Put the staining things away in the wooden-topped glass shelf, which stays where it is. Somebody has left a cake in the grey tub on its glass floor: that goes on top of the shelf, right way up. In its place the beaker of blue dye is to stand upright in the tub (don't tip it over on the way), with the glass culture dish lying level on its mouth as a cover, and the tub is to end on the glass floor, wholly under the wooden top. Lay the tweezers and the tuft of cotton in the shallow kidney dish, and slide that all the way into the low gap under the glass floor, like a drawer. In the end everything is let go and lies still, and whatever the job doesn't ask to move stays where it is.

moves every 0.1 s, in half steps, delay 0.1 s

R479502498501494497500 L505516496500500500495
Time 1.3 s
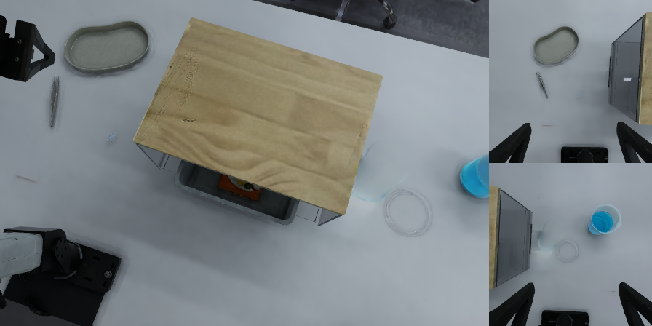C574 R594603268510589544596504472094 L424603320512591541596500471094

R458504499503488497500 L509530495502500499495
R411510490502476493493 L514572485496498501484
R379508482503470491493 L515596481496496501486
R356510474503466491490 L516620478494492502478
R352514471503468491493 L514630483497488503485
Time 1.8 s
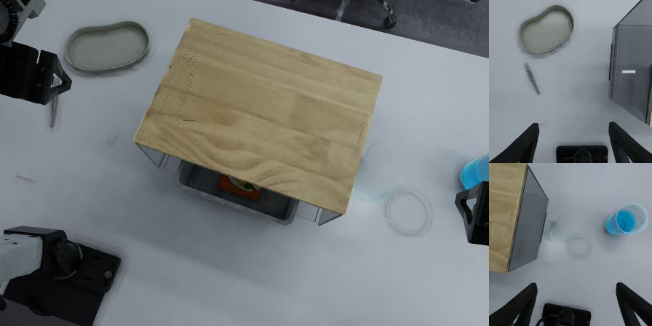C574 R577607267502590543600502490087 L426618316512594532595498470073

R354528477497470490490 L512632490499486503478
R355538485492474488493 L511630494499486504486
R359544492495472483489 L508630506499486504485
R361546500495468478492 L507634515499486504492
R364546514500460473487 L504626526503488503494
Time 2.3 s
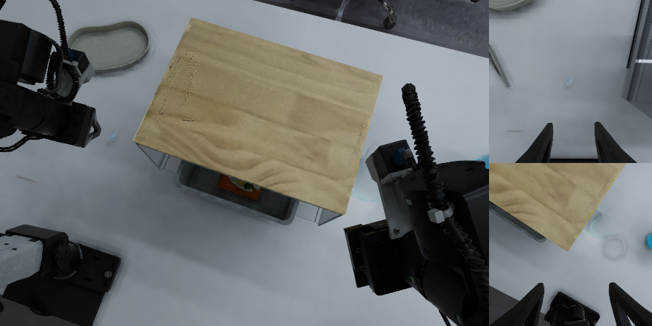C574 R541614261494593537596495528071 L429649309508598520597497474044

R362540527503450470491 L505620536507492502500
R369542537504442465487 L506588544513494500500
R371540545506434465491 L507566550516496499500
R376542545505426463486 L508538544516496499500
R377546543503422461491 L505524534513498500500
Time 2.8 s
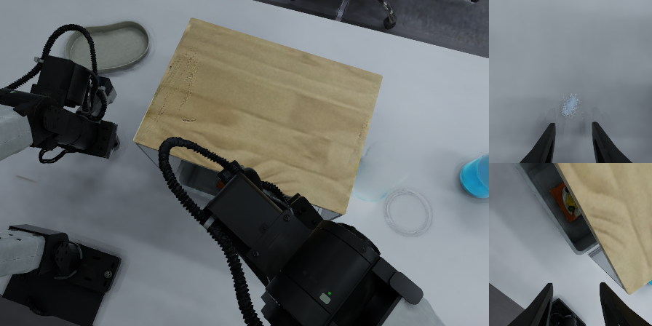C574 R512628264502596528574480564050 L430671311507598518597497477040

R390552545503426463489 L503510522509498501500
R405556545502430468493 L500506513505498503500
R456564541502452474495 L497504503
R493568538502470480500 L497506499
R509550529505484488500 L497506497
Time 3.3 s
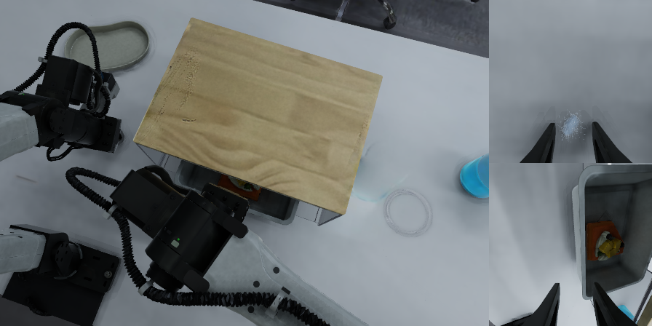C574 R492643270509596527536472589037 L430673315508597523597498477040

R513540521503490491500 L497506497
R510522520504496492500 L497504497
R510514518503498495500 L497502497
R512510513502500493500
R514512510501500491500
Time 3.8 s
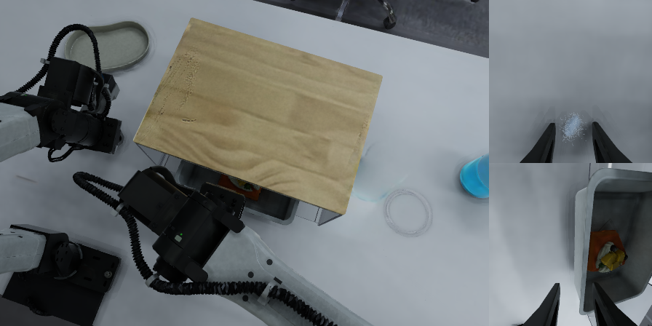C574 R492647272508596528533471590036 L430674315506597523598499478040

R515510508500500492500
R515510508500500492500
R514510506500500492500
R511508503500500494500
R506504500
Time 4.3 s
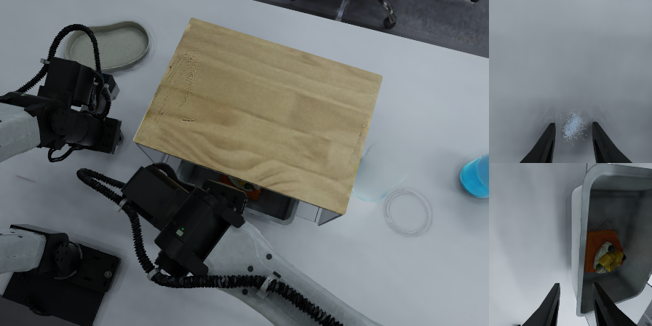C574 R493648273510595529532470590036 L430674315506597523598499478040

R504502499
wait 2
R501512504 L500512494494500500500
R503526510 L498524488490500501500
R505544517500502500500 L498522488490500501467
R503556524 L500514492494500500467
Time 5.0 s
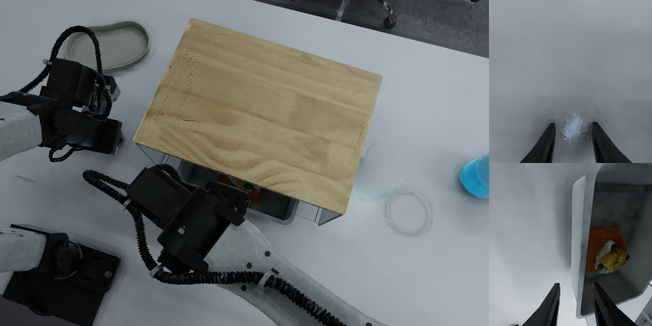C574 R495651273512595528531470590036 L430675314505598521598499478032

R499546523 L499512490494500500484
R494534521 L500508487493500498500
R488512516504500507500 L502468493499500498500
R487502512504500507500 L504426499507500496500
R490500507 L496398499509498495500
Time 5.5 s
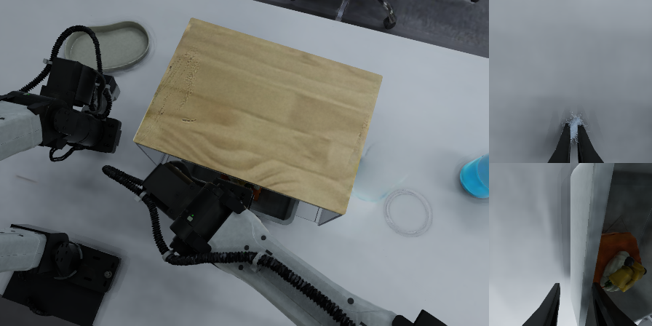C574 R496659276513595527532470590036 L429674314505598521598500479008

R493500504 L490380507511494494500
R495500504 L482414535505492496500
R497500503 L474454557499490498500
R496500501501500502464 L463486596499486498500
R498500501500500500464 L457498625501486497500
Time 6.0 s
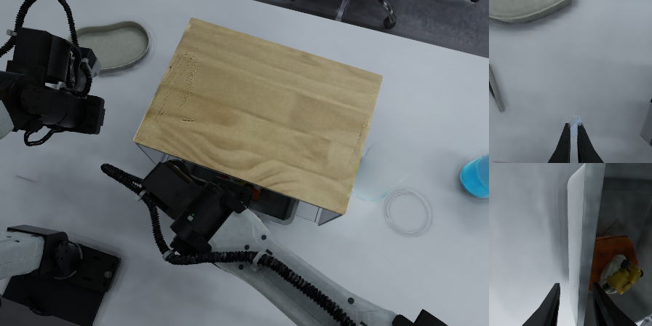C574 R496659277512595529532469589026 L427659321505596527599500484008

R497500499500500500485 L453496651508486498500
R499500498500500500494 L452488668516486497500
R490480480500498500494 L459486668518488496500
R482460462501496502494 L463488661518488496500
R469456441 L472496637514490498500
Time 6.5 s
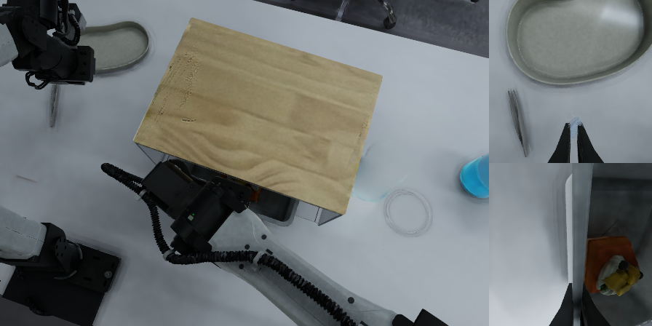C574 R495659276512595529532469589007 L417662351501596529600500497008

R460452420 L478504616512492498500
R452460408501500502494 L485530572508494498500
R450468407500504500494 L487552540503494497500
R448466407501508502494 L489550518
R445468411503510503494 L490544514
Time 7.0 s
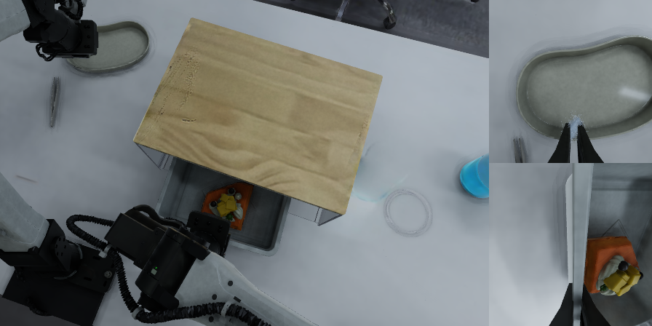C574 R487658261512595528527470592007 L416667363500595531600500500008

R448474414503510503494 L491526511
R452478414503510501494 L492514513
R462496434503510503494 L492508513
R472514452503510503494 L490508509
R486528475503510503494 L492510507
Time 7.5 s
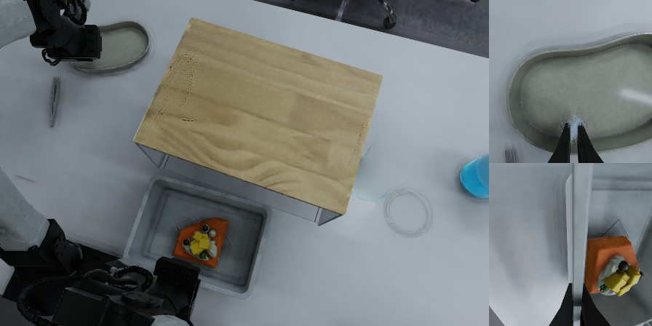C574 R476658245511595528527470591007 L416670364500595531600500500008

R492536488503510503494 L492510507
R496534495503508503494 L493510504
R495526497503506503494 L497506503
R495510506504506505494
R499500511504508505494
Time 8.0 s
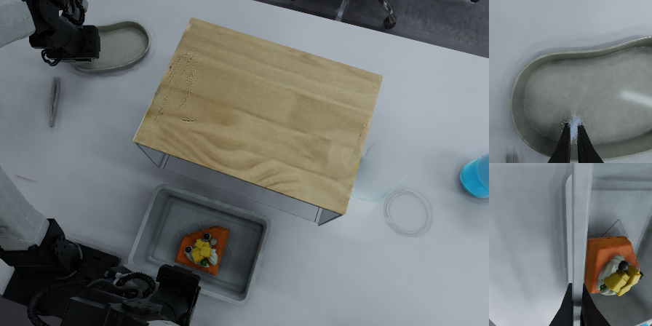C574 R475666243512595528530469590007 L414672365500595532600500502008

R503498510503508501494
R506498505502506499494
R506496505502506499494
R506496505502506499494
R506496505502506499494
R506496505502506499494
R506496505
R503496503
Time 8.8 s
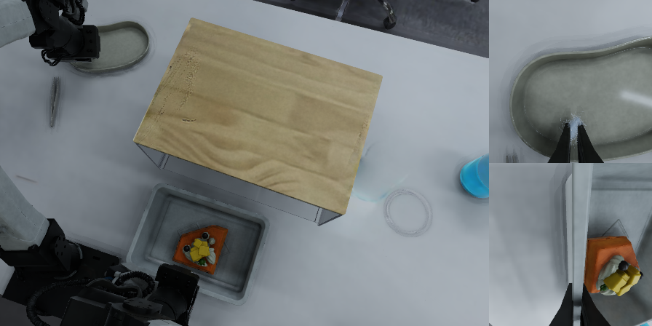C574 R475666243511595529531469590007 L414672365500595532600499502008

R503496501
hold
hold
hold
hold
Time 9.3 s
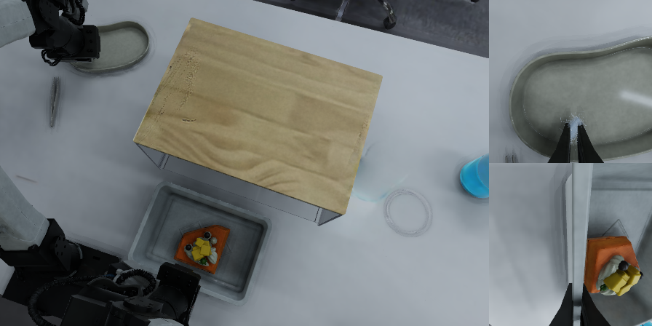C574 R475666244512595529533469589007 L414672365500595532600499502008

hold
R500498500500498500528 L500500500500500500528
R498498501500498500528 L500500500500500500528
R498498501500498500521 L500500500500500500516
hold
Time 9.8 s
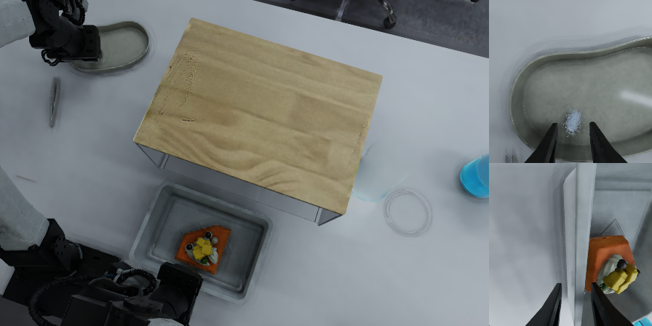C574 R476666244512595529533468589033 L414672365500595532600499502035

hold
hold
R494466487499496503500 L501464502502500499500
R490434476499494504500 L499428504504500501500
R492416473500508508505 L497402497502500499500
R499410475501522510505 L493384490
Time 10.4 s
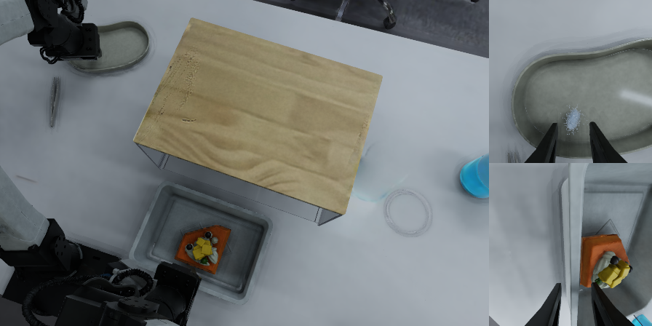C574 R474661244512595530533468589036 L414668366500595531600499502035

R512424492501550516512 L475398455492500500500
R523438512503574522510 L458418425481498500500
R527456519502588527515 L436452382464498499507
R527464525503596530510 L423476350451500499507
R522468522505598534515 L428486346451502499507
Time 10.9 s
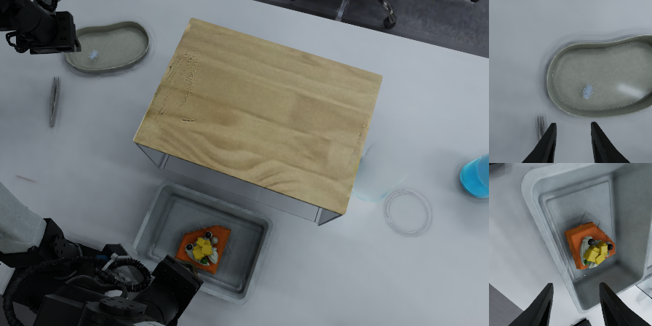C574 R476653246515595529562468572054 L406659358500597523600498507040

R514468519503598537510 L439490354453506498500
R502468520503598543515 L462522392464508499500
R491466526505598549510 L476550430475510500500
R497476524506598544515 L492564454485510500500
R504486518504598541510 L496572474492510502500
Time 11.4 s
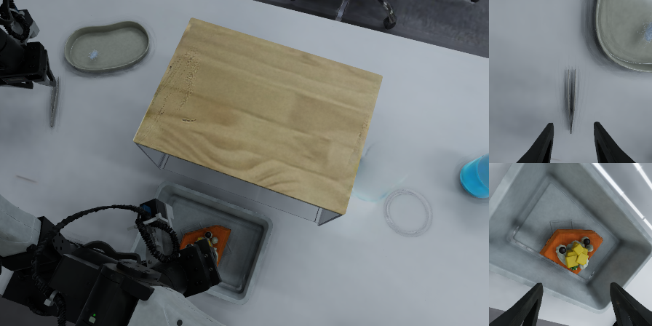C574 R480652252516595526595478524077 L395663340502600501600498510044

R499492517506590540513 L496560489497508503500
R498498515506584538508 L494544495499506503500
R497520509504564532506 L493522498499506504500
R496540501501548525500 L494510495499506503500
R492540496500530521500 L496506489497506503500
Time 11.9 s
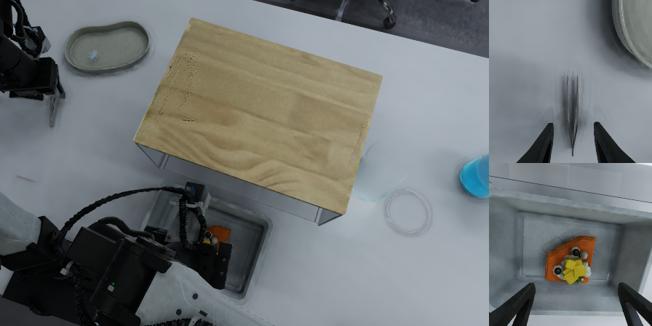C574 R483655257515596524597491475093 L395672339502600500600498508044

R488532495500518519500 L497506484494506502500
R486516496499510517500 L496506482494504502500
R488508495498506513500 L498506482494504502500
R490500495498504513500 L499506484494504502500
R494500494497504511500 L499502490
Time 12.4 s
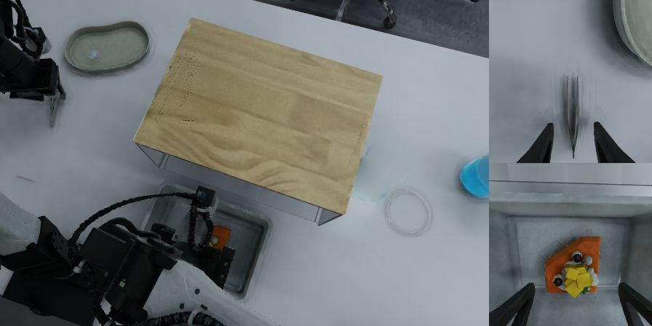C574 R482660257513596524594496467093 L395673338502600500600498507044

R496500493497504509500 L498498494
R498500492497504509500 L498498494
R498498492496504508500 L498498494
R496492495498502507500 L499498496
R495490497500502506500 L499498496
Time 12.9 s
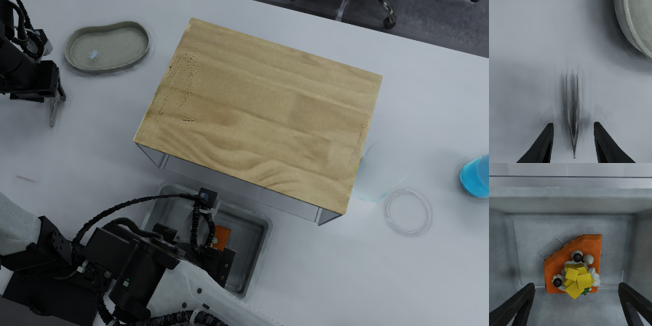C574 R482661256511597523594497466093 L395673338502600499600498506044

R497494499 L499498496
hold
hold
hold
hold
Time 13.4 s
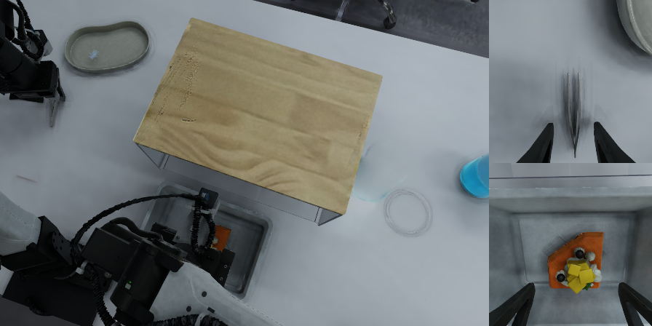C574 R481660256508597523594500465093 L395673338501600499600499506044

hold
hold
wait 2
R502530499499498496500 L501510497496500499500
R504558499498500494500 L502522493493500498500
R502576499 L502522493493500498460
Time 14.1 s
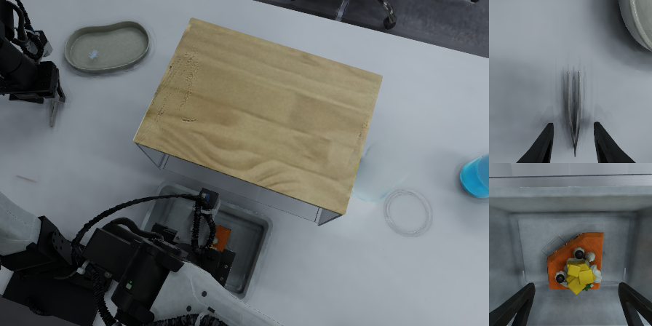C574 R482661256509597523594500465093 L395673337502600498600498506044

R494584502499500498500 L503522495493500498460
R489574506 L501516497496500499476
R487560506503500501500 L501514497496500499490
R489540506 L501502502500500500490
R492528502 L500490506504500501490
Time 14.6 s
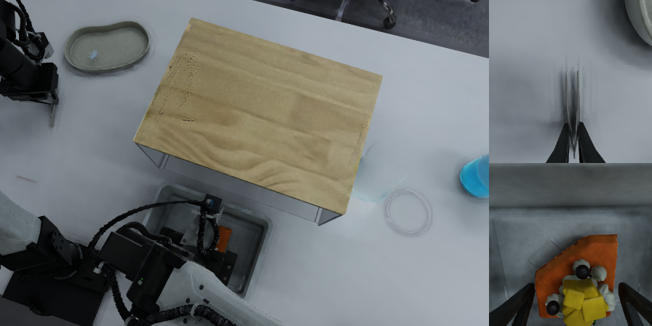C574 R482671255508597523594500465093 L395674337502600497600498506010

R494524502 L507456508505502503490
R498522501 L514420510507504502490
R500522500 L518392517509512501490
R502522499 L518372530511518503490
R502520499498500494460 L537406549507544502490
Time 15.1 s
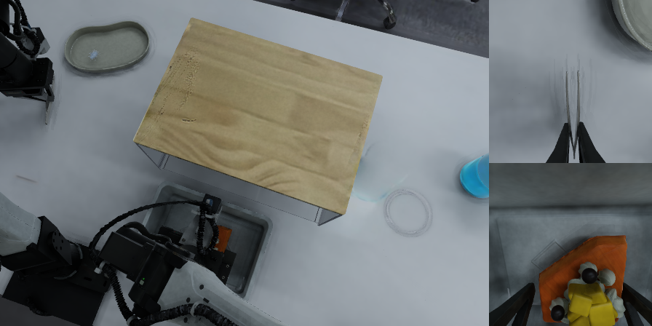C574 R481672256507597523594501465093 L395667337502600496600498505010

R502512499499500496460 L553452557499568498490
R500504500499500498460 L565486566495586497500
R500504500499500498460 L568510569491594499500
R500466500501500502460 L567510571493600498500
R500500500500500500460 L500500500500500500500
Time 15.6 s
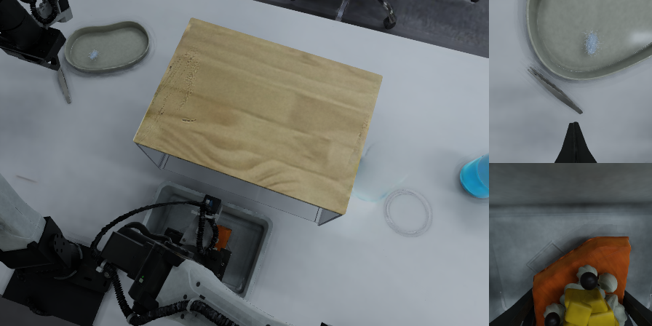C574 R481674256509597523594500465076 L404660351501600497593498463000

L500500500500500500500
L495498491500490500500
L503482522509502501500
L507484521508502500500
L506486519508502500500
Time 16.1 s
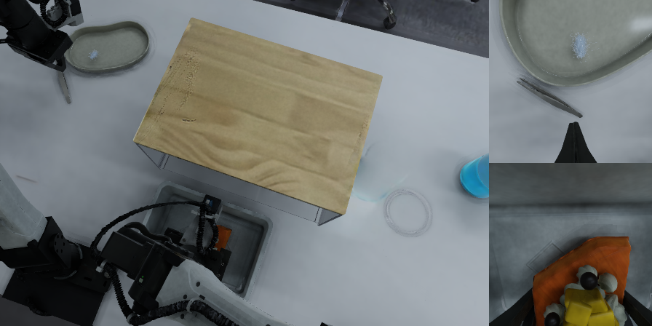C574 R481674256509597523594500465076 L404662350501600494591497458000

L508486518508502500500
R499472498 L502490518508492500514
R497446497501500502490 L493494519508484500507
R499404496 L488500516508462500509
R500364494501498502490 L484502516510442499500
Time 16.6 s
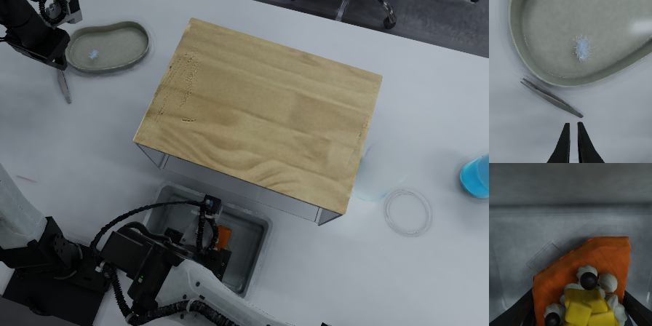C574 R481673256509597522593499464076 L404661351501600495592497461008

R527334500505486503490 L481504519510424499515
R559316500507474502490 L474506517512414498512
R601320495510450497490 L475510514510410499517
R625334498513434494490 L477514514510408497511
R639348500517422493490 L483526512508416498513
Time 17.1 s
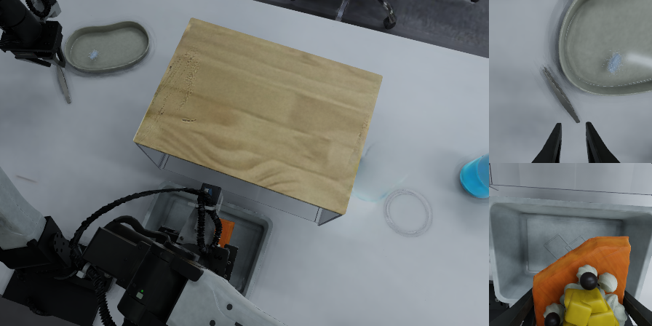C574 R488645256502596526598504480076 L400662353500600499600500506032

R642360499517416488490 L484540509508424498507
R626370519518420490490 L490552507505446496500
R614380535517426495490 L494560508505464496500
R595426569511442494490 L496552514506478498500
R572456595506454498490 L497548511503486497500
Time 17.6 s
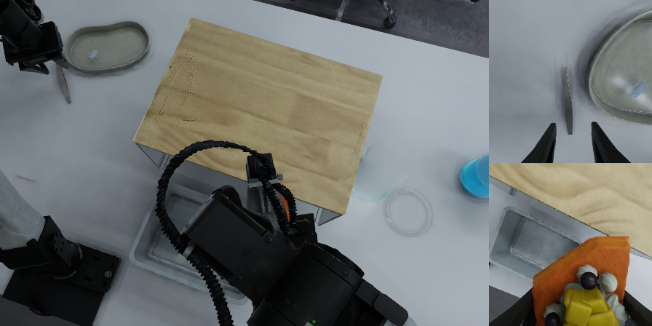C574 R511625263495594533599501514076 L399667353500600501594499534039

R560474605503464501490 L499536509503490497500
R551482610501470504490 L500526506503492497500
R541486596500474506490 L499522504501494497500
R534484582500476508490 L499520503501494497500
R515492554499478509490 L501520502501494497500
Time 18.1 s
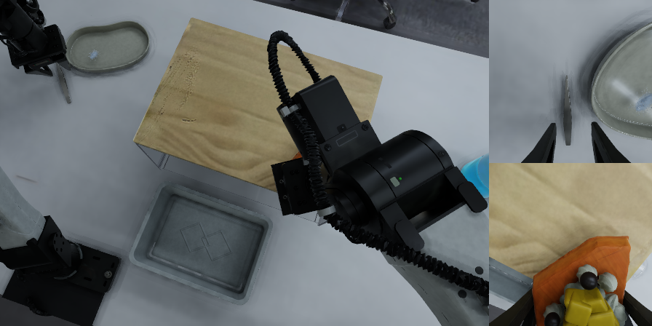C574 R528626282498596526597496522076 L398670354500600502593499536039

R500500534496480508490 L501520502501494497500
R489506512494484506490 L500516500501494497500
R488510502493488504490 L500512500
R487502498496490508490 L500506500
R482492497500490508490
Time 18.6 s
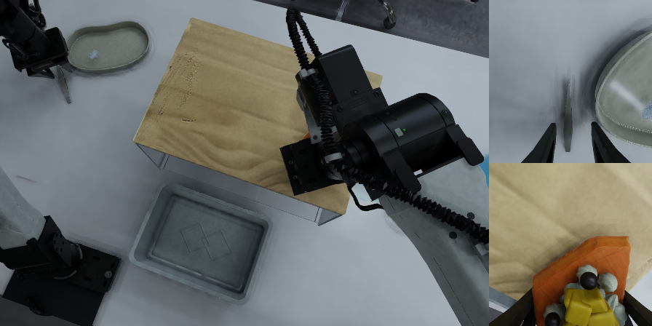C574 R531629288497597522596497528076 L398672354500600503592499539039

R482492497500490508490
R484492497500490508490
R484492497500490508490
R484492497499490509490
R484494497499490509490
R484492497499492509490
R484492497500492508490
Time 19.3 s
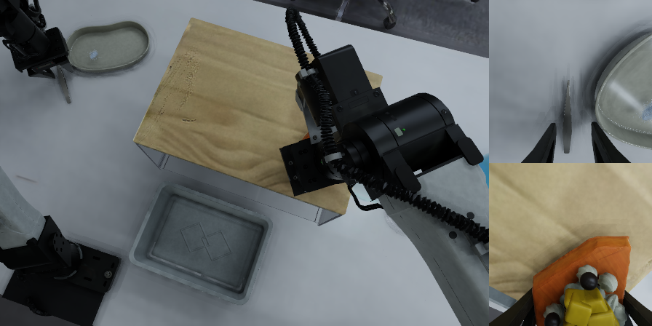C574 R530629288496598522596497529076 L398672354501600503592498539039

R487494498500494506490
R491494499500496506490
R496494499
R498494501
R501496502
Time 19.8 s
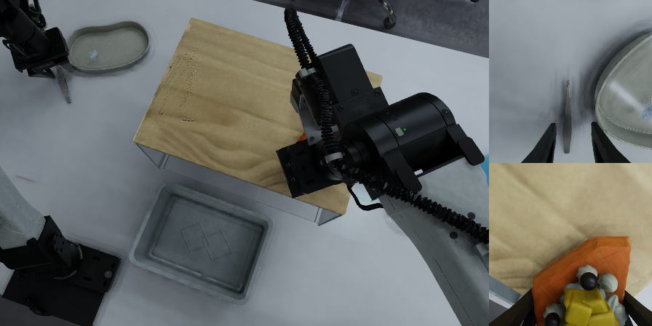C574 R528629287492598520594501533076 L398672354501600503592498539039

R501496502
R503496503
R503496503
R503496503
R503496503
R503496503
R503496503
R503496503502502499520 L498502494496502499500
R503496503502502499520 L496508489494502500500
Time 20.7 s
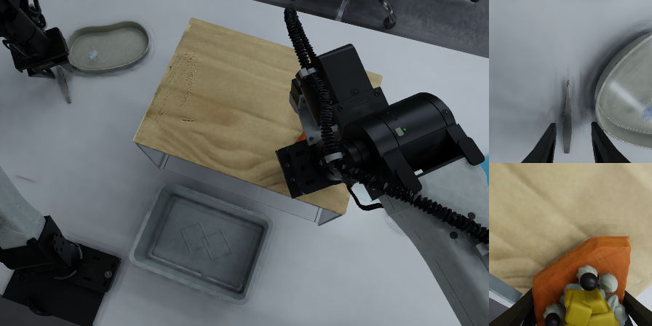C574 R528629287491598520594501533077 L398672354501600503592498539039

R505482494513500502517 L496512482492504500500
R507470487525498507500 L494518475489504499500
R523450459540496513500 L497522476489504499500
R536432434551494515500 L496520482492504500500
R559442440556504512500 L498516488494504500500
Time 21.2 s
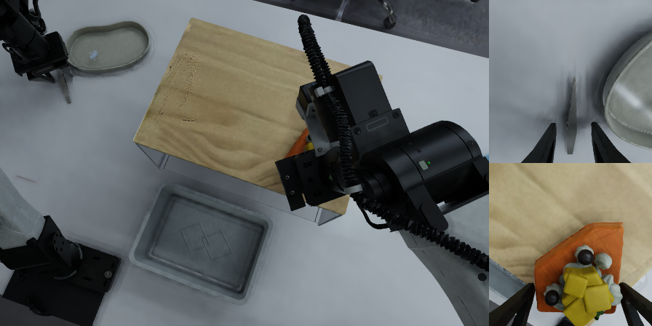C574 R531624281486594532594502534093 L398674352501600500592499539039

R573462458555514508500 L500510492496504501500
R605508488546534500500 L499508496
R628538508540548494500 L497506499
R651548520541560489500 L497506499
R658544522544564488500 L497504499
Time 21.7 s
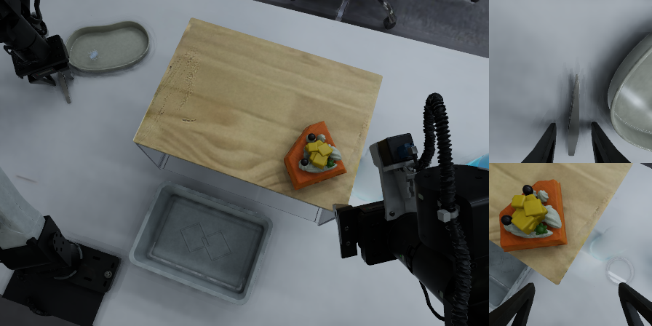C574 R552625271493582556599500513093 L398675351502600499592499539039

R660534523548564487500 L497504499
R663530524550564484500 L497504499
R662528522549564482500 L499504498498502501461
R662526522548562481500 L499504498498502501461
R664530522545562482500 L499504498498500501483
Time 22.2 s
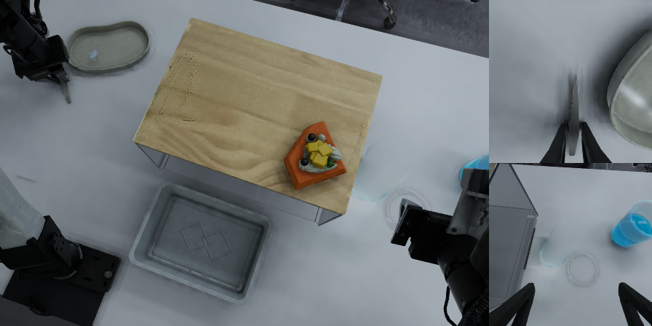C574 R581637270522571567596497472093 L398675351502600499593499538014

R667534523543562482500 L500504500498500501489
R651530539540552481500 L500504500498500501489
R635524550538542482500 L500504500498500501489
R604504564534526483500 L500504500
R584482568532516482500 L500504500
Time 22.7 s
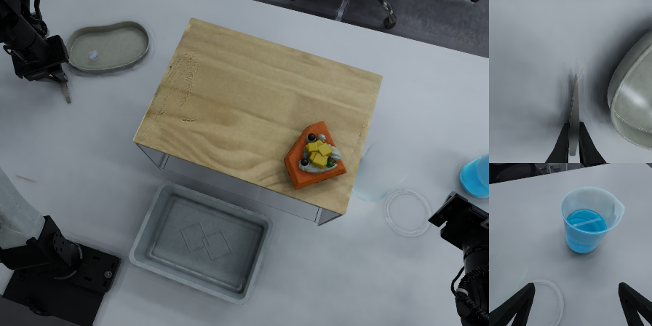C574 R608653273546563563581499442093 L398675351502600499593499538011

R558468557528510483500 L500504500
R542464546522506485500
R531454532523506486500 L500504500
R526456523519506488500 L500504500
R520464517516506491500 L500504500
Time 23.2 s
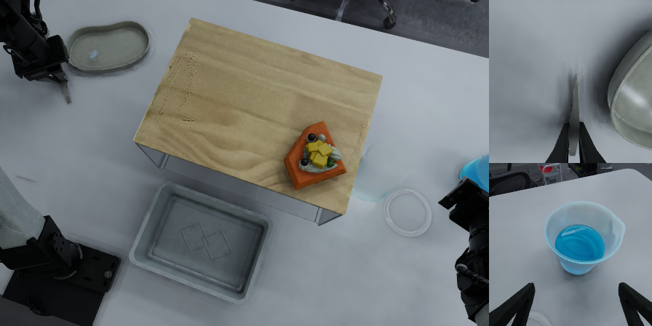C574 R615655279550558565579499439093 L398675351502600498593499538011

R517470514512506492500 L500504500
R516472512512506492500
R516474512512506492500
R514476510510506493500 L500504500
R512482505507504496500 L500504500
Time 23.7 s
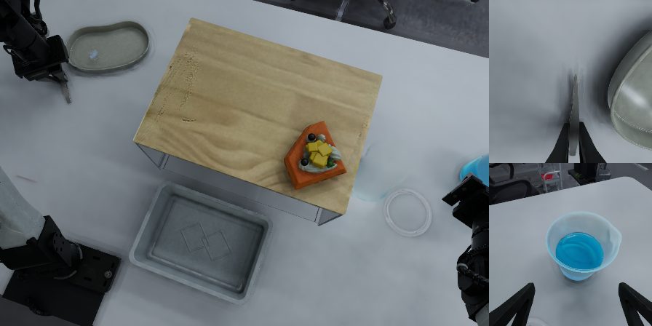C574 R616652281552553567579500439093 L398675351502600498593499538011

R507488502503504497500
R504496499 L500504500
hold
L500504500
L500504500
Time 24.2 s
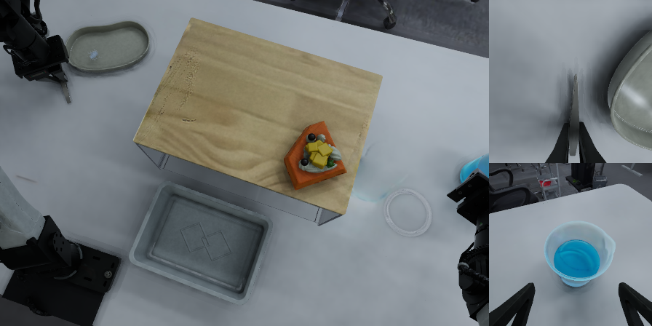C574 R618650281554551567578500437093 L398675351502600498593499538011

L500504500
L500504500
L500504500
R507508508 L507466502502502499490
R516512518 L516428505504504501490
R532522536 L519398507504512501490
R547522550 L518372511506518500490
R551518555 L529396518502544499490
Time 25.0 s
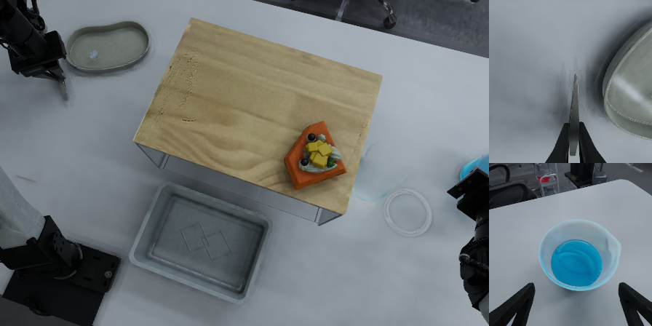C574 R622655285554554564577500436093 L398669352502600497594499535011

R547512555505496496500 L542428520497568499490
R533504544507496496500 L551456524497586499490
R521500533505494496500 L555482522493596498490
R510498520503494497500 L551486524496602499490
R504498513501494497500 L548476533499604498490
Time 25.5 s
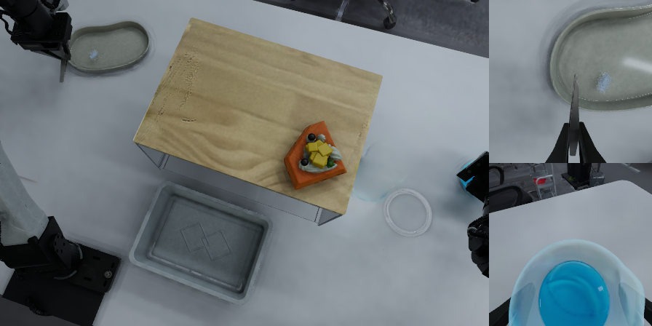C574 R628657292556553564576500435093 L405664359502600496600498494011

R500500508502494499500 L547470536503604497490
R498504507500494500500 L547468537503604497490
R498504507500494500500 L550472532501606497490
R497506505500494500500 L550474532499606498490
R497504505500494500467 L547474529499604498490
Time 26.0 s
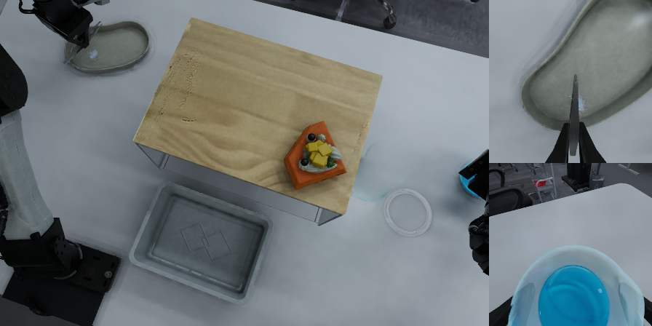C574 R629657292556552565576500435093 L414664369501600497573497432011

R497500505500494500467 L542474527499602498490
R490456509505494496474 L533482517497594499490
R486410515512494492474 L525492513496586499490
R473368507513492489474 L518518503496564501490
R462328499519492488490 L514540498498544501490
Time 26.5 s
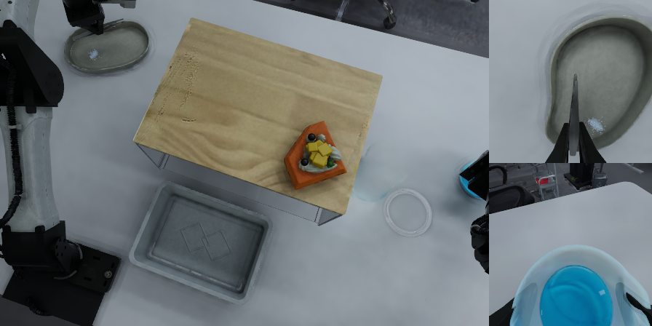C574 R628656292554553565577500436087 L419667377500600499532499405011

R428346477517480488490 L512536490496526501490
R391392455510468493490 L511502515512514498490
R361444433501458497490 L510496518513508500490
R342488418492450502490 L511494515510506499490
R338502417490446503490 L511494515510504499490
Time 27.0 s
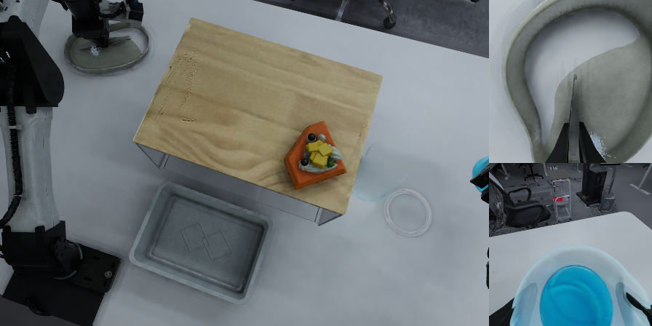C574 R611632284545544578587500450087 L419674374500600493519493402011

R336494420492444502490 L511494513508504500490
R337474421497444499490 L511494513508504500490
R337464421501444497490 L511494513508504500490
R339476416500446500490 L511494513508504500516
R344488411495448504490 L511494513508502500516
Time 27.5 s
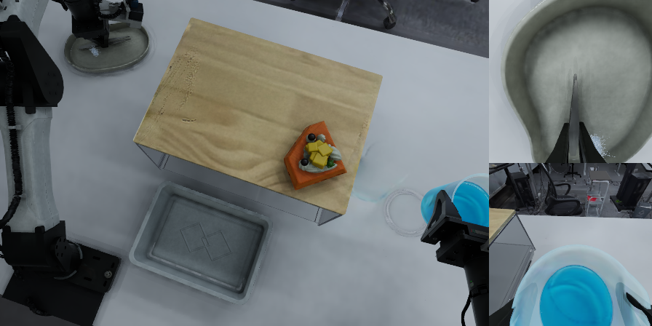C574 R584625271520542589598499479087 L419674374500600493518493402011

R351492413493444504490 L511494513508502500513
R362486414495444504490 L511496513508502500500
R389480426499452504490 L508482506504502499500
R409482438501458504490 L508468500500502500500
R429484460504468505490 L509426495502504499500
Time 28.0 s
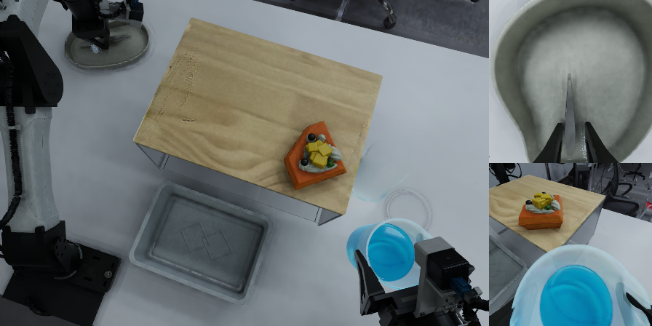C574 R550624255475546586596500528087 L419674375500600494518495402025

R435482479506472505490 L507386483504504499500
R414474487509466508490 L508388439506510498500
R393472494509460510490 L507412401506516498500
R372460513512464513490 L507406370516524497500
R363446533517470520490 L509384401542530495500
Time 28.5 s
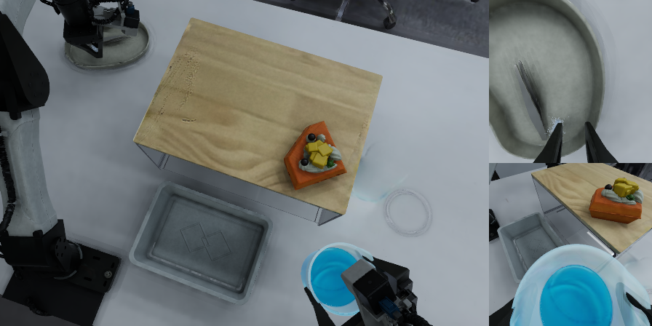C574 R530628248449552568580499560087 L419668361499599486514486402025

R361440552517480522490 L510382407553532494500
R358432562521484527490 L510394400548534493500
R352422561522482531490 L511406389542536493500
R343408560525478534490 L511414383537536492500
R343400556526476536490 L512418364531536492500
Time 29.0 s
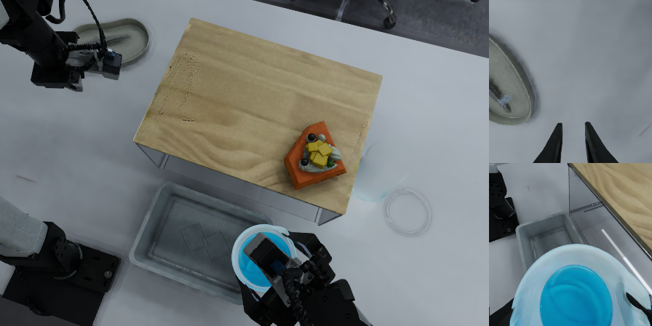C574 R504634256442559555568499573087 L418653334500600503495503400025

R344396549526474536490 L513422347524534490500
R374438531522476531490 L513428353520534491500
R405480517516480524490 L513438355516532491500
R443518505515486520490 L513450383512528492500
R464540499512490519490 L514460403512524492500
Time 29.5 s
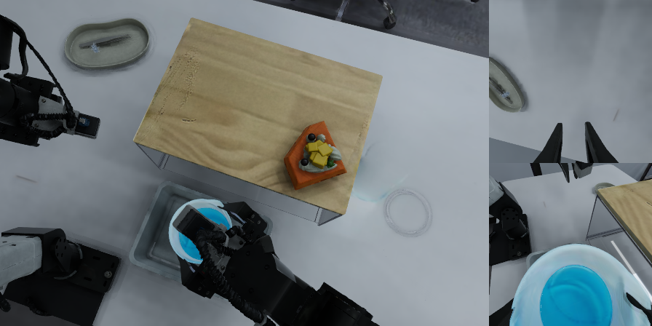C574 R482634264432554550559500581087 L418641307503598518476519405025

R477556495512492517490 L514468431510518491505
R481556493511494515490 L512476446508514491505
R478530496514496519490 L511482461504508492500
R477508499515496522490 L510486472504504492500
R479494498515496520490 L510488478502502493500
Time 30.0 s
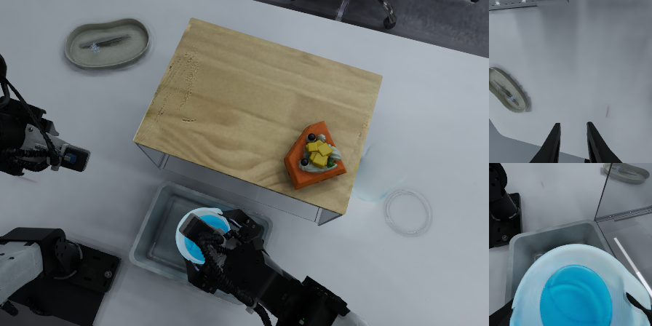C574 R482654263432556547557500582087 L419638298506597523467523409029

R482494497512496517490 L510488480504502492500
R492496500507498510490 L509486481504502492500
R501502504503502503490 L509486481504502492500
R504502501 L507488483503500495500
R503502497 L505494490
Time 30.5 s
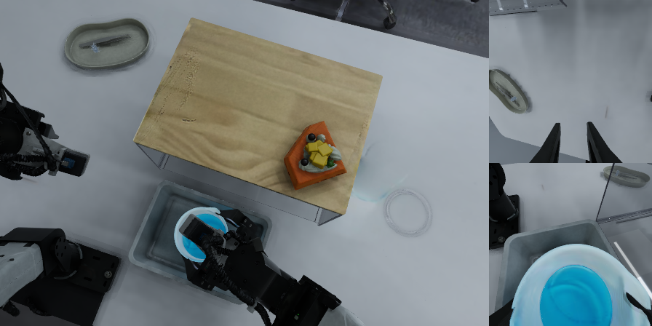C574 R480656264430552549557500582087 L419637297508597524466525409029

R503502497 L503498495
R503502497
R503502497
R503502497
R503500497
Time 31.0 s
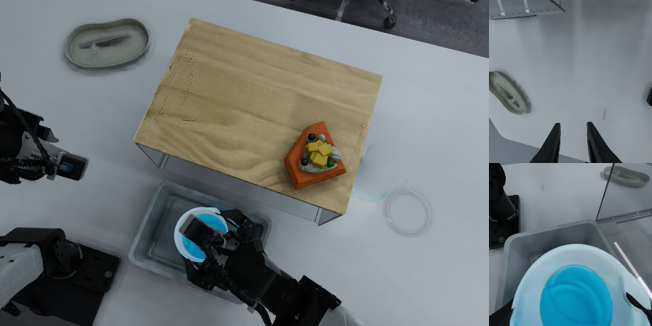C574 R480656264430552549557500582087 L420636295509597523466525409029

R501500497
hold
hold
hold
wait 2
R502500499498500501514
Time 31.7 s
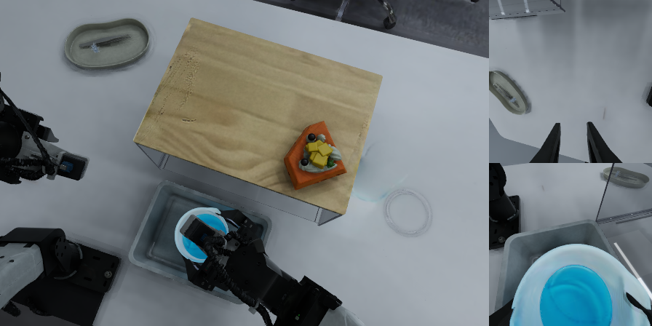C574 R480656264430552549557500582087 L420636295509597523467525409029

R502502499498500501508
R501500497500500500507
R501502497
R503504497
R504504499
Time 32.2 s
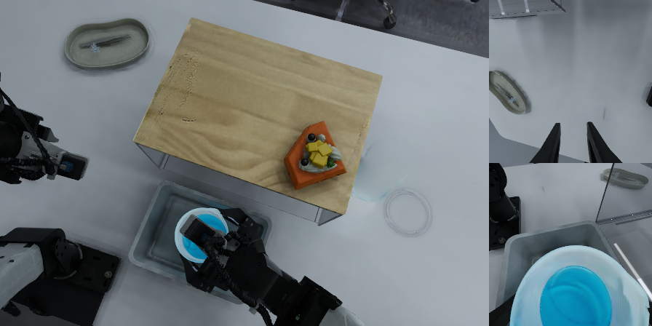C574 R480656264429551549557500582093 L420636295509597523467525409029

R515484489501500502500
R527462479504500505500
R556446459
R579448444
R610472442491510490496
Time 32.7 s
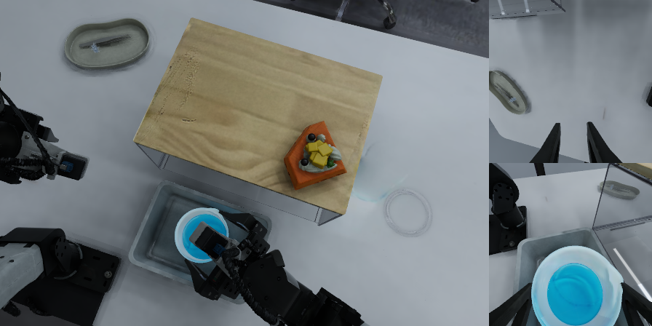C574 R487645259426543552557500582093 L420636295509597523467525409029

R631496448479520481500
R656512470469538474488
R679524488463554468490
R695538493455564464486
R699536492454566462491
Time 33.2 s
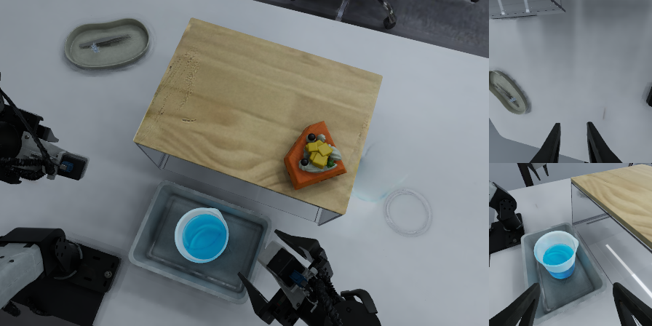C574 R510637255436546561570504571079 L420636295509597523467525409029

R698536496447570464484
R692544496441572466488
R669548505435570474483
R644548511434564485489
R620538535444562495484
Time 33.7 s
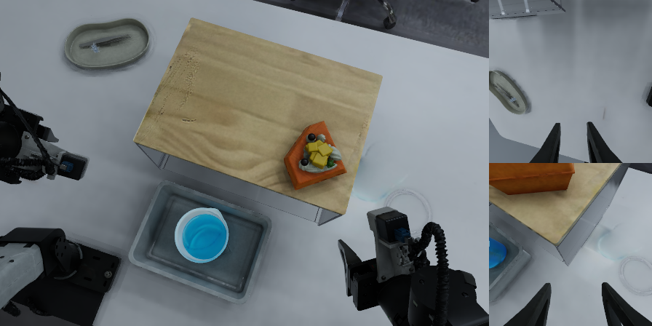C574 R550641261483571568598503520054 L420636295509597523467525409029

R608522558454564502489
R596528571463562503486
R594538573470562503491
R570564549477546499495
R549574529484530497500
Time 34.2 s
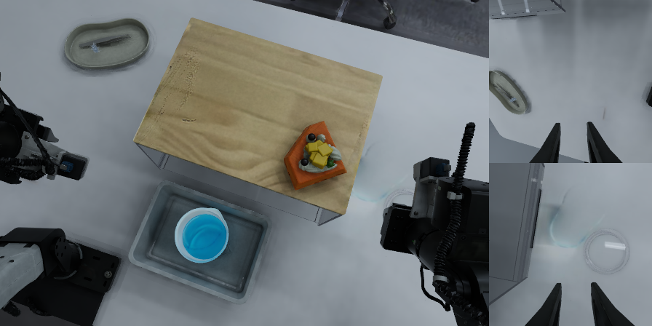C574 R572655272506591540597504476033 L420636295509597523467525409029

R527560512491516497500
R518554498489510497500
R515534493491508497500
R515520493492506496500
R513514489492506496500
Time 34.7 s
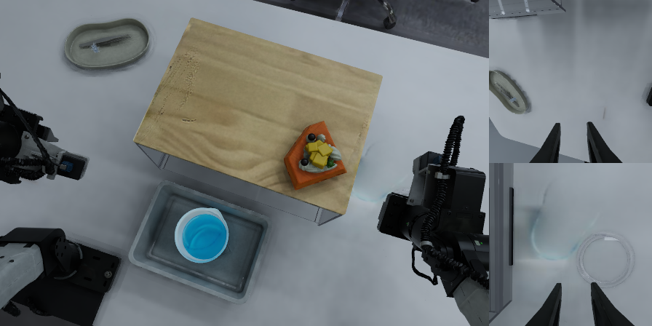C574 R573662275508592539596503472033 L420636295509597523467525409029

R512514486491506497500
R512516484489506497500
R512516484489506497500
R510514484491504497500
R506510486491502499500
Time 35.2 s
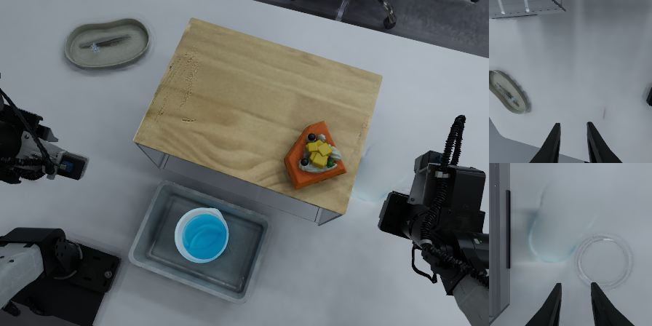C574 R575663275510592537595502470033 L420636295509597523467525409029

R502506487494502500500
R501506489
R500504492
R498504494
R499502496
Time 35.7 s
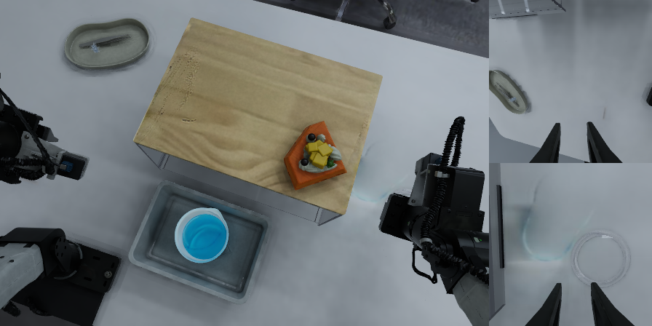C574 R575663273511593535595501469033 L420636295509597523467525409029

hold
hold
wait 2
R500514508
R503530516
R506548525
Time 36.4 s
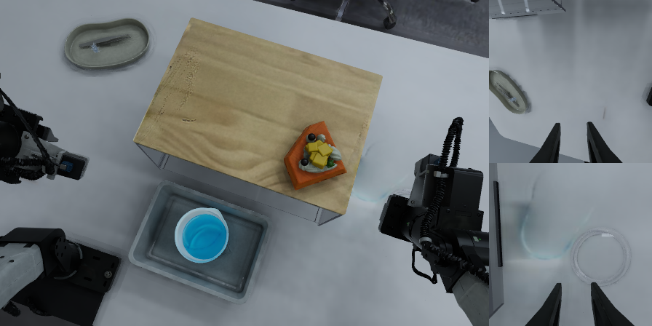C574 R575665273510594533595500469033 L420636295509597523467525409029

R508556539506498500500
R508542544510498499500
R506526546514498498500
R504506541516496499500
R505496534514496498500
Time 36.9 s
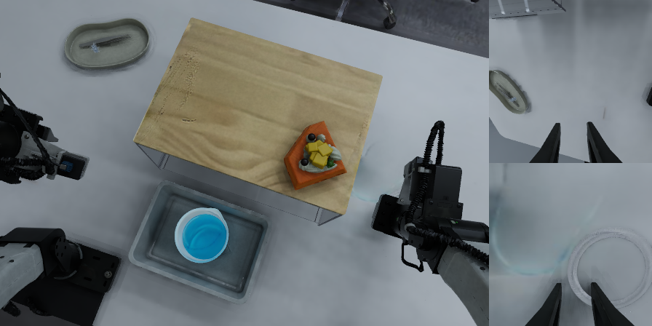C574 R576676275510595530595500468033 L420636295509597523467525409029

R501494525512496498500
R500494521510496499500
R500494519508496500500
R499496517508496500500
R498496513506496500467
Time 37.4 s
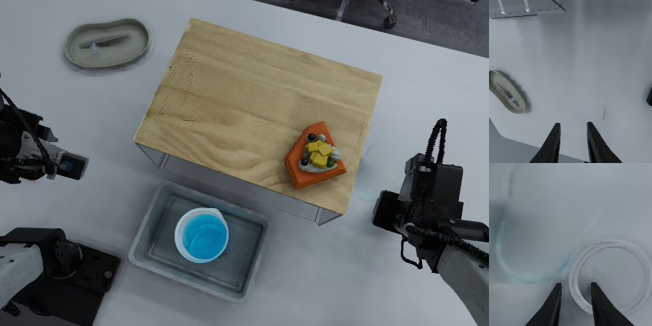C574 R577675277511594532595500468033 L420636295509597523467525409029

R499498509504496501467
R497500505502498499487
hold
hold
hold
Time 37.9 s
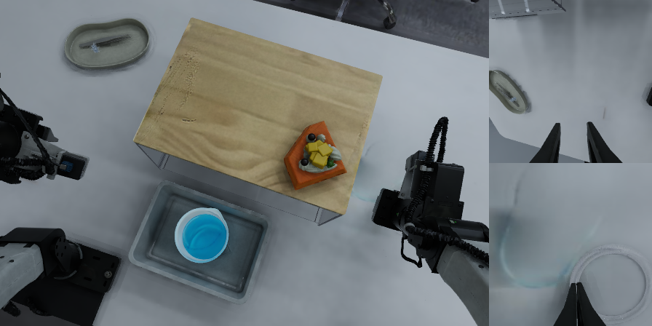C574 R577675278511593535595500469002 L420636295509597523467525409029

R490468501501496502499
R484434503503494501499
R475392487503492501499
R468354479506488500499
R444362434502476499499
R423392382492464500499
R406410354485452500499
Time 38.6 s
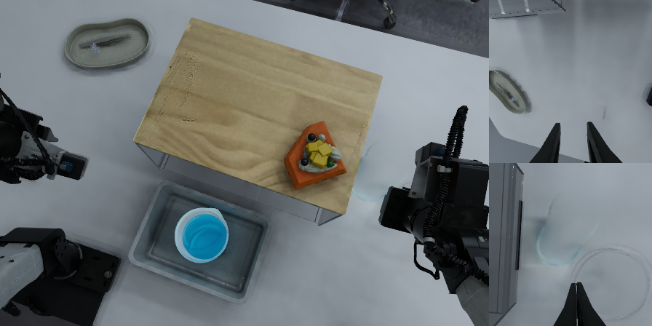C574 R572656276509591541597501476002 L420636295509597523467525409029

R401408353487448500499
R388418363487436500499
R377424377490426501499
R361444405492422500499
R352460431493422498499
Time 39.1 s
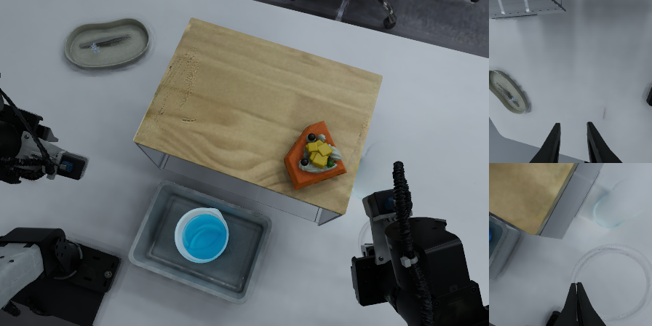C574 R547640254490591540597500523002 L420636295509597523467525409029

R343468461496436499499
R338468486498450501499
R336470512501468504499
R328464533507480510499
R323458545511488513499
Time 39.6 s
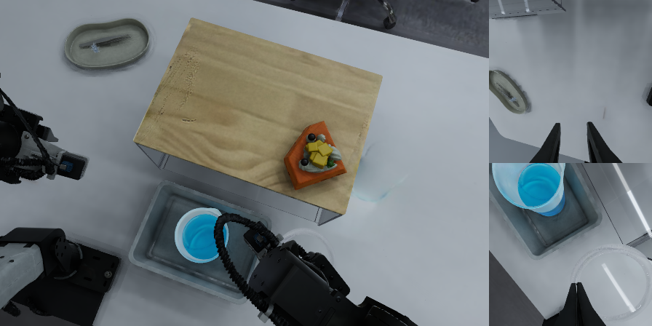C574 R513640246479595523576500565002 L420636295509597523467525409029

R320458548512490513499
R341464548510494512499
R364468547509496510499
R406484540509500508499
R432498530508500506499
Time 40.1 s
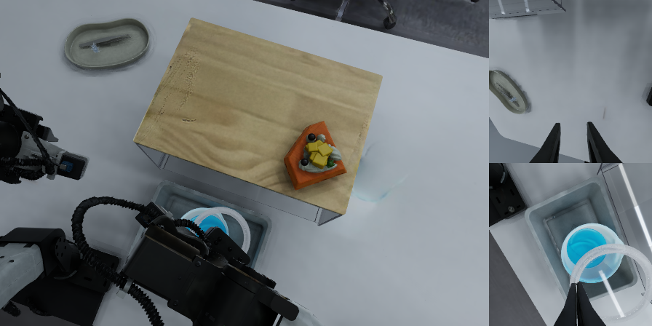C574 R482639254474594522568502573002 L420636295509597523467525409029

R466514513505502503499
R483520507
R489508506505502503499
R494504502
R494494502
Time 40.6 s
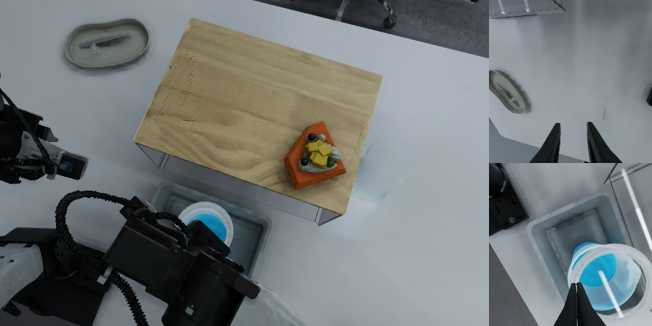C574 R477643256474594522568502573002 L420636295509597523467525409029

R496494501
R496494501
R496494501
R498494501
R499496503
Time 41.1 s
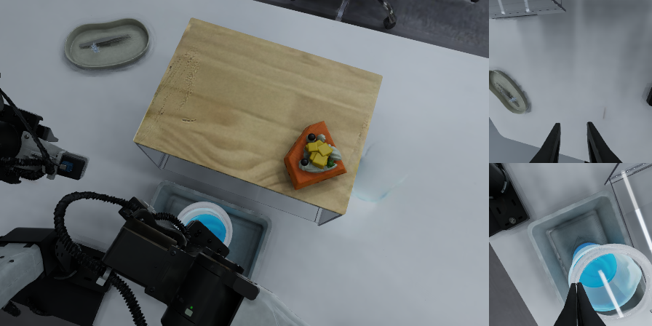C574 R476643256474594523568501574002 L420636295509597523467525409029

R499496503
R499496503
R499496503
R498496501
R498496501
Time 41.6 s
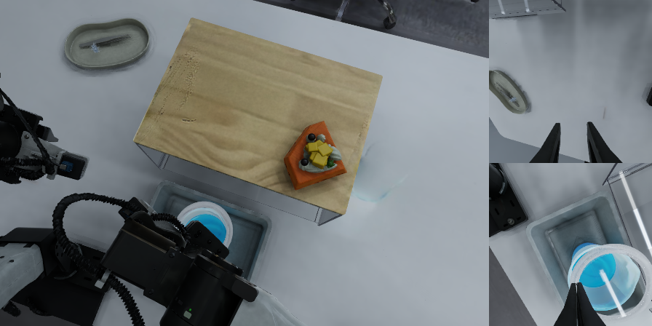C574 R476643256474594524569500573002 L420636295509597523467525409029

R498496501
R493502498
R490510495
R490514495
R493520498
R500520500
R504518499
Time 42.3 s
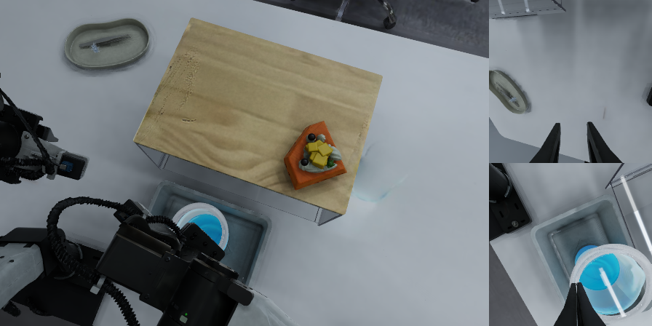C574 R474643256472593525568501573002 L420636295509597523467525409029

R508520498
R510520497
R509520495
R509520495
R509518495
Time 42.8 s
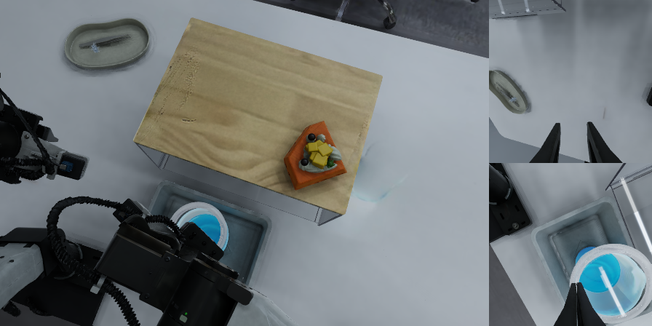C574 R474644256472593525569501573002 L420636295509597523467525409029

R506510498
R502504499
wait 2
R500502500
R500506500
R500506500500500500514
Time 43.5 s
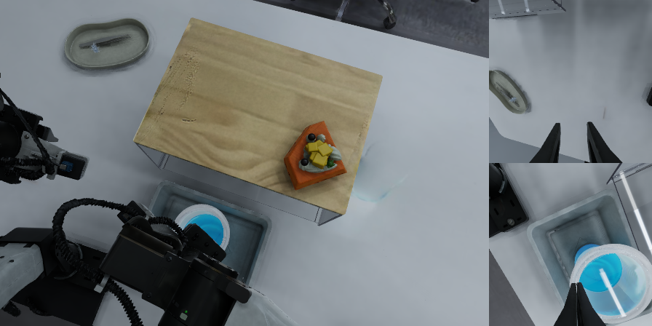C574 R475646255474593524569501573002 L420636295509597523467525409029

R500504500500500500512
R500502500500500500509
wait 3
R506466498501500502500
R509430495503500503500
R518408503504502505500
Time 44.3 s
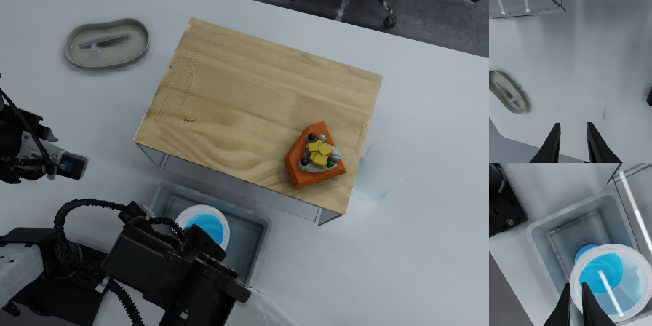C574 R475646255474594524569500573013 L420636295509597523467525409029

R524388509504506507500
R552414507513504515510 L520500491500504500500
R580444500519504521510 L540500481500506500500
R625472496531504530521 L579502456502506499500
R640482500540502540516 L601506435499502498500
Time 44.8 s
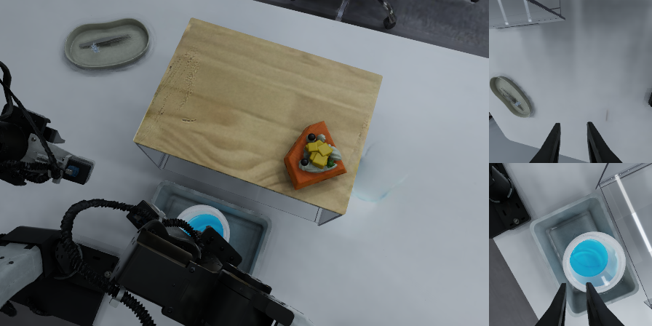C574 R483638254470591528570501571026 L425635294510596524461526412029

R640480506549498548524 L622510415496494499500
R632470513555496554516 L623516411490482503500
R617466511557494553523 L609522401491470505500
R608470504555490550515 L597522396495462506500
R596482491551488543522 L581518384503456501500
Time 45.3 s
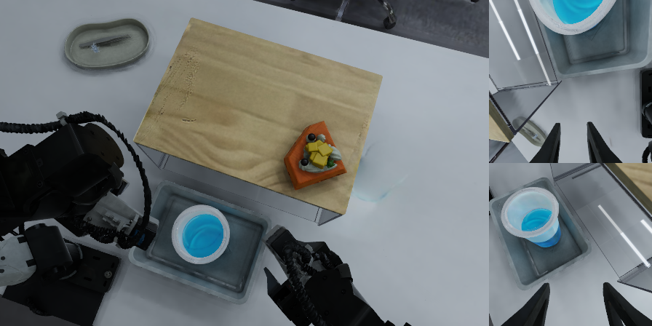C574 R519642253455572553577501564063 L453636274515597520446525420029

R588496479545488536514 L572516377506454498500
R563498474539484530517 L569516373506454492500
R541500470533480525510 L572520370503454489500
R502494466527468519509 L563526394502458487500
R478486465526462515500 L557528415502462485500
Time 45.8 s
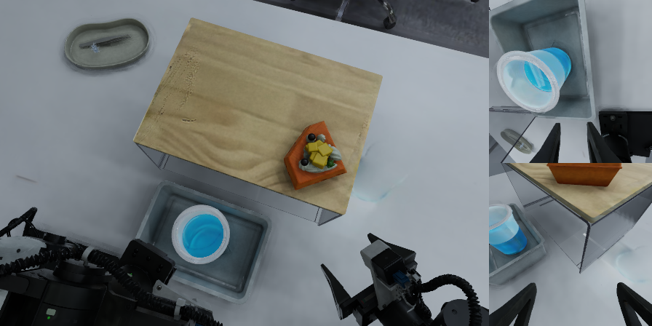C574 R544644255455547576586502550091 L469641244511597521452524416029

R458478467522458510500 L532548469503468491500
R460478473517466507500 L513564507507472496500
R466480479514474506500 L498562526509482501500
R474484483510480505500 L488556529510488505500
R478486484509484503500 L496536522508492504500
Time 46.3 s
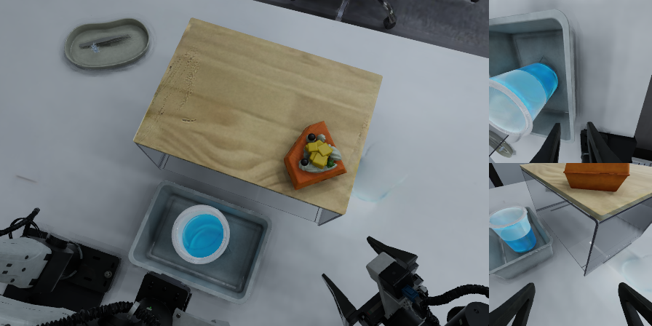C574 R542643253445540573580502560093 L473649237511597523464525410029

R481486487509486503500 L499524517507494502500
R486488488508490504500 L498518515507494502500
R491492492503492503500 L495518516508494504500
R494496495 L493518517508494504500
R497498497 L493518517508494504500
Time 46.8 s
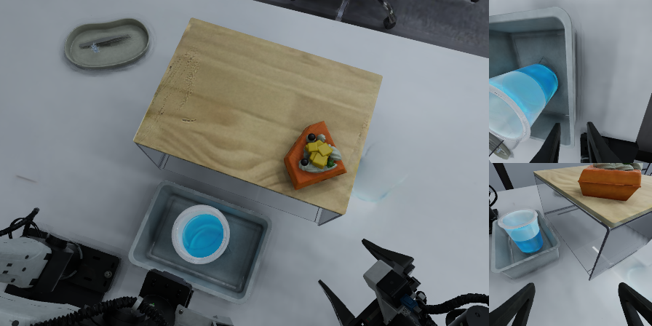C574 R540642251440536571576500565093 L473651238511597523465525410029

L494516514508496504500
L497510509505498503500
L499504504
hold
hold
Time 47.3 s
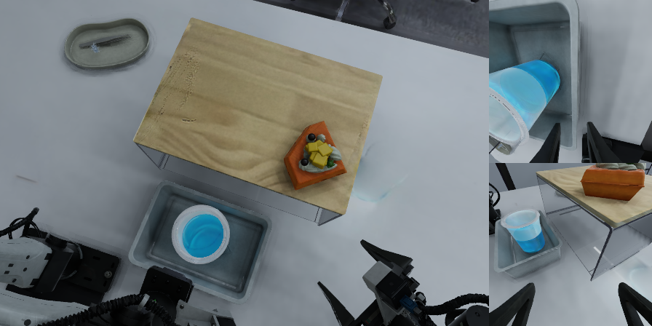C574 R540642251439536571576501565093 L472653240509596526466528410029

hold
hold
hold
hold
L501514504
R503496501 L502526506
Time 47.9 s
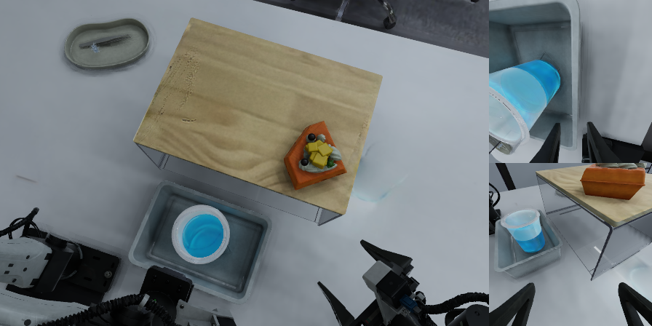C574 R540642251439536570576501565093 L472653240509596526467528410029

R503496501 L505544509
L511552509
R501496502 L516544505
R501496502 L519530500499506496500
R501496502 L518514496498506494500
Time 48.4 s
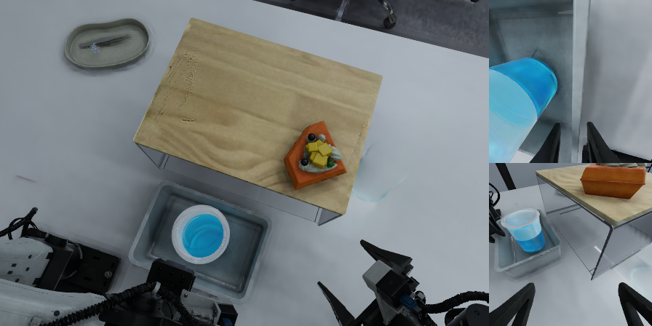C574 R540642251439536570576502565093 L472662243506596527468528409029

R503496501 L513504496499506496500
L508502498
L506500498
L504500499
hold
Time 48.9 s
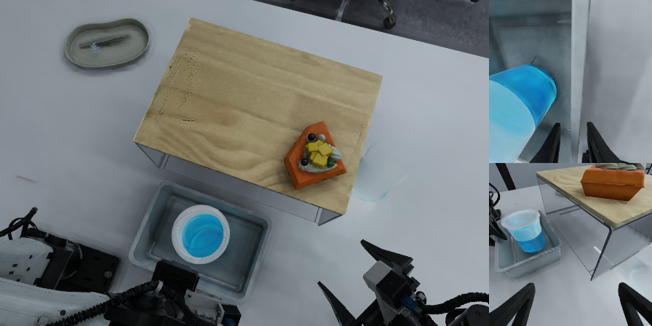C574 R540642251439536570576501565093 L473663242508596526468528409029

L502500499500504500470
L502500499500504500470
L502500499500502500488
L502498499500502500493
L502498499500502500493
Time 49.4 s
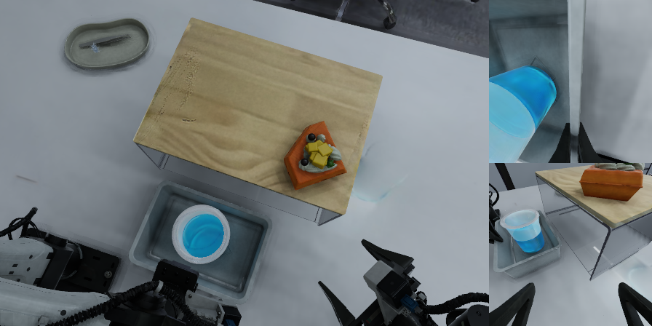C574 R540642251439536571576501565093 L473663242509596526467528410007

L502498499500500500493
L499478496506502498493
L498456492511504496493
L499440498519502494493
L504426505526498490493
L509430516525492486493
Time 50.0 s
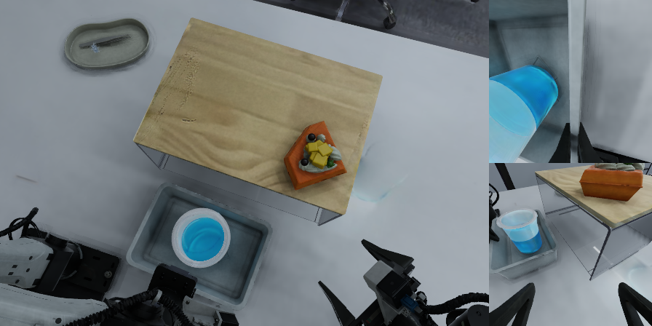C574 R540642251439536571576501565093 L473659240509595529463530412007

L507442523525490486494
L504454526521490487494
L505460522517492488494
L510462518515494487494
L511462515513494488494
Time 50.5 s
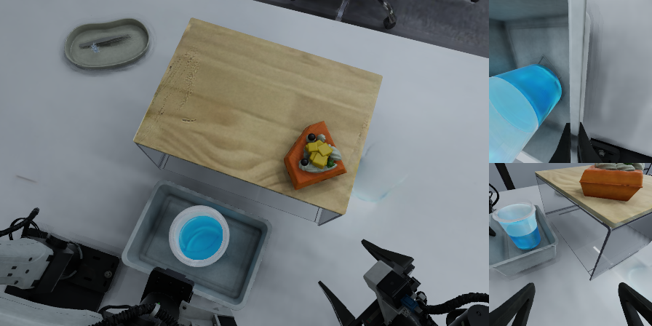C574 R540642251439536571576501565093 L472657241509594534465535413007

L512464513512496486494
L512464513512496486494
L512468513511496488494
L508474512508496491494
L503482510504498492494
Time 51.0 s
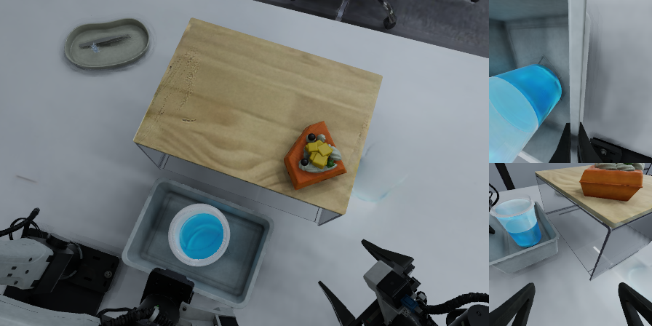C574 R540642251439536571576501565093 L474654242511592538468539414007

L500490506
L499496503
hold
L498506501
L500506500
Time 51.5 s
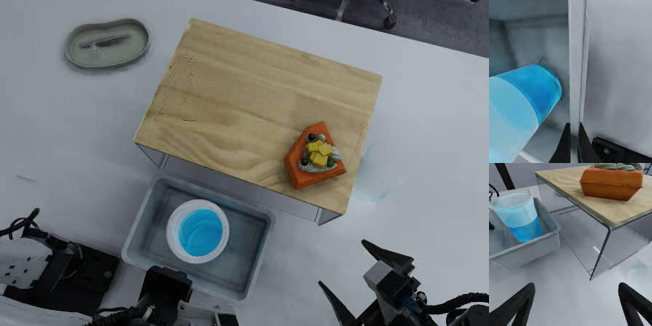C574 R540642251439536571576501565093 L474652243514591539470542414007

L499506498
L499504498
L498506501
L498506501
L500504500
L499504498
L504508513503500501494
L511512528506498498494
L518512545510500497494
L525510559513500496494
L529514558513502496494
L531520551514504498494
L525530532510506497494
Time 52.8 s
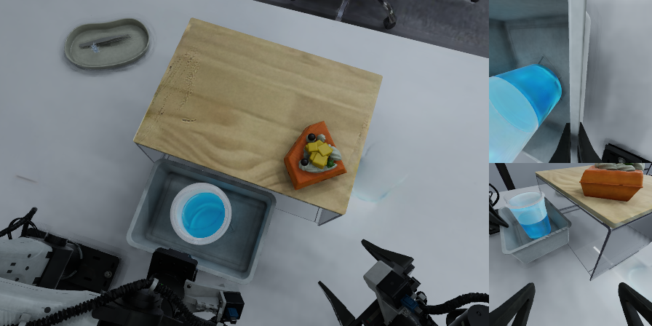C574 R540642251439536571576501565093 L476654251512589544472545416007

L520540517506506498494
L517542507
L516538503
L517518501
L514508498499502498494
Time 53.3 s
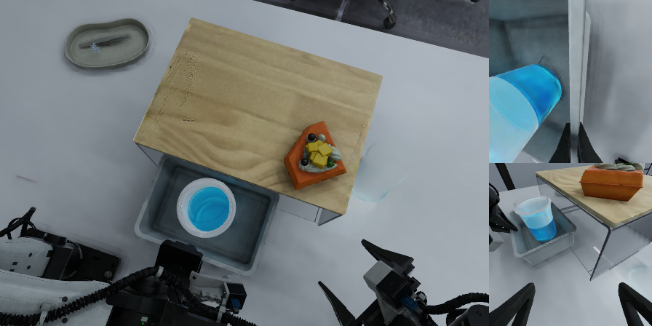C574 R540642251439536571576501565093 L477659254514588546470548418007

L510506497
L510506497
L510506497
L510506497
L510506497
L510506497
L508504498
L505504496
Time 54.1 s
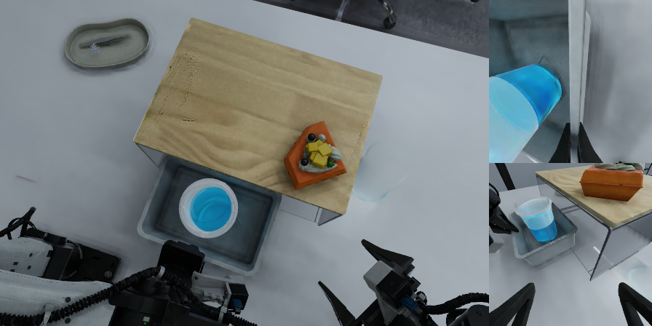C574 R540642251439536571576501565093 L478659254515587547470549418007

L503502497
hold
hold
hold
hold
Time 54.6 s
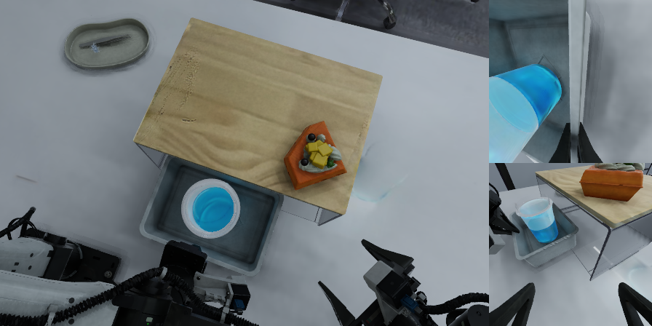C574 R540642251439536571576501565093 L479659254515587547470549418007

L497502497
L497502497
L497502497
L497502497
L497502497
L493508492495500504494
L488514487491500505494
L486508490484500509494
L485502492476498512494
L485496498474500512494
L484492501475500514494
L493500513476502512494
L503506524478502511494
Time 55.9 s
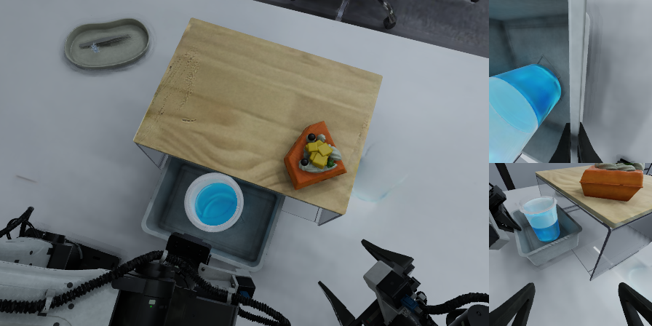C574 R540642251439536571576501565093 L480657256513591540470542415007

L509512541482502510493
L511514549484504509494
L516516550488506508493
L517516547489508506494
L514518531489508506493
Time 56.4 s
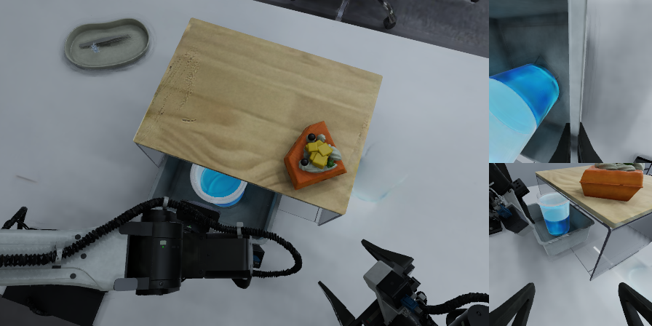C574 R540642251439536571576501565093 L483656268508594534470535411007

L510520520490506503493
L512506513499506498493
L514494512508504493493
L513494508508502491493
L513494507508502491493
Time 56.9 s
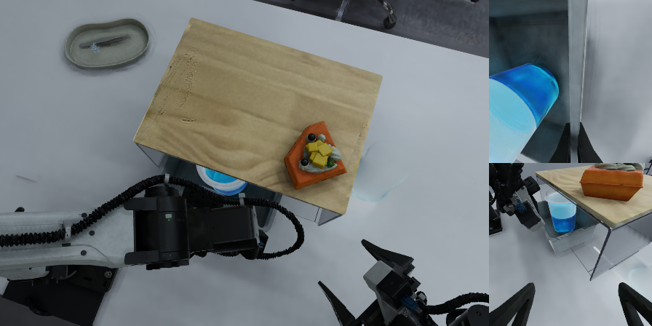C574 R540642251439536571576501565093 L484656273508594533467534412007

L513496507508502491493
L511496507506502492493
L511496507506500492493
L510496505506500492493
L508496506506500494493
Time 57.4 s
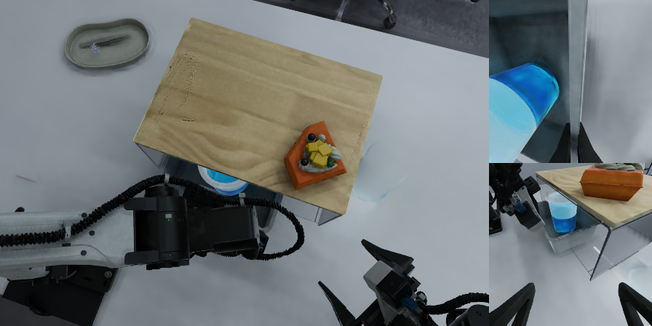C574 R540642251439536571576501565093 L484656273508594533466534412007

L508496504506498494493
L506496505505498494493
L503496503
L503496501
hold
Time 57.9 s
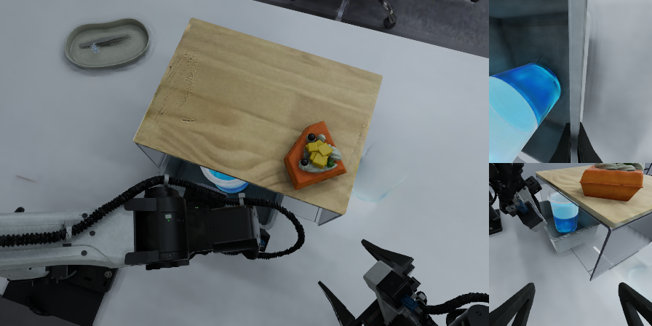C574 R540642251439536571576501565093 L485656274510593536467537413007

hold
hold
hold
hold
hold
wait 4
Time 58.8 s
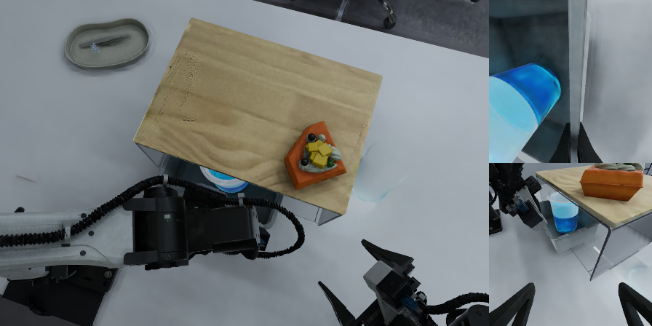C574 R540642251439536571576501565093 L485656274510593536468538413007

L500498500500502500517
L500498500500502500518
L499500498498502501514
L494512494495502506500
L491516492495502510500
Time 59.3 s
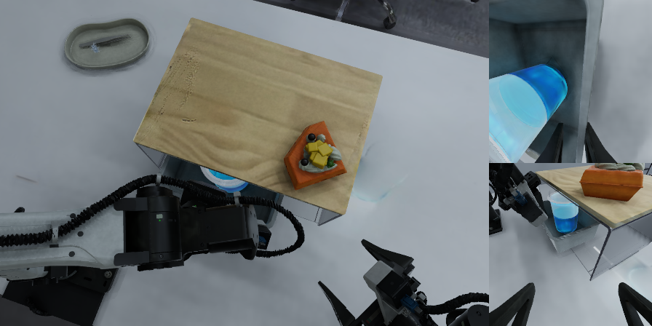C574 R540642251439536571576501565093 L486653275514591538470541414023

L492516494495502510500
L480500483494502514500
L471484474495504516500
R477488505498496494500 L466450465496504514500
R455476510496490489500 L460426460495502510500
R428480517491494484500 L421432483497496509500
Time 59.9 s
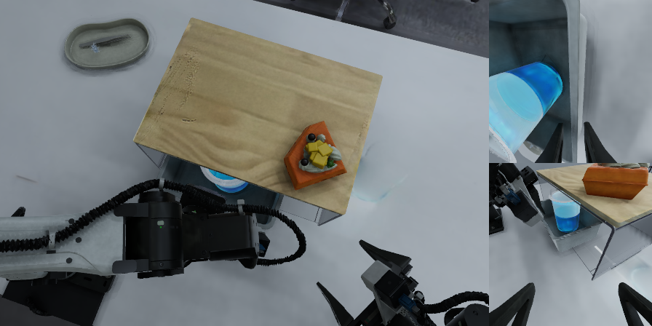C574 R537642250436538566572502569093 L485650272511592537466539414023

R427480534490512480500 L378452507495492512500
R435500546492536482500 L338470524496492514500
R447512559498560486500 L315484533495494516500
R447494571510578499500 L316490541492500515500
R439472578519588513500 L327492544490506514500
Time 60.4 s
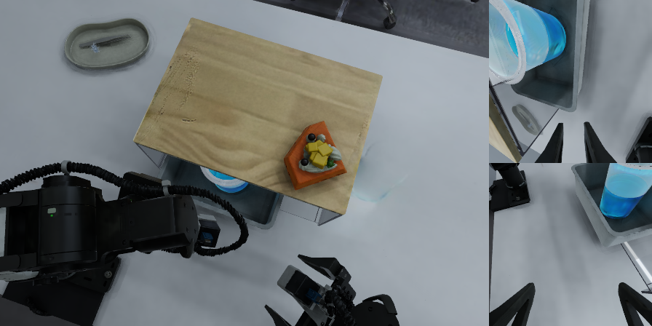C574 R516652243437562547562503579093 L463639276511592538473540412023

R425470582527596521500 L353500565488512510500
R413464584532602530500 L379508580490520507500
R422460577537596532500 L409518602487522506500
R441460567539588532500 L439518620487528500500
R445460564542588533500 L471530639486522496500
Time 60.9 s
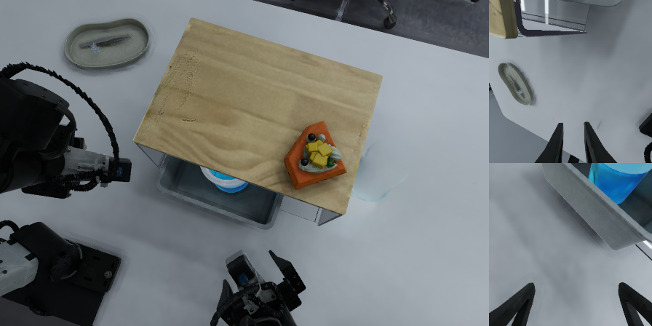C574 R501663250472565571590491543093 L429638297501594534485533407023

R440474561542590527500 L487530659491510490500
R444488568540594521500 L499530670498494488505
R461494575542596512500 L502532673501480489505
R484490570539586504500 L500534672498470492500
R502488560537572497500 L499540668494462494500
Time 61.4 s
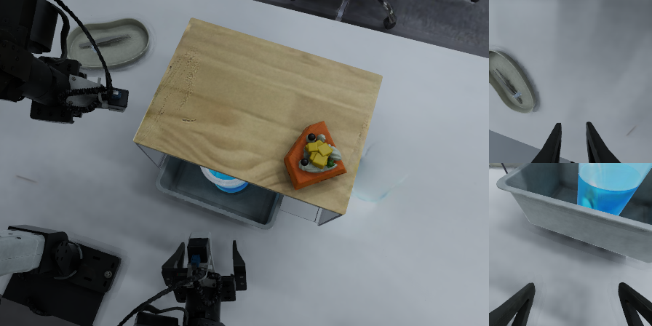C574 R483666260503554584600499497093 L425647325498598522491522403027

R534474542531554490500 L494550649492458496500
R546464525527538485500 L488558629493458498500
R546460513522522483500 L490558587497468497500
R537464509520510483500 L488556556501478497500
R528472508519504481500 L490540528503486497500
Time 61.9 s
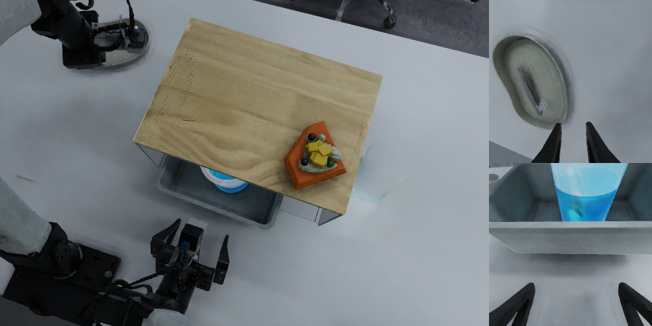C574 R483666266527549583594503467093 L425659352495598517512518402027

R522476510517500482500 L495528523506492498500
R520476510517500482500 L494524514501494497500
R516476512518498484500 L494524506
R514478510516498484500 L493524498496496499500
R507482508513498489500 L495520497496496499500
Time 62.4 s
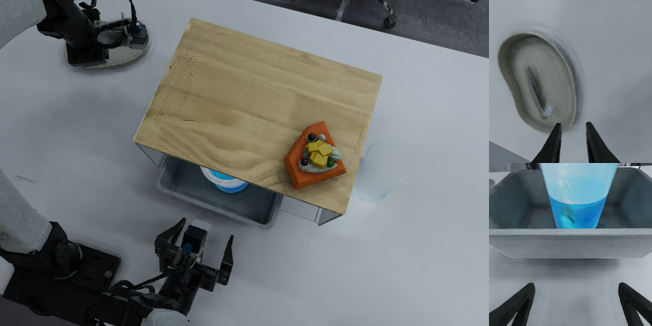C574 R486665266530545584594500467093 L425660356496598521514521403027

R504486507510498493500 L495518497
R501490504505500496500 L494518495496496499500
R499492503 L494518495496496499500
R496496501 L496514495
L498510494
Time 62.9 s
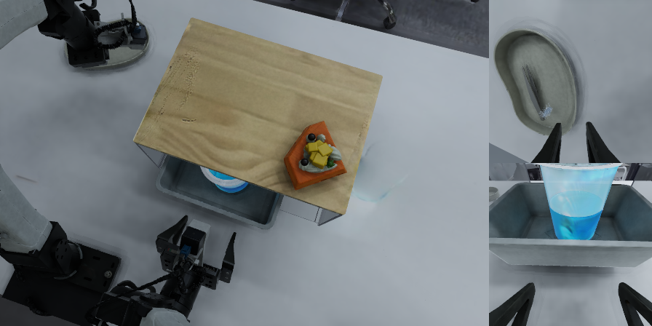C574 R486663267531540586594498467093 L425661356495598520515521403027

L501506496
L501504496
hold
hold
hold
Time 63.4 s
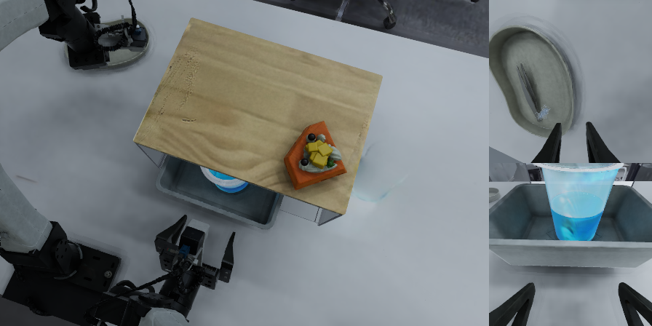C574 R486662267531540586594498467093 L425663355495598519516520403027

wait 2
R506498513504500505500
R510494526507500508500
R515494535511500507500
R514488538514498504500
R508478537516496503500 L499514504
R503472537518494505500 L500528508
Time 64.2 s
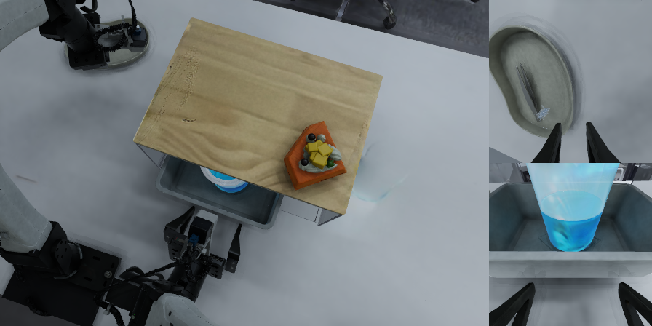C574 R490665272533538586594499465093 L425663355495598519516520403027

R508470544520494504500 L500550513
R511466553524496503500 L498562515
R511462562526498502500 L499554517502498499500
R512458565528498504500 L499538517
R512466563527498500500 L499516517
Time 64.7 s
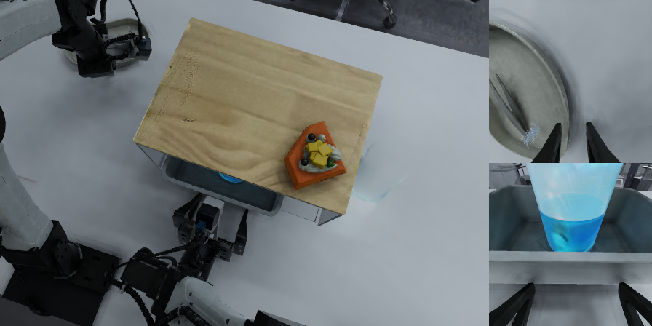C574 R493667280533531589594497466093 L424673356495598517516518403027

R513474561527496498500 L500504513
R506470553525498500500 L499502509
R506468546522500504500 L499502504
R505468536518502505500
R506472525514504506500
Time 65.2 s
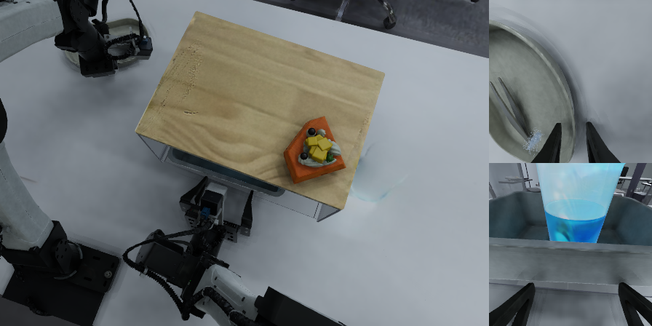C574 R495666288531522592595495469093 L424674358495598520516520403027

R489458497509498510500 L498502501498500501472
R469446468504492511500 L500502500498500501472
R454438422492486513500 L501500502500500500489
R444426388481482521500
R472430371472478519500 L501468502
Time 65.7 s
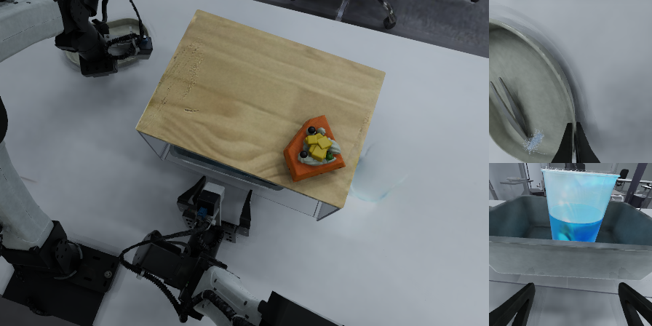C574 R492663285529523593596495471093 L424674358495598520517521404004

R520452370464476513500 L501438504504500499500
R581470393463470508500 L501420496502500499496
R615478411465464509500 L503408489
R638480427464458505500 L502408485
R631476436466454505500 L504406486506500500496
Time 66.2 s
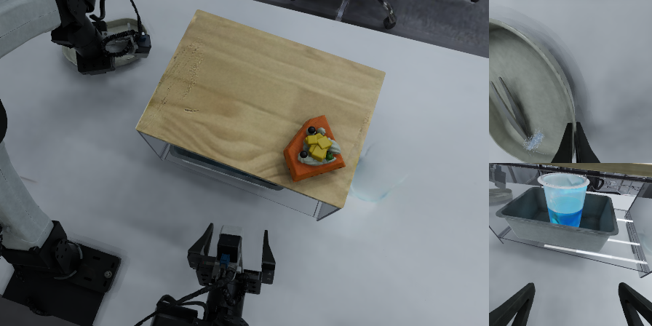C574 R503653263513541590599494489093 L424670356495599516517517403004

R621476439468448504500 L505414494510500499496
R616480436466444500500 L506426500510500499496
R607488435469440495500 L506438500510502499496
R600498433469440489500 L508442504510502499496
R581508437473442481500 L507442508512502498496
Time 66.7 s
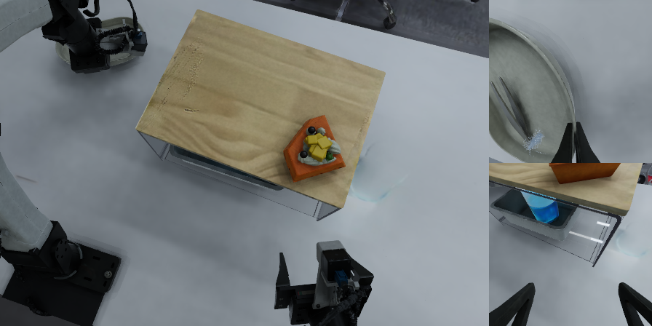C574 R532642254487554583599505512093 L424666354495599514517515403004

R560510439475444481500 L507442510514502498496
R526514448476448483500 L508442512514502498496
R499500458483452493500 L507448510514502498496
R473492473492456502500 L505464509510500499496
R461486483502462508500 L501486504
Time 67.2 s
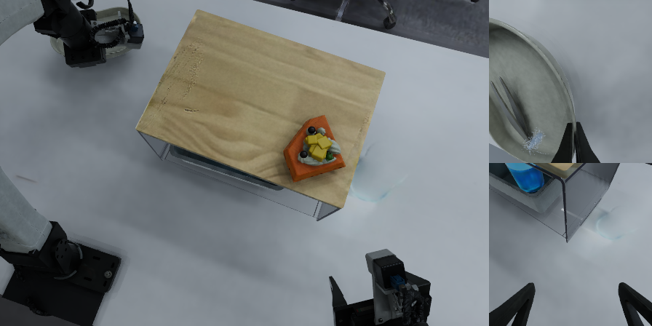C574 R548645246484570570597497524093 L424659355495598519517520403004

R460478494508470512500 L500504500
R463470501513476515500 L499508498
R464468505514480517500 L500508500
R466466506516484516500 L500508500
R471468509515488514500 L500508500
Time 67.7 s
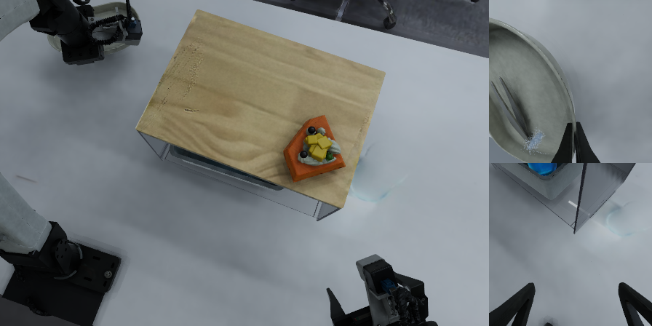C574 R547647244478573565594497535093 L424657355495598520517521404004

R476472512512492513500 L500508500
R483478512511496509500 L500508500
R488484510509498508500 L500508500
R494490508506500505500 L500508500
R497494505 L500508500
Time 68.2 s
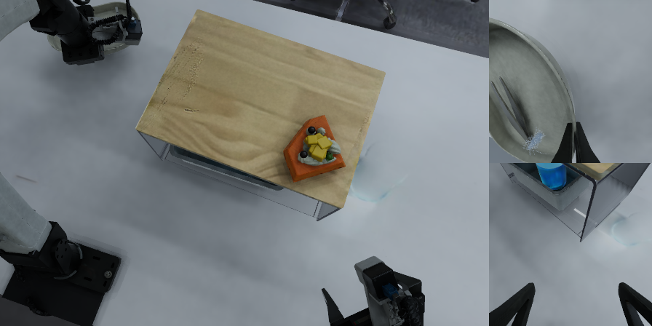C574 R544643245471567568592500538093 L424657355495598520518521404004

L499508498
L499508498
R504504499 L501508497
R504504499 L501508497
R502504499 L499506498
L499504498
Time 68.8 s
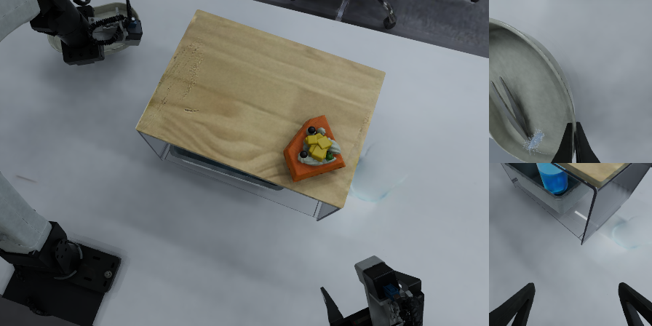C574 R543643245471566569592500539093 L424658355495598520518520404004

R502504499
R502504499
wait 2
R484510503504494492500
R465516509508488487500
R438512517524480476493
R430508530542482466493
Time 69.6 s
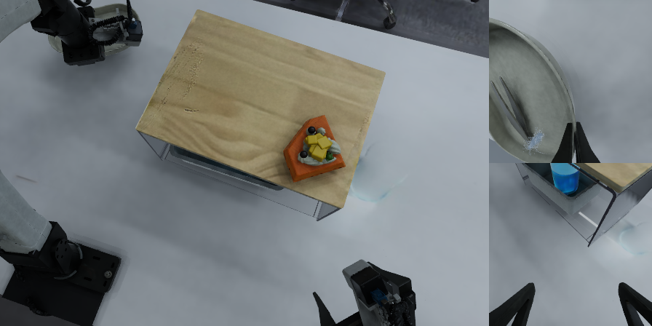C574 R538642244466566567588497548092 L424658355495598520518520404004

R423500541557484461489
R422486552570484461493
R421474561576484461490
R419466563579480458493
R424462570580480454490
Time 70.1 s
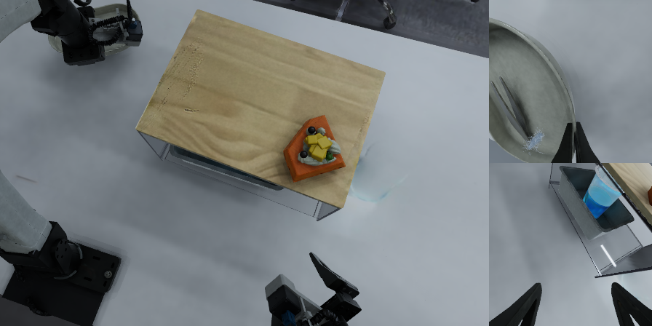C574 R519644249465554576569459560076 L424658355495598520518520404004

R427458575579482450493
R431446580578486448490
R430430585579490450493
R441430586578494448491
R445426586576498447494
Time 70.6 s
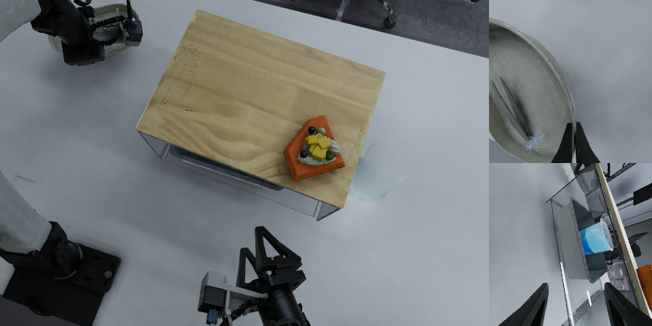C574 R501643263467531589530414541060 L424658355495598520518520404004

R451426585572500450492
R453424584568502456495
R466430578554502466495
R472440572542500474500
R481448552527500487500
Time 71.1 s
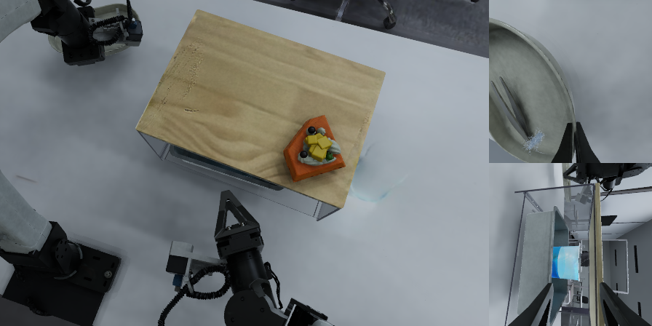C574 R492638278473512595501401512051 L424658355495598520518520404004

R484464535517498495500
R488482514510496497500
R494494506506496498500
R497500503
R497502503
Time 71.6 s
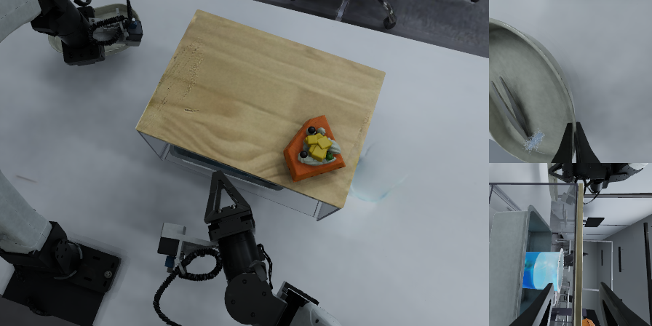C574 R490632283473503596497400503051 L424658355495598520518520404004

R499504504
R499504504
R499504503
hold
hold
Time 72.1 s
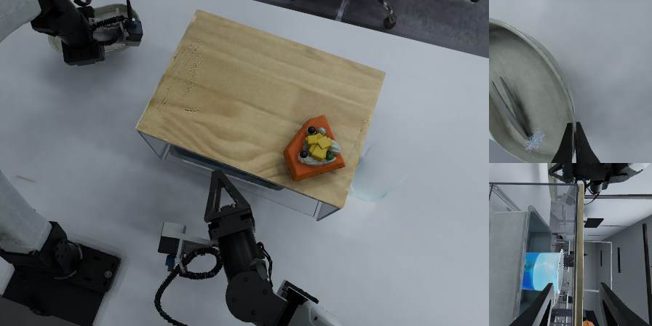C574 R490632284472503596497400502051 L424658355495598520518520404004

hold
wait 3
R499504509497500499500
R495508518497500497500
R491504530
R487504538
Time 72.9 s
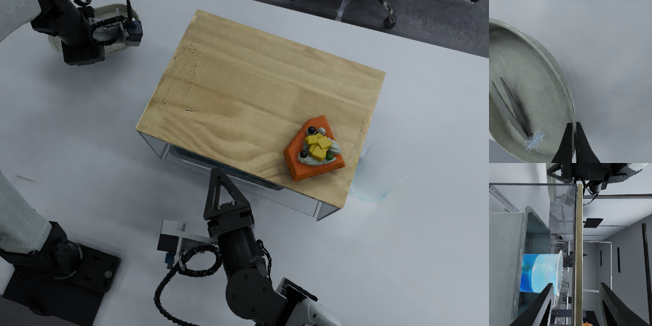C574 R490632285472502596498400502051 L424658355495598520518520404004

R485504538497498497500
R485506538
R486510530496498495500
R488510523496498495500
R491514511494498495500
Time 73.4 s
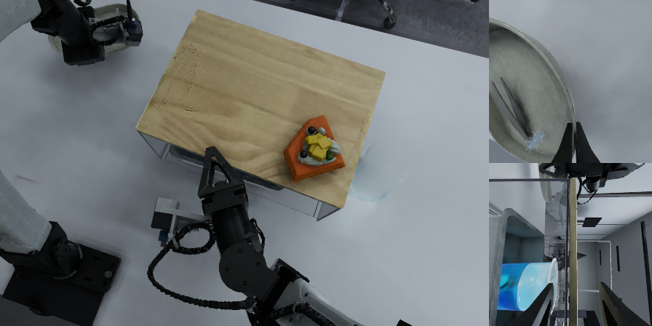C574 R487630293472500596500400500051 L424658355495598520518520404004

R495514506494498495500
R499514503494500495500
R499514503494500495500
R499514503494500495500
R499514503494500495500
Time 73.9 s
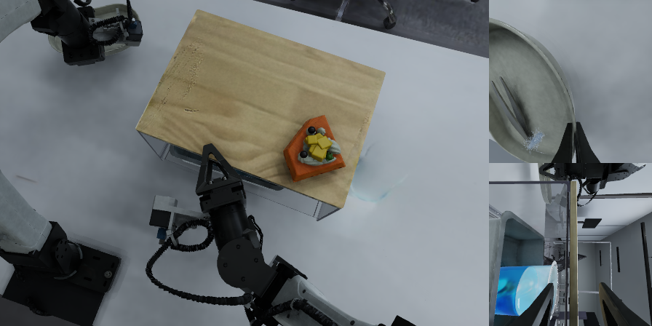C574 R487630293472501596499400501051 L424658355495598520518520404004

R501510502497500497460
R501508502497500499460
R501504502498500501468
R500504500497500499488
R500504500499500496488
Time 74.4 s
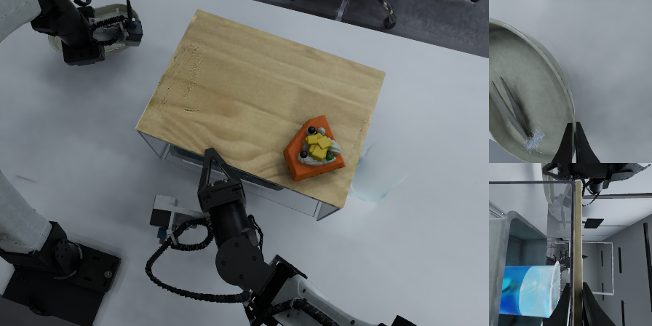C574 R487631294472502596499400502013 L424658355495598520518520404004

R500504500499500496489
hold
R498504488499498496490
R497506476499494496490
R497506471499494496490
R499506471499494496490
R501504470499496496490
R501506468499494496490
R501504468499494496490
R501504468499494496490
R501504470499496496490
R501504470499496496490
R501504470499496496490
R500504475
R500504485
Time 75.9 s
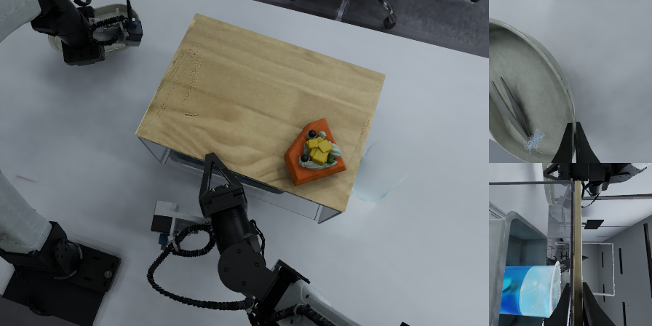C574 R487631291470503595499400503013 L424658355495598520518520404004

R500504494
R499504498
hold
R499504498
hold
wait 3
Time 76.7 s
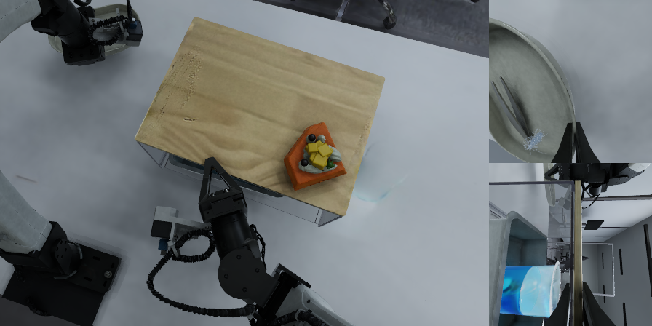C574 R487631290470503595499400503013 L424658355495598520518520404004

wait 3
R500504500501500497533
R500502500501500497533
R501500502500500500524
R506484513502502512500
R507480515503504516500
R504478511503502516500
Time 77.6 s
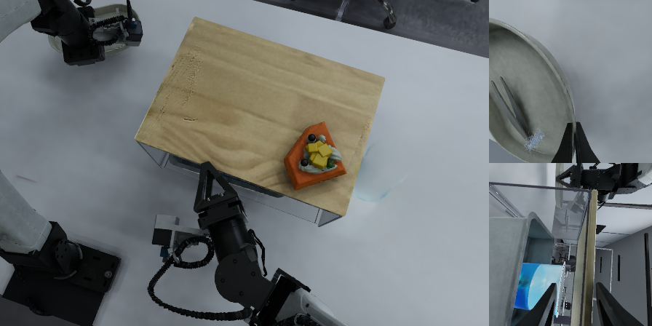C574 R486634287468507595490401504044 L424658355495598520518520404004

R503480497503502516500
R504480480503502516500
R502490460502504512500
R503502444499504509500
R498548459490514501481
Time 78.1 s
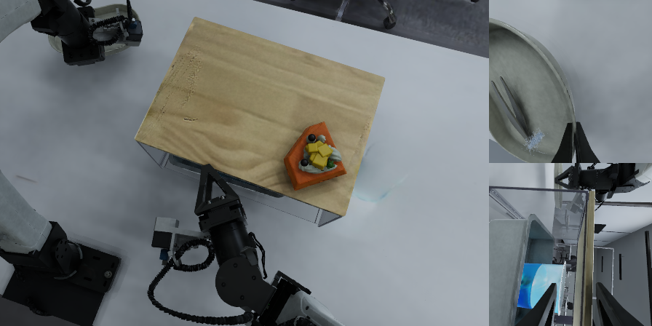C574 R485635284467507594492400505044 L424658355495598520518520404004

R497586484482522497481
R506622500477530493474
R510640505474532489484
R516604512482528497489
R520566523492524507500
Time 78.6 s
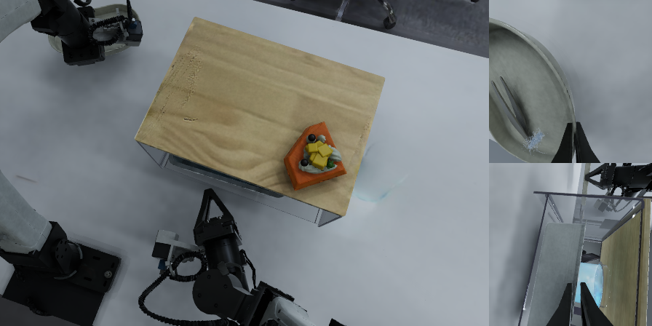C574 R485656281478521595488403519007 L424658355495598520518520404004

R514532523499518511500
R506510519502512514500
R504494518504510513500
R502490514506508511500
R502492512505508509500
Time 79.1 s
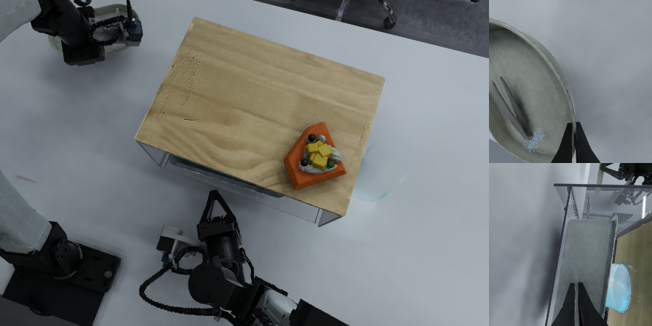C574 R486661283481522596491403521004 L424658355495598520518520404004

R503496510504506507500
R503498510504506505500
R504498507501506504500
R504496505
R503496501
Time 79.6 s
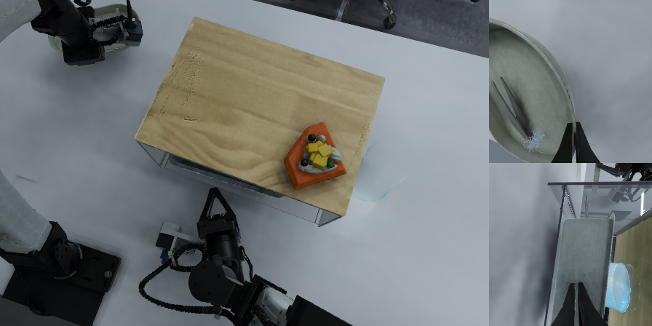C574 R486660284482520596494402520004 L424658355495598520518520404004

hold
hold
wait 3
R503502510
R506502519
R508500527
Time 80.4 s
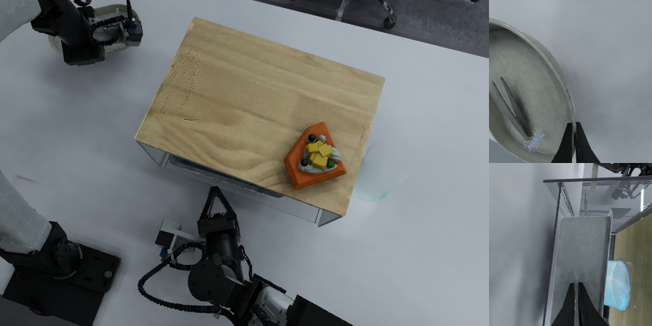C574 R487660285484520597495402519004 L424658355495598520518520404004

R505500530
R498500526499492498500
R495500525499492496500
R495498523501492496500
R496500520501492496500
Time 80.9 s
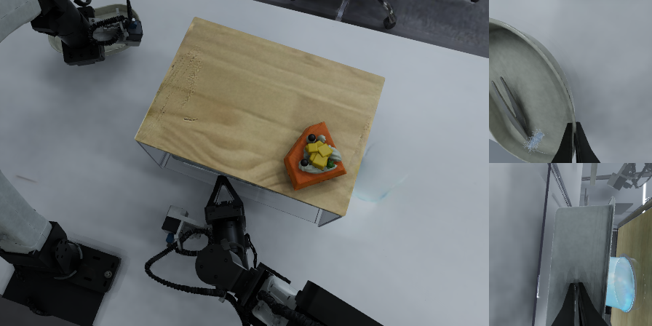C574 R490659291487520597497402520004 L424658355495598520518520404004

R493502513501492496500
R492502507501492496500
R489502504501492496500
R489502504501492497500
R489502504499492498500
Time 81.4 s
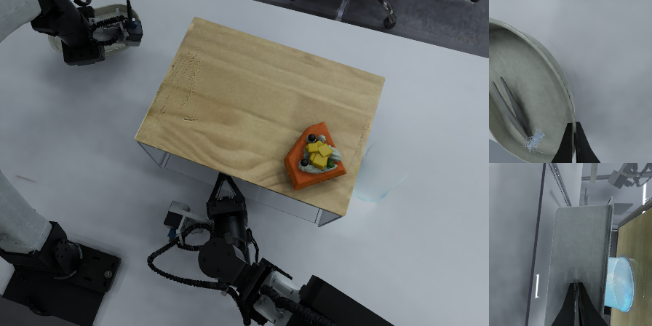C574 R490659292487520597496402520004 L424658355495598520518520404004

R489502504499492498500
R490500503499494498500
R492502500
R496502499
hold
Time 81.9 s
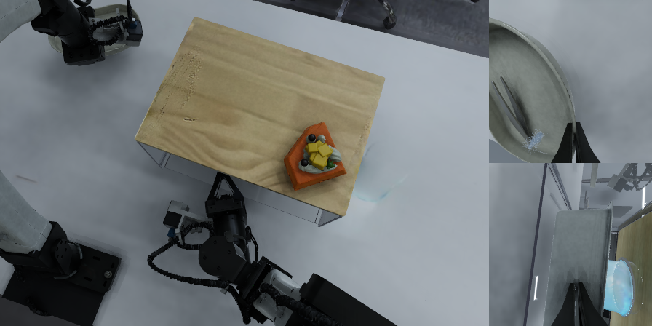C574 R489659293485520597495402520004 L424658355495598520518520404004

hold
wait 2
R502500472499498496500 L499496477496504501496
R502498445496496493500 L498490454494508500496
R514490405493496498507 L498458421494518500496
R525476375490498503507 L500418393498524501496
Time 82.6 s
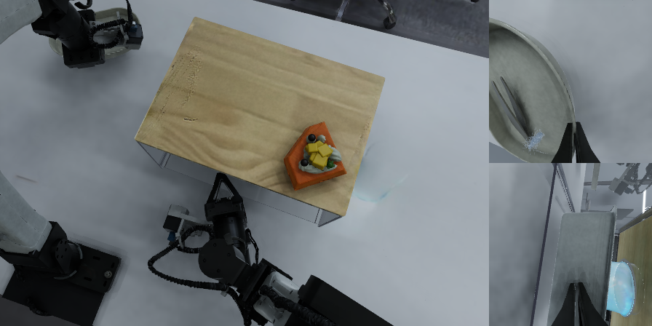C574 R488661287481523595491403522007 L423660351495599516515516403004

R556460378477502526518 L503380382501530497496
R583460392460508546514 L505370377503534497496
R610474417447512557520 L511374375501538496496
R618498429436512558513 L512384371497538497496
R609526428427504554520 L521398359492538496496
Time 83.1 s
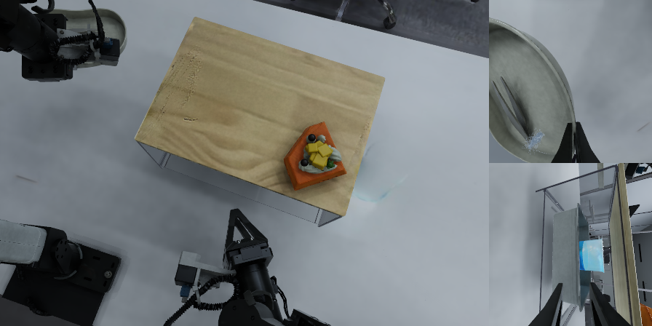C574 R497646269471528592517408534033 L422637334497597523500523403004

R606542423422498552513 L528402355492538496496
R599548416420494552520 L550430346491532497496
R593552410421492554513 L564458337489528497496
R591556410421492556521 L579486337487520500496
R587558410422492560514 L576504342487508500496
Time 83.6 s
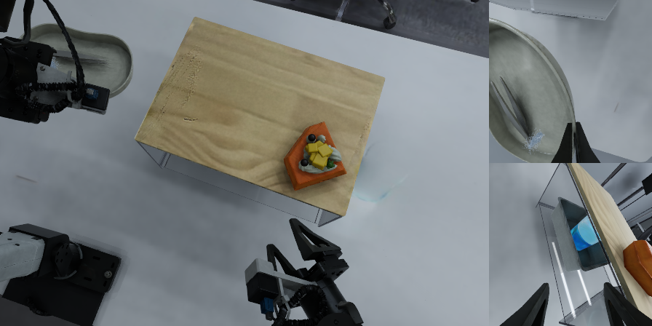C574 R517637261455538581555440559064 L432621308503597523476523406004

R581562418431496560518 L571510354490498503496
R568560422440498561511 L566508364495490504496
R541564430448494554513 L569504373497484505496
R521556439458490553507 L572500383500480506496
R492542448470480543506 L571500387502476506496
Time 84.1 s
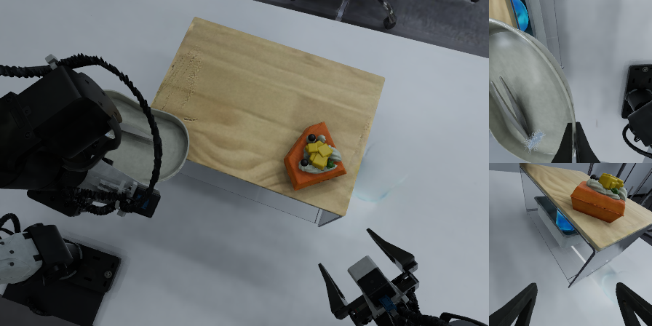C574 R542638255453537580582484555091 L454621275506598516458517411004

R478528457481476533500 L575498391507476502496
R465520463488472523500 L573520399508476498496
R465520469490476516500 L572544408507476496496
R473522475491482511500 L559580440506476494496
R481522479492488507500 L547608462508480491496
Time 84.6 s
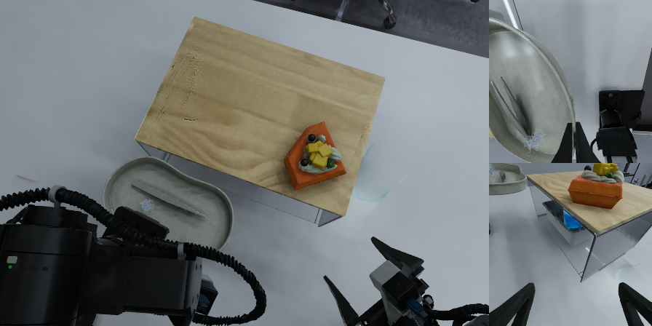C574 R542639252444534575579496561093 L469628252502599517458516411004

R484524482491492505500 L533628483508482491496
R487524485489494506500 L531632490505488490496
R489522487491494505500 L536632493504490486496
R493514490495496504500 L539632492504492486496
R496508493 L537622492504494486496
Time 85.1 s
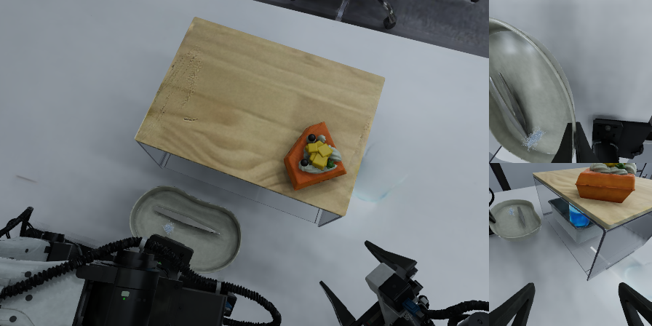C574 R540641250441536573578500563093 L470652249498598519462516409004

R497502497 L534612494503496484496
L527592498503496484496
L521578502504496486496
L520556502505496488496
L514542504505496490496
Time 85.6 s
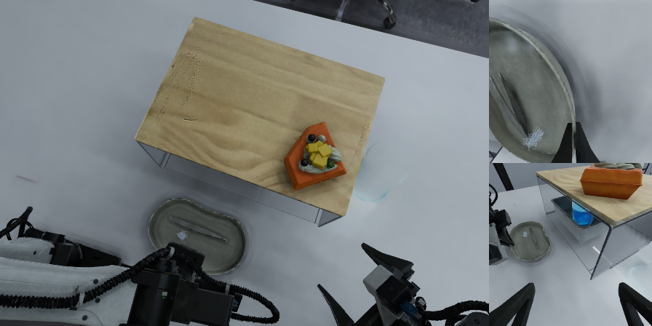C574 R540642250440536572577501564093 L473673247502598519464518409004

L509516501502498493496
L500498500501498496496
L497496499
L497496499
L499496498
L499496498
L499496498
L499496498
L499496498
L499496498
hold
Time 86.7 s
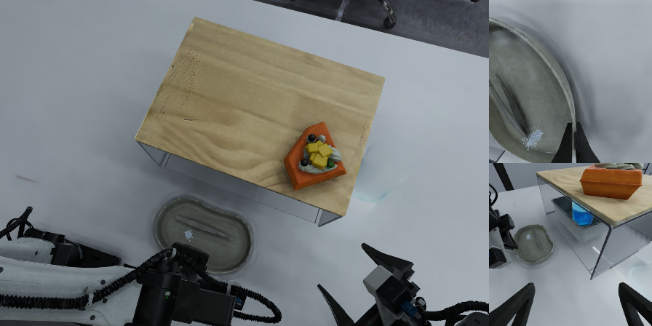C574 R540642250440536572577501564093 L475674248505598520465521409004

hold
L496502499
L496502499
hold
hold
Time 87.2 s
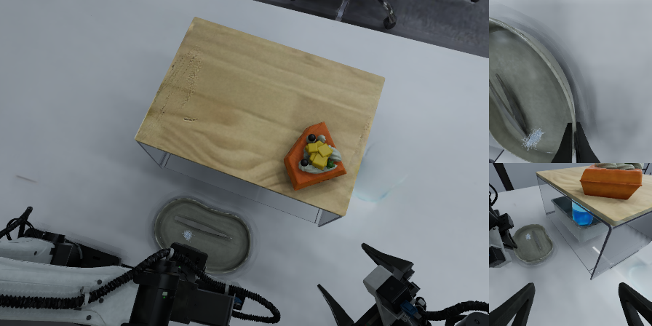C574 R540642250440536572577501564093 L475674248505598520466521408004

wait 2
L506510511
L509520520497498503496
L517518534
L523518545495500504496
L527516552495504506496
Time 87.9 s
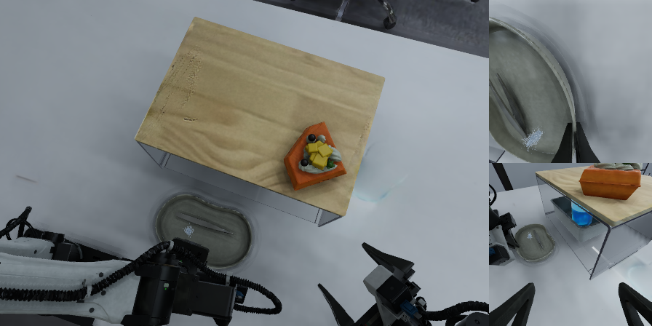C574 R540642250441536572577500564093 L476674252505598520469521407004

L531514553495506504496
L535514552495508504496
L533514551495510504496
L532514549495510506496
L530516549495510506496
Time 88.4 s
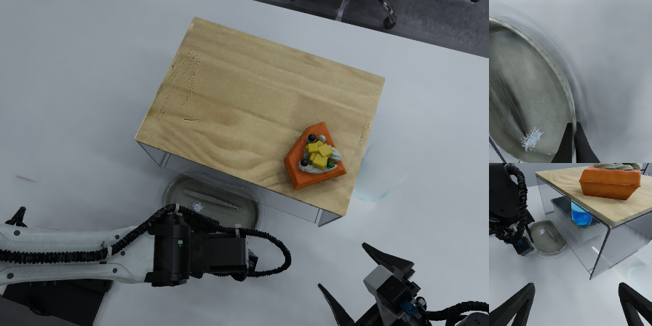C574 R540642250441536572577500564093 L481674263505598520470521407004

L525516538495510506496
L519516528495508506496
L513510515497510503496
L509504510501508502496
L508504506501508502496
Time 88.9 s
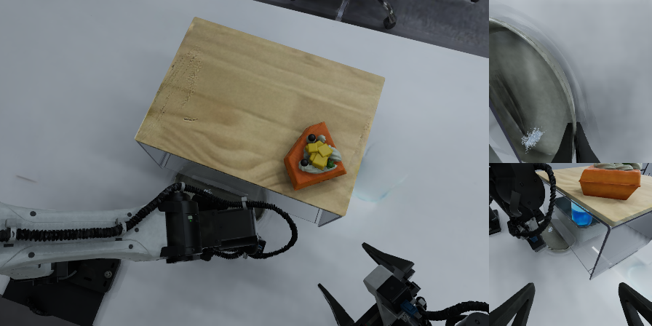C574 R540642250441536572577500564093 L483674268506598520468521408004

L506504506
L506504506
L506504505
L506504505
L506504505
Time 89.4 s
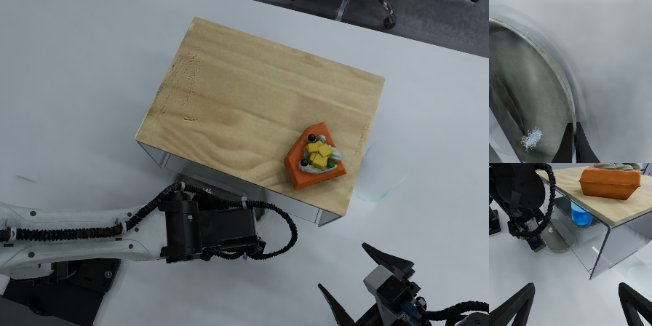C574 R540642250441536572577500564093 L484674268506598520466521408004

L506504505
L506504505
L505504503
L503504501
hold
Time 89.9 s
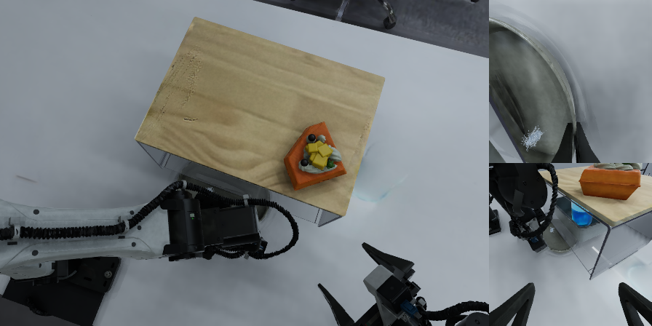C574 R540642250441536572577500564093 L485674269506598520465521409004

L498504501
L496504499
L496504499
L496504499
L496504499
L496504499
L496504499
L496502499
L496504499499498503514
L496502499499498503508
L497502499498498501506
hold
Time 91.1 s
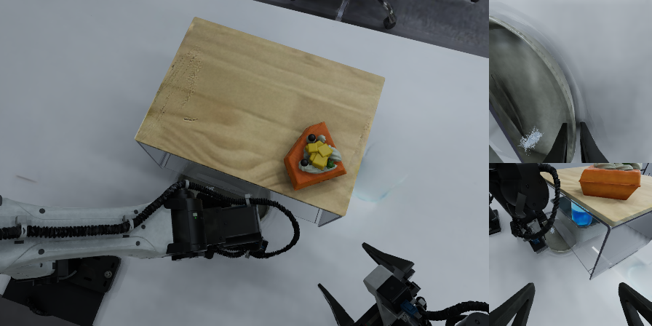C574 R540642250441536572577500564093 L485675269505598520465521409012

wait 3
L502494499507500496500
L501488497517500493500
L499478496537500484510
L497468499558500478510
L499464496574500470512
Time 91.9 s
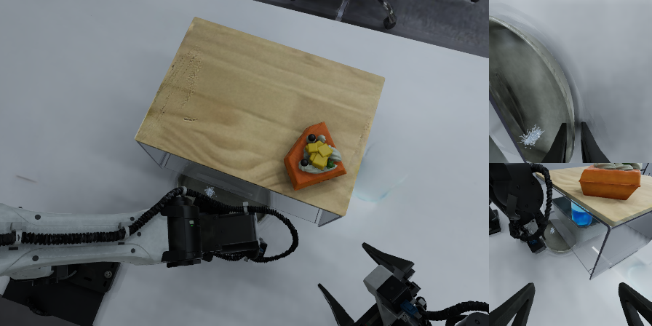C574 R540642250441536572577500564093 L484674267510595530464532412021

L504462505585496465507
L506464511586492460507
L506466513581490458500
L509470516571490461500
L509472514562490464500
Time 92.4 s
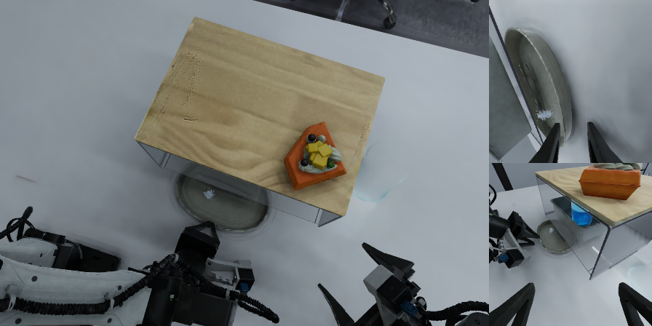C574 R540642250441536572577500564093 L483673264523573565468568435030

L507474515547492470500
L504476511536494476500
L503478510526496481500
L502478508520498485500
L504478505517500488500
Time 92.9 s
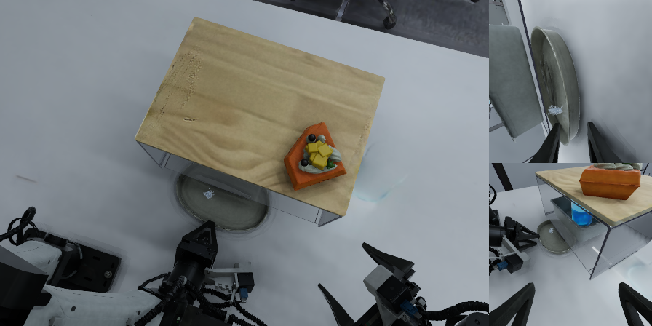C574 R540642250441536572577500564093 L484672265528555579479583449030

L504478505516500491500
L501480504515502493500
L501484504513502494500
L514480523507498489500
L526476542501496483500
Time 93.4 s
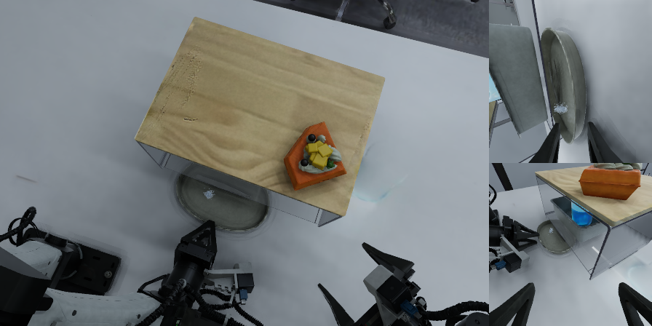C574 R540642250441536572577500564093 L484671266530550581482586453030

L535476558500496485500
L540474567500500487500
L546474565501504489500
L548476565501508491500
L545486549501508496500
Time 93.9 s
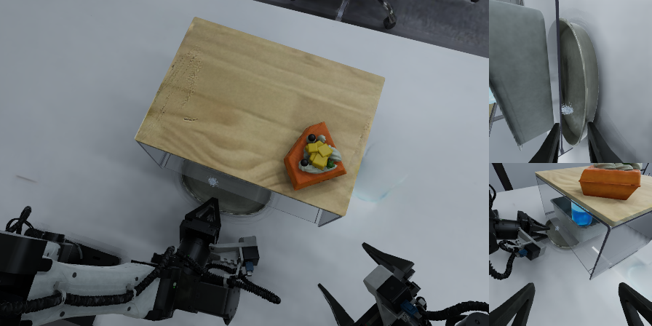C574 R540642250441536572577500564093 L486670278527547584487588454030

L541496535497510499500
L532502509495514504500
L519510494495514510500
L513512488495514510500
L512512490494510506500
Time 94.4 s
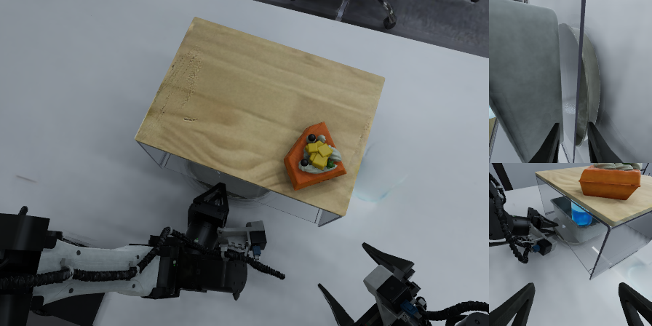C574 R540642250441536572577500564093 L489669284528546584485589457030

L508510493493508504500
L510510493493508504500
L510510493492508502500
L510508493492506502500
L509506495494506502500
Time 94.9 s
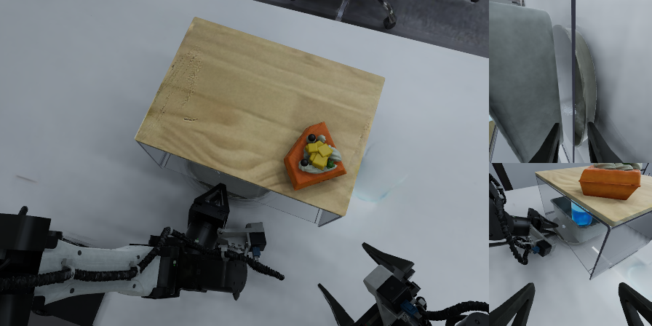C574 R540642250441536572577500564093 L490670283529547583482588456030

L508504498
L506500498
L504500499
hold
hold
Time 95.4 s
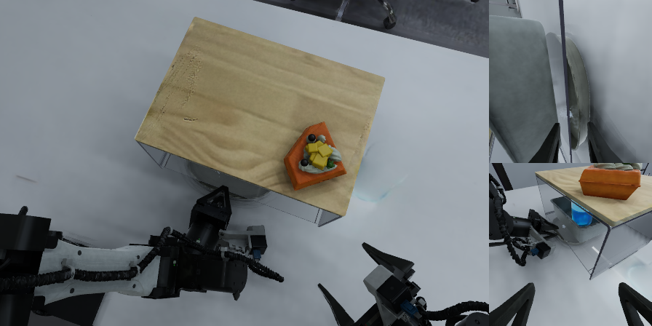C574 R540642250441536572577500564093 L490671282530549582480587455030

hold
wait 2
L503500510
L505500517
L508500527
L511502534
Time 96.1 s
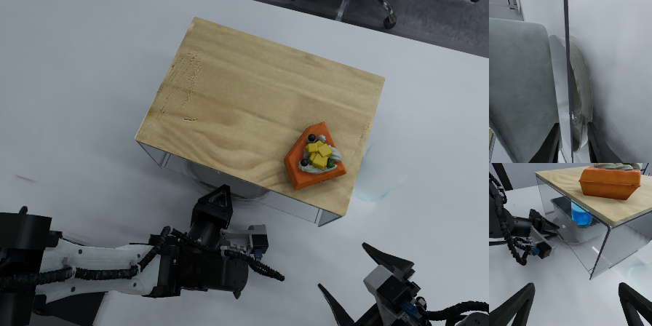C574 R540642250441536572577500564093 L491670283531549582481587455030

L512504532
L512504524
L511502513
L508500506
L506500505
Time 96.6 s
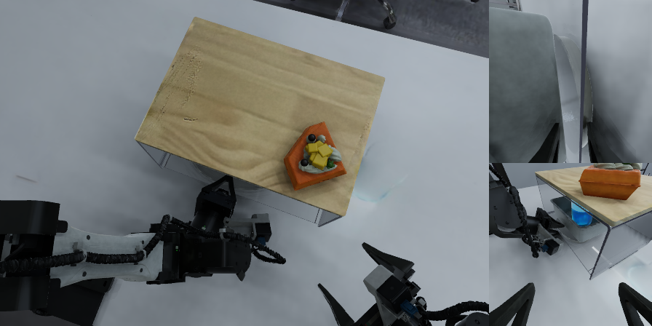C574 R540642250441536572577500564093 L493671288530549582481587455030

L503500503
L501500504
L501500504
L505484484499502496500
L508468464498504494500
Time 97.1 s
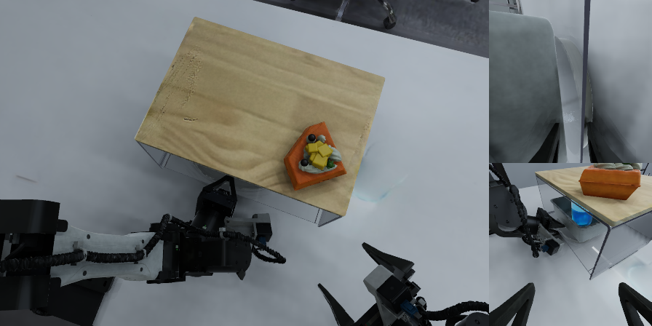C574 R540642250441536572577500564093 L493671288531549582480587455030

L492458433
L478444410500500494500
L452424408502496493514
L424414419503490495514
L400406450506486498521
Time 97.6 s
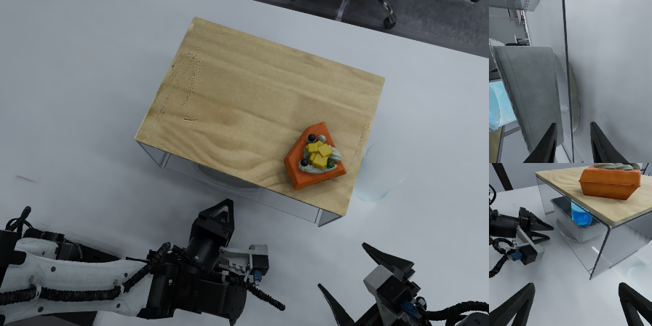C574 R540642250441536572577500564093 L492665272537551577479586453040

L390404472509484501514
L395418493513484507517
L403432505516486510510
L428448512514488506508
L449454512511490501500
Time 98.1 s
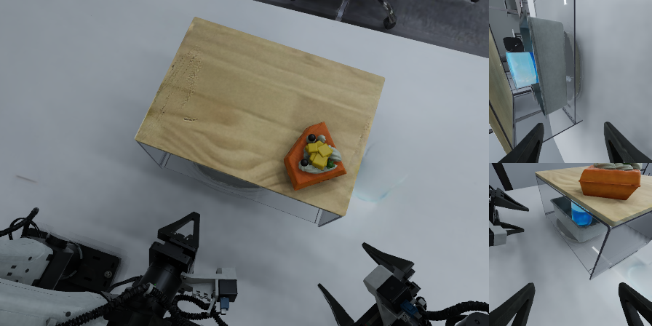C574 R540642250441536572577500564093 L477654264533552579480585452067

L472458511510492497500
L485460507509496495500
L491464505509498495500
L493466504509500495500
L495466504507502496500
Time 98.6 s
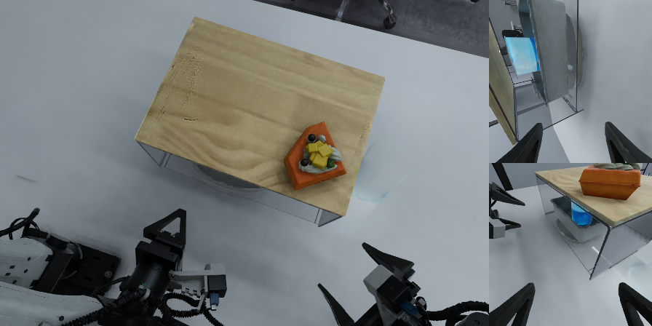C574 R540642250441536572577500564093 L473653265529552581481586452068

L497466503507502496500
L497470505508502498500
L497480505508500500500
L495492504505500503500
L495498504
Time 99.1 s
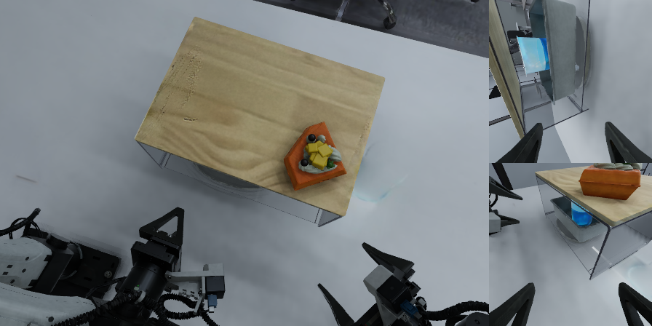C574 R540642250441536572577500564093 L473649266530549582483587454068

L498500501
hold
hold
hold
hold
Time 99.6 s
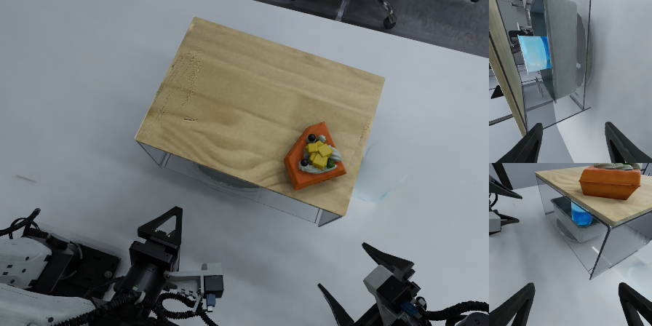C574 R540642250441536572577500564093 L472648266530548582482588455068

hold
hold
hold
hold
hold
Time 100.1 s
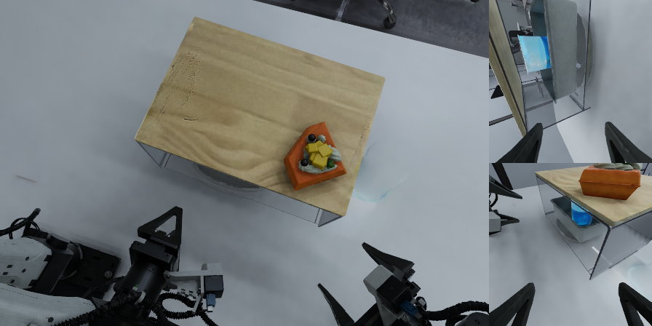C574 R540642250441536572577500564093 L472648266530548582482588455069

hold
hold
hold
hold
hold
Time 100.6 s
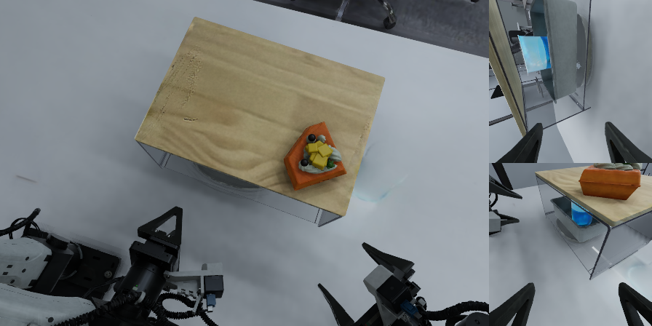C574 R540642250441536572577500564093 L472648266530548582482588455069

done
